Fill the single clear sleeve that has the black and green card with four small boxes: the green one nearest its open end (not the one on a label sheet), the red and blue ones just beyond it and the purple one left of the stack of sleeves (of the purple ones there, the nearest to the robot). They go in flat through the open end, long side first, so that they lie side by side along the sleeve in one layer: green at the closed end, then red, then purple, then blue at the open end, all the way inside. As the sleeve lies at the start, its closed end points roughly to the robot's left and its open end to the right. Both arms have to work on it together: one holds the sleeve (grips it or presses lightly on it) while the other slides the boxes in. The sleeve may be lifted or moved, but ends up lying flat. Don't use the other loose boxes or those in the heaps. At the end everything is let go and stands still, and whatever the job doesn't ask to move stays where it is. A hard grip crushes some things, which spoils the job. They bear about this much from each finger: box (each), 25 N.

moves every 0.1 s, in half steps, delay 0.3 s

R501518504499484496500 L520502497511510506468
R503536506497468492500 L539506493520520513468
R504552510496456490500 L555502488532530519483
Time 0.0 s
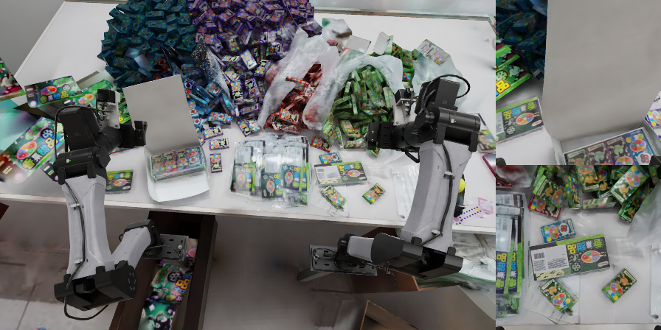C562 R594649351504588547600500492092 L416648365506556583600497495092

R500550512500448490500 L559486492542532521500
R497546517504442489500 L556474496547534522500
R495544519506440489500 L559474500549534522500
R495542519506438489500 L559472502549534524500
R495544519506438489500 L565472499549536524500
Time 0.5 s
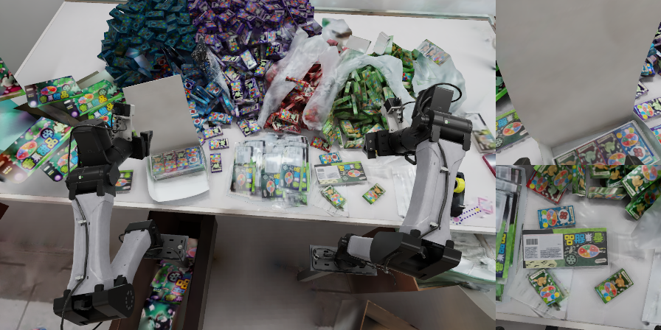C562 R595658351500591542600497506092 L423653362513550585599503483061

R496548521504438489500 L562470497549536524500
R498554521502438489500 L560468496550534522500
R498556521500438490500 L560472494550534522500
R497556519500440490500 L563470491550536520500
R497556517501440492500 L565466489552536519500
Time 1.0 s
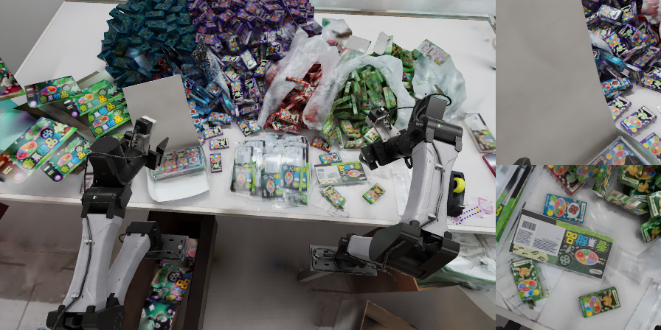C562 R595669353492592539590490542092 L436654360529531590590523463061

R496558515499440492500 L567466486552538519500
R496558513499440492500 L568468484552538519500
R496560513499440492500 L570466482552540519500
R496560511499440492500 L570466480554540519500
R496560511499440494500 L571466477554540519500
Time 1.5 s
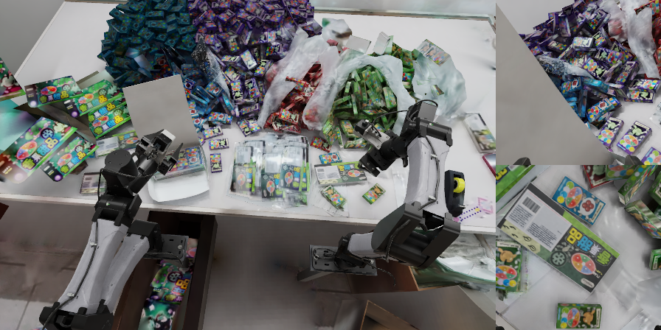C562 R596680355487594532569486571092 L447657358545517588577543453061

R495560509497440494500 L571472477552540517500
R495562507497440492500 L572476479550540518500
R495562505497440492500 L570480480550540518500
R494564503495440493500 L571480477552542517500
R496564503494442491500 L571482475552542517500
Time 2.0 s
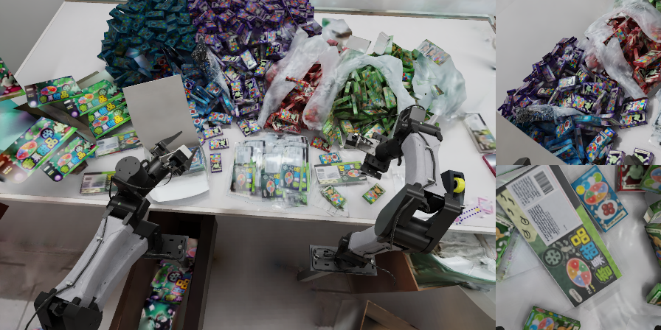C562 R596691357484596524540484590092 L459657355563504578559564450061

R498566502492442489500 L570484473554542517500
R494578501492450491500 L565486475551540515500
R492590503493460493500 L559488476549536512500
R492592501493470497500 L549488477544532509500
R494564501496480499500 L553498479546536510500
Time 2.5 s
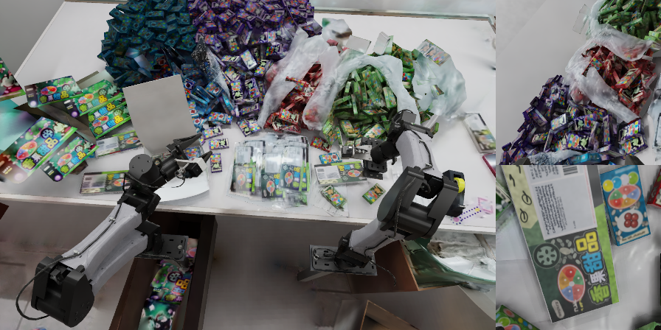C562 R597703360483597517508484598092 L471661354578499562538580454061

R494532501498486498500 L558508482547538512500
R493512497498490500500 L563520487551542513500
R490510492496494501500 L565524489553544513500
R490510488494494503500 L562514493557542510500
R489510486492496503500 L558496494558540506500
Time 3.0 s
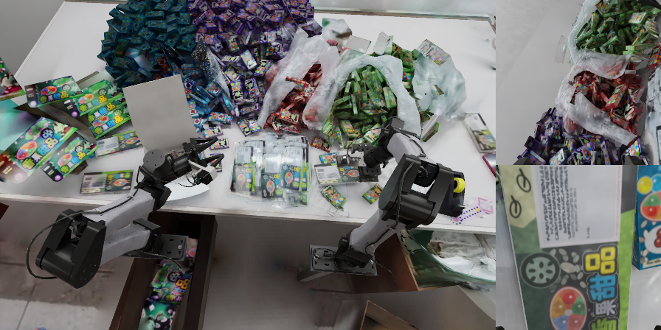C562 R598714361484598514494485599092 L481669355589500546520590462061

R489510486492496503500 L552486495553534503500
R489510486492498503500 L535482490540526499500
R491508485492498503500 L531488491533522500500
R494504487494500503500 L527494491527520501500
R496502490 L530500495523520502500
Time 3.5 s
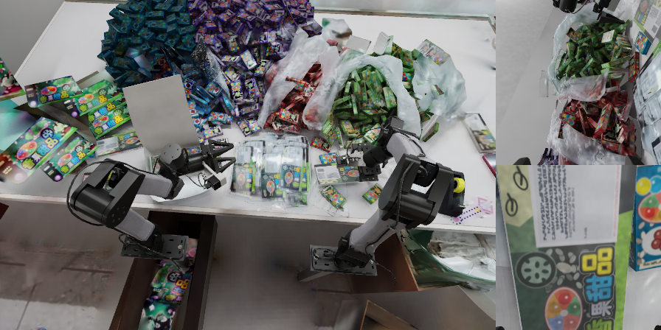C562 R597715361484598515492484598092 L490680357596502528505597478061

R497500492 L526504496519518503500
R497500496 L524504496517516503500
L521502494516516501500
L521504494514516502500
L522506496513516502500
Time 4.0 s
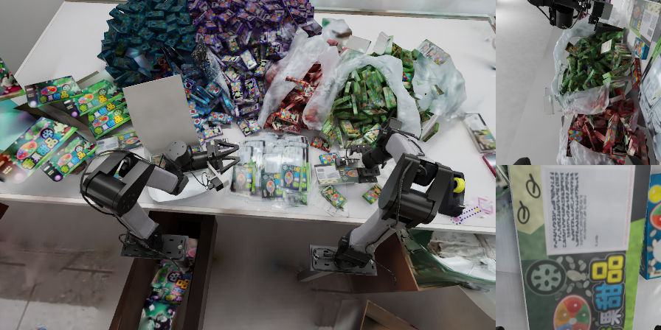C562 R597715360483598512491486599092 L493682357598501520501599489061

L519502495511514502500
L515498493510512500500
L513498492506510499500
L511498492504508499500
L511496494504508499500
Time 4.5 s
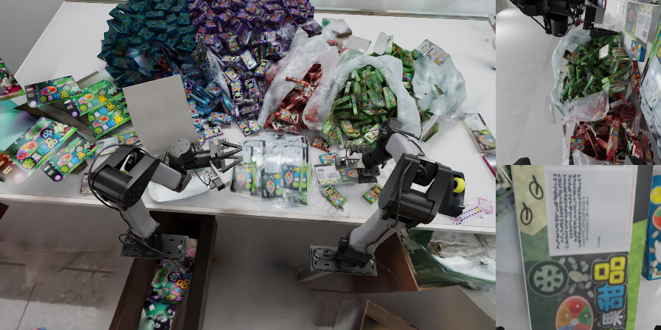C562 R596715360483598512492487599092 L495683358599502516499600495061

L511494494504508499500
L509496494502506500500
L505500495
hold
hold
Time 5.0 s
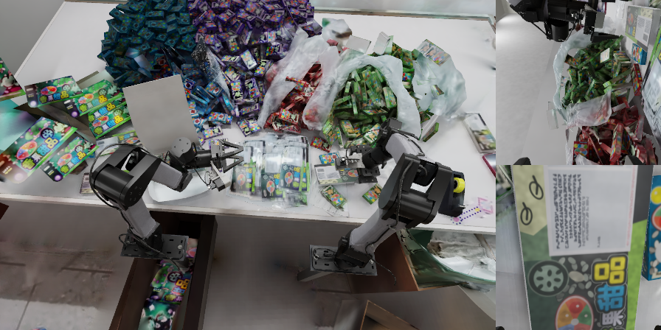C562 R596716360483598512492487599092 L496683357599502514499600497061

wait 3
R501508504
R501518506
R501518506
R502520510
R505516515
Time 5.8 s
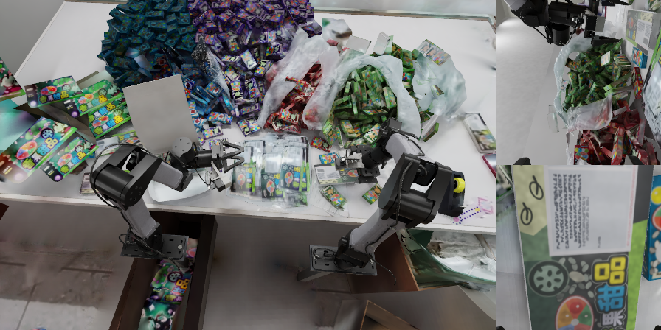C562 R596716360483598511492487599092 L497683357599502512499600497061

R505518517506498497500
R505514515
R503510520
R503506526506498497500
R504504526506500497500
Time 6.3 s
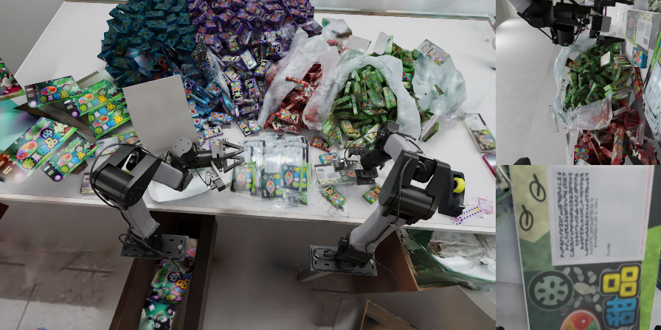C562 R596719359482598509492489599092 L497683357599502512499600497061

R506500525508500497500
R508494525510502496500
R510492525510502496500
R510492525510502496500
R508492523508502497500
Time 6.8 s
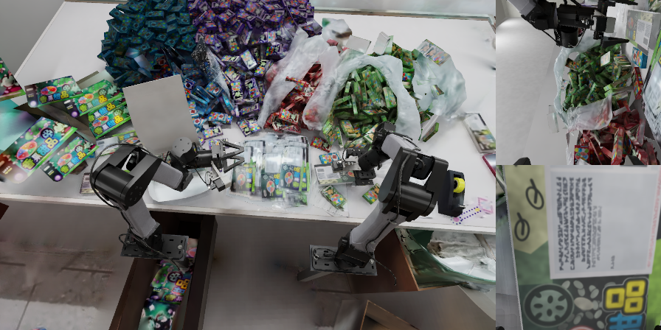C562 R595722359481598507491491599092 L497683357599502512499600497061

R508492521508502497500
R507492517506502497500
R504496511
R503498506
hold
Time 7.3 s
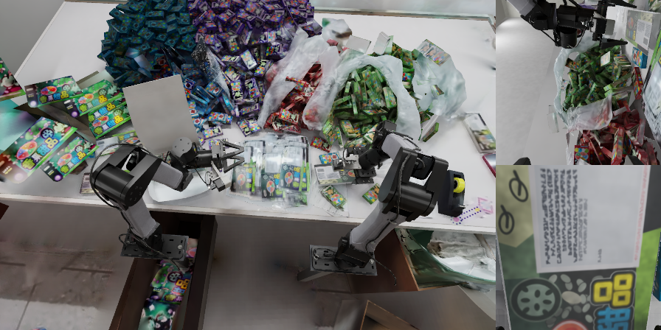C562 R596721361482598510491488599092 L497683357599502512499600497061

hold
hold
R500506500498498500500
R500512502496498501500
R500512502
R500512500496498501500
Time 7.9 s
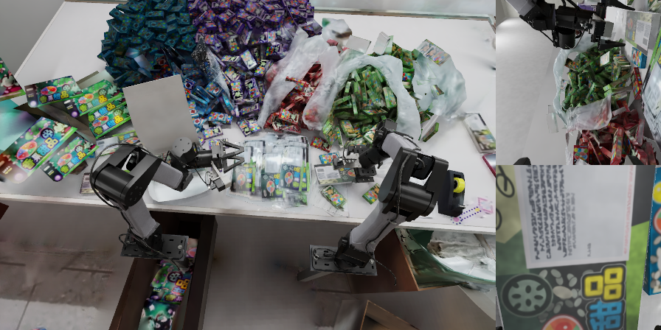C562 R596721363483598512491487599092 L497683357599502512498600497061

R500510500
R500508502496498501500
R500508500
R500506500
R499504494
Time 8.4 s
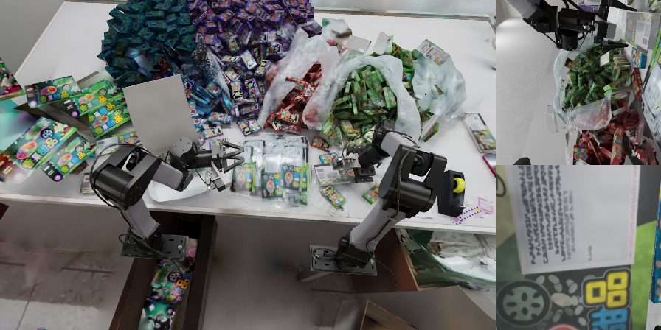C562 R596723363482598510491489599092 L497683357599502512498600497061

R499502494
R499502496
R499502496
R499502494
R499502496
R499502496
R499502496
R499500496
R499500496
R499500496
R499500496
R499500496
R499500496
hold
hold
R499500496
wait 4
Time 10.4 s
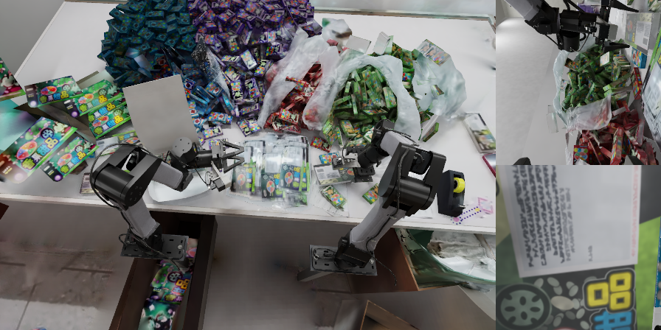C562 R597724364482598509491490599092 L497683357599502512498600497061

hold
R500500500500500500495
R500500500500500500495
R500500500500500500494
R500500500500500500494
R500500500500500500495
R500500500500500500495
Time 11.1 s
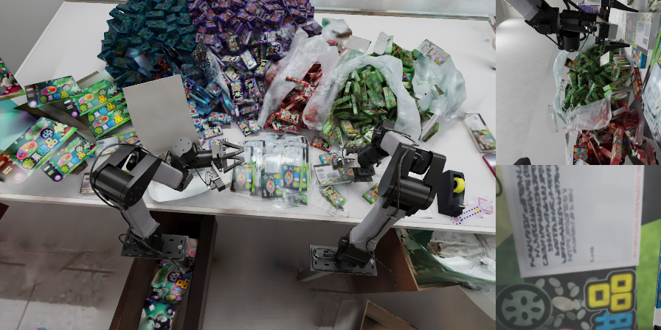C562 R596724363482598508491490599089 L497683357599502512498600497061

R500480500500500500507
R498458500
R488434500
R480414501504504499500
R446396495506508499500
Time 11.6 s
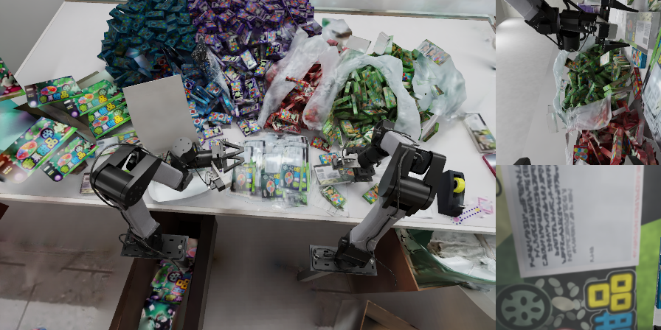C562 R596723363481598507491491599088 L497683357599502512498600497061

R419384490506514497500
R400382487504518497500
R396386484502522500500
R402392483502528500500
R405394480500530500500
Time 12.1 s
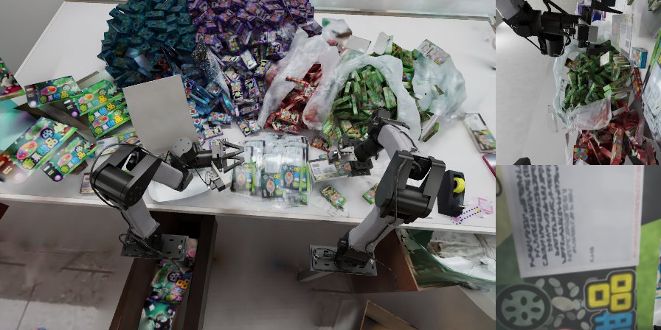C562 R589712363482598507488491599088 L497683357599502512498600497061

R414408483502530500500
R422420485502528500500
R430434484502526500500
R458450491504524499500
R452460494506522501500
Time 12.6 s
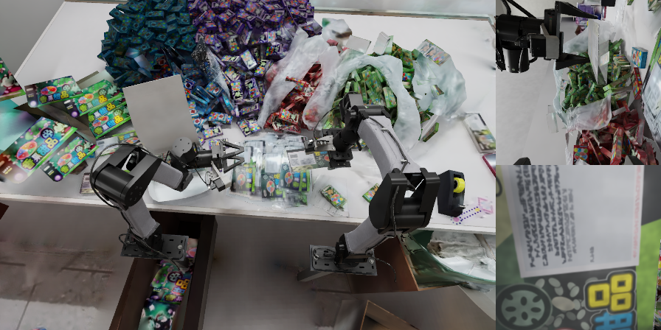C562 R565692361484598508492490599088 L497683357599502512498600497061

R445466497506520501500
R423464501508516501500
R442466506509514503500
R443480508507516503500
R439494509502516502500
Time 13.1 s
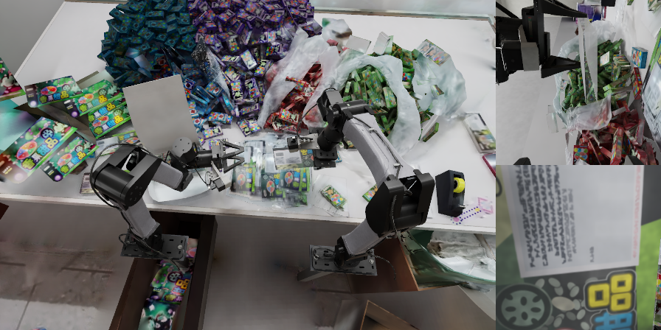C562 R552686359486599507497492600088 L497683357599502512498600497061

R429498512504516501500
R437498513505512503500
R450494515507516503500
R457492520507516503500
R457492522509514503500
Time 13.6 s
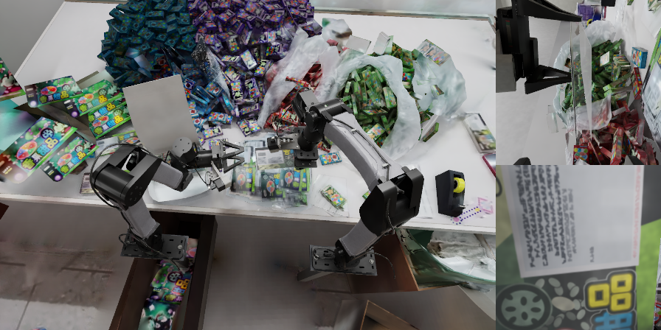C562 R537685357487599508497492600088 L497683357599502512498600497061

R463494519507512505500
R471494517507512505500
R473492521507510505500
R471492521509510505500
R473492519507508505500
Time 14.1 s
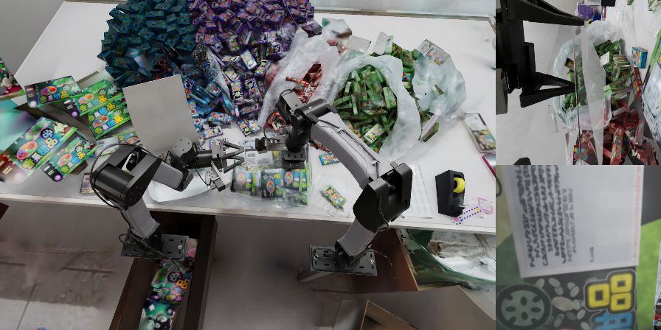C562 R530685357487599508499492600088 L497683357599502512498600497061

R475494519507510505500
R473492521507510505500
R477492518507510505500
R483492517507508505500
R489492516507508505500
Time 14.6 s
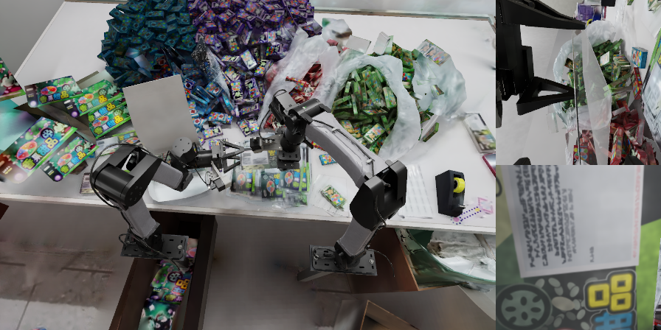C562 R526685357487599508500492600088 L497683357599502512498600497061

R491492518507508505500
R491492518507508505500
R491492518507508505500
R491494518507506503500
R493496516507504503500
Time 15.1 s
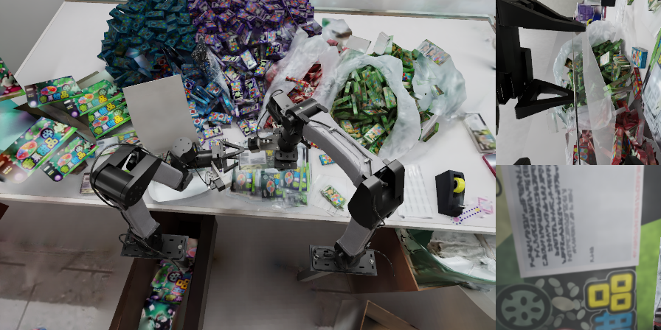C562 R525685357487599508501492600088 L497683357599502512498600497061

R494498511505502503500
R495498507
R497500505
hold
hold
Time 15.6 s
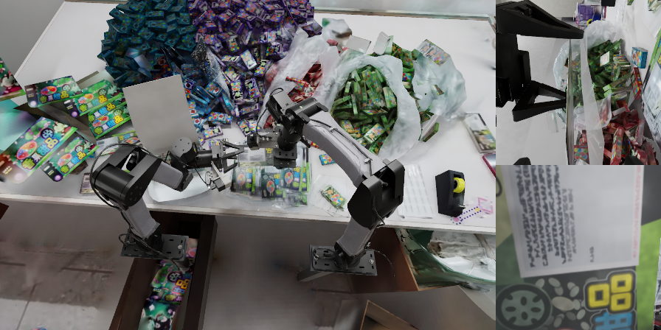C562 R524684359487599511504490599088 L497683357599502512498600497061

hold
hold
hold
L500500500500500500460
L500500500500500500460
L500500500500500500460
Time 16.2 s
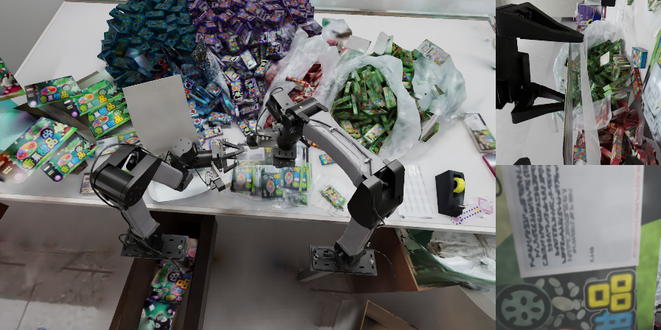C562 R524684359486598512504489599088 L497683357599502512498600497061

L500498500502500500479
L500498500502500500485
L500498502502500500485
L500498500502500500485
R502500498500500498514
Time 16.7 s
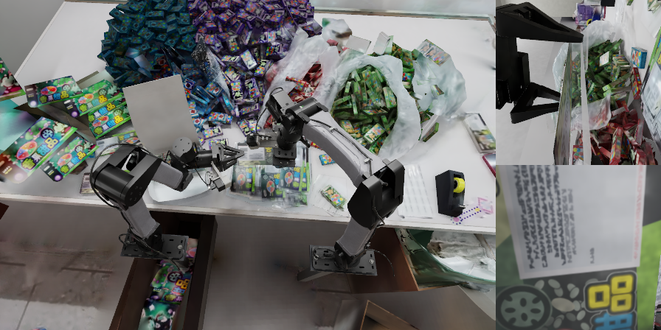C562 R524684359486598512504489599088 L497683357599502512498600496016

hold
hold
R502498498
R502482498504500501500
R500466498509500505500
R500452500514500508500
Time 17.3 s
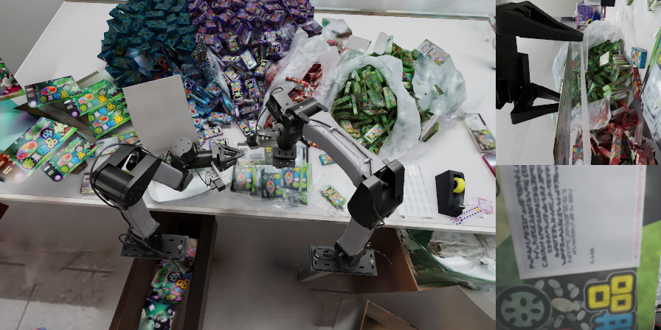C562 R524684359486598512504489599091 L497683357599502512498600496016

R500436500518500511500
R531434501517508513500
R559436502513516516500
R581448500509522517500
R595468498500524514500
R590482492496522515500
R583488489496520515500
R556488484498512511500
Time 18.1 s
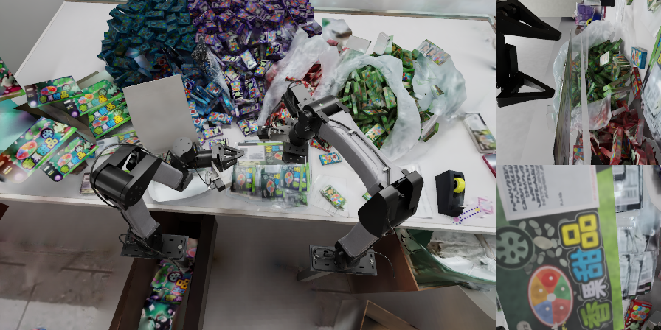C562 R533676361482596519514483598091 L497683357599502512498600497016

R553492487500516514495
R560500494503524518495
R550504493503520518494
R548506508511528518494
R536510518518530519494
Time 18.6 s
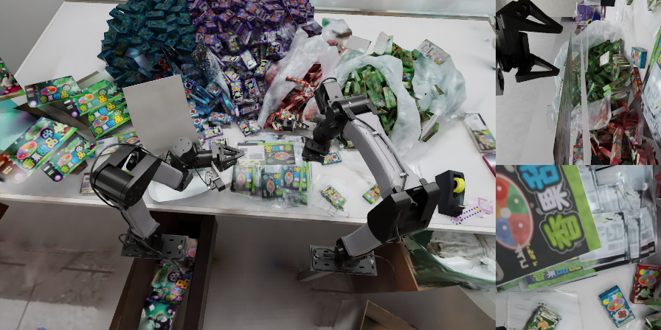C562 R548677362480596519531488594088 L497683357599502512498600497016

R536520520520540523494
R542520529523546524494
R539520536525550524494
R538518542527550526494
R538516544529550525494
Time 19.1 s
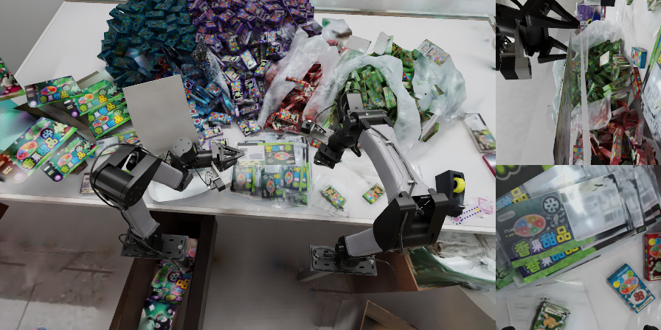C562 R559684361478595522548491587079 L497683357599502512498600497016

R540514546529552525494
R539512548530552523494
R539512548530550523494
R541512550530550523494
R545510551530552523494
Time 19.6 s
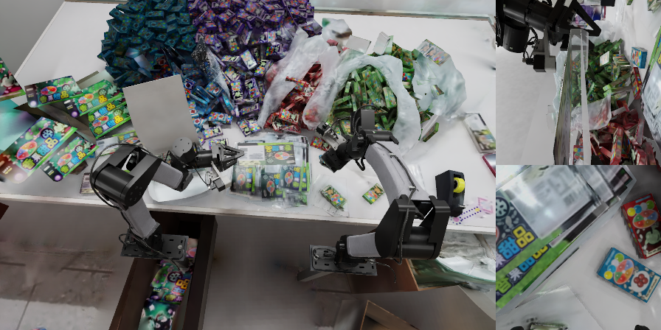C562 R570695364478591536576493564068 L497683357599502512498600497016

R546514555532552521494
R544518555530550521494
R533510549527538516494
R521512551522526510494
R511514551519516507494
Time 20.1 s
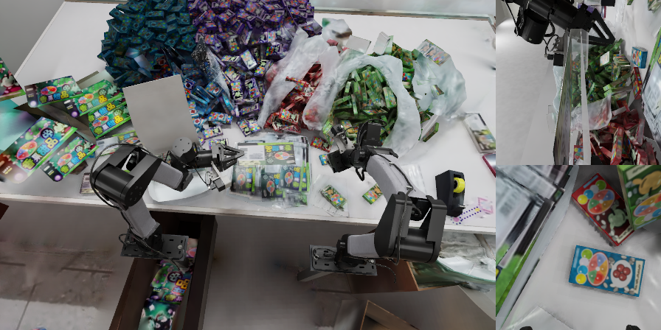C562 R579704368483585550593497537057 L497683357599502512498600497016

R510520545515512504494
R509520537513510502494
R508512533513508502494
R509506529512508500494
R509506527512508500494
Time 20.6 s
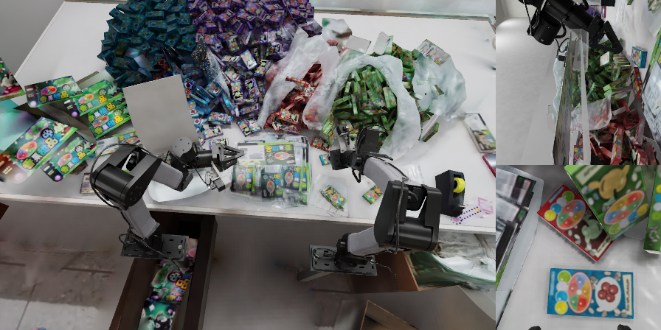C562 R582711374485581556597501524047 L497683357599502512498600497016

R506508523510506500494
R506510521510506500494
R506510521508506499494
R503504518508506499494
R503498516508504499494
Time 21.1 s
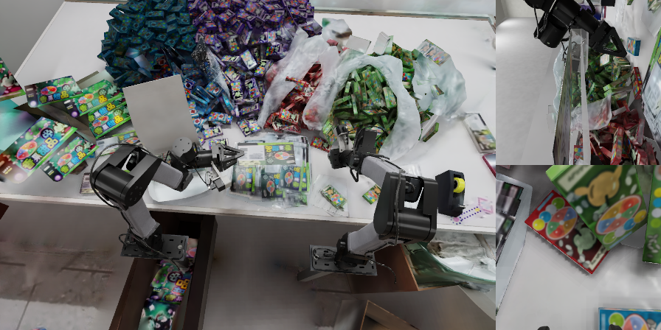C562 R582714377485580558598502522037 L497683357599502512498600497016

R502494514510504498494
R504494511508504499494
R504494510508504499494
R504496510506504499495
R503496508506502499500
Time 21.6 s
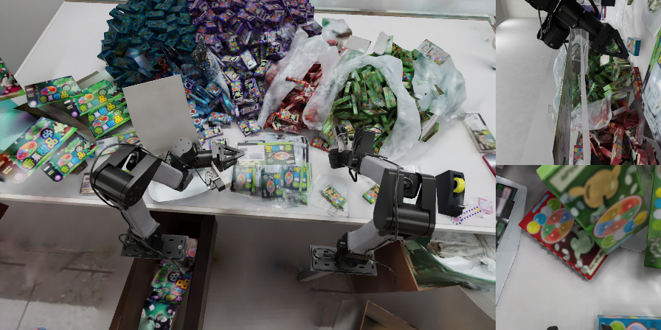C562 R583716378486579559598502521026 L497683357599502512498600497016

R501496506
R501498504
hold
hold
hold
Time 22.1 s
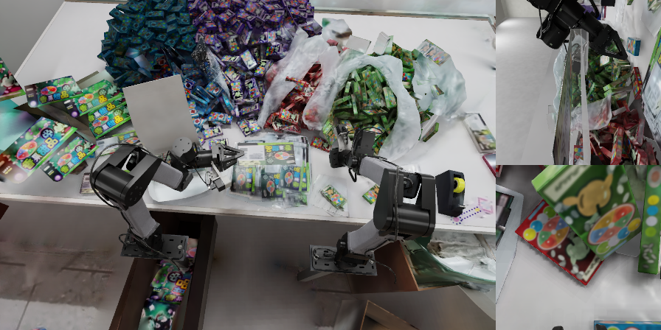C562 R583715380487578561598500520021 L497683357599502512498600497016

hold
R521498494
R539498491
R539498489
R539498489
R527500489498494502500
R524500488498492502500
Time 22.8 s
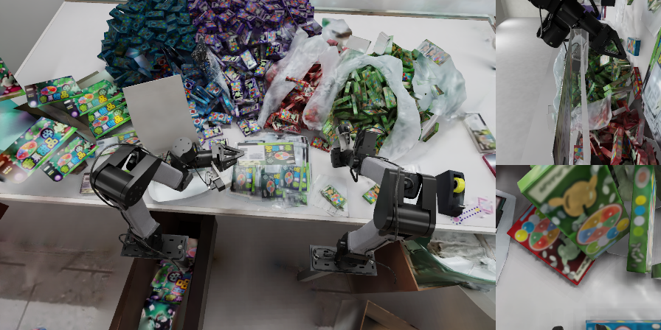C562 R586715380489577562598500517021 L497683357599502512498600497016

R520502488496492503500
R516502489496492503500
R512502490496492503500
R513500492498492502500
R513500492498492502500
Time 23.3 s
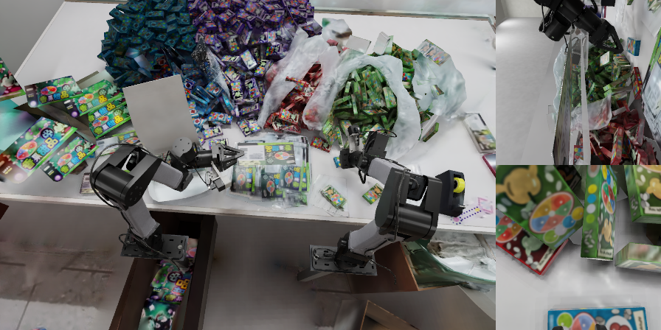C562 R593715378491577563599500515021 L497683357599502512498600497016

R511500492498492502500
R505500495496492503500
R499500496496492503500
R497500496496492503500
R498496498498492502500
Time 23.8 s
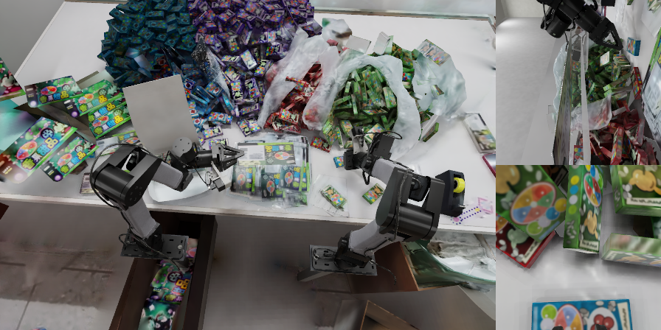C562 R596715378491577563599499515021 L497683357599502512498600497015

R498494498498494502500
R498494498498494502500
R500494500
R501494504
R500496502
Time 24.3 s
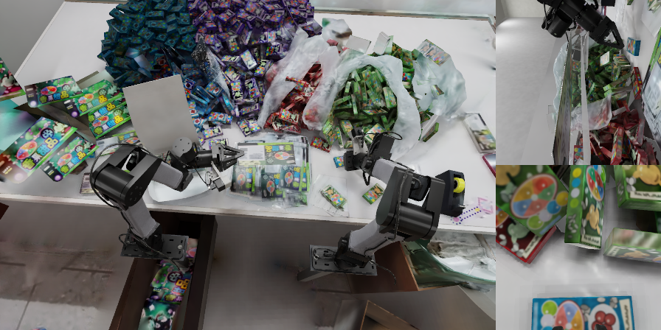C562 R596716377490578562599500516021 L497683357599502512498600497015

hold
hold
hold
hold
R503506506
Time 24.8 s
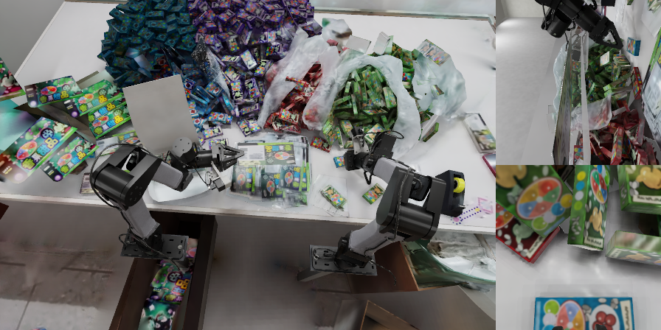C562 R596715377488578562598501519021 L497683357599502512498600497015

R504512510
R504516513502498500500
R507514519
R508510521508498499500
R508510521510500496500
R505512517510500496500
R504516513510500496500
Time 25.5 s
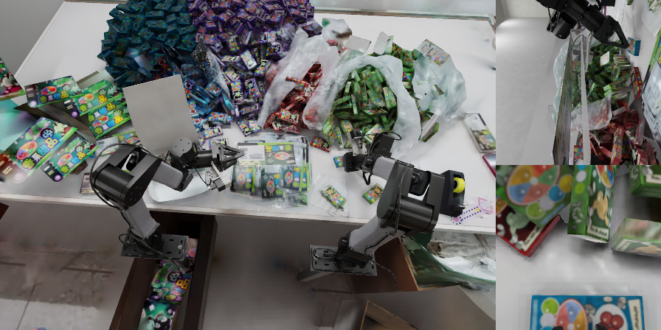C562 R596720377486580559598503519021 L497683357599502512498600497015

R503522504508500497500
R501526496
R502530486
R501532482
R502534479
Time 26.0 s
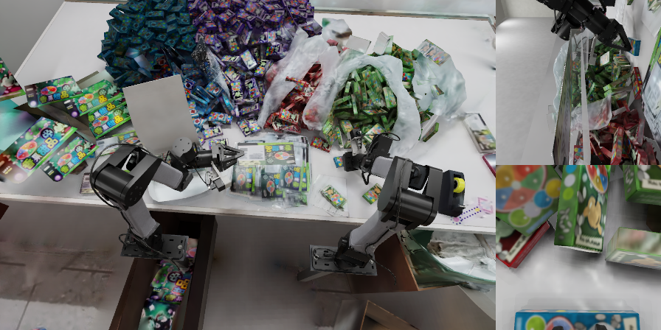C562 R597722379487578561598502519021 L497683357599502512498600497015

R502540475
R502540475494502499500
R501540473489502498500
R503540457487504498500
R504540442487506498500
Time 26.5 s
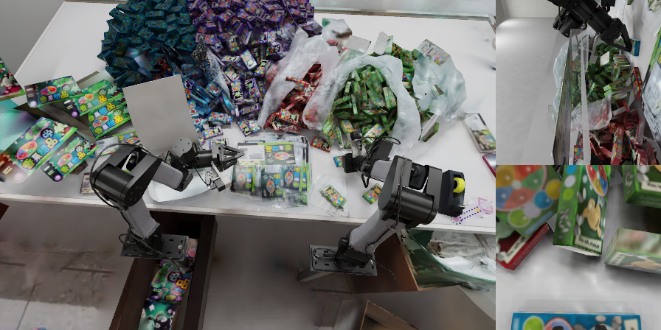C562 R597723380485574565598501521021 L497683357599502512498600497015

R504540430486508498500
R504538418484508499500
R501538427481508497500
R499538427482508499500
R498538429482506499500
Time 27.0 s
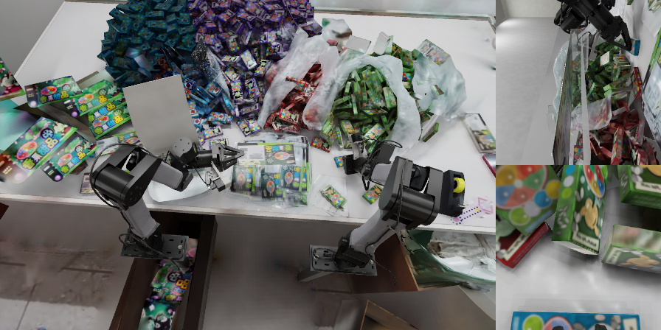C562 R598722378485571569598501521021 L497683357599502512498600497015

R497538427480508500500
R497538436480506500500
R493538438480506500500
R495538436480506500500
R494538432480506501500
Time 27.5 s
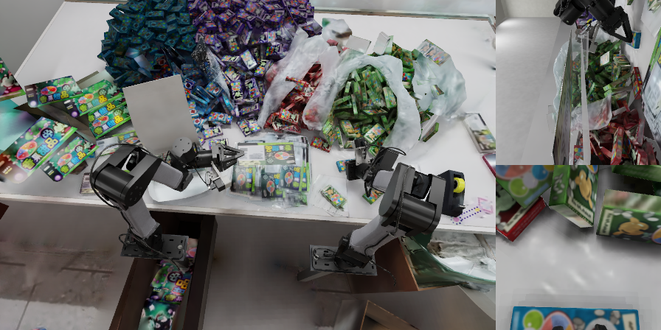C562 R599722373487571569598500519021 L497683357599502512498600497015

R494538432480506501500
R493538434480506501500
R492538441480506501500
R491538447480504501500
R491538449480504501500
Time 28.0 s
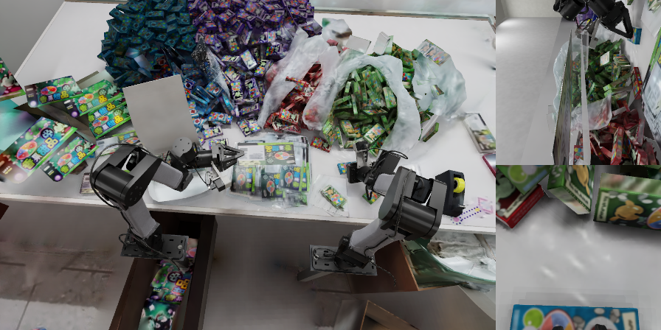C562 R600722370488571569598499518021 L497683357599502512498600497015

R489538451480504501500
R489538451480506501500
R490538453480504501500
R491536459480504503500
R491536463480504503500
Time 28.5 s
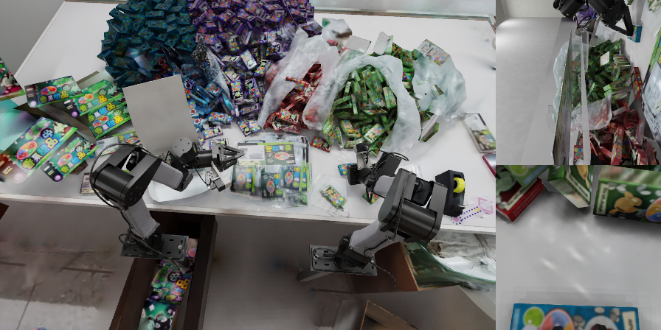C562 R600722369489571569598499517021 L497683357599502512498600497015

R491536463480504503500
R491536463480504503500
R488498490480504503500
R482462515480504503500
R507440493483494497540
R531422470494482491540
R553424454507472484540
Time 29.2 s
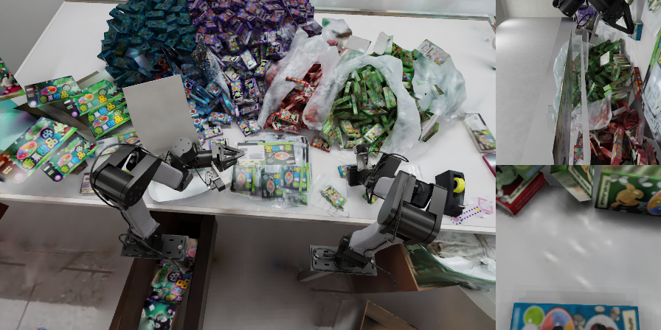C562 R600722367489574567599499517021 L497683357599502512498600497015

R560430459517462481532
R543442476521456482523
R540442483523450482507
R546436484526448477500
R549436491528452477500
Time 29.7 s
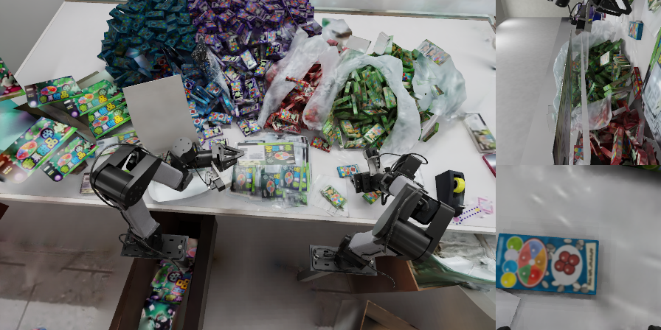C562 R608718355489582556597498523088 L497683357599502512498600497015

R550444485527450479500
R546454482525450481500
R544460482522452484500
R528464495520462486500
R510480508517470495500
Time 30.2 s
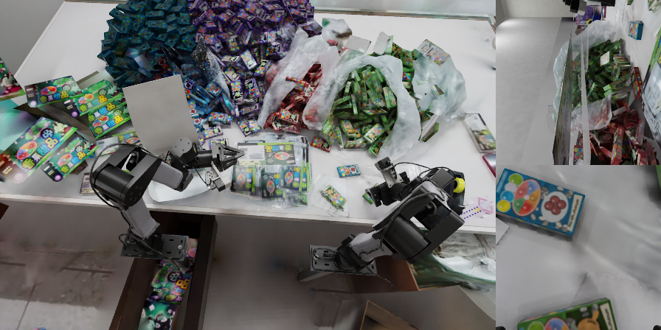C562 R618713345484581556589488544091 L497683357599502512498600497015

R502494514515480504500
R505504517512486508500
R512500520511492506500
R514492524513494504500
R517488526513496504500
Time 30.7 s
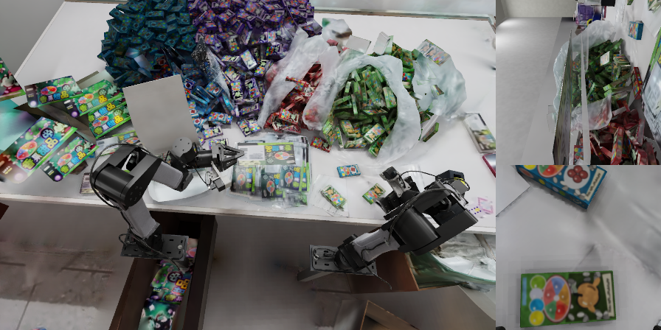C562 R620714339474581553580487558091 L497683357599502512498600497015

R517490526513498504500
R516492524513498504500
R516492524513498504500
R517488526513500504500
R517482527514500502500
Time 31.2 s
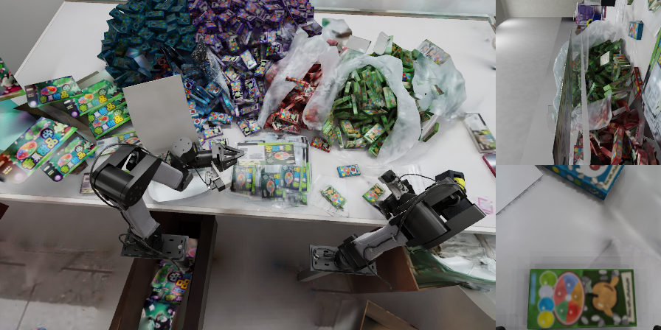C562 R619719337469581550579493561091 L497683357599502512498600497015

R517478527516500499500
R517476529516500499500
R517476529516502499500
R517476529514502500500
R514480524512502500500
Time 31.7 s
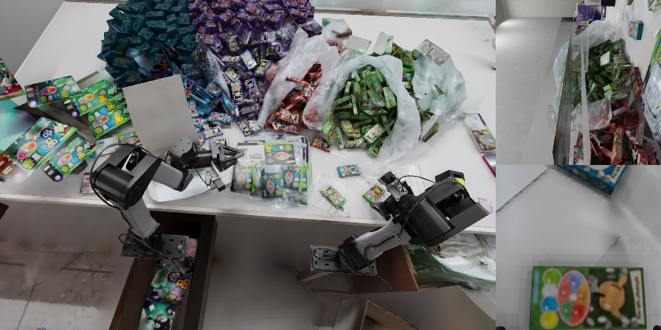C562 R619720337467581549578495562091 L497683357599502512498600497015

R509488517508500501500
R504496510
R501498504
hold
hold
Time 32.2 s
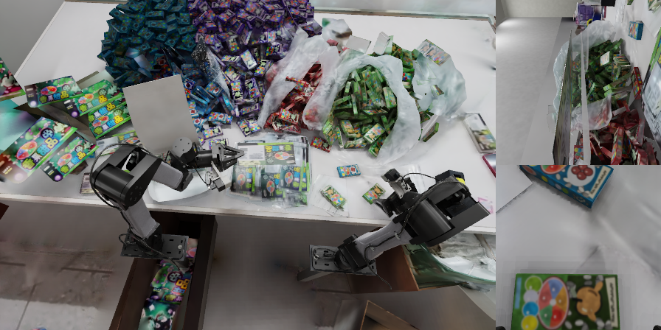C562 R621717340467578554578491561091 L497683357599502512498600497015

hold
R502504498498502500500
R503510495
R501516494497502505500
R497520494495502507500
R497522492495502507500
R499516494497502505500
R499516494497502505500
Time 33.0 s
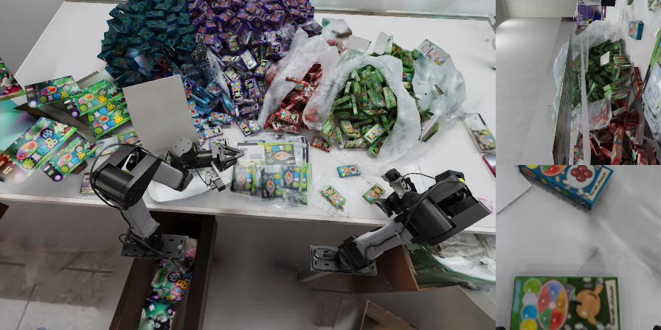C562 R621718340466577554578492561091 L497683357599502512498600497015

R497518494495502505500
R497520494495502507500
R499516494497502505500
R499516494497502505500
R497516494497502505500
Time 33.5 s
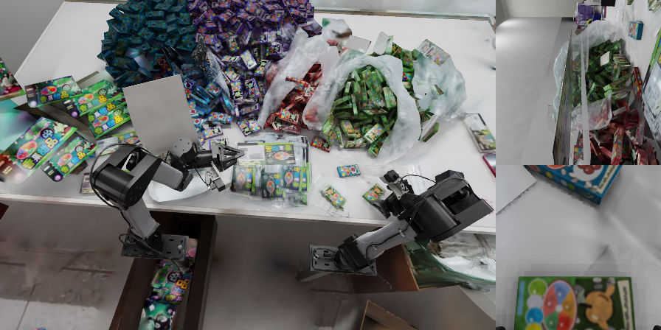C562 R620721339463577552579497561091 L497683357599502512498600497015

R499516494
R499512496
R502508498
R504506497
R504506497
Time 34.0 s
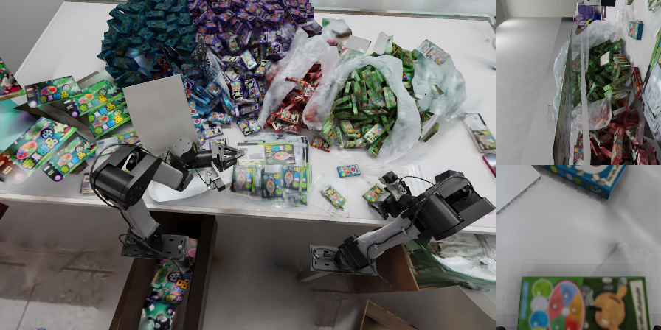C562 R618723339460576551579501561091 L497683357599502512498600497015

R504506497
R502504498
R502504498
hold
R500504498
R498502498
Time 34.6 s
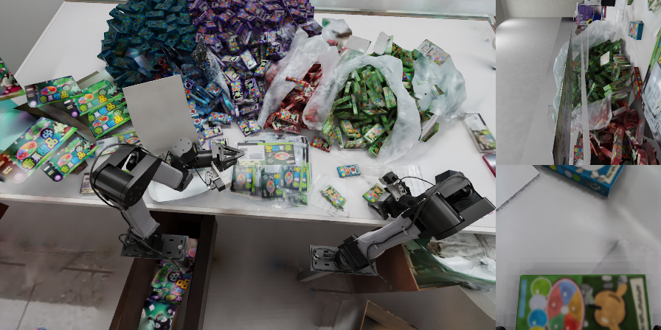C562 R619724339460576551579501561091 L497683357599502512498600497015

R496502499
R495502497
R495502497
R495502497
R495502497
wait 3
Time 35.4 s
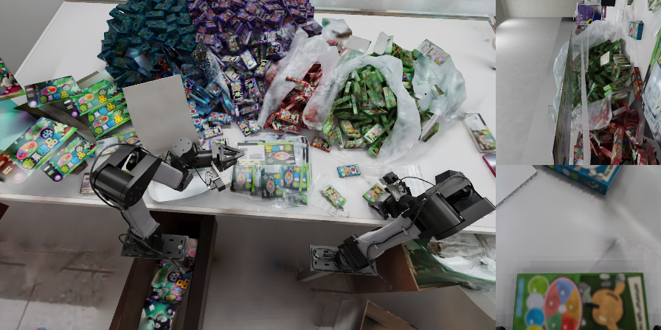C562 R619724339460576551579501561091 L497683357599502512498600497015

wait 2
R502500500498500500495
R500500500498500500495
R500500500498500500495
R502500500500500500495
R502500500500500500495
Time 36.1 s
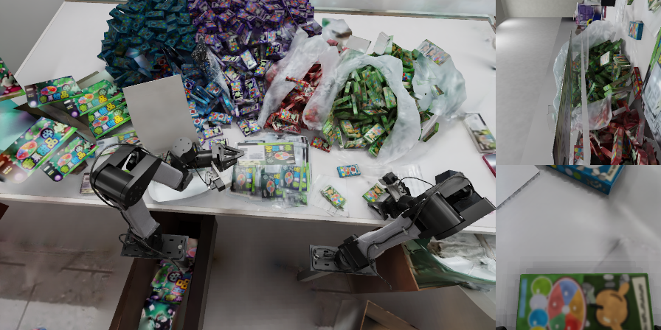C562 R619724338460576551579501561088 L497683357599502512498600497015

R500500500500500500495
R500500500500500500495
R502500500500500500495
R502500500500500500495
R500500500500500500495
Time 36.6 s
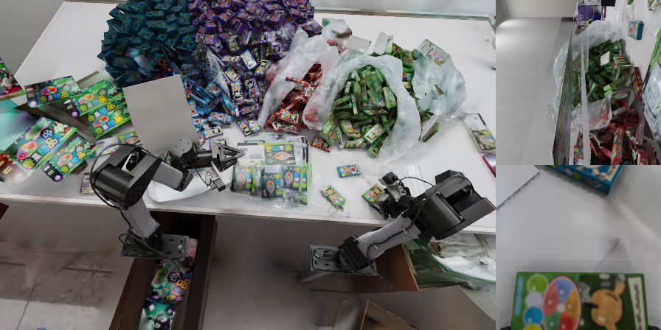C562 R619724338460576551579501561081 L497683357599502512498600497015

R500476498500498500508
R498454498
R469418509500484500500
R445386522502474498500
R422366530502464498500
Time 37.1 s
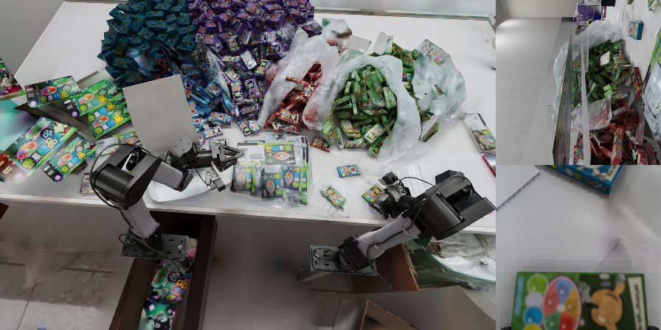C562 R618724338459576550579502561080 L497683357599502512498600497015

R406364531500460500500
R401368523499460504500
R400372520497462507500
R394376519497460507500
R388380520497458507500
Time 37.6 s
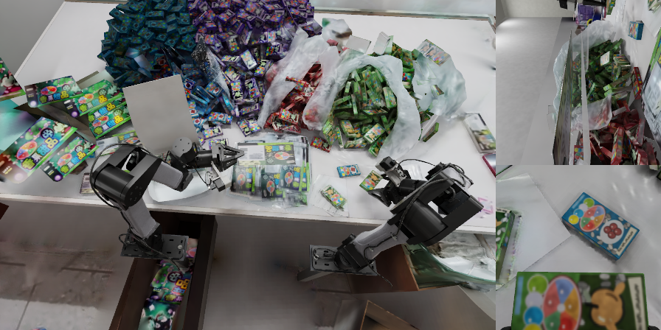C562 R609705345453577544568500573080 L497683357599502512498600497015

R387410518497462507500
R393436515497466507500
R399458514497470507500
R433466510499482504500
R436472515501482504500
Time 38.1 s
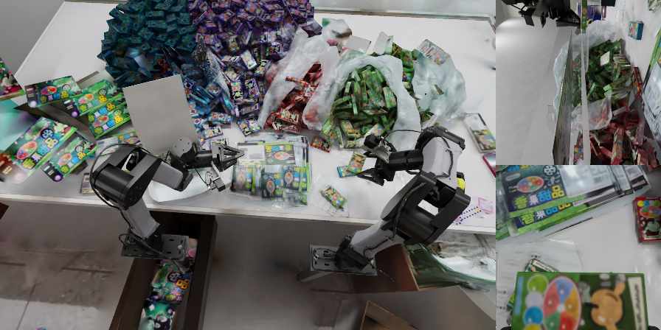C562 R590687352442577527544501590080 L497683357599502512498600497015

R431480522501478506500
R416484529501472506500
R433488524501480506500
R435490522501482506500
R433488524503482506500
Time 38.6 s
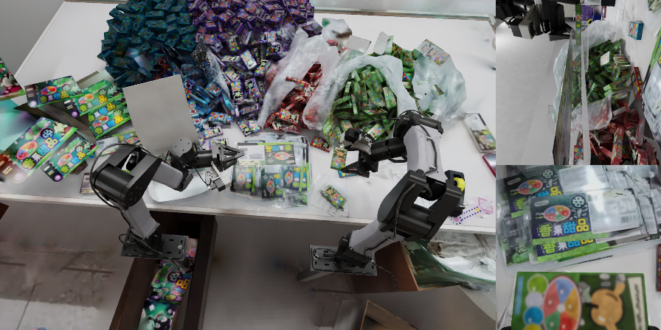C562 R575684355438577515527502596080 L497683357599502512498600497015

R431488526505482507500
R431492522505484507500
R442492518507492507500
R448490517507494505500
R462490515507496505500
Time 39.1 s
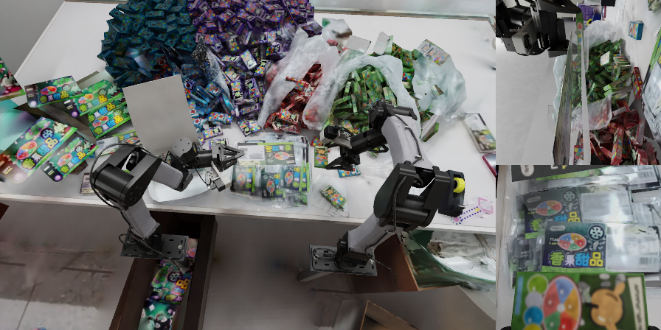C562 R562685357436577503511506599080 L497683357599502512498600497015

R466490512507498507500
R470490511507500507500
R467492510505500507500
R471492507505500507500
R472492505505500507500
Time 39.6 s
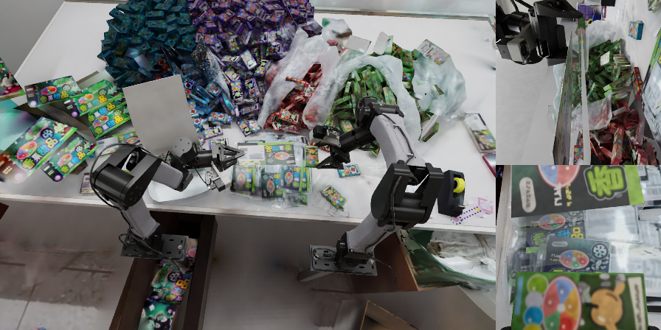C562 R555685358436577501507505600080 L497683357599502512498600497015

R470492503505500505500
R468490504505500505500
R470488503505500507500
R478488504507500507500
R482488501507498507500
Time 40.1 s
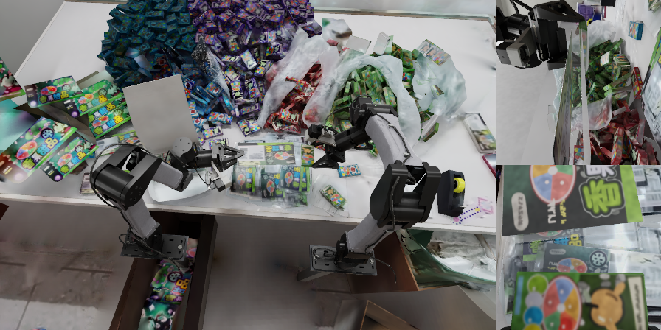C562 R552686359436577500507506600080 L497683357599502512498600497015

R482488501509498507500
R482486501509498507500
R482486501509498505500
R482484501509498505500
R486484502509498505500
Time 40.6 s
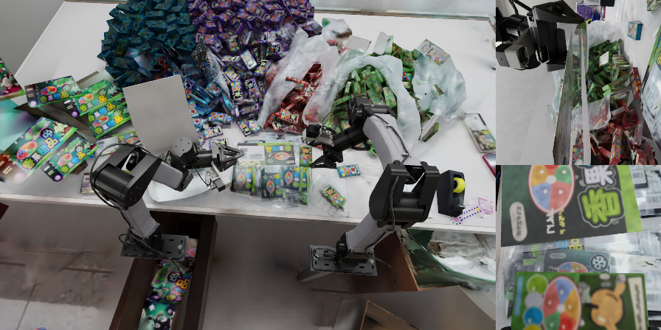C562 R550686359436576500508506599080 L497684357599502512498600496015

R492486501507500505500
R498490502
R500494500
hold
hold
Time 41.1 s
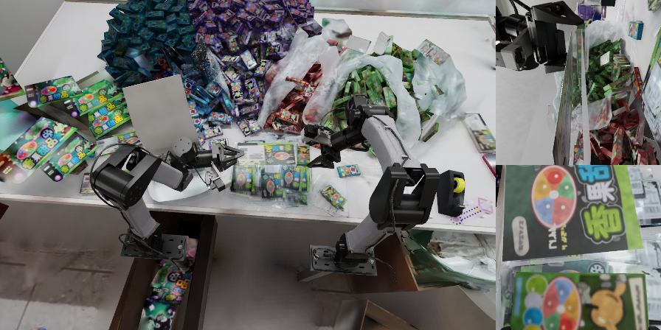C562 R548685359434575502507504600080 L497683357599502512498600497015

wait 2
R502496500500498498500
R500492500501496496500
R500492500
R500492500
R500492500
R500492500
R500492500
R500494500
R502494500
R504500497
R504502497
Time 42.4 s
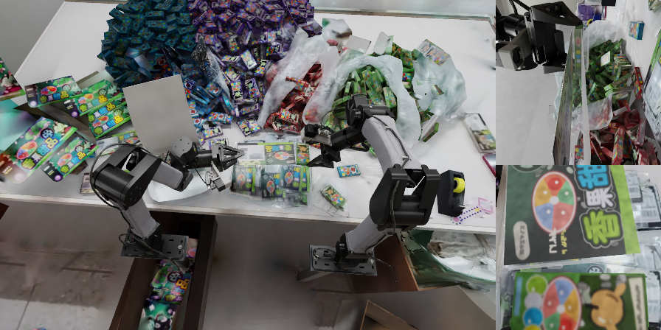C562 R548684360433575503507502600080 L497683357599502512499600497015

R502504498
hold
hold
hold
hold
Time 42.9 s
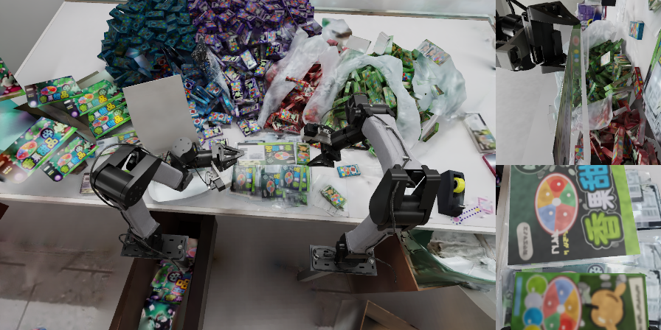C562 R548683359435576502506502600080 L497683357599502512499600497015

R496502499
R489502498500496500500
R487502496
R485502495500494500500
R486502498500500500500
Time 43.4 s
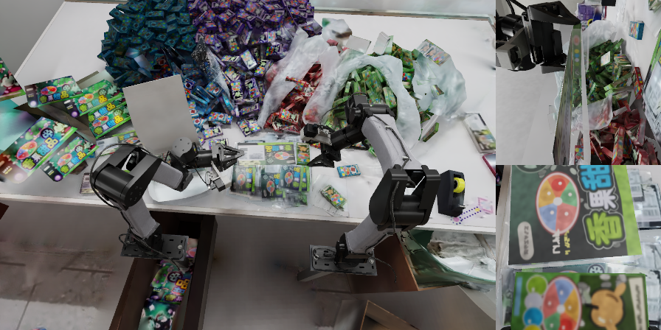C562 R548683359435576502506502600080 L497683357599502512499600497015

R486504500500506500500
R486504502500506500500
R487504504500504500500
R489504504
R489504504500502500500
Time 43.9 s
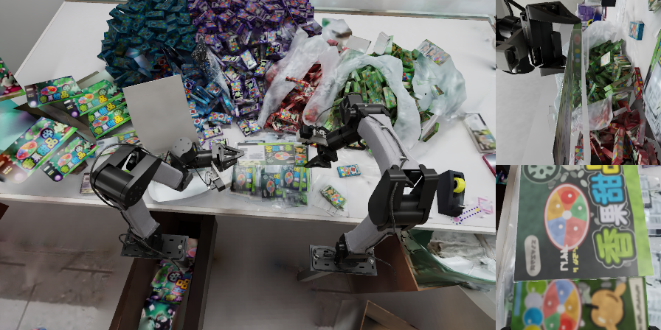C562 R545683358435576500502502600080 L497683356599502512499600497015

R487504504500500498500
R485504507499498496500
R483502509499496496500
R484502511497494496500
R490506510
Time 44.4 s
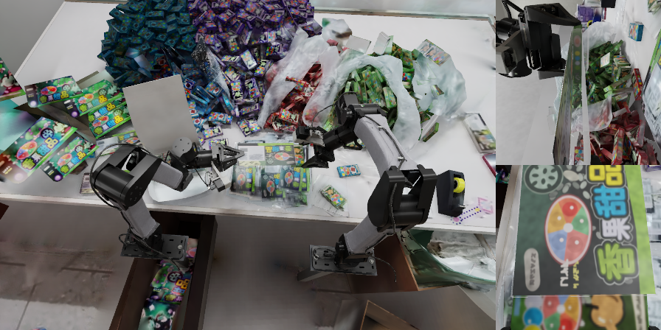C562 R543683358436577499500501600080 L497683356599502511498600497015

R491508508
R495510505
R495510505
R495510505
R495510505
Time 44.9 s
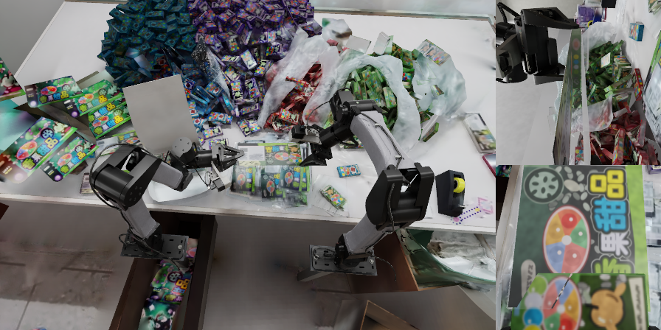C562 R540682359439579498496500600080 L497683356599502511499600497015

R497508505
R496506503
hold
hold
hold
hold
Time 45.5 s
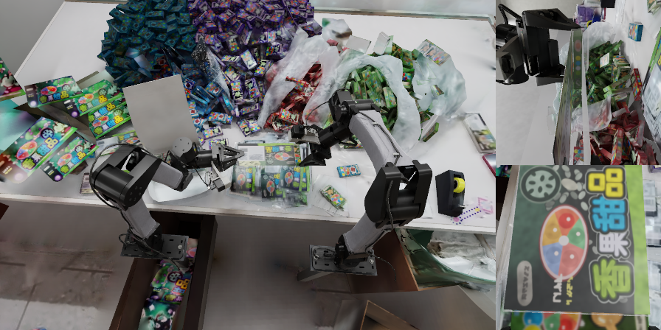C562 R540683359439579496496501600080 L497683356599502511498600497015

hold
R500500500500502500514
R500500502500502500512
R500498502500502500508
R500496502
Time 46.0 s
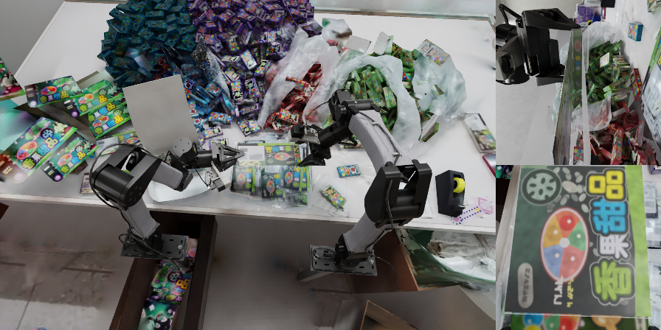C562 R540683359438578496496502600082 L497683356599502511498600497015

R506478501
R513460502
R542464499
R570484492
R579504486494500499500
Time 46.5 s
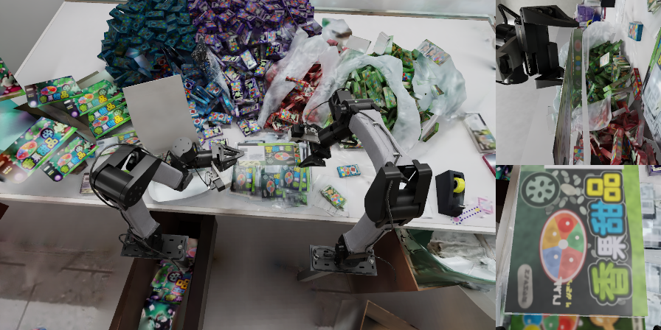C562 R540682360438578497497501600091 L497683356599502511498600497015

R572516494496512499495
R561518500500522500495
R545522504502534502495
R534520510506544501495
R520508521512550500495
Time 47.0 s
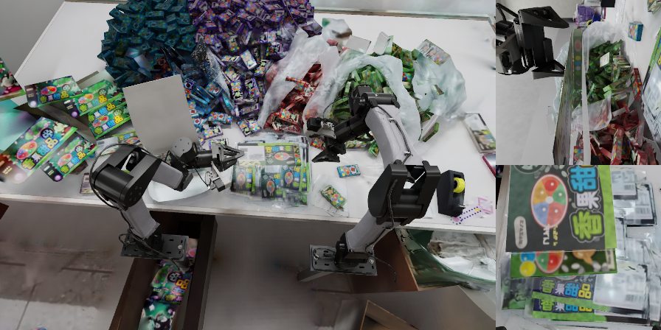C562 R550679362437578501502501600090 L497683356599502511498600497015

R513500530514554500495
R515504538514558500495
R517510540512560500495
R519512541514562498495
R524510545515564495495
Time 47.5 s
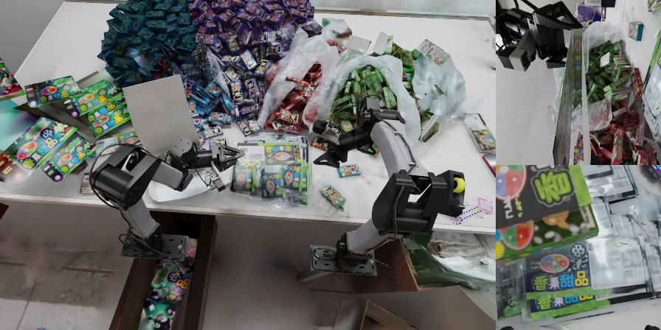C562 R556685363438577516529503596080 L497683356599502511498600497015

R522506547517564495495
R523504551517564495495
R525502552517564495495
R527502552517566493495
R529500552519566493495
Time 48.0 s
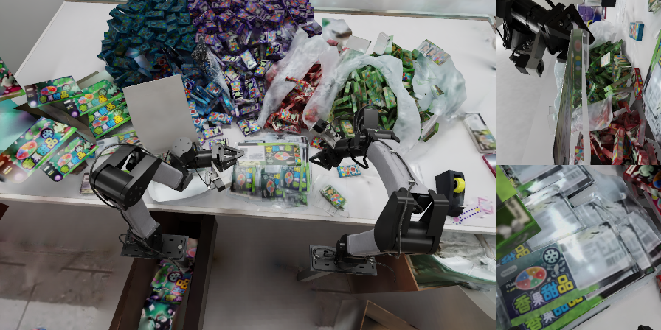C562 R557690366447577536560504580072 L497683356599502511498600497015

R531496551521568494495
R534494553523570494495
R536490553523570494495
R538488554525570494495
R540486554525572494495
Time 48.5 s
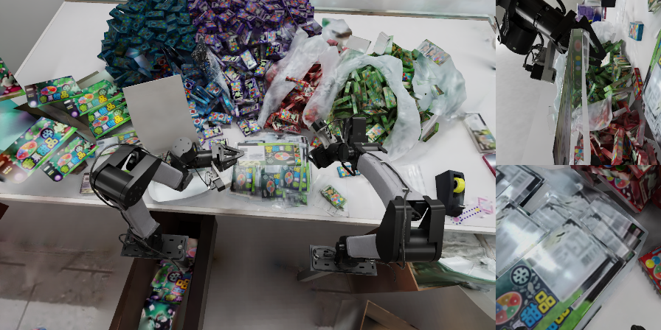C562 R558696370461578549580503559064 L497683356599502511498600497015

R542490552526572496495
R541494550524572496495
R543504547519574495495
R542506543519574495495
R542502543521574494495
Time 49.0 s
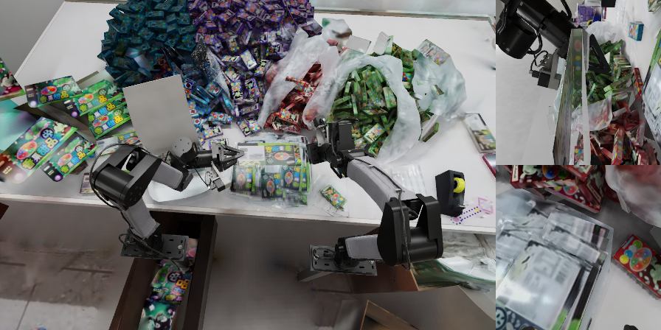C562 R559698376483576563597500526055 L497683356599502511498600497015

R544492545524574496495
R543486549526574496495
R542480554528574495495
R541482558530574495495
R544490555527574493495
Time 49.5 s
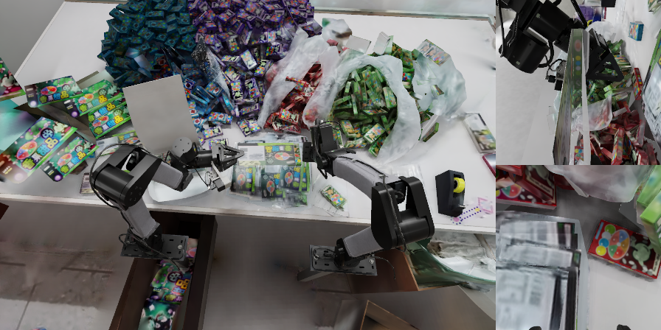C562 R562706379507577563600498491046 L497683356599502511498600497015

R547500549523560492495
R546502541521544490495
R544502531519532491495
R540496534519524491495
R535486539521520490495
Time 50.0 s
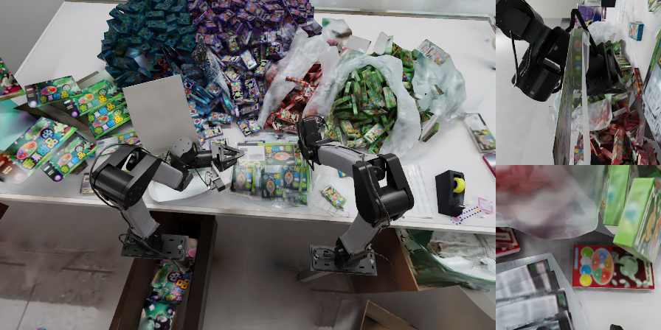C562 R565711387529574561591499459038 L497683356599502511498600497015

R533482539521520490495
R533480537521518490495
R532484533519518491495
R532486531519516491495
R532486531517516491495
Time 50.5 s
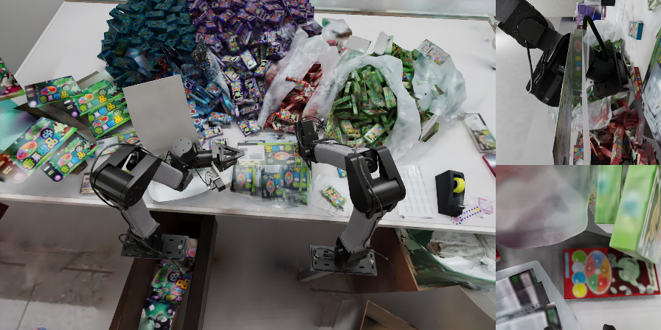C562 R566716389533574559588498453030 L497683357599502512498600497015

R529482527517514491495
R526478524516514489495
R524476522516514489495
R524474520516514489495
R526476520516512489495
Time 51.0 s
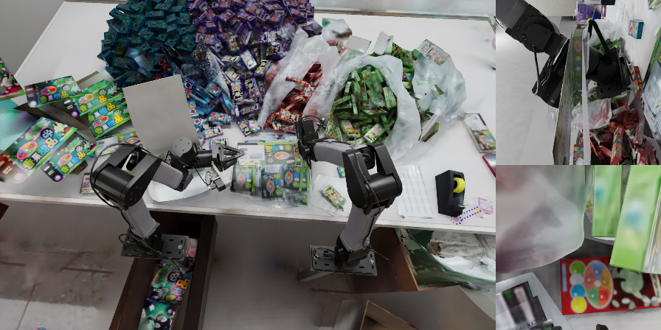C562 R568717391534574558587499451021 L497683357599502512498600497015

R525476518516512489500
R523478516513510492500
R518484511509508492500
R515490505505506493500
R511492502503504495500
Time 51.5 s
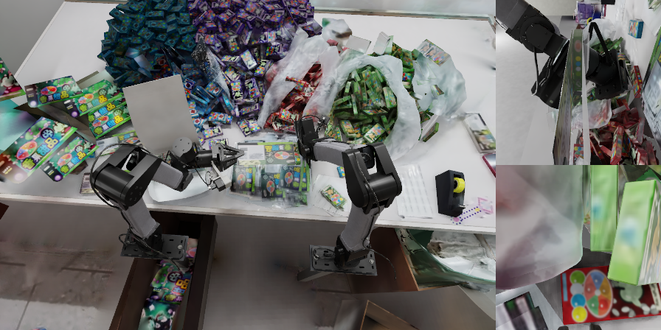C562 R569716393536571561586500449015 L497683357599502513498600497015

R506496501
R504498499
hold
hold
hold
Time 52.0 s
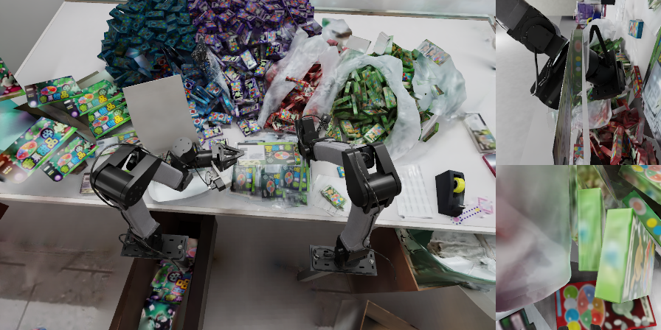C562 R571714394541567562584498446015 L497683357599502512498600497015

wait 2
R500506502 L488500500
R503512506498496500500 L476500500
R506516509 L465500500
R504522513498494500500 L459500499
R500526514498490500500 L457496497
R498524514498488502500 L459492495
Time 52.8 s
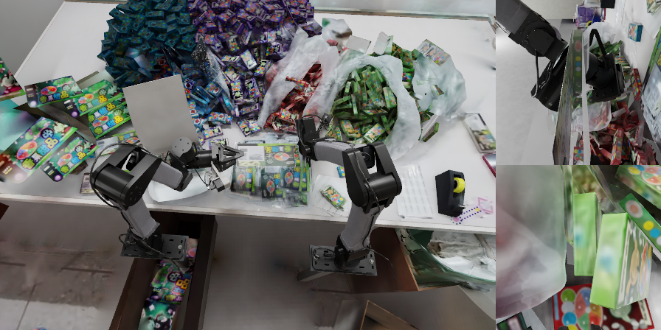C562 R572714394541567562584499445015 L496684356599502511498600497015

R496526513498488502500 L470490493
R495532509496490501500 L483492493
R493540505496490501500 L491494493
R492542503494492501500 L491496495
R491538497496492501500 L491496497
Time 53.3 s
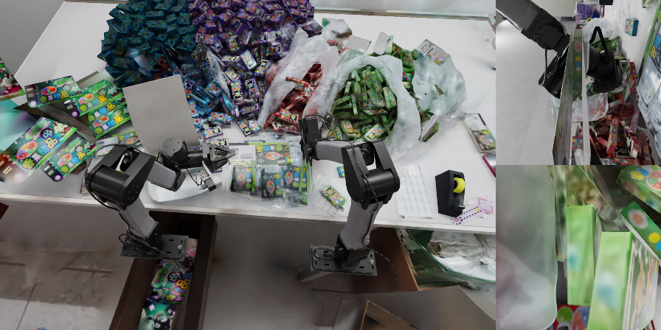C562 R574717397541566563584500446015 L490684357599502512498600497015

R490538490496492501500 L492496499
R489538484496492501500 L494496501
R488544478494494501500 L496498501
R486546476494494501500
R487548474492494499500
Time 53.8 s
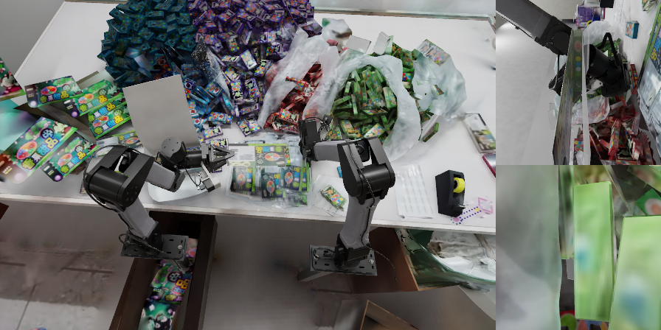C562 R574721399540566564585500447015 L489683356599502511498600497015

R491548473490494500500
R491548473488494500500
R492546453486494498500
R490548433484494499500
R491548416484494499500
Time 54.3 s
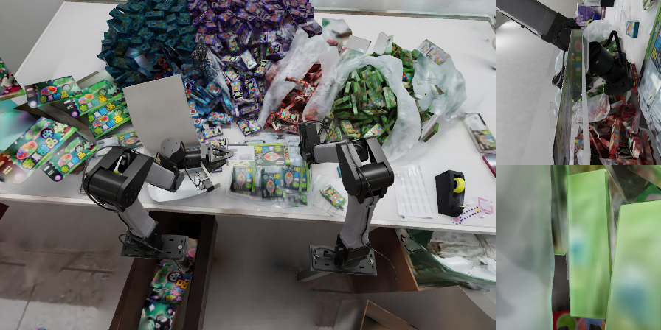C562 R574722399540564566584503446015 L489683356599502511498600497015

R493546402480492500500
R494546394475492498500
R496546393475494498500
R496546395475494498500
R497544401475494498500
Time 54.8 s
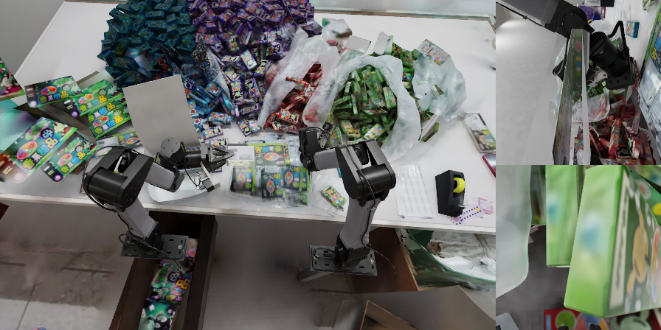C562 R574722394540560569584505447015 L489683356599502511499600497015

R499544411475496498500
R499544423475496498500
R500544431475496498500
R503544437475482498500
R508544440475466496500
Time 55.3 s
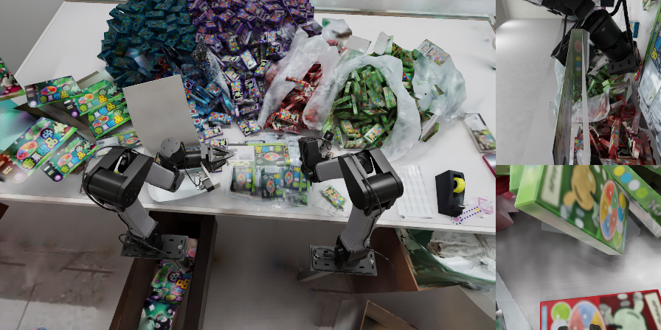C562 R573722385539560569585505447015 L489683356599502511499600497015

R509544446475454496500
R508544454475446494500
R507544458474442492500
R505544459476440492500
R503544457476440492500
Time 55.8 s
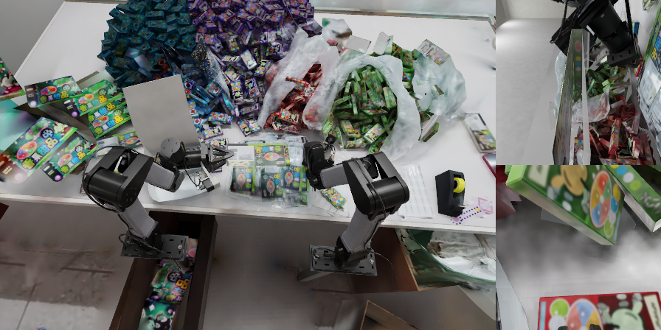C562 R574722382532560573590506456015 L489683356599502511499600497015

R500544455476438492500
R494546452476452492500
R489546451477466494500
R485546452477476494500
R485546450477482496500
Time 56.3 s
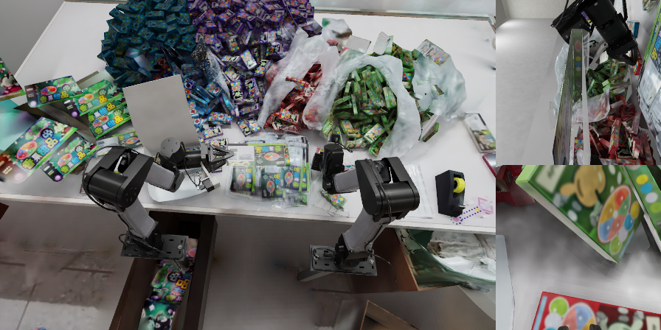C562 R577722383512560579598504483015 L489683356599502511499600497015

R487546449477486498500
R487546449476488500500
R487546449476488500500
R488544453478490500500
R489544459478492500500
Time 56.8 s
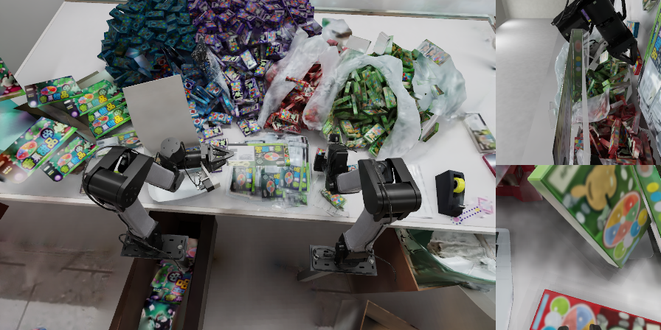C562 R577722383508560580599500490015 L489683356599502511499600497015

R491542463478494502500
R492542465478494502500
R492542465478496502500
R492542465478496502500
R492542465478496502500
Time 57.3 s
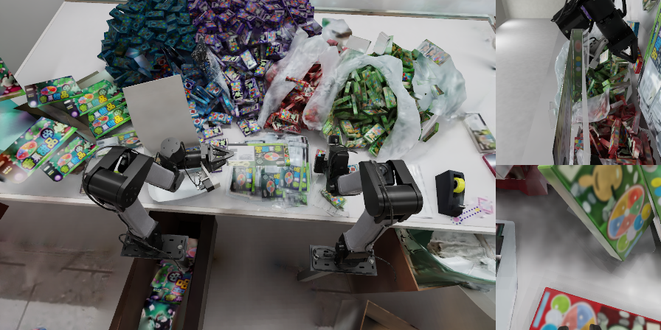C562 R577722381506560580600500492015 L489683356599502511499600497015

R494522487478496502500
R495500507478496502500
R493498509480496501500
R495476505486496500500 L508500501
R496458501492498501500 L516500501
R496444499 L522500500
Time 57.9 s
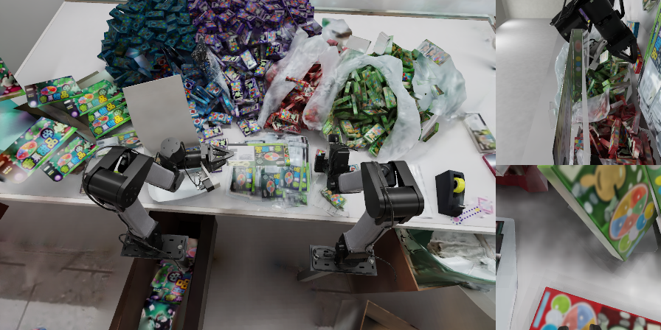C562 R577722382505564577600500493015 L489683356599502511499600497015

R496442511 L521500502
R500448520507512503540 L527500505
R499454529511520504540 L532500509
R500452535515522505540 L532500511
R502450536517526505538 L531502513
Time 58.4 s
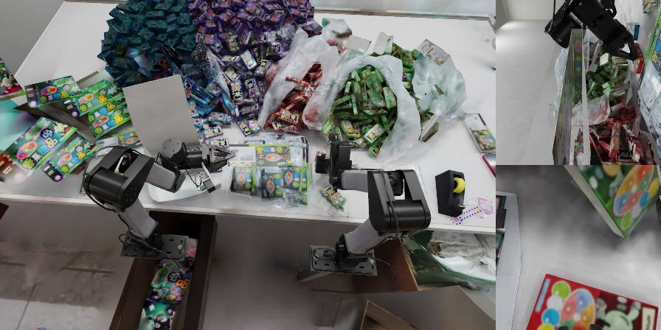C562 R576721377504573568600499495024 L490683355599502510499600497015

R504450536517528505529 L527506514
R506452535517530505510 L529510513
R508454535517530505500 L529512513
R508456533515536505500 L525514514494498503490
R507458531513542506500 L519514513494498503490
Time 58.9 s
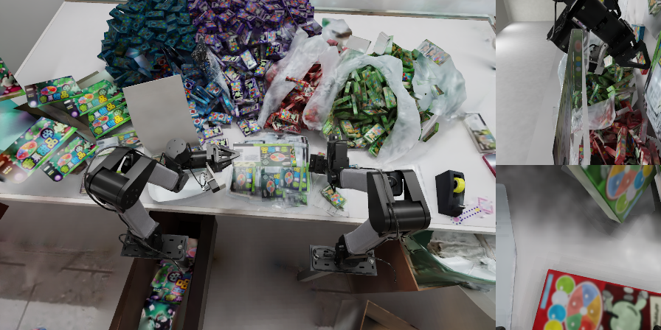C562 R576722375509576564599499487091 L494682355599501510499600499015

R506458533515534505500 L515514514494498503490
R506460535517526503500 L512516512494498503490
R508462535517520503500 L514516512494498503490
R505460538518514501500 L514516512494498503490
R501460540518512501500 L510514508494498503490
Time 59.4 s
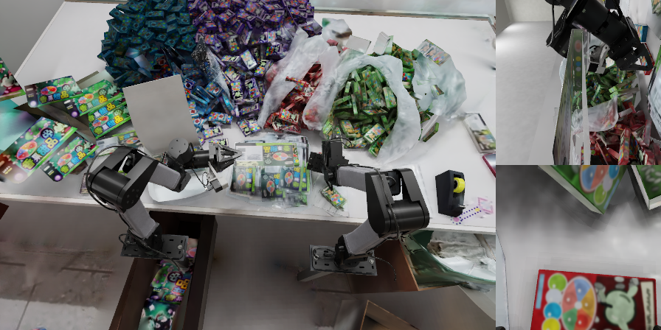C562 R577722374517578561596500473091 L495681355599500510500600500015

R501458542520512500500 L505510505
R498464537518508501500 L503506504
R500476524513506502500 L502504502
R501486516508504501500
R498488513506502501500
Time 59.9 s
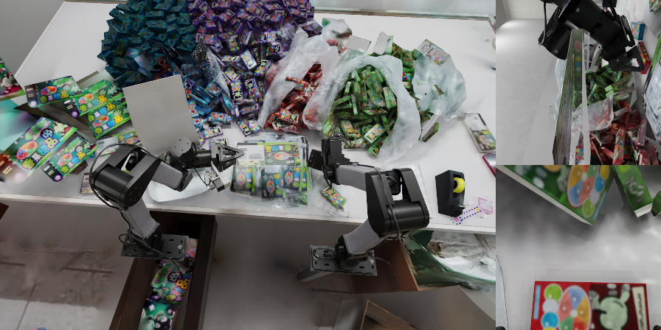C562 R578719376520576562595501468091 L497683356599502511499600497015

R498492511
R497498505
hold
hold
hold
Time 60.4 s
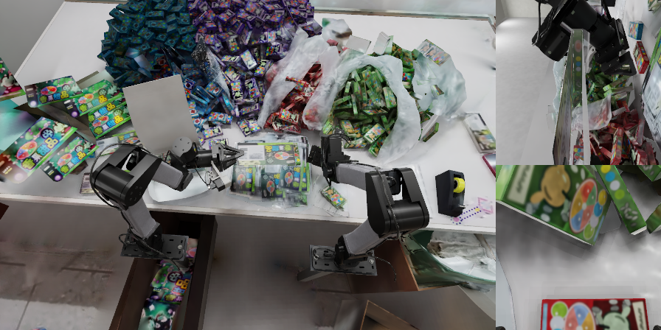C562 R578717378521573565594503466091 L497683357599502512498600497015

hold
R502506479490486500495
R505506461482474501495
R506508442472462501495
R507508426466456502495
R503516414462452501495
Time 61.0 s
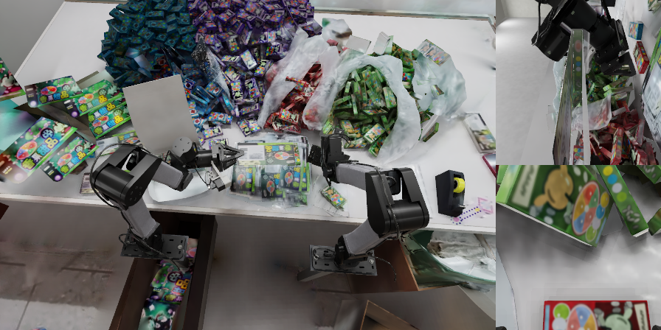C562 R578717379520573565594503467088 L497683357599502512498600497015

R496528407460450501495
R492538418464458502495
R488544431472466503495
R487544447480476503495
R488544457484482503495
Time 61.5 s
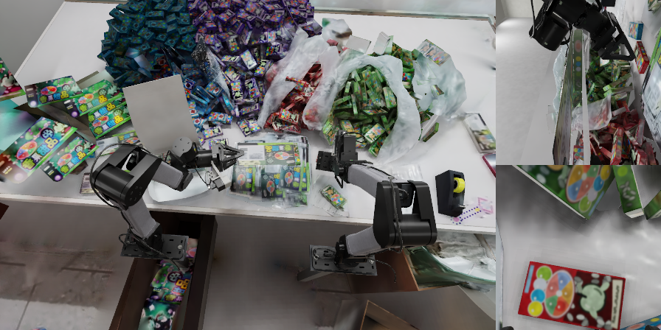C562 R581716372509582557599499486080 L497683357599502512498600497015

R492540467489488504495
R495538472490490504495
R497532484492492503495
R500522498494494503495
R502516510494494503495
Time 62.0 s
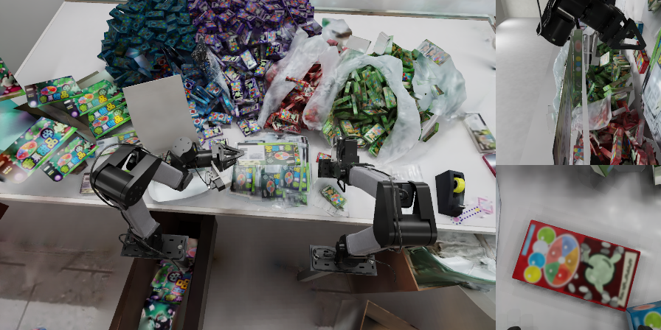C562 R580721367504586551600499495072 L497683357599502512498600497015

R505510517496494503495
R507500527499494504495
R505498528501494504495
R505500528499492504495
R503502526499492504495
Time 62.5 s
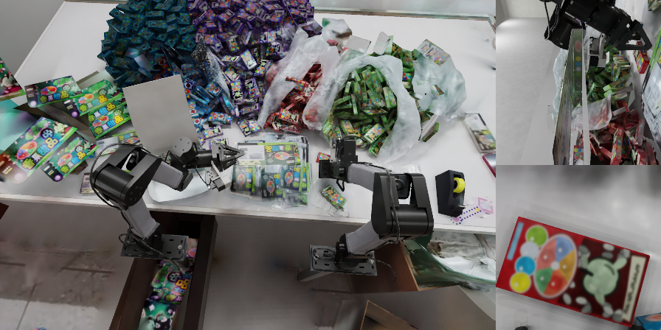C562 R581725369504587549600498495063 L497683357599502512498600497015

R500502514497492505495
R498504502496492503495
R497494492496494503495
R496486487496494503495
R496476487499494504540
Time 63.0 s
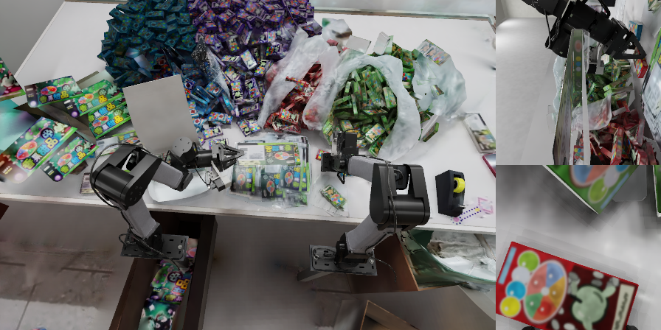C562 R582724375504587550600499495055 L497683357599502512498600497015

R494468487503494504540
R492464499513496504522
R489466508521498502500
R488476510523498502500
R490486504517498503500
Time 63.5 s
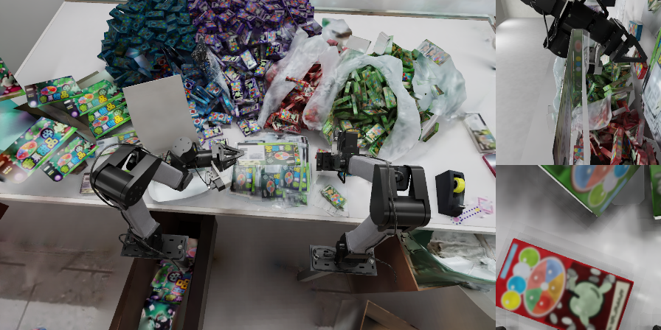C562 R582722375504586551600499495090 L497683357599502512498600497015

R491486506517498503500
R492482510521500502500
R490484510523502502500
R490484510523502502500
R493482509521502502500
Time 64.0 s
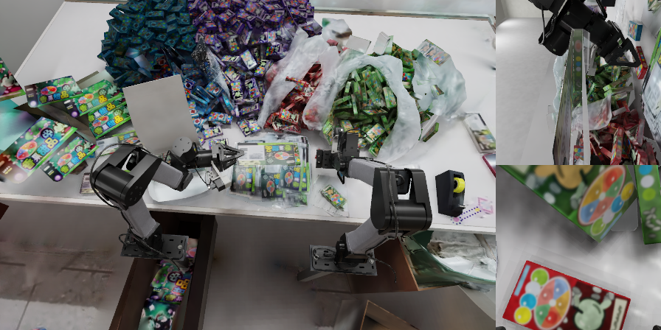C562 R581720378504580559600499495090 L497683357599502512498600497015

R499484504514502502500
R500490498509502503500
R499494494
R498496490
R498498488
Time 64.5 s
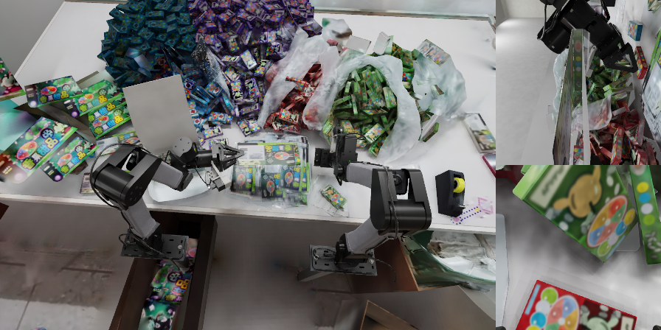C562 R580718381504574567600500494090 L497683357599502512498600497015

R498498490
R499492494
R498490500
R498494500
hold
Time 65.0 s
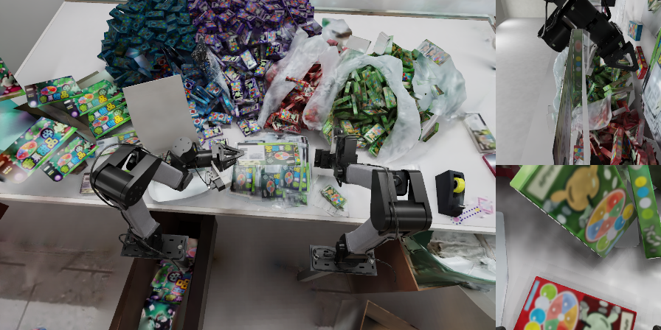C562 R580718380504574568600500494090 L497683357599502512498600497015

hold
hold
R496504499498510502500
R493508497498524502500
R493510495496536503500
R499514494494544503500
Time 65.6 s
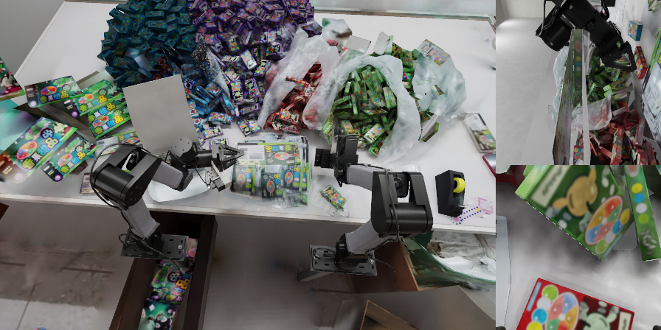C562 R580717380504573569600500494090 L497683357599502512498600497015

R509516492494550501500
R513520494490552502500
R515520495490540500500
R519520495489528498500
R521520492489518496500
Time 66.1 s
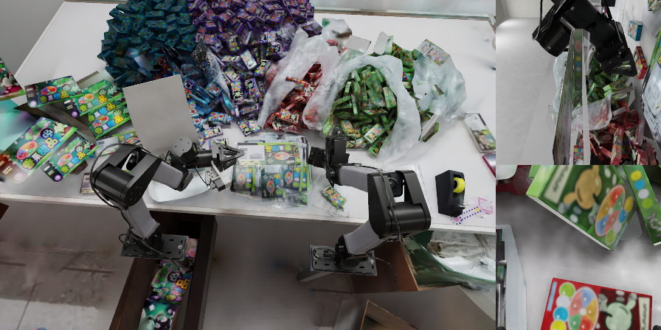C562 R576717379513572568597505476090 L497683357599502512498600497015

R517520493489512494500
R513518496491508493500
R510514496491504493500
R506510497495502495500
hold
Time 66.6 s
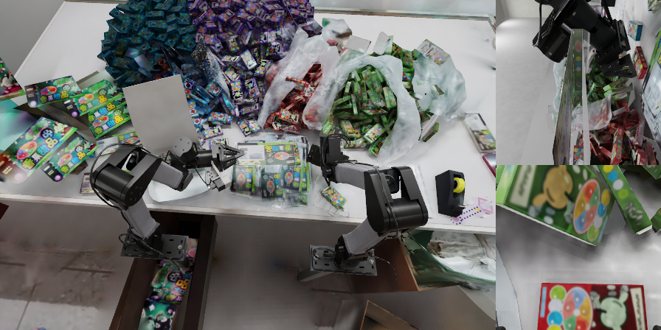C562 R578718379522573565593505463090 L497683357599502512498600497015

hold
hold
hold
hold
R498504500498498500500
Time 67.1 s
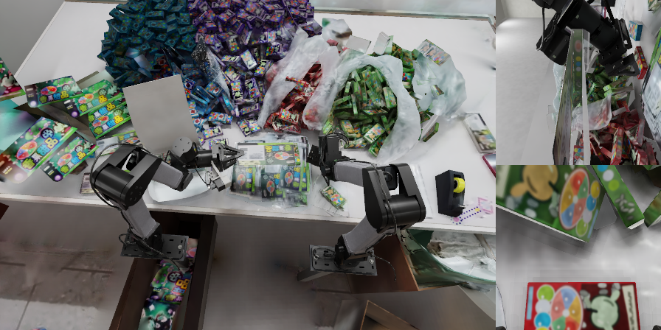C562 R579719379525574562592502461090 L497683357599502512498600497015

R498510498
R498512498496498501500
R499514496496498501500
R499514496496498501500
R499516496494498501500
R499516496
R499516496494498501500
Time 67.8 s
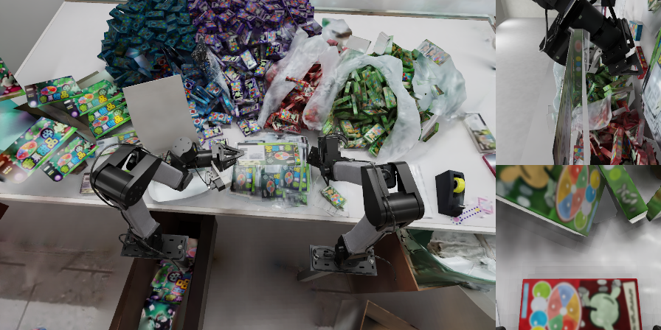C562 R579721378525576560592501461090 L497683357599502512498600497015

R498510498
R498506500
hold
hold
hold
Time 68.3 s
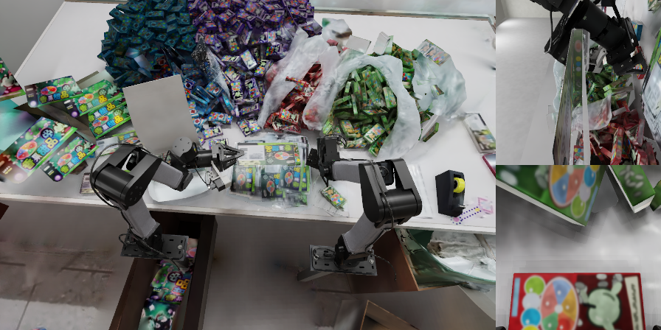C562 R579724377525577558592499461090 L497683357599502512498600497015

R498502498500498500495
R498502498500498500495
R498502498500498500495
R498502498500498500495
R498502498498498500495
R498502498500498500495
R498500498500500500495
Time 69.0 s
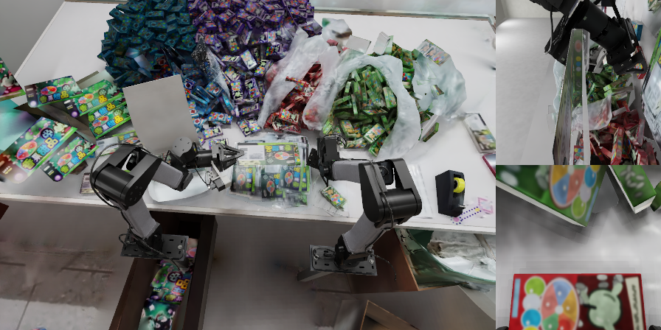C562 R579724377525577558592499461085 L497683357599502512498600497015

R500502498500500500495
R500502498500500500495
hold
hold
hold
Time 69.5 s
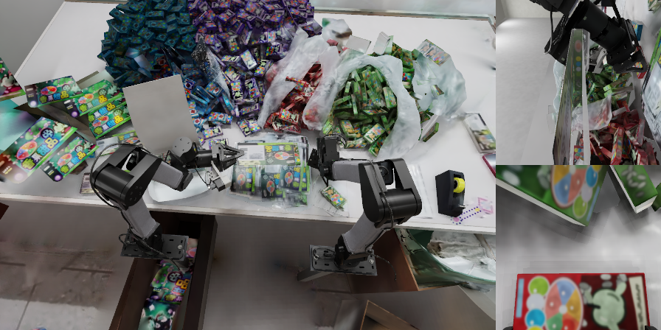C562 R579724377525577558592499461078 L497683357599502512498600497015

R497480496500496500508
R497458492500494500500
R492436487500478500500
R490416488502464502500
R488408490504452501500
R489414486502448500500
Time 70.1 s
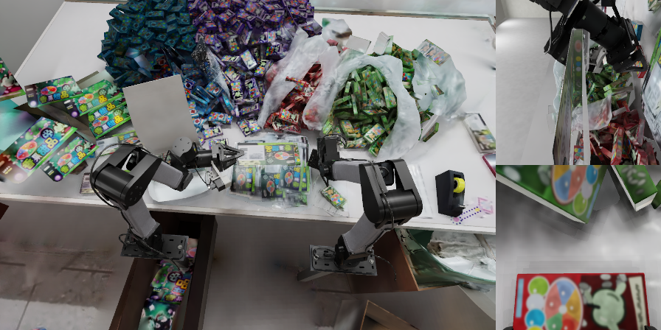C562 R579724377525578558592499462077 L497683357599502512498600497015

R486424480498444498500
R480422481498440500500
R477414486502438500500
R478408488504438501500
R475408486506438501500
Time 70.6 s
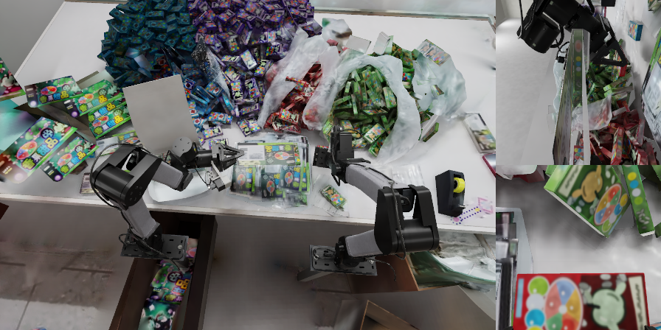C562 R576709374507578563599500489077 L497683357599502512498600497015

R475408482504438501500
R474410478504438501500
R474408476505436503500
R473420472505436503500
R470432469505436505500
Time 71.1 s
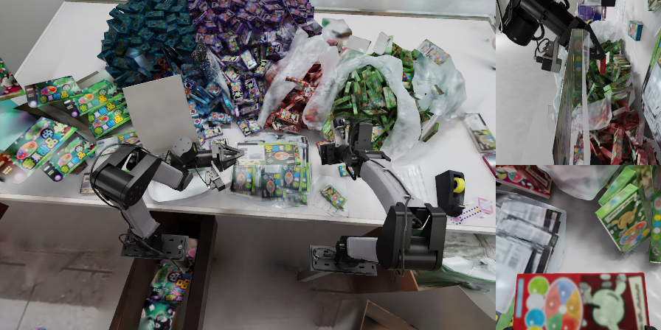C562 R574696373486578561598501522077 L497683357599502512498600497015

R468452465505436505500
R467466463503436506500
R469478465501436506500
R470482467501436506500
R472482466503438508500
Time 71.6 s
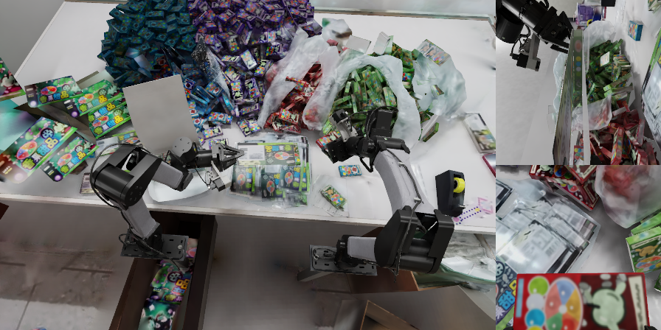C562 R571685371466577554584500554077 L497683357599502512498600497015

R471482464503438508500
R471482464503438508500
R471482462504438510500
R469482461502440510500
R468482459500440510500
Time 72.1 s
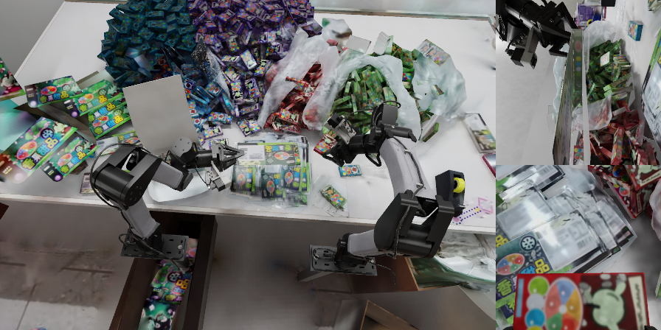C562 R567684368451577540563500577077 L497683357599502512498600497015

R458482459500442512500
R450484458498442513500
R440486460498452513500
R433484467496460513500
R440482472496472513500
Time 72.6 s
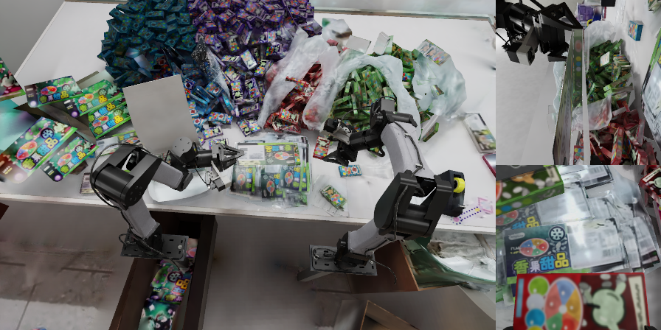C562 R564685365440577522533498595077 L497683357599502512498600497015

R458480479494482513500
R466480482494490511500
R468482481492496512500
R464482482492496512500
R471482483492498512500
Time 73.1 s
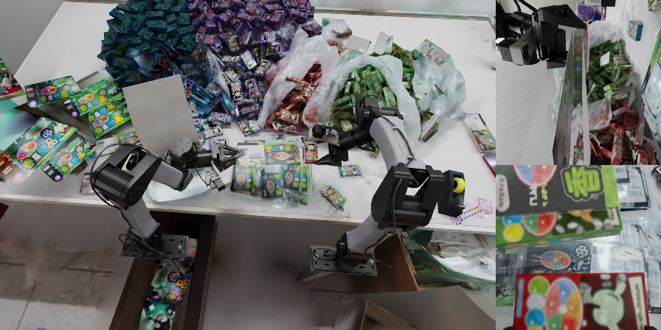C562 R555686362436577508508497600077 L497683357599502512498600497015

R473482486492502512500
R474482488492504512500
R472482489494504511500
R472484489494504511500
R476484488494504511500
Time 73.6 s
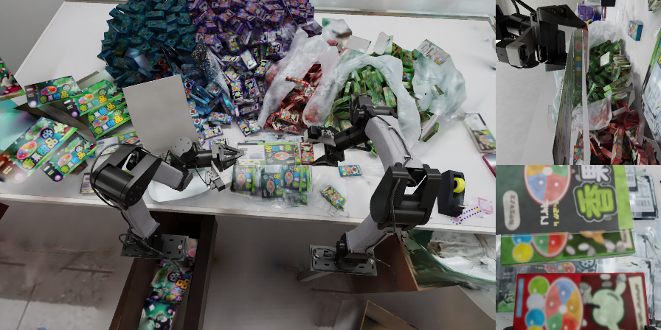C562 R551686361436577505505497600077 L497683357599502512498600497015

R479484485494504511500
R485484484494504511500
R485484484494504511500
R485484484494502511500
R485484482494502511500
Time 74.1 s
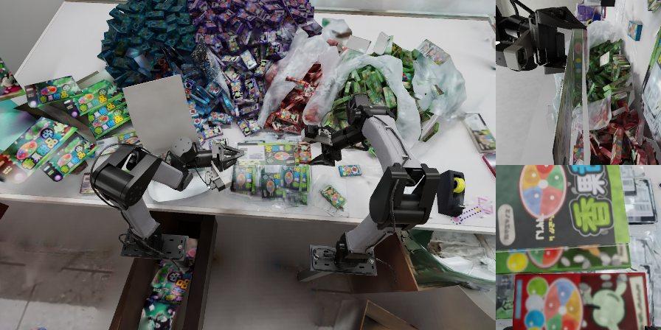C562 R550686362436577505505497600077 L497683357599502512498600497015

R487484484495502509500
R491486485495502507500
R496486489
R499490492
R501494492
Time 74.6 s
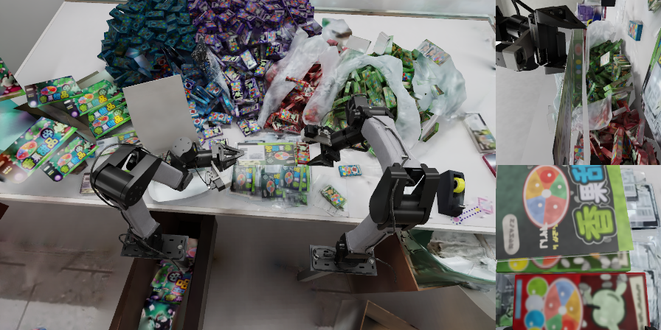C562 R548685361434575505506499600077 L497683357599502512498600497015

R501498496
hold
hold
hold
hold
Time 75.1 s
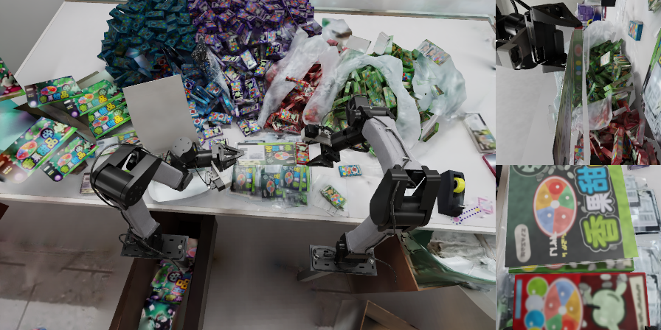C562 R547684360432573504507501600077 L497683357599502512498600497015

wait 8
R502498500501502492500
R502500498500506486500
R501500496500506486500
R502502498500504490500
R504506501501502494500
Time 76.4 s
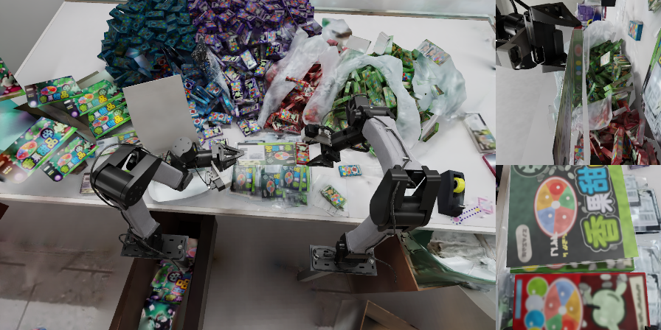C562 R547683360433574504507501600077 L497683357599502512498600497015

R505508503
R505508503
R503508504
R503506504
R501506504
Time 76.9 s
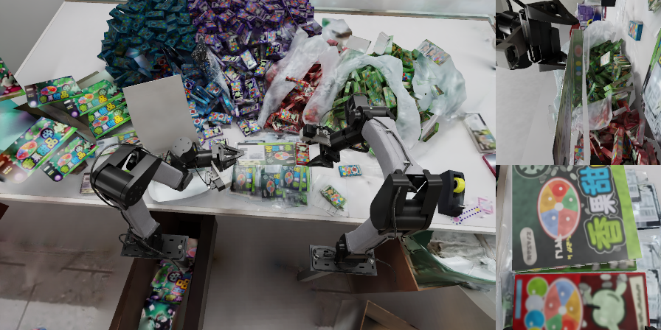C562 R547683359436576505508501600077 L497683357599502512498600497015

R500504502
R498504502
R498504502
hold
hold
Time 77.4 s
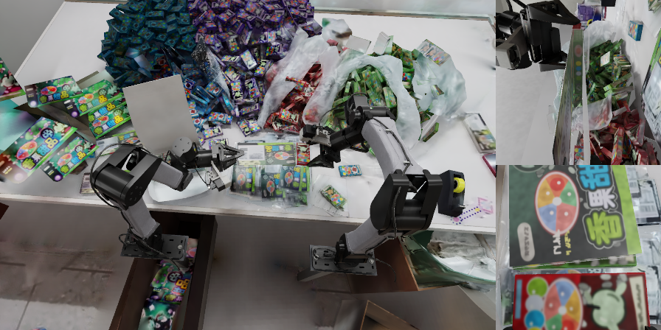C562 R548683359437577505509500600077 L497683357599502512498600497015

hold
hold
R500504498
R500504498
R500504498
R500504498
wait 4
R495502497
R489500496500496500500
R485500495
R485498495500494500500
R486500498500500500500
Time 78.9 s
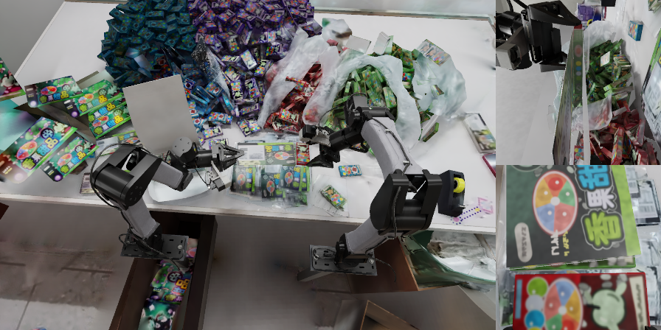C562 R548683359437577506509500600077 L497683357599502512498600497015

R488500500498506502500
R486502502500504500500
R484498501
R482494501502498500500 L500496500
R484494503502494498500 L500496500
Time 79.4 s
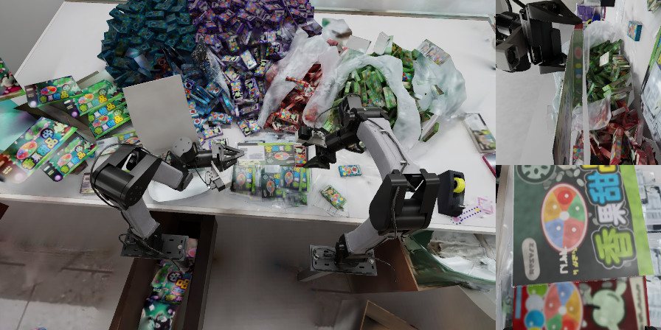C562 R544684358437577503507501600077 L497684357599502512498600496015

R489494504501492496500 L500496500
R487492506501490494500 L500496500
R487492508501488494500 L500496500
R493496505501492494500
R500498502499494496500
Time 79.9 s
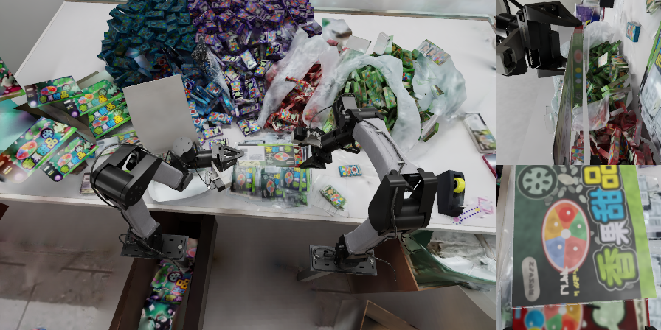C562 R541684358437578502505501600077 L497684356599503511498600496015

hold
hold
hold
hold
hold
hold
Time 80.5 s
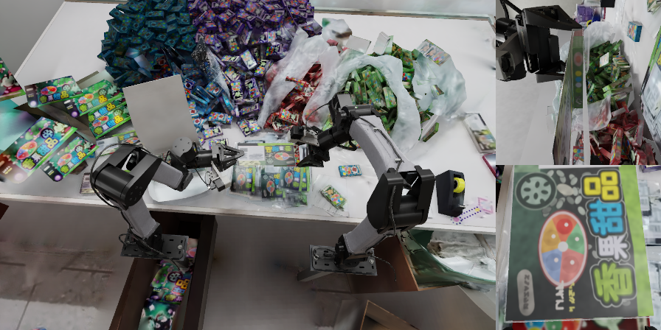C562 R539684359438578501502500600077 L497683356599502511498600496015

hold
hold
hold
R500500500500500500515
R500498500500502500515 L500500498
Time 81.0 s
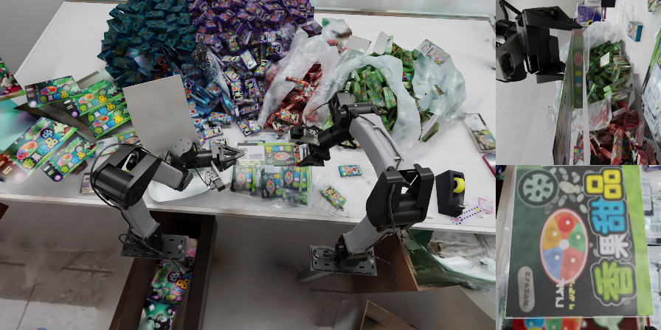C562 R540684359439579500500500600077 L497683356599502511498600497015

R500498500500502500509
R498496500
R500480502
R502464502
R504460501
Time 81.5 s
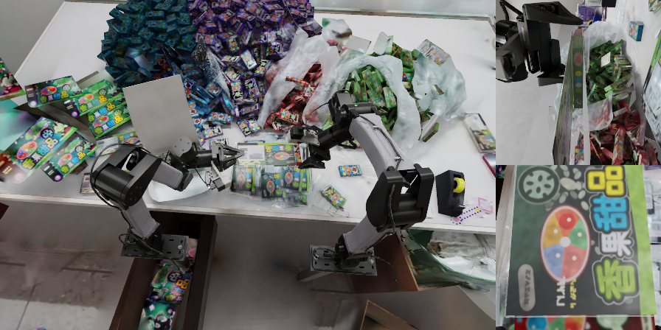C562 R540684359439579499500500600091 L497683356599502511499600497015

R508468499
R509484494 L480498500
R507492495 L457498499
R508494497 L431494500
R508494499 L413484499
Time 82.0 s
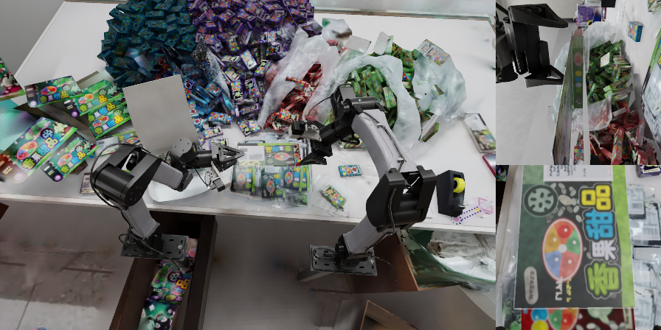C562 R540678359439579500500499600091 L497683356599502511498600497015

R509494503 L428478492506506497490
R500514500502500500500 L435466489507502493490
R494534499502498498500 L435456489507496491490
R491548497501498496500 L432448494507490491490
R487560498503498493500 L433434502510482488490
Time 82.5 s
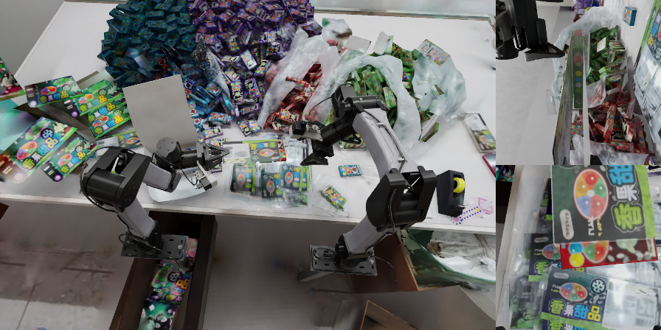C562 R540677358439580499499501600091 L484684358599502517498600495015

R482562501505498493500 L438428505508478486490
R482556503505498495500 L444438508506478487490
R479556508507500495500 L446432507504474485490
R475558510507502495500 L449426511504472485490
R471562509505502495500 L447420513502468486490
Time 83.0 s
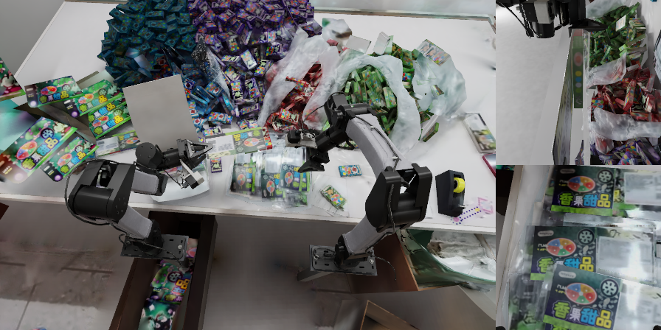C562 R539687356443582495496503600091 L472674359596495528505600500015

R456556518505504495500 L450418515499464484490
R446548526508504497500 L452426518491464483490
R434542530508504497500 L453428522487462482490
R452532527506506499500 L460454527483468485490
R449524531506508499500 L459448532483468485490
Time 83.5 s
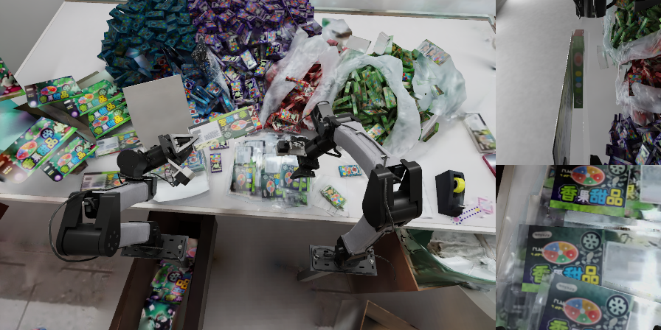C562 R533696355446584494492502600091 L464658357590483540513598513015

R439516537508508501500 L457436534485466484490
R422510542508506501500 L452414529489462484490
R434502542511506502500 L459428523492468487490
R433500546511508502500 L468462526488476490490
R429500547511510502500 L475494531484484493490
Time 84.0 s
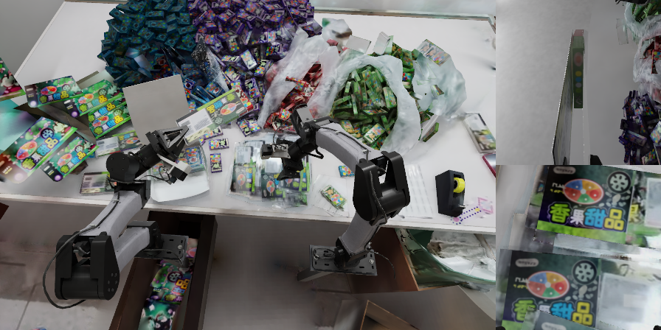C562 R522703357449586492489502599091 L459645357581477554518597514015

R413504550511508502500 L480498526487488496490
R407506547511506502500 L481492522493490495490
R407506549509508503500 L485488519495490497490
R409504550509508503500 L485486517497490496490
R409504550509508503500 L488486512498492498490
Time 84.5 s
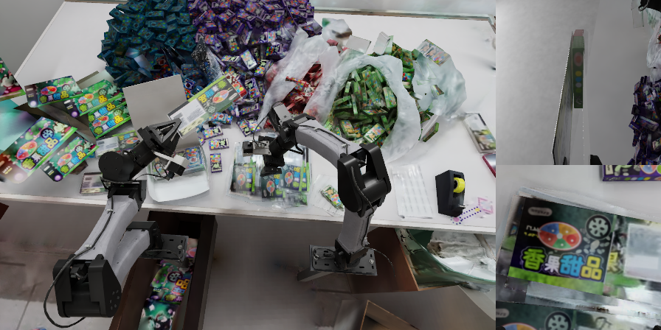C562 R507705362451587494487500599091 L457639357576475560521597514015

R409504546509508503500 L491488508
R410506542509506503500 L496494503
R414508539506506501500
R417512537504506499500
R427514533504508497500
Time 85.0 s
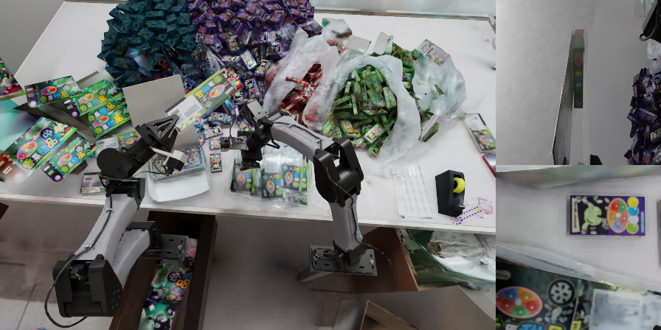C562 R489706369451587497486496599091 L455638359573476564521597513015

R447514521502508498500
R471526511497508496500
R487534508495508495500
R492540510495508495500
R492538510495506495500
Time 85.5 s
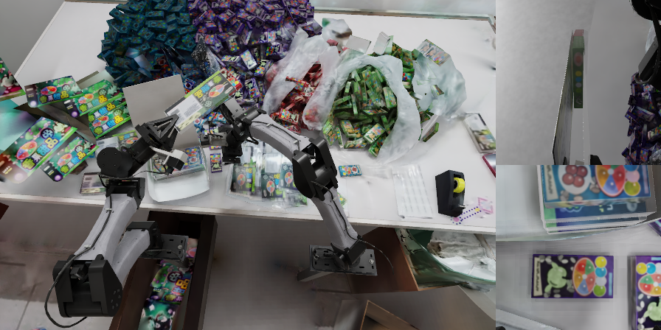C562 R474708374452587500485492598091 L455639360573476564521597512015

R489532508495506497500
R487524506498506498500
R489520506
R489520506498506498500
R489522508
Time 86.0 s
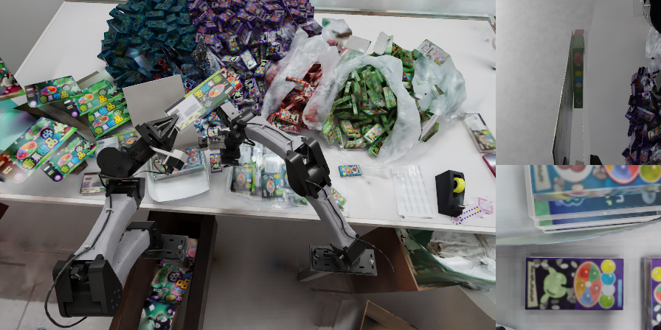C562 R473715374455589497485496599091 L455638360573476564521597512015

R489522508
R493516505
R493510505
R493508505
R493508505
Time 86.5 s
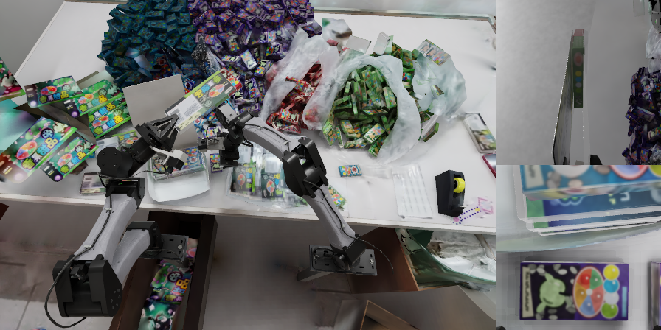C562 R472718374456590496486498599091 L455638360573476564521597512015

R493508505
R493508505
R493508505
R493506507
R495504507
R495500507
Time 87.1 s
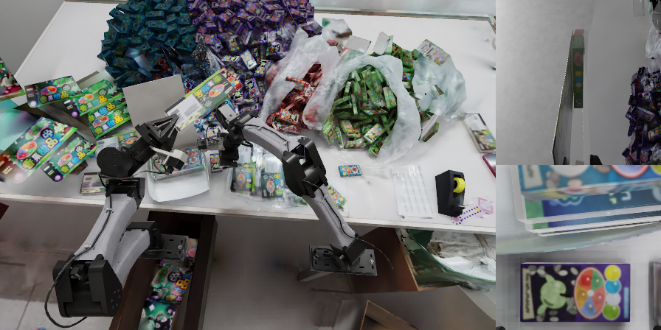C562 R472718374457590496487498599091 L455638360573476564521597512015

R497498505
R498498502
hold
hold
hold
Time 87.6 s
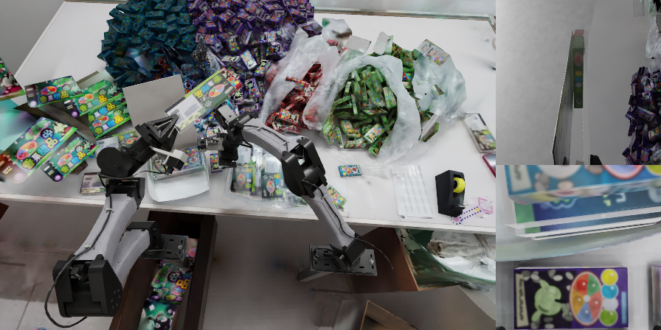C562 R471719375456590497488498599091 L455638360573476564521597512015

hold
R499504494498498498500
R496506490
R494510487497496496500
R496516487497496496500
R498520488495496497500
R503522493495498495500
R505524495495498495500
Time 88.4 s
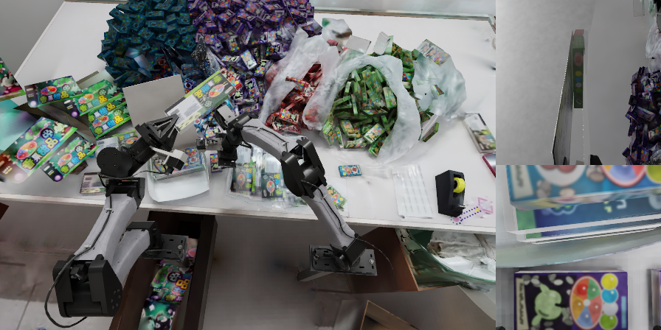C562 R471719375456590497488497599091 L455638360573476564521597512015

R503518495
R504512497
R504508497
R502504498
R502506498
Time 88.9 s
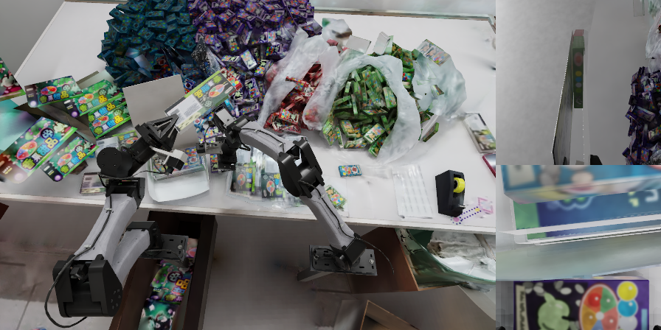C562 R471724373458591494487500599091 L455638360573476564521597512015

R502504498
R502506498
R502506498
R504506497
R502504498
R502504498
R502504498
R502504498
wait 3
R502500500498500498495
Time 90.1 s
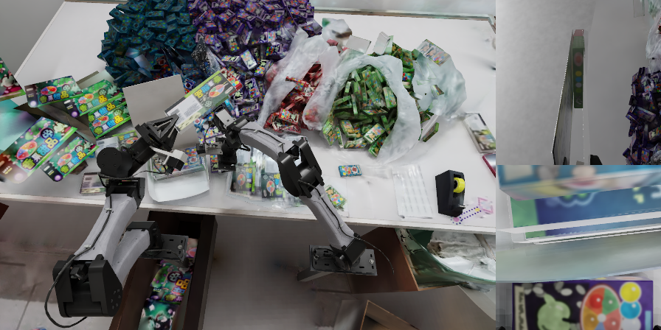C562 R471725373458591494487500599091 L455638360573476564521597512015

R502500500498500498495
R502498500498500498495
R500492500500500500495
R500492502500500500495
R498494502500500502495
R498494502500500502495
R500496502500500502495
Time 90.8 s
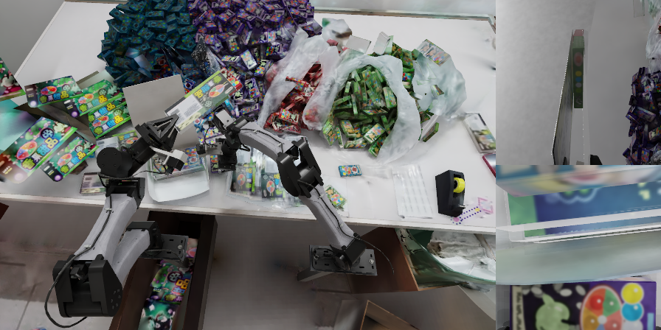C562 R471725373459591493487501599083 L455638360573476564521597512015

R498496500500500502495
R500496500500500500495
R503480504503500504508
R507464507505500505500
R516442509510500508500
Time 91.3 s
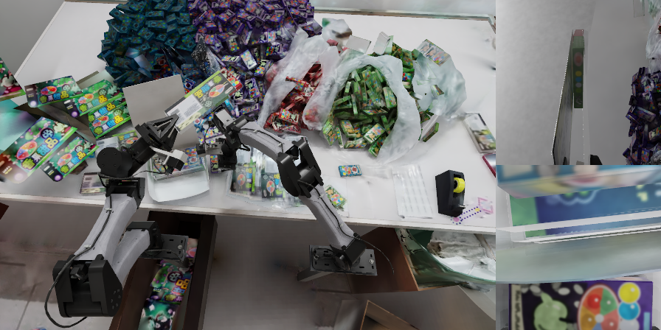C562 R471725373459591493486501599080 L455638360573476564521597512015

R522418508512500512500
R537396504515500514500
R542376507520502519500
R532386511520502519500
R539406501515504518500
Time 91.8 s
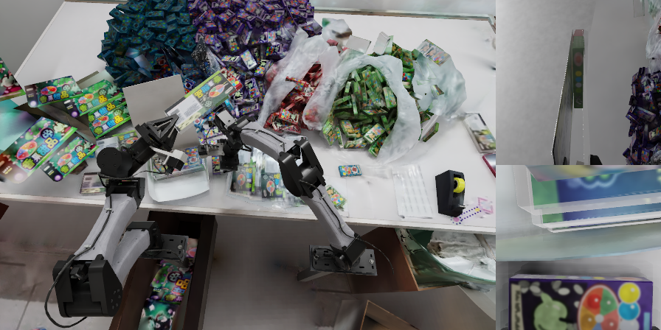C562 R474724371460591492486502599080 L455638360573476564521597512015

R549430491510504512500
R569446476506504509500
R553446487506504509500
R553440487508504513500
R554438484508502513500
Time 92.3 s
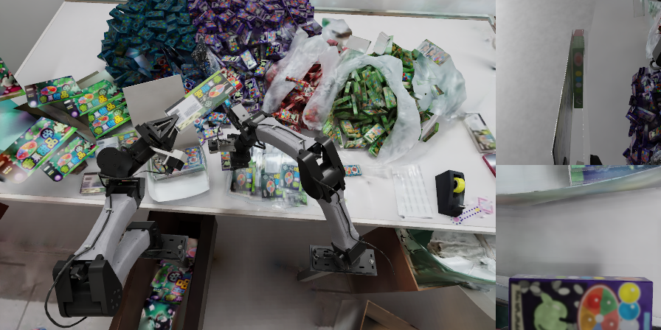C562 R484712369458590496488498599080 L455638360573476564521597512015

R570442472506504509500
R553444481506502511500
R555446478506502509500
R562452471504502510500
R577454462501504506500
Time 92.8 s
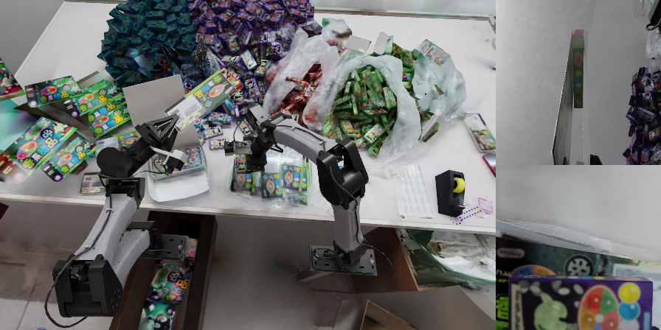C562 R498708364458591497492500600080 L455638360573476564521597512015

R562456469503502508500
R560454469503502508500 L509526503500508502490
R564460460501502506500 L519550503499516506490
R579462454497504505500 L529574503497522509490
R566464460 L524576500493518507490
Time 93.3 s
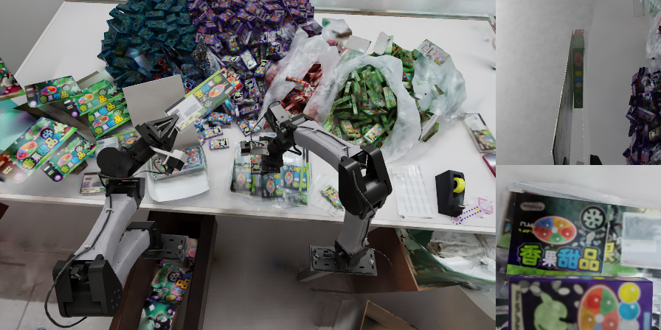C562 R510703361457590499495499600080 L455638359573476564521597513015

R565462466499502504500 L527572491497520509490
R569462468497500505500 L532566484501524508490
R584460467496502503500 L536578486500528510490
R567466468 L530568485499522508490
R564464473497502505500 L533564480502522510490
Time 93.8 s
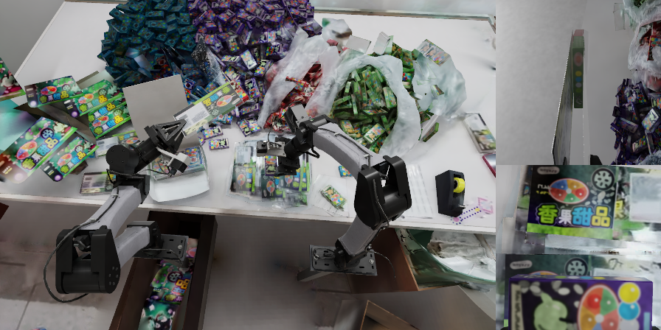C562 R524699357456590500498500600080 L458649362580481557518598508015

R565462478497502505500 L541560477504526510490
R575456487497502507500 L545576480500528512490
R561454491501502506500 L535566480498522511490
R557446498503500508500 L542556474500522510490
R557444498503500508500 L550554473500524510490
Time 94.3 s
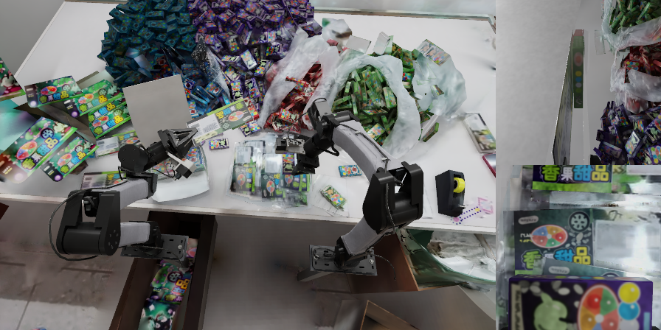C562 R539695357457590499503503600080 L464661363588486545514599503015

R565442503501502508500 L560566473496528511490
R555454499499502506500 L545556480495522509490
R526474487495498505500 L551546481500522510490
R502492479493496505500 L561540479502524510490
R492498479493496505500 L571546477498528513490
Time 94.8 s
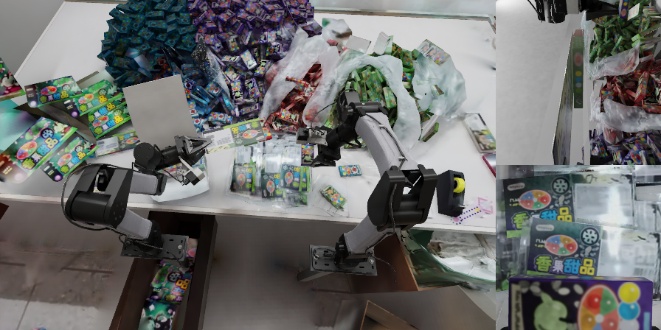C562 R554687361456590505508499600080 L473672360595493531508600499015

R493496483495498505500 L568552482492522512490
R493496485495498505500 L559548488490516512490
R493496485495498505500 L551546489488512510490
R494496487495500505500 L540540495488506510490
R494496491 L524536500487500508490
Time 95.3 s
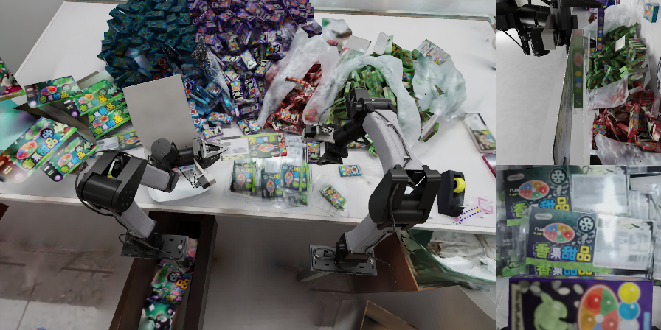C562 R557685361456590504508500600080 L485677357599496516504600502015

R497498494 L519532505487496506490
L519530507487496506490
L521528506489496506490
L521526506489496506490
L519528507489494506490
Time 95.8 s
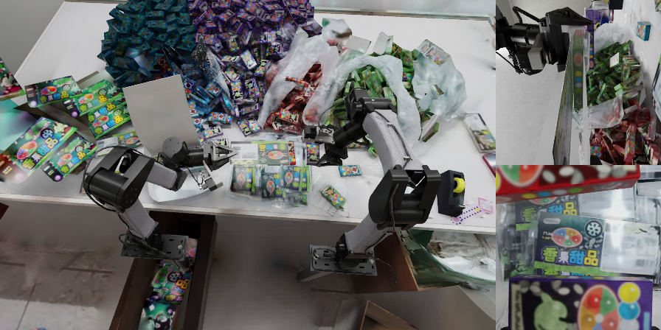C562 R556685360454589501507502600080 L492680355600498509501600502015

L519528507487494506490
L517528505489494506490
L513526506489494506490
L507528507489494506490
L503526506489494506490
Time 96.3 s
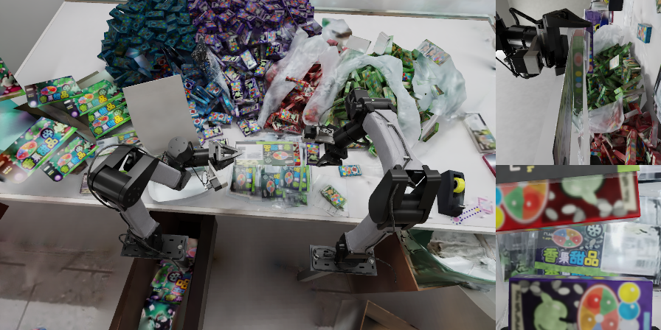C562 R556685360454589501507502600080 L496680355600498509501600502015

L503526506489496506490
L503526504489496506490
L503526504489496506490
L502522502491498506490
L500516502492498503490
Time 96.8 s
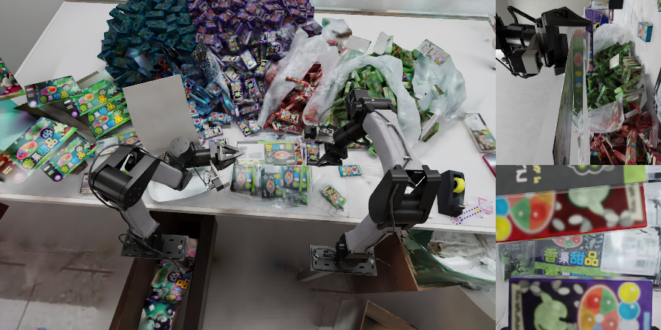C562 R556685360454589501507502600080 L497680356600499510501600502015

L500510500
L500506498
hold
hold
hold
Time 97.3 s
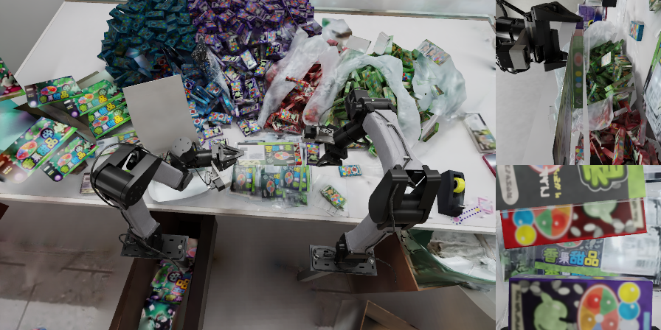C562 R556685359454589501507502600080 L497683357599501511499600497015

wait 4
R490498502
R478496502502498500500
R480496501
R476496502
R479496506502498500500
R477496508
R483496509
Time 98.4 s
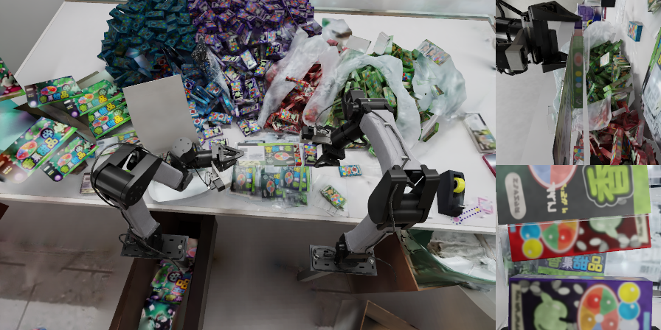C562 R553685359454589500506503600080 L497684356599502511499600497015

R484496511
R484494513
R478494514506500501500
R480494516506498501500
R485494517508500501500
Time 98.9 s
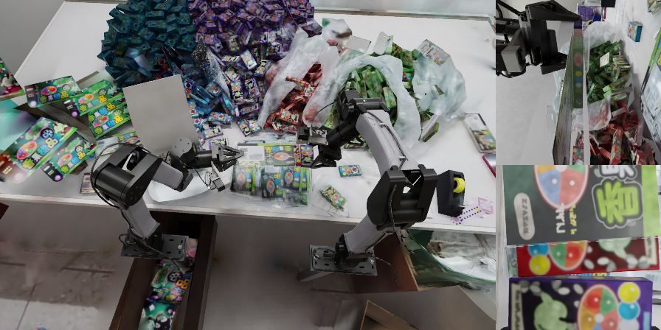C562 R550685358454589498505505600080 L497684356599502511499600496015

R491494518508500501500
R493494517508500501500
R495494515506500501500
R495494515506500501500
R494494513
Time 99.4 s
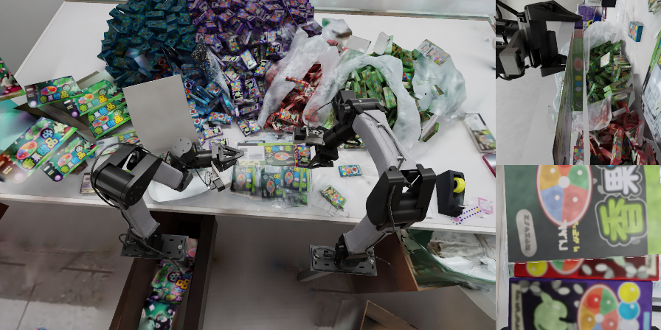C562 R548685358454589498504505600080 L497683356599502511499600497015

R496494513
R498494511
R499496508
R499498504
hold
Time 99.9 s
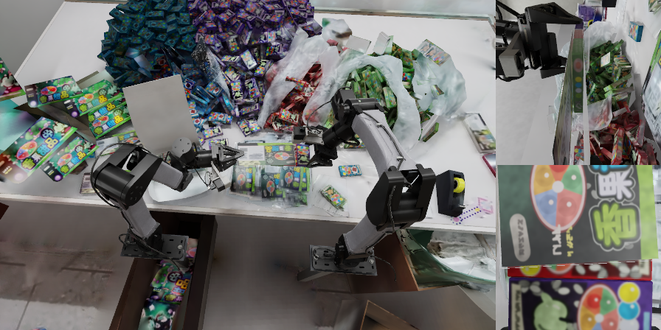C562 R548685359453589499504503600080 L497683356599501511499600497015

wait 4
R493504497498498500500
R489502494498496500500
R491502495
R489502494498496500500
R489502494498496500500
R489504494
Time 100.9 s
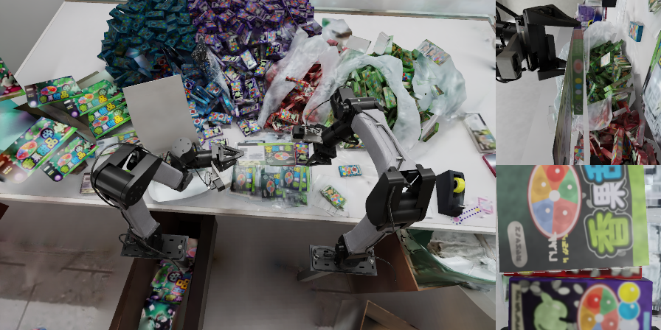C562 R546684359453588500503502600080 L497683356599501511499600497015

R489504496498502498500
R489504498496508499500
R489506498496506499500
R490506500
R492506499499500496500
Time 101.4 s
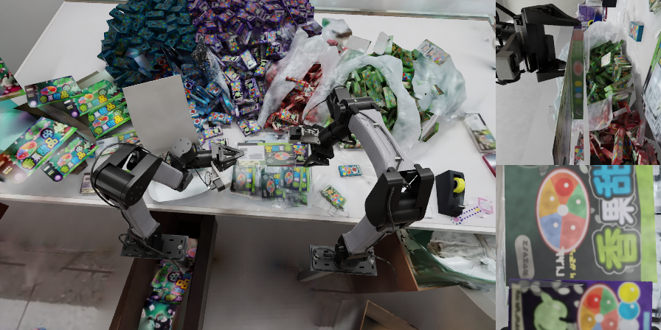C562 R545684359453588499501502600080 L497683356599501511499600497015

R490506502499498496500
R490506504499492494500
R489504506499488492500
R490506504499486492500
R496508499497490494500
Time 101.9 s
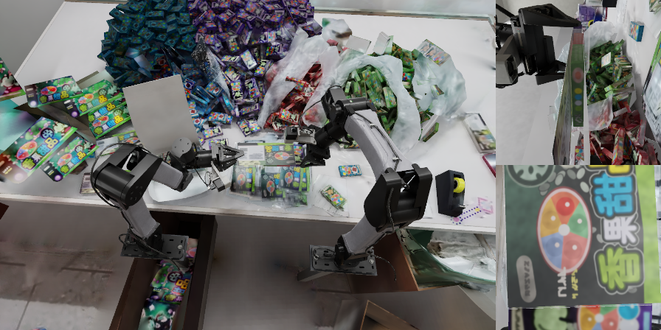C562 R541684358454589499502503600080 L497683356599501511499600497015

R501508496497492494500
R505508495497494496500
R505508495497494496500
R505508495497494496500
R505508495497494496500
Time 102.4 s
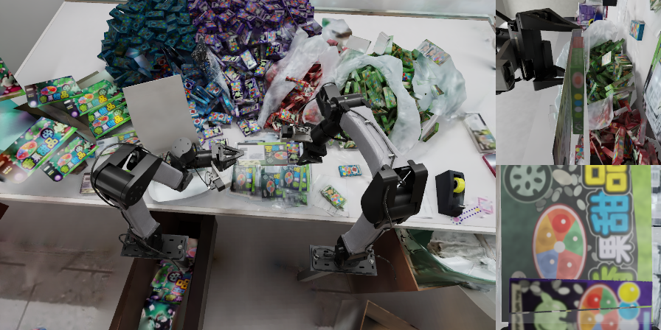C562 R539683360456590498499502600080 L497683357599501512499600497015

R505508495497494496500
R505508493
R505506493
R503504495
R503504495
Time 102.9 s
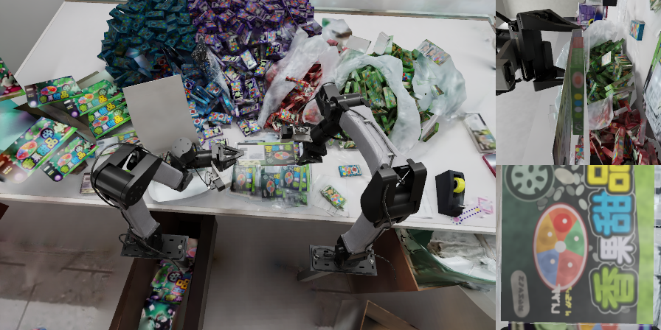C562 R539684360456590497497502600080 L497683357599501512499600497015

R502504498
hold
hold
R500502500498502500514
R500500500498502500512
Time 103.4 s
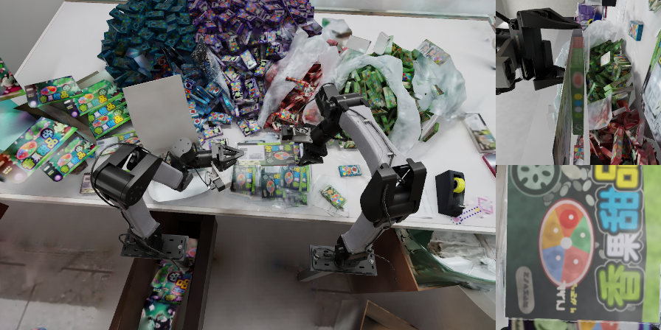C562 R540684359457590496496503600080 L497683357599502512499600497015

R500498500498502500508
hold
R506478501
R511458502
R539462503
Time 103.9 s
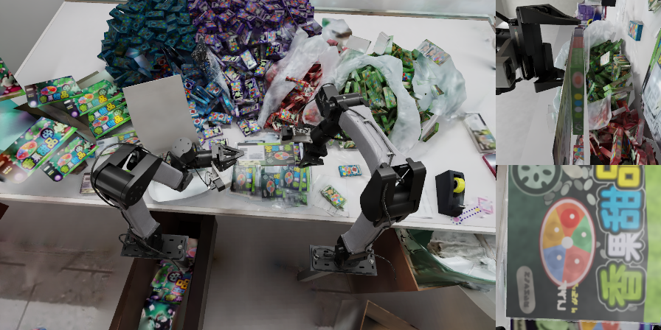C562 R540684359457590495496503600091 L497683357599502512499600496015

R567478498
R578498494
R582508494503510504500
R578514494507518505500
R562514493507518505500
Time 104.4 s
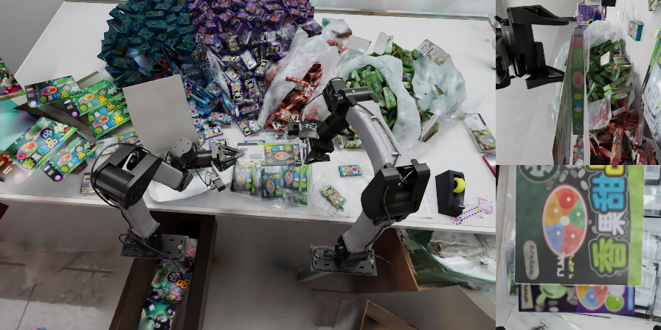C562 R546680360457590496497503600091 L497683357599502512499600496015

R550506506518526509500
R541502513526534510500
R541506515528544511500
R545506523531552513500
R544506531531554513500
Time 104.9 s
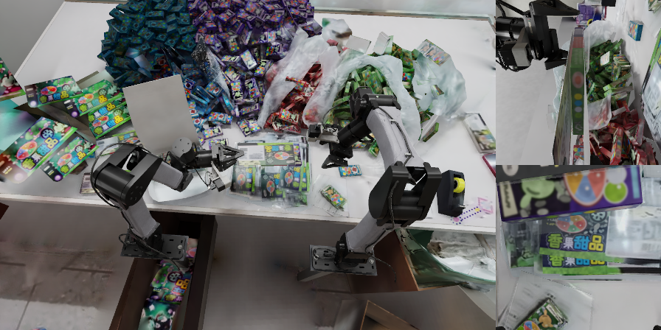C562 R560685358457590499510506599091 L497683357599502512499600496015

R542508533531556513500
R543506537531556513500
R545504537531558513500
R548502540533558513500
R550500540535558512500
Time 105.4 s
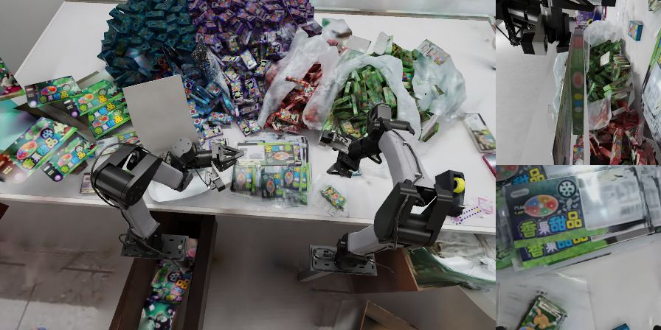C562 R569691358456588518535499594091 L497683357599502512499600496015

R552500540535558512500
R554498541535558512500
R554496541534556510500
R556494543536556510500
R560492542536558508500
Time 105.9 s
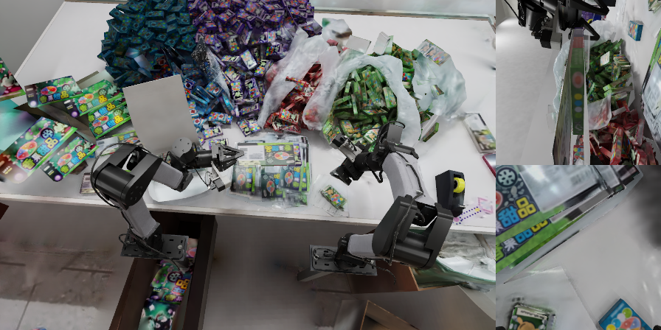C562 R579699359463584540567494574091 L497683357599502512499600496015

R564492542538560506500
R568490541537560504500
R572488540537562502500
R576488541537562502500
R580490539537564502500
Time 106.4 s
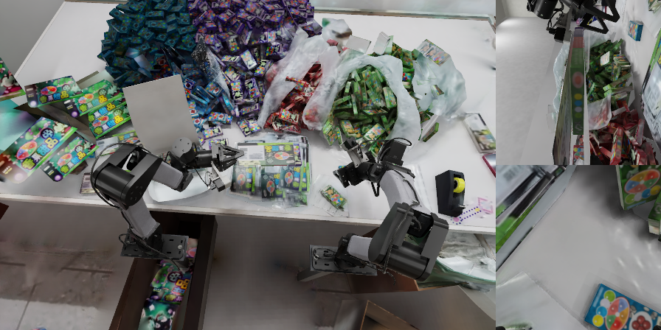C562 R586705360473578556586494551091 L497683357599502512499600496015

R567496535529550501500
R552500530520538500500
R539502526514526500500
R531504517510520500500
R525502514510516498500
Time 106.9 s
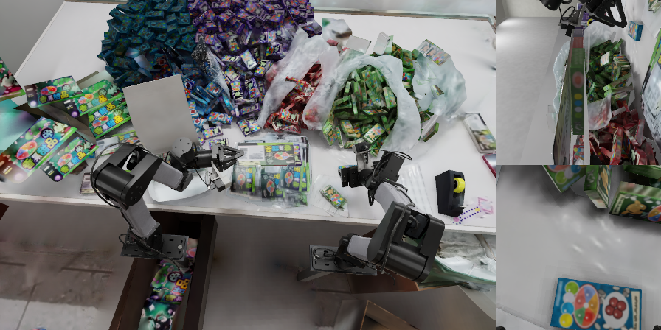C562 R596712362491573568598495518091 L497683357599502512499600496015

R522502512510514498500
R522502512510514498500
R522502512510512498500
R522500512510512498500
R520498511510512498500
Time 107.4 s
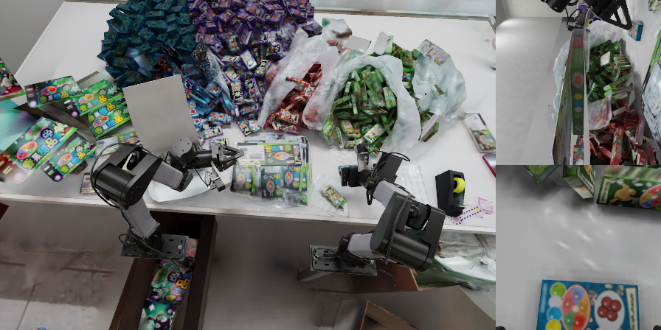C562 R598716362494575566599497512091 L497683357599502512499600497015

R520492511511512496500
R520488513511510496500
R520486513513510496500
R519484513513510496500
R519484515513510496500
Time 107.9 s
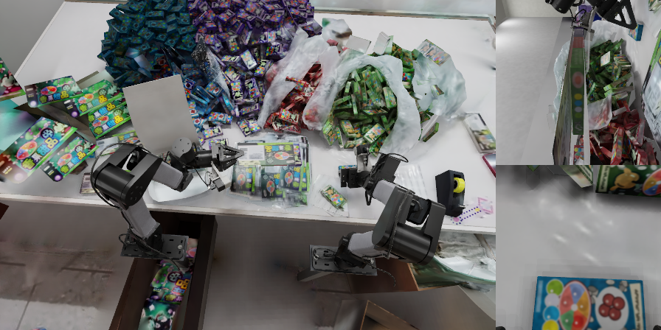C562 R598719362494576565599499510091 L497683357599502512499600497015

R519484513511508496500
R517484513511506496500
R514484512511506496500
R510488510510504496500
R505490507506502497500
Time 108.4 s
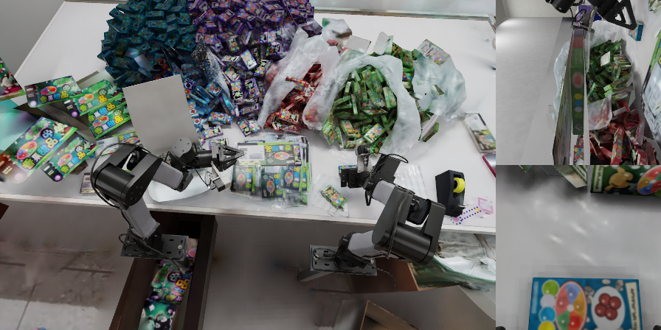C562 R599719362495575566600499508091 L497683357599502512499600497015

R503490506
R503494504
R500494502
R500494502
R500494502
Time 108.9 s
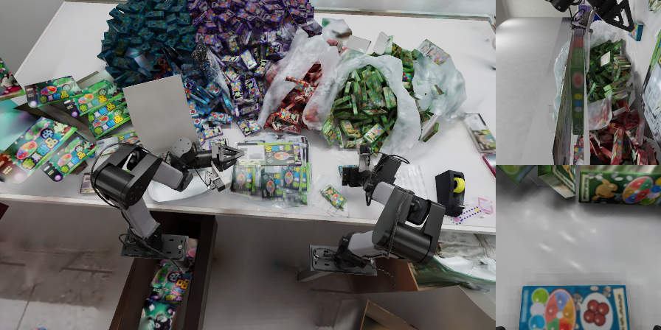C562 R601718363498573569600497505091 L497683357599502512499600497015

R500494502
R500496502
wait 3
R502504500
R502508498496500501500
R501514496494500503500
R501520494492500503500
R499526492490500504500
R496530490489500506500
R496536490487500506500
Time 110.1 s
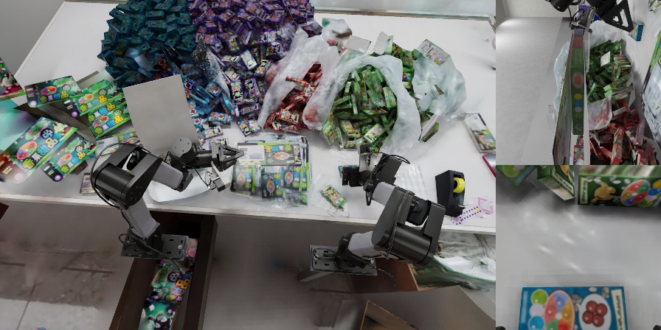C562 R601717364499572569600497505091 L497683356599502512499600497015

R496536489487498506500
R496536489487498506500
R496534490489498506500
R495528493490498504500
R495522495492498503500
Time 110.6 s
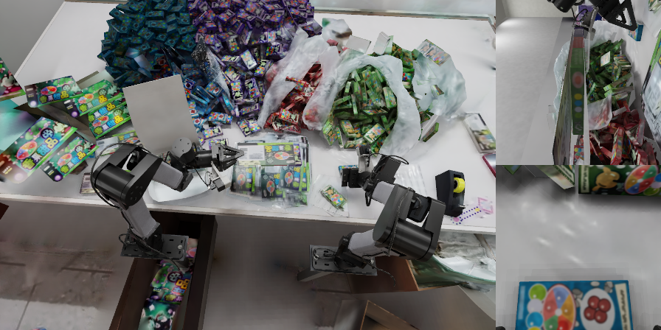C562 R601720363498574567600499505091 L497683356599502512499600497015

R495516495494498503500
R495516495494498503500
R495516495494498503500
R495516495494498503500
R497516496494498503500
R497510496
R498504500
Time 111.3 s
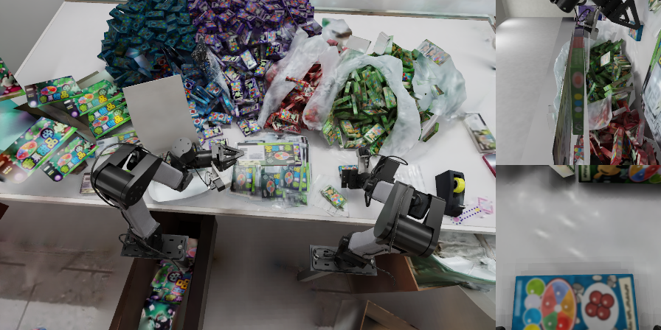C562 R601722362497576565600500505091 L497683356599502512499600497015

hold
hold
hold
hold
hold
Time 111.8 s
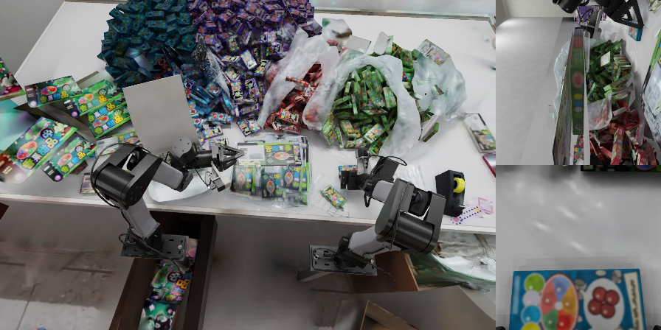C562 R601724362496577563600501505091 L497683356599502512499600497015

R498502498
hold
hold
hold
R500500500500500500495
R500500500500500500495
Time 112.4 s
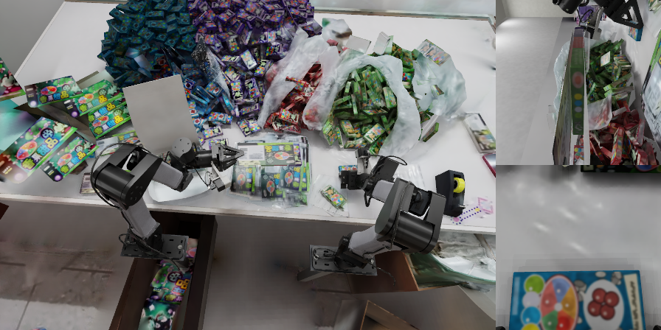C562 R601724362496577563600501505091 L497683356599502512499600497015

R500500500500500500495
R500500500500500500495
R500500500500500500495
R500500500500500500495
R500500500500500500495
R500500500500500500495
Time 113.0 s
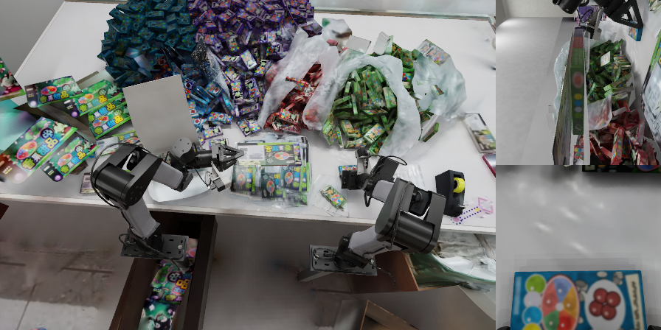C562 R600724362496577563600501505083 L497683356599502512499600497015

R500500500500500500495
hold
hold
hold
hold
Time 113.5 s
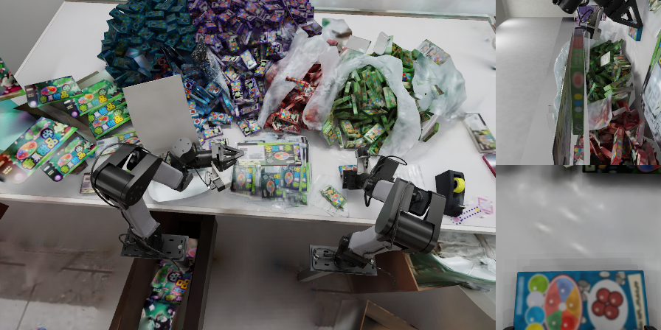C562 R600724362496577563600501505077 L497683356599502512499600497015

R497478496
R497456492500496500500
R483428493500480500500
R469406497504464499500
R455400498504452501500
R443408490500446502500
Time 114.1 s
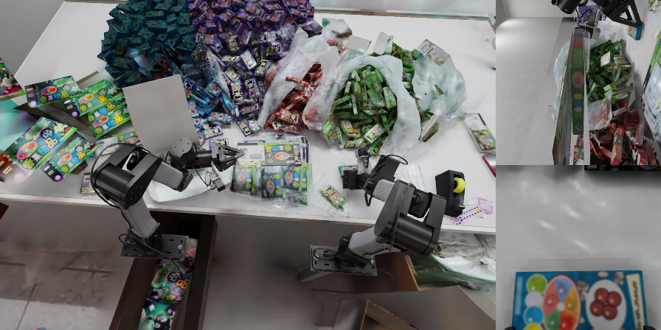C562 R600722361494578562600502506076 L497683356599502512499600497015

R438414480497444505500
R435414479497444505500
R433410477497442505500
R431408476497440507500
R428418474497440507500
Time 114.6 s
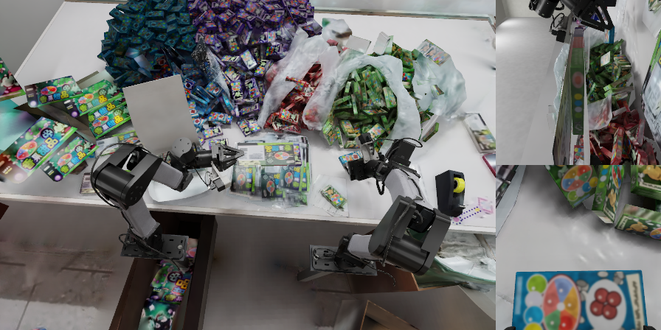C562 R595703364479576561595500533076 L497683356599502512499600497015

R424436473495440507500
R420464469492438510500
R422478469490440510500
R424486471492440510500
R424488471493440509500
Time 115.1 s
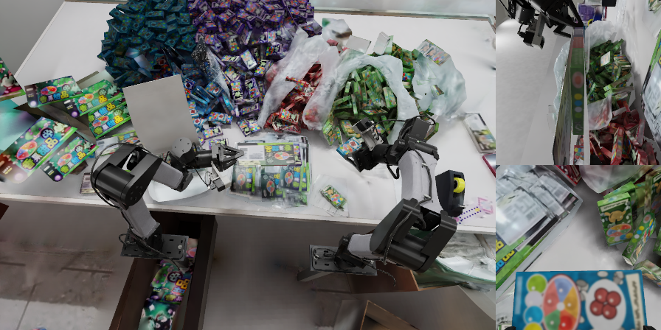C562 R587684365461575553579497562076 L497683356599502512499600497015

R426494470495440509500
R428496472495442509500
R428498472495442509500
R428496474495442509500
R422498471495444509500
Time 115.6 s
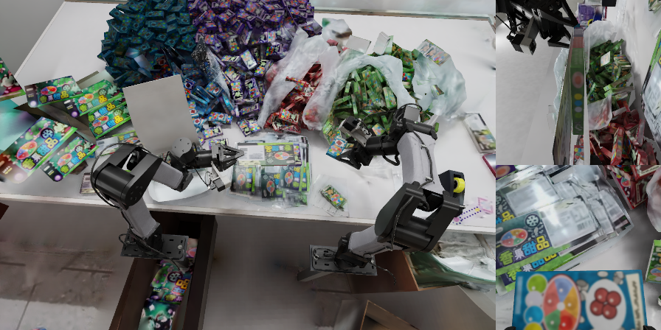C562 R576682364444576534552500585076 L497683356599502512499600497015

R418500470495446509500
R434498469493462507500
R440498472491472508500
R447496475491482508500
R445498477491484508500
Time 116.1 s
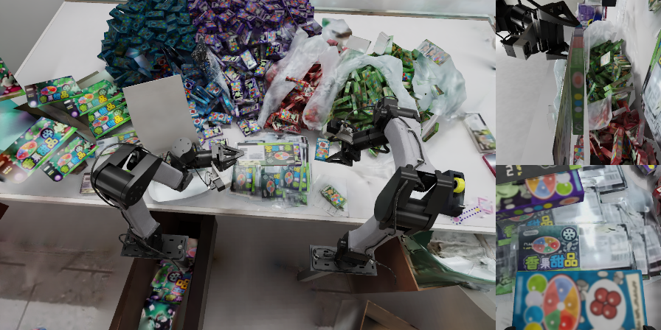C562 R563683363436575514520498598076 L497683356599502512499600497015

R458498479489488508500
R464498482489494508500
R467498483491496508500
R465498484491498506500
R469498485491498506500
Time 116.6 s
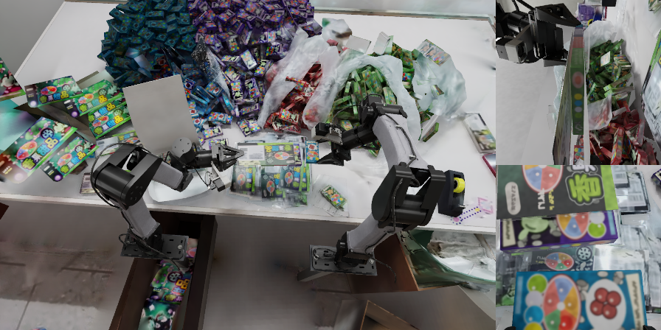C562 R556683361434575507509498600076 L497683356599502512499600497015

R471498487491502506500
R473498486491504506500
R469500485491504506500
R471500485491502506500
R477500482491502506500
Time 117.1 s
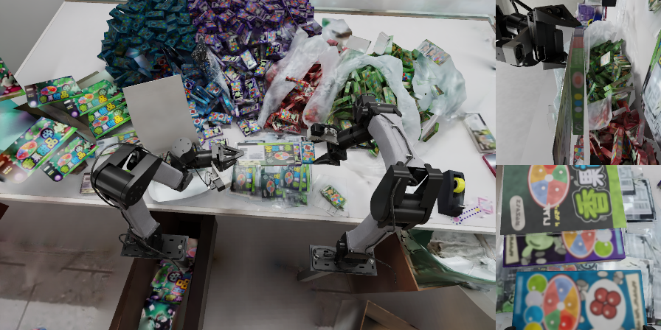C562 R552683361434575505506498600076 L497683356599502512499600497015

R482500481491504506500
R484500480491504506500
R484500480491502506500
R484498478491502506500
R487496482493502505500
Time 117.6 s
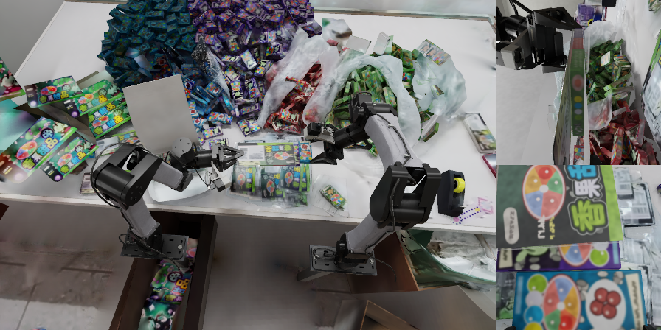C562 R550684362434575505506498600076 L497683356599502512499600497015

R491492485495502505500
R494490491
R497492492
R499496494
R499500494
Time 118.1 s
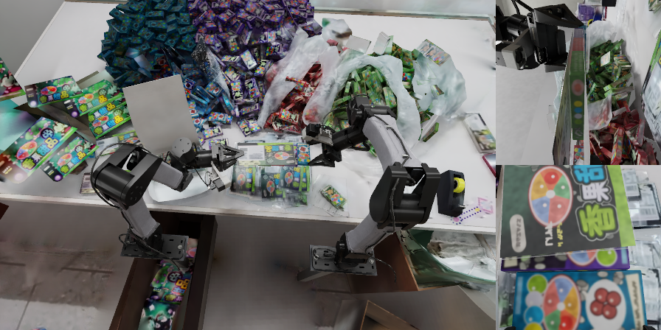C562 R549684360433574503507502600076 L497683356599502512499600497015

R499502496
R501502496
R501502496
hold
hold
hold
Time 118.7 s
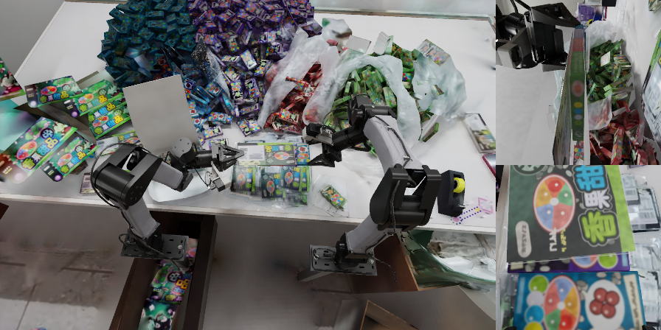C562 R548683360432573504507502600076 L497683356599502512499600497015

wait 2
R500500502503500508495
R500500502505500517495
R501498504506502525495
R501496508509502529500
R500494514512500520500
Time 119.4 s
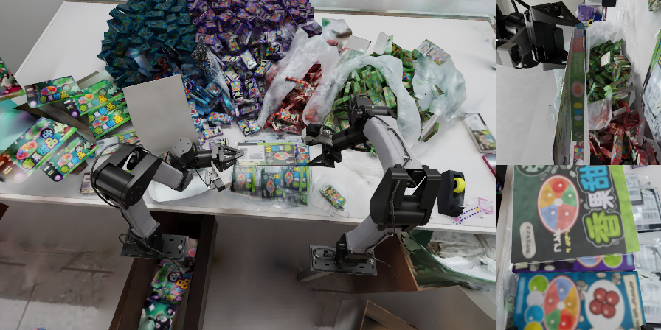C562 R548683359431572502507504600074 L497683356599502512499600497015

R501494518515500514508
R501496518514498508500
R503498518511500504500
R503498518511500502500
R503498518511500502500
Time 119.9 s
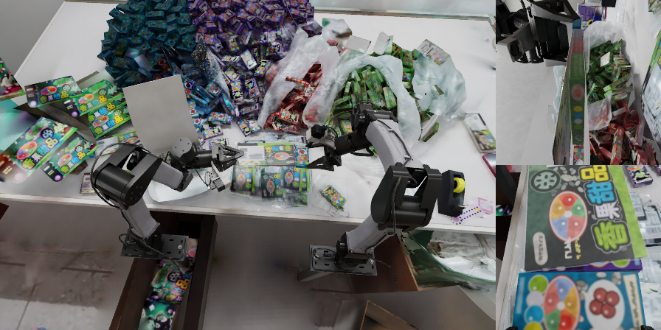C562 R547683357423563502508506599074 L497683356599502512499600496015

R503500516511500502500
R504500511506500501500
R503502508
R502504502
R502504500
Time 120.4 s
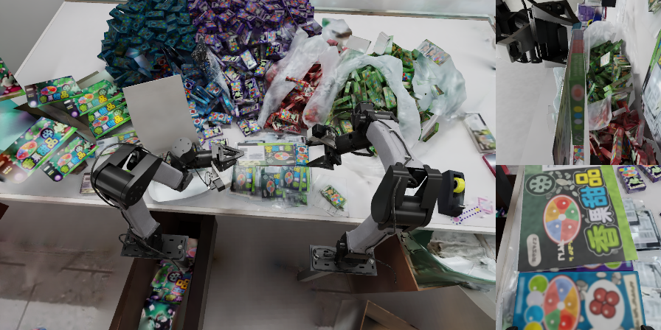C562 R547682359421562505508502600074 L497683356599502512499600496015

R502504500
R502504500
R502504500
R502504500
R502504500
R502504500
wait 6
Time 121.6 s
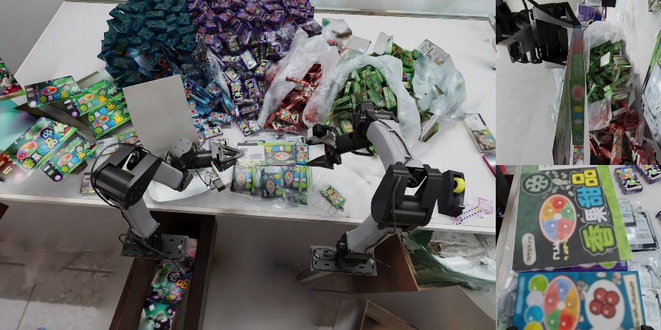C562 R548683359421561506508501600074 L497683356599502512499600497015

R500504500
R500506500
R500506500
R500504500
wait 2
R496502499498498500500
R491502497
R487502494498494500500
R484500493500494500500
R483498495502500498500
R479496494501504494500
R479496496503504493500
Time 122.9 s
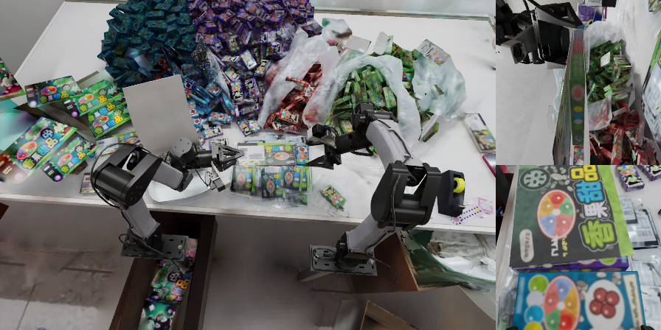C562 R548684359422562505508502600074 L497683356599502512499600497015

R500500500500500500500
R500500500500500500500 L500496502
L500496502
R495500497 L500496500
R496498499 L500496502
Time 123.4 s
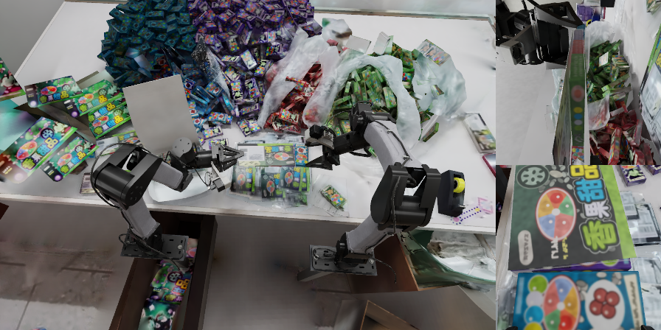C562 R547685359423564505509503600074 L497684356599502512498600496015

R495496497 L500496502
R495494497502498502500 L500496502
R495490497 L500496502
R495488497 L500496502
R495488497 L500496502
R495488497 L500496502
R495488497 L500496502
R495488497
R495488497
R495488497
R496488499
R498490498
R498490498
R498492500
R498492498
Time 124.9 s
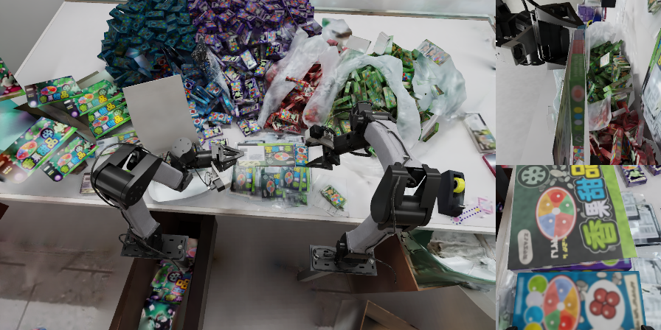C562 R547684359423564505508503600074 L497683356599502511499600497015

R498492500
R498494500
R498496500
hold
hold
L500504500
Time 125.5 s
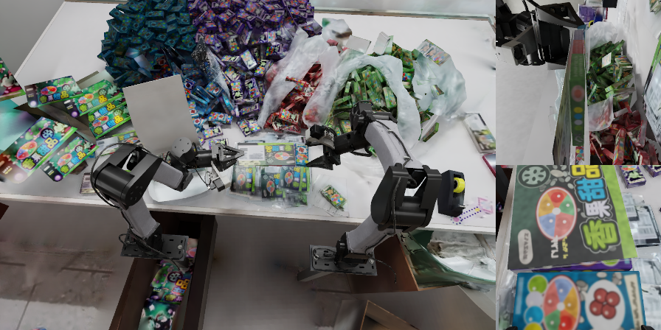C562 R547684359423564505508502600074 L497683356599501511499600497015

L500504500
L500504500
L500504500
L500504500
L500504500
L500504500
L500504500
hold
R505498503502504500500
R511498504
R515498505502506500500
R513504506 L500504498
R513506504
R511508502
R511510502
R511510502499504494500
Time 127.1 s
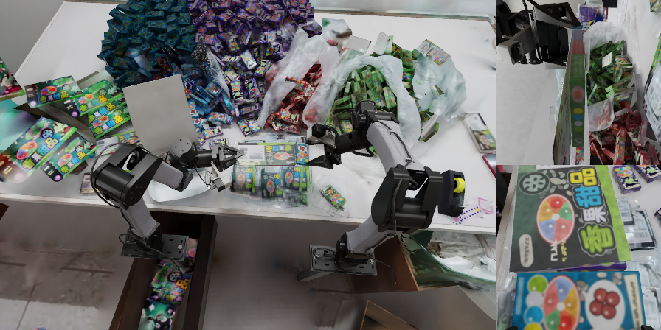C562 R547682359422562507509501600074 L497683356599501511499600498015

R511510502499504494500
R511510502499502494500
R508512501
R506512501
R506510499
R504510499
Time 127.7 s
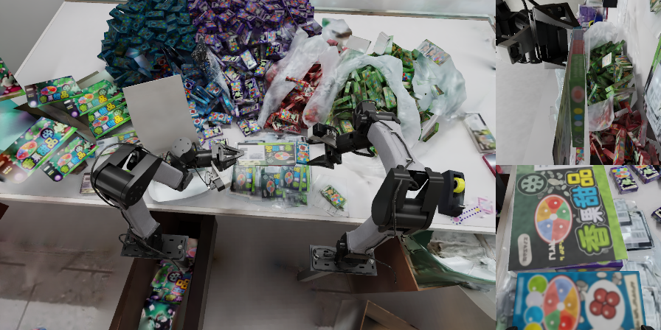C562 R548682360422562508510500599074 L497683356599501511499600497015

R502508500
R502506500
R500504498
R500504498
hold
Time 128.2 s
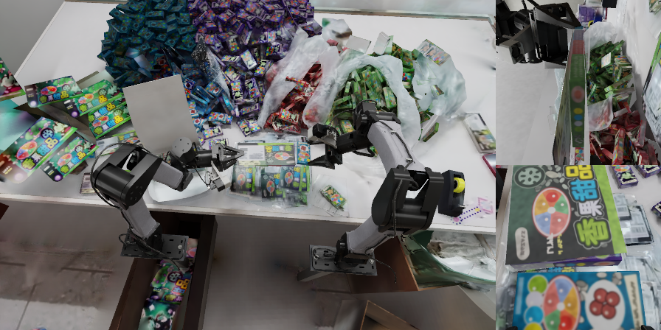C562 R549682360424564508510500599074 L497683356599501511499600497015

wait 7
R494502499
R489502498498498500500
R485500496500496502500
R483498497500494502500
R483498495502494502500
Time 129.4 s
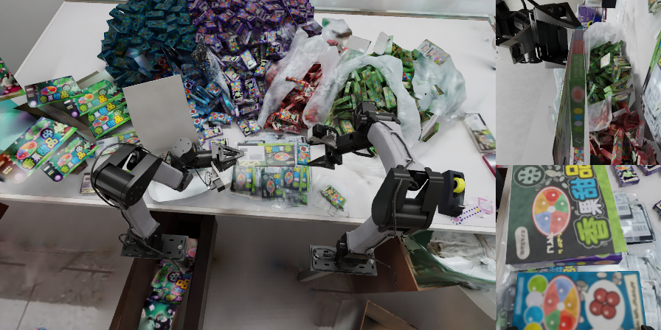C562 R549683359424564508511501599074 L497683356599502511499600497015

R481498495502492502500
R483498497502494502500
R487496498
R483498497499500496500
R481498497498504490500
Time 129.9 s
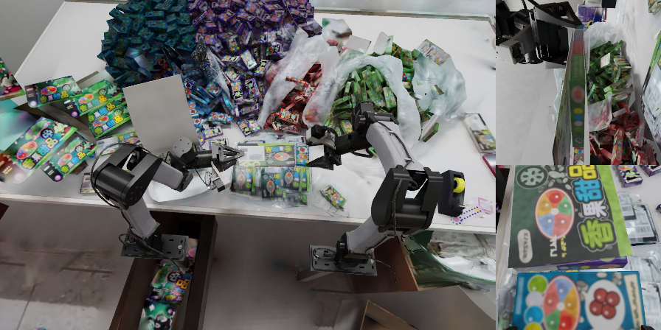C562 R548683359424564507510501600074 L497683356599502511499600497015

R479498496498502490500
R482492499503498491500
R484490501505496493500 L500494502
R482490501505494495500 L500494502
R480488501505492495500 L500492502
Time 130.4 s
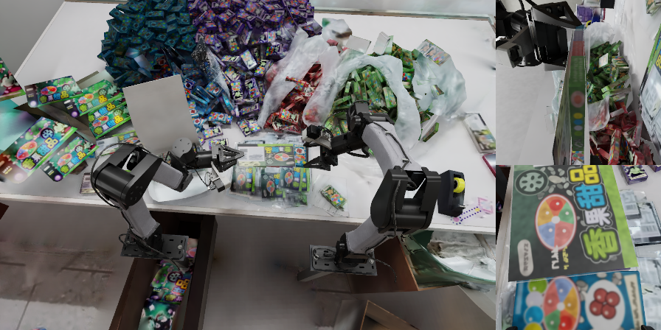C562 R545684359425566505511504599074 L497684356599502511498600496015

R478488504507488493500 L500492502
R479486508507488493500 L500492502
R479486510505486493500 L500492502
R485490507503490495500 L500494502
R489494504501492496500 L500496502
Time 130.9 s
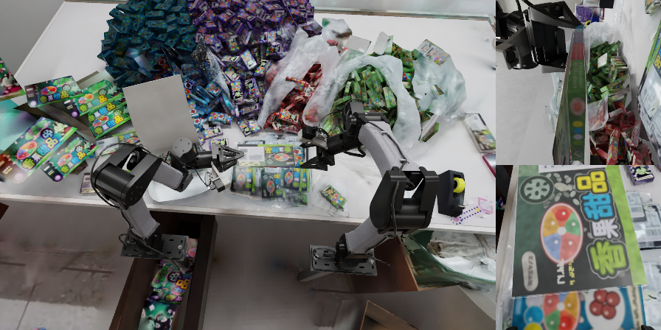C562 R542684358427568503508503600074 L497684356599503511498600495015

R492494501502494498500
R492494501502494498500
R492494501502494498500
R492494501502494498500
R494496501502494500500
hold
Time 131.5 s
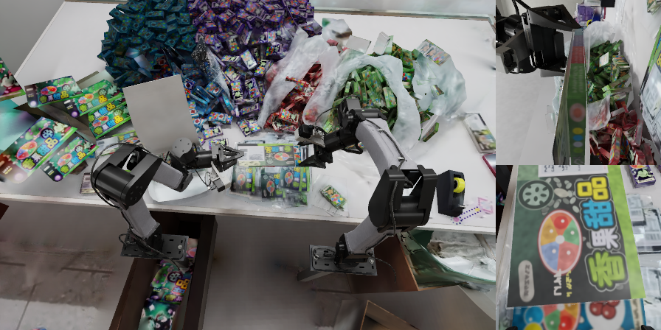C562 R541684359428569502505502600074 L497684356599502512498600496015

hold
hold
hold
hold
R500498498500500500518
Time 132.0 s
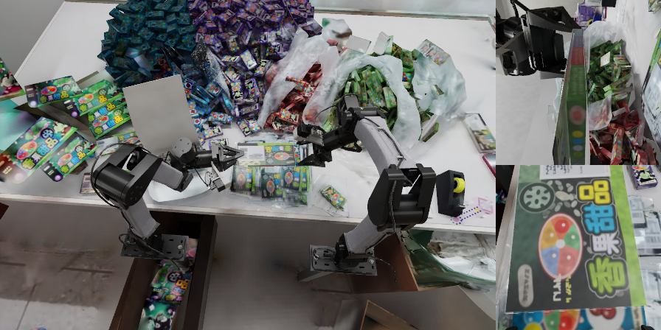C562 R540683359428570501503502600074 L497683356599502512499600497015

R500498498498500500518
R500498498498500500511
R498496500
R506484501
R513470502500500498500
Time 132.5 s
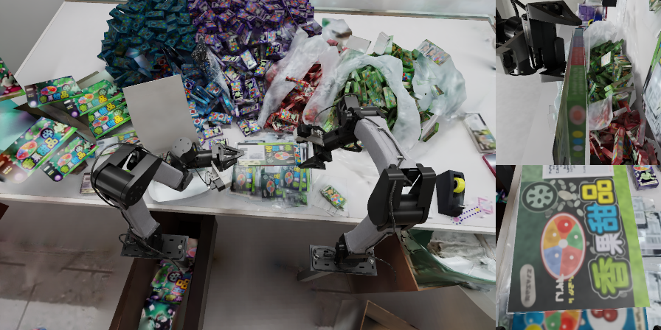C562 R540683359428570501502501600091 L497683357599501512499600497015

R533482500501498494500
R550502497498496488500
R554528495496496487494
R550540495496496487494
R525538494498496490488
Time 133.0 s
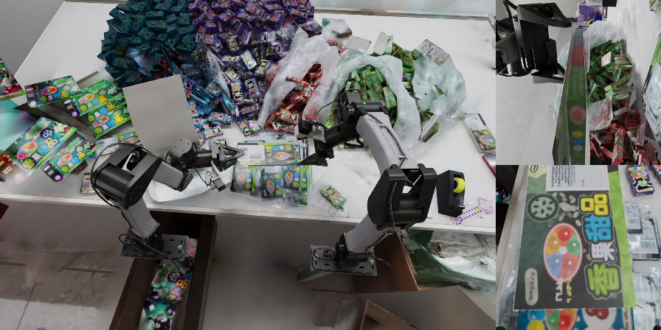C562 R541679360429570501500500600091 L497683357599501512499600497015

R509534492499498492488
R492528491497500494488
R483520497497500496488
R476512500499502496488
R472508501499504496488
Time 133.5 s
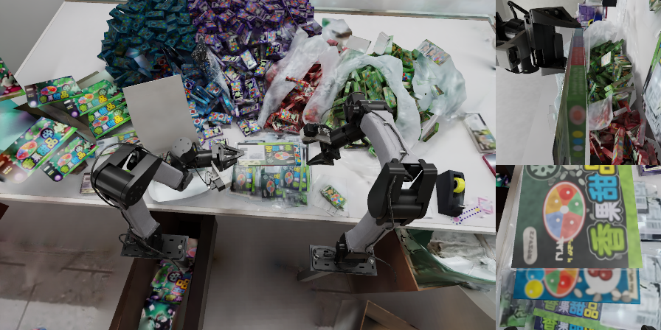C562 R546683360432573498498501600076 L497683357599501512499600497015

R484508503499508496488
R486508502500508498491
R488506502500508498495
R486504500500506498500
R484502499500506498500
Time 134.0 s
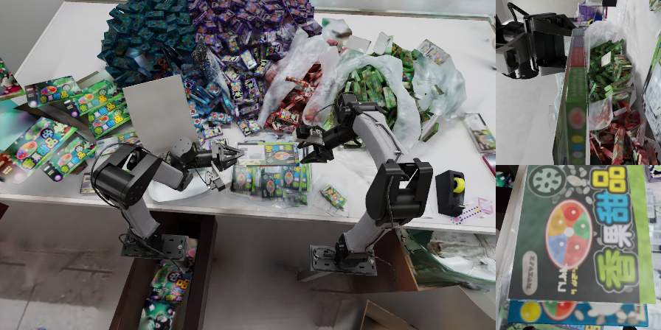C562 R541684359433574496496501600053 L497683357599501512499600497015

R484502501500508498500
R484500501500508498500
R488500500502508498500
R489500498
R491498497
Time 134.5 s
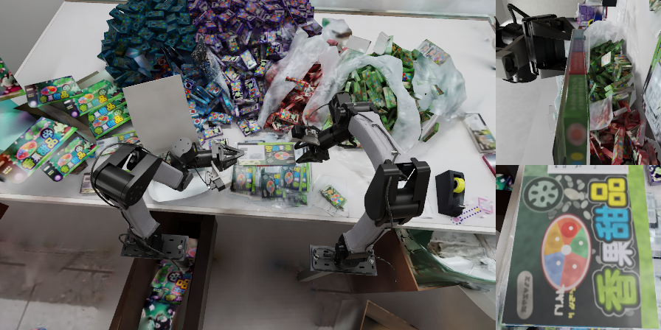C562 R538685359433574496496502600050 L497683357599501512499600497015

R491496497
R491496497
R491496497
R493496497
R493494497
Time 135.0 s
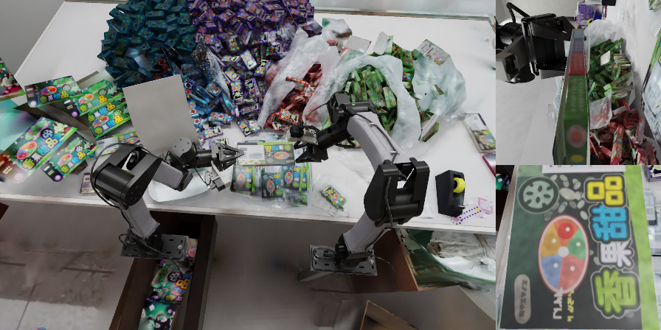C562 R538685360434575496498503600050 L497683357599502512499600496015

R494496499
R494494499
R494496499
R494496499
R510490498500498502540
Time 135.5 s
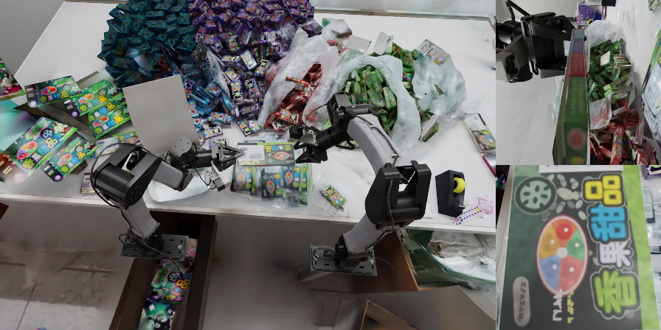C562 R538685359435576498500502600050 L497683357599502512499600496015

R526484497502498502540
R522458498506500489523
R512432498510500478500
R496424501516504463500
R479430498519508456500
R462452494516512453500 L500506500
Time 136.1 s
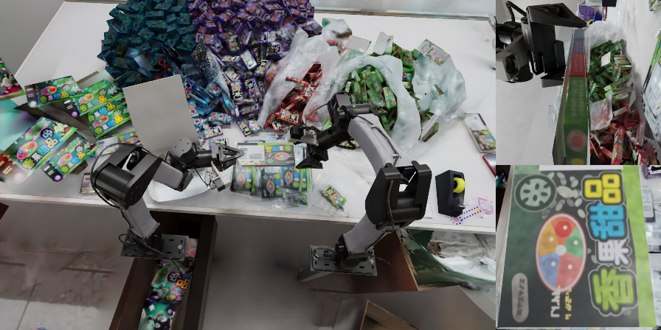C562 R538684359436577499499501600090 L497683357599501512499600497015

R467478500513520447500 L500506500
R477492508513524445500 L500506500
R487496517513526449500 L500506500
R499504527512528453500 L500504500
R507520531508526462500
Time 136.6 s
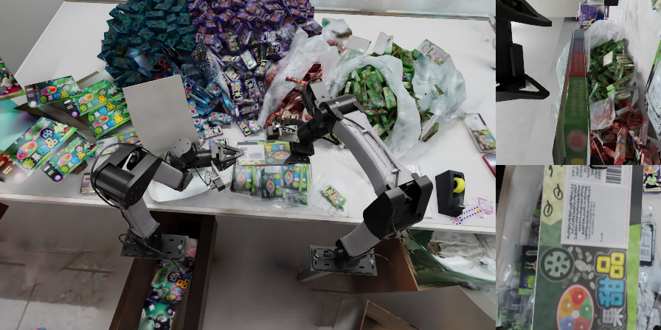C562 R525672356454588507492488599091 L497683357599501512500600498015

R514528532503522469500
R515524530502520475500
R511518530503516481500
R509514529505514483500
R509514529504512485500
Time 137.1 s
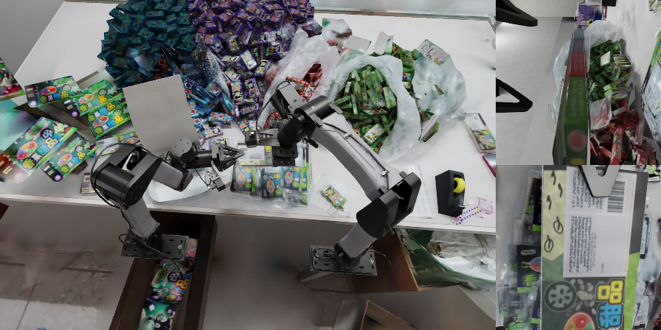C562 R518672355470594515495483598091 L497683357599502512499600496015

R506514532505512485500
R506514532505512485500
R510514533506510487500
R514510534504510489500
R518508535504510489500
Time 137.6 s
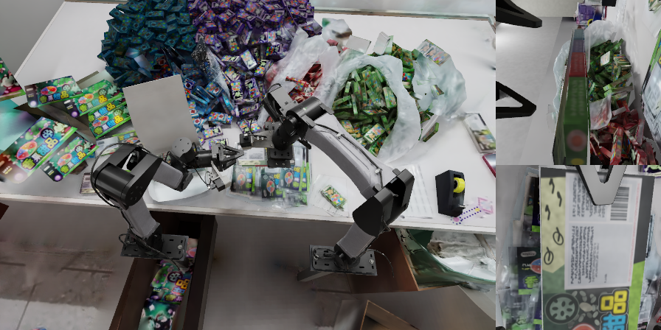C562 R515674354474595515496483599091 L497683357599502512499600496015

R518508535504510489500
R518508535504510489500
R520508533504510489500
R519508525505508491500
R515506516503506493500
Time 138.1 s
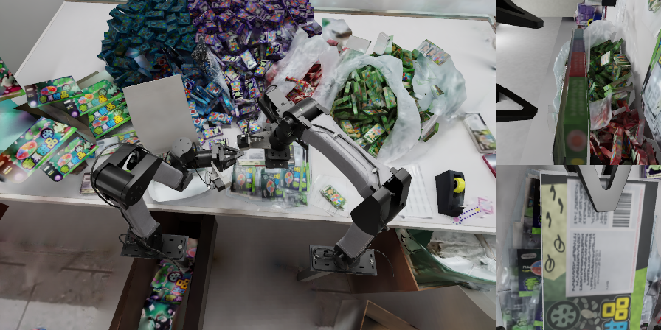C562 R514674354476596516496483598091 L497683357599502512499600496015

R512500510501504496500
R507500507
hold
hold
hold
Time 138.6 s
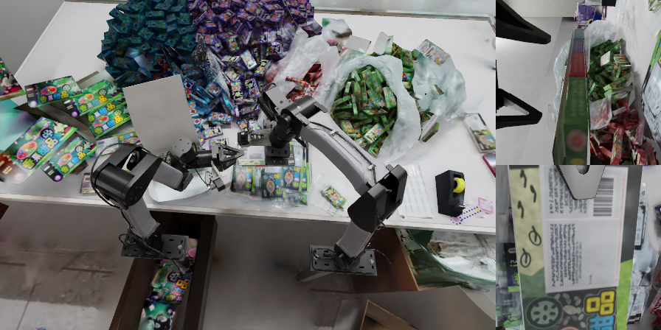C562 R516675358480596519498481598091 L497683357599502512499600496015

hold
R502514498
R504528499500502502500
R504538499
R500536502
R493518507505500507500
R491512508507500507500
R493510505507500507500
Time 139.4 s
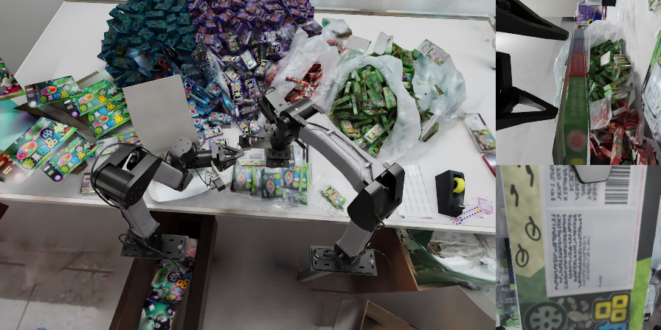C562 R518680357483597515499484599091 L497683357599502512499600496015

R494506503501500506500
R495502505495500507500
R495502505489498506500
R492504501483498507500
R489506496479496506500
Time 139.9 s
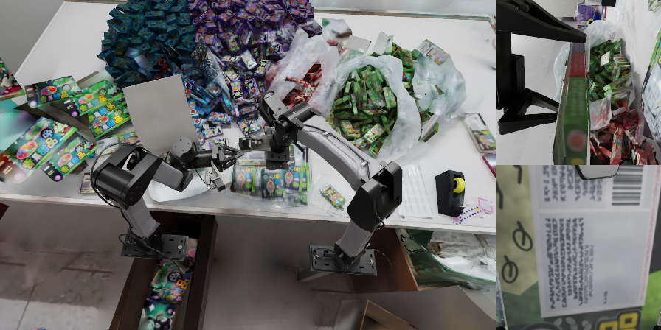C562 R518684358483597516499484599091 L497683357599502512499600496015

R491506493479494506500
R491506495479494506500
R491506495479494506500
R491502495485492507500
R491500495491492506500
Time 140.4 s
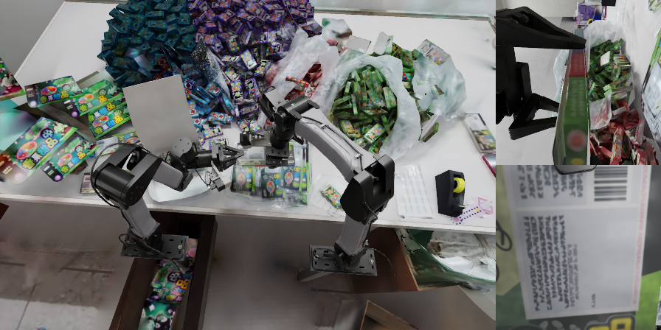C562 R518685359483598506502494600091 L497683357599502512499600496015

R491498495497492507500
R489498498499494506500
R489498498499494506500
R489498498499494506500
R491498497499494506500
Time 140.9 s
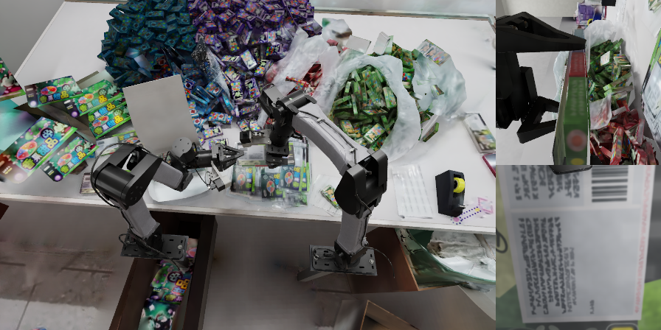C562 R518686359482598499502501600091 L497683357599502512499600496015

R494498499501496504500
R496498501
hold
hold
hold
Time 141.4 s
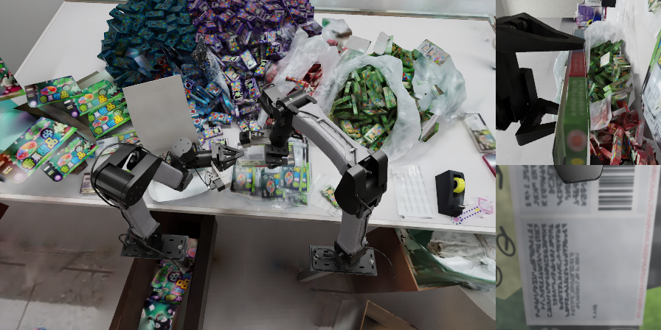C562 R517686359480598498500502600091 L497683356599502511499600496015

R500500500500500500495 L500500500500500500506
R500500500500500500495
R500500500500500500493
R500500500500500500493
R500500500500500500495
R500500500500500500495
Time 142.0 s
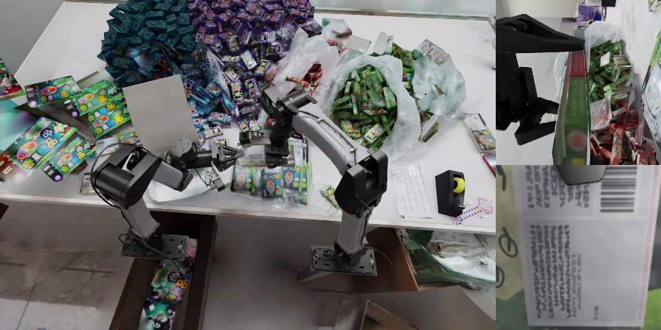C562 R517686359480598498499502600088 L497683357599502512499600496016

R500500500500500500506 L500498500500500500530
L500500500500500500530
R502500500 L498500500500500500518
hold
R527500501 L480500500
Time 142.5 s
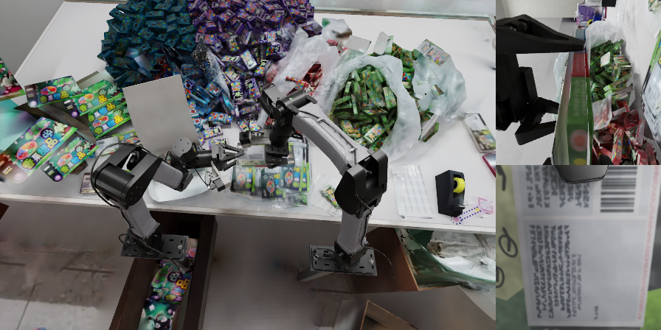C562 R517686359480598498499502600088 L497683357599501512499600497036

R553502501 L462500501
R578510505500502490500 L447496499498498500500
R588510505502500479500 L438492495
R572498504506498479500 L449490489500498500500
R578502503507498468500 L449478485498490500500
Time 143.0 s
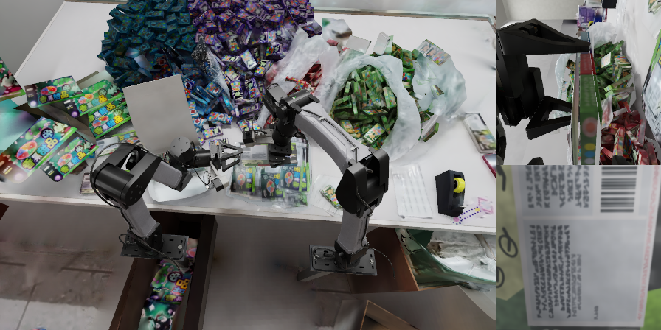C562 R521688360481598497500504600088 L495683357599501511499600497045

R590510505505500459500 L444468483496480501500
R587512501503500459500 L449470485494478501500
R596520502500502453500 L446474493488472502500
R602528501495502450500 L443486500481466505500
R591530498494502452500 L446498505477466506500
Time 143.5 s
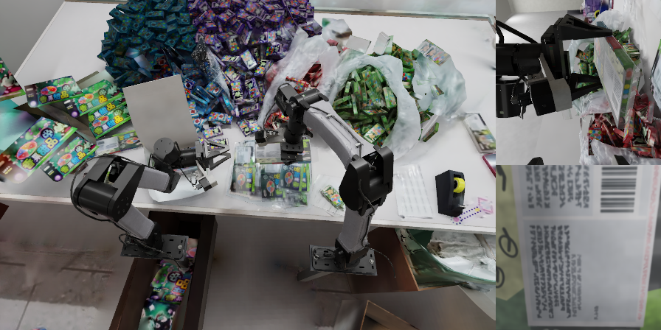C562 R533691365493600500502500600088 L485676355599498516501600504045

R597536499492502453500 L444496508478462504500
R603540498491502451500 L441506512474460504500
R599536499492502455500 L442512514472460505500
R604532504493500463500 L458522515474470504500
R605528508495500472500 L475540521474478504500
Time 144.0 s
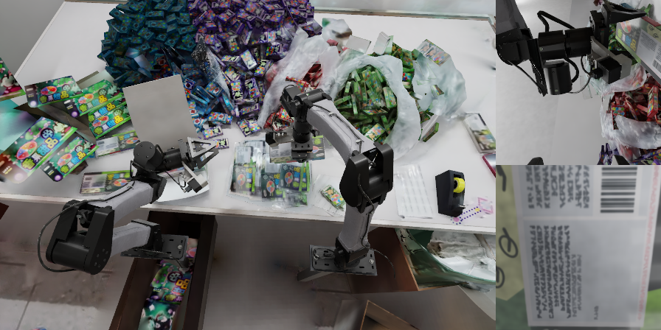C562 R545694368511599503504497600088 L477664352596495527502600508045

R591524508497498480500 L484546523474484504500
R587524507496496490500 L485540521480486503500
R585526508498494498500 L485534519484486503500
R578526505498494502500 L487532519486486502500
R573530501499494518500 L488528514488490502500
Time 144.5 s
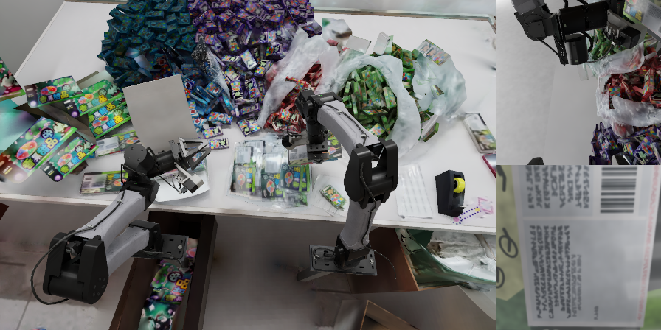C562 R563700371526597499507499600088 L472661351592497538501600503045

R563532501502492534500 L493522507492494501500
R561538500502492546500 L496512503
R559536502505492552500 L500502500
R547536504507490552500
R531542503504488548500 L502496498
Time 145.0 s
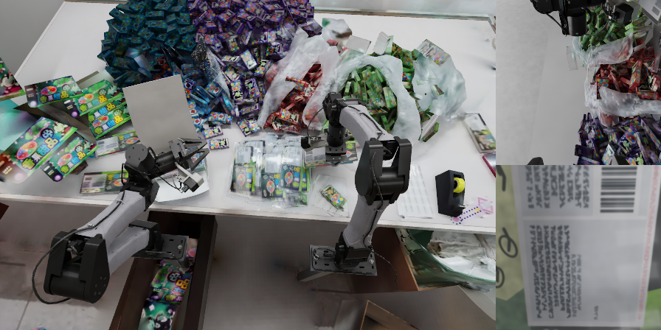C562 R578708372519598496508503600088 L470665354590501543500600497045

R514544498499486541500 L502496498
R499554492495486529500 L502496498
R492548491495490519500 L502496498
R490540492498492513500 L502496498
R489534486495494509500 L502496498
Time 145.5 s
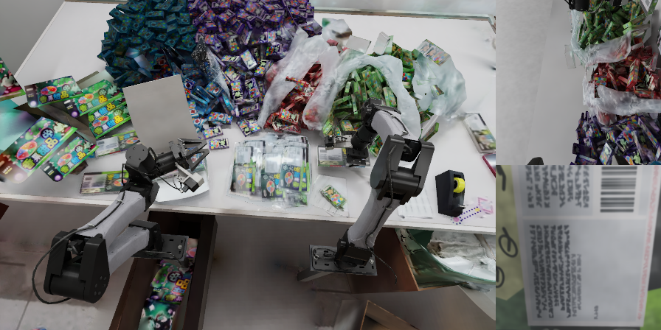C562 R593716374488599500509501600088 L470666354590501544500600496045

R493534483493498507500 L502496498
R495534483493498505500
R495534481493500505500
R492532479490500504500
R492532479490500504500
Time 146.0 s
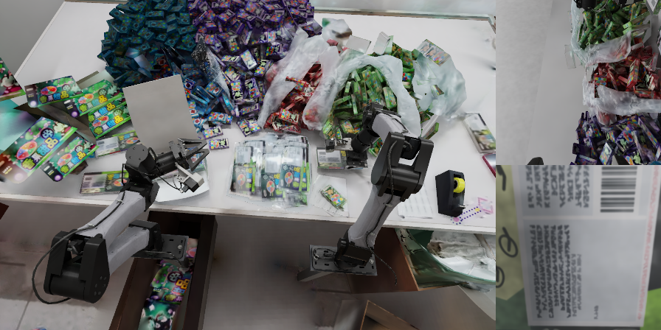C562 R593721375483599501505499600088 L470666354590501544500600496045

R492532479490500504500
R492530477490500504500
R492524477490500504500
R492520479490500504500
R492518479490500504500
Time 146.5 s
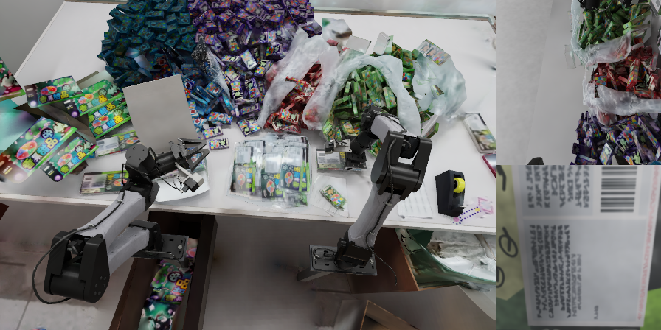C562 R593724375483599502505499600088 L470666354590501544500600496045

R492518477490500504500
R492514479490500504500
R495510483492500503500
R498508486494500501500
R498508486494500501500
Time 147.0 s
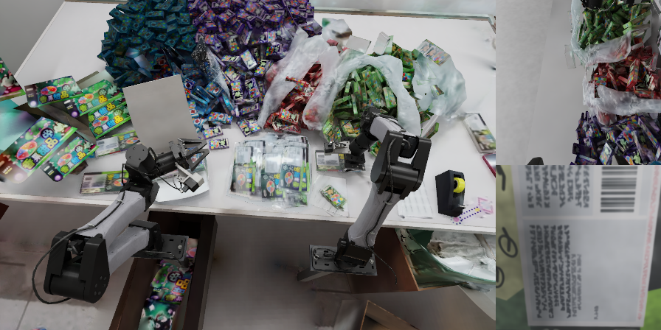C562 R592726374482598501505500600088 L470666354590501544500600496045

R498508486494500501500
R498508486
R496504490494500501514
R497498494
R497498494
R498494498
R498474498
R498456498
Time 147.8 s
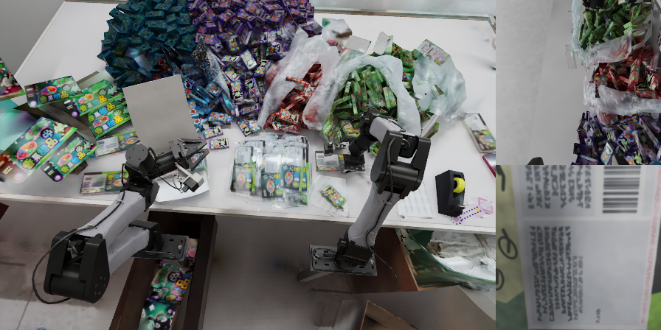C562 R592726374482598499504501600091 L470666354590501544500600497045

R500440500
R501426506
R502398502
R501374494
R503344483508500497500
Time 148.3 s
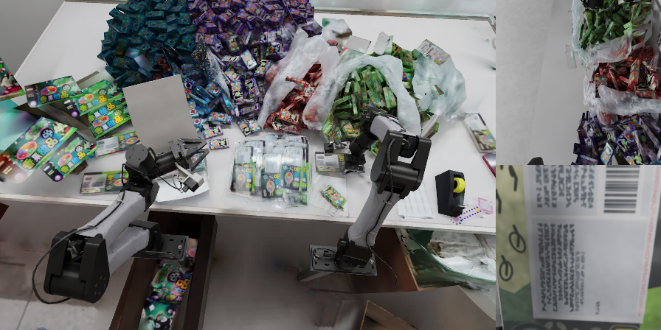C562 R591725372481598496504505600091 L470666354590501544500600497045

R504320475510500496500
R504354477510500496500
R502400479508500497500
R499444482
R501460492
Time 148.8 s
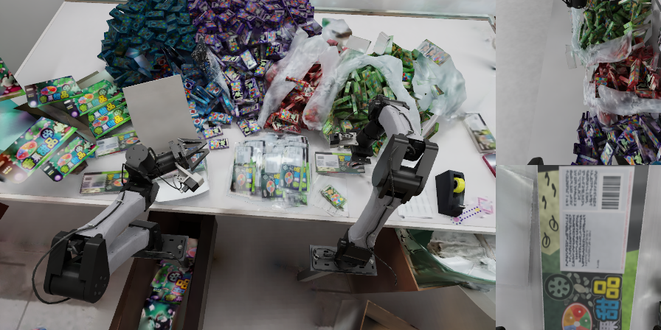C562 R592709371480598494504507600091 L470666354590501544500600497045

R502460498508500497500
R502460502510500496500
R503462504510500496500
R503466506510500496500
R503478506508500497500
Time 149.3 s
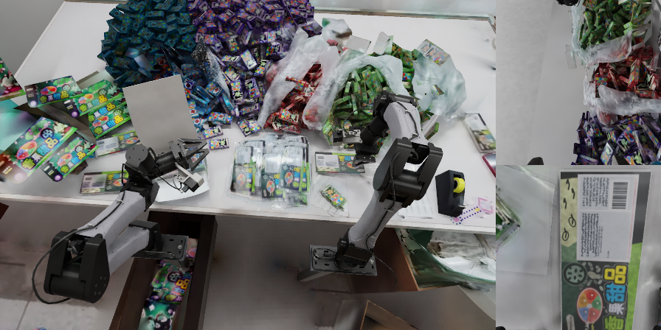C562 R591701368480598493504508600091 L470666354590501544500600497045

R502494502
R502504502
R502506502
R502506502
R502504502
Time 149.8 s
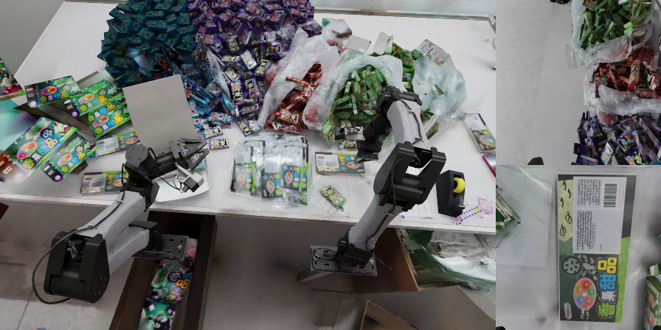C562 R592696369481598498505503600091 L470665354590501544500600497045

R502504502
R502504502
R502504502
R502504502
R502504502
R500504502
R500504502
R500504502
R500504502
R500504502
R500504502
R500504502
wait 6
R500504498
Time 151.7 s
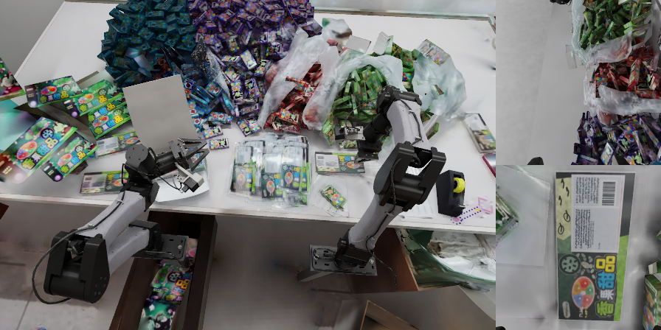C562 R592696369482598499505502600091 L470665354590501544500600497045

hold
hold
hold
hold
hold
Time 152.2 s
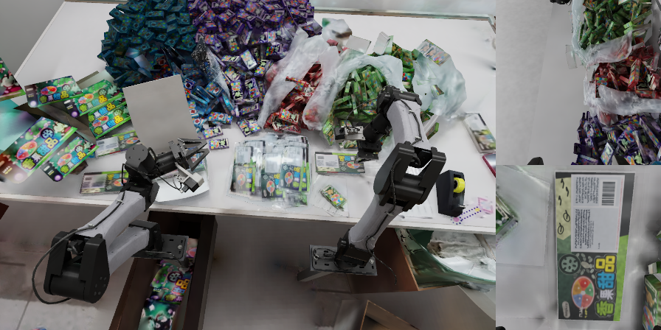C562 R592696369482598499505502600091 L470665354590501544500600497045

done
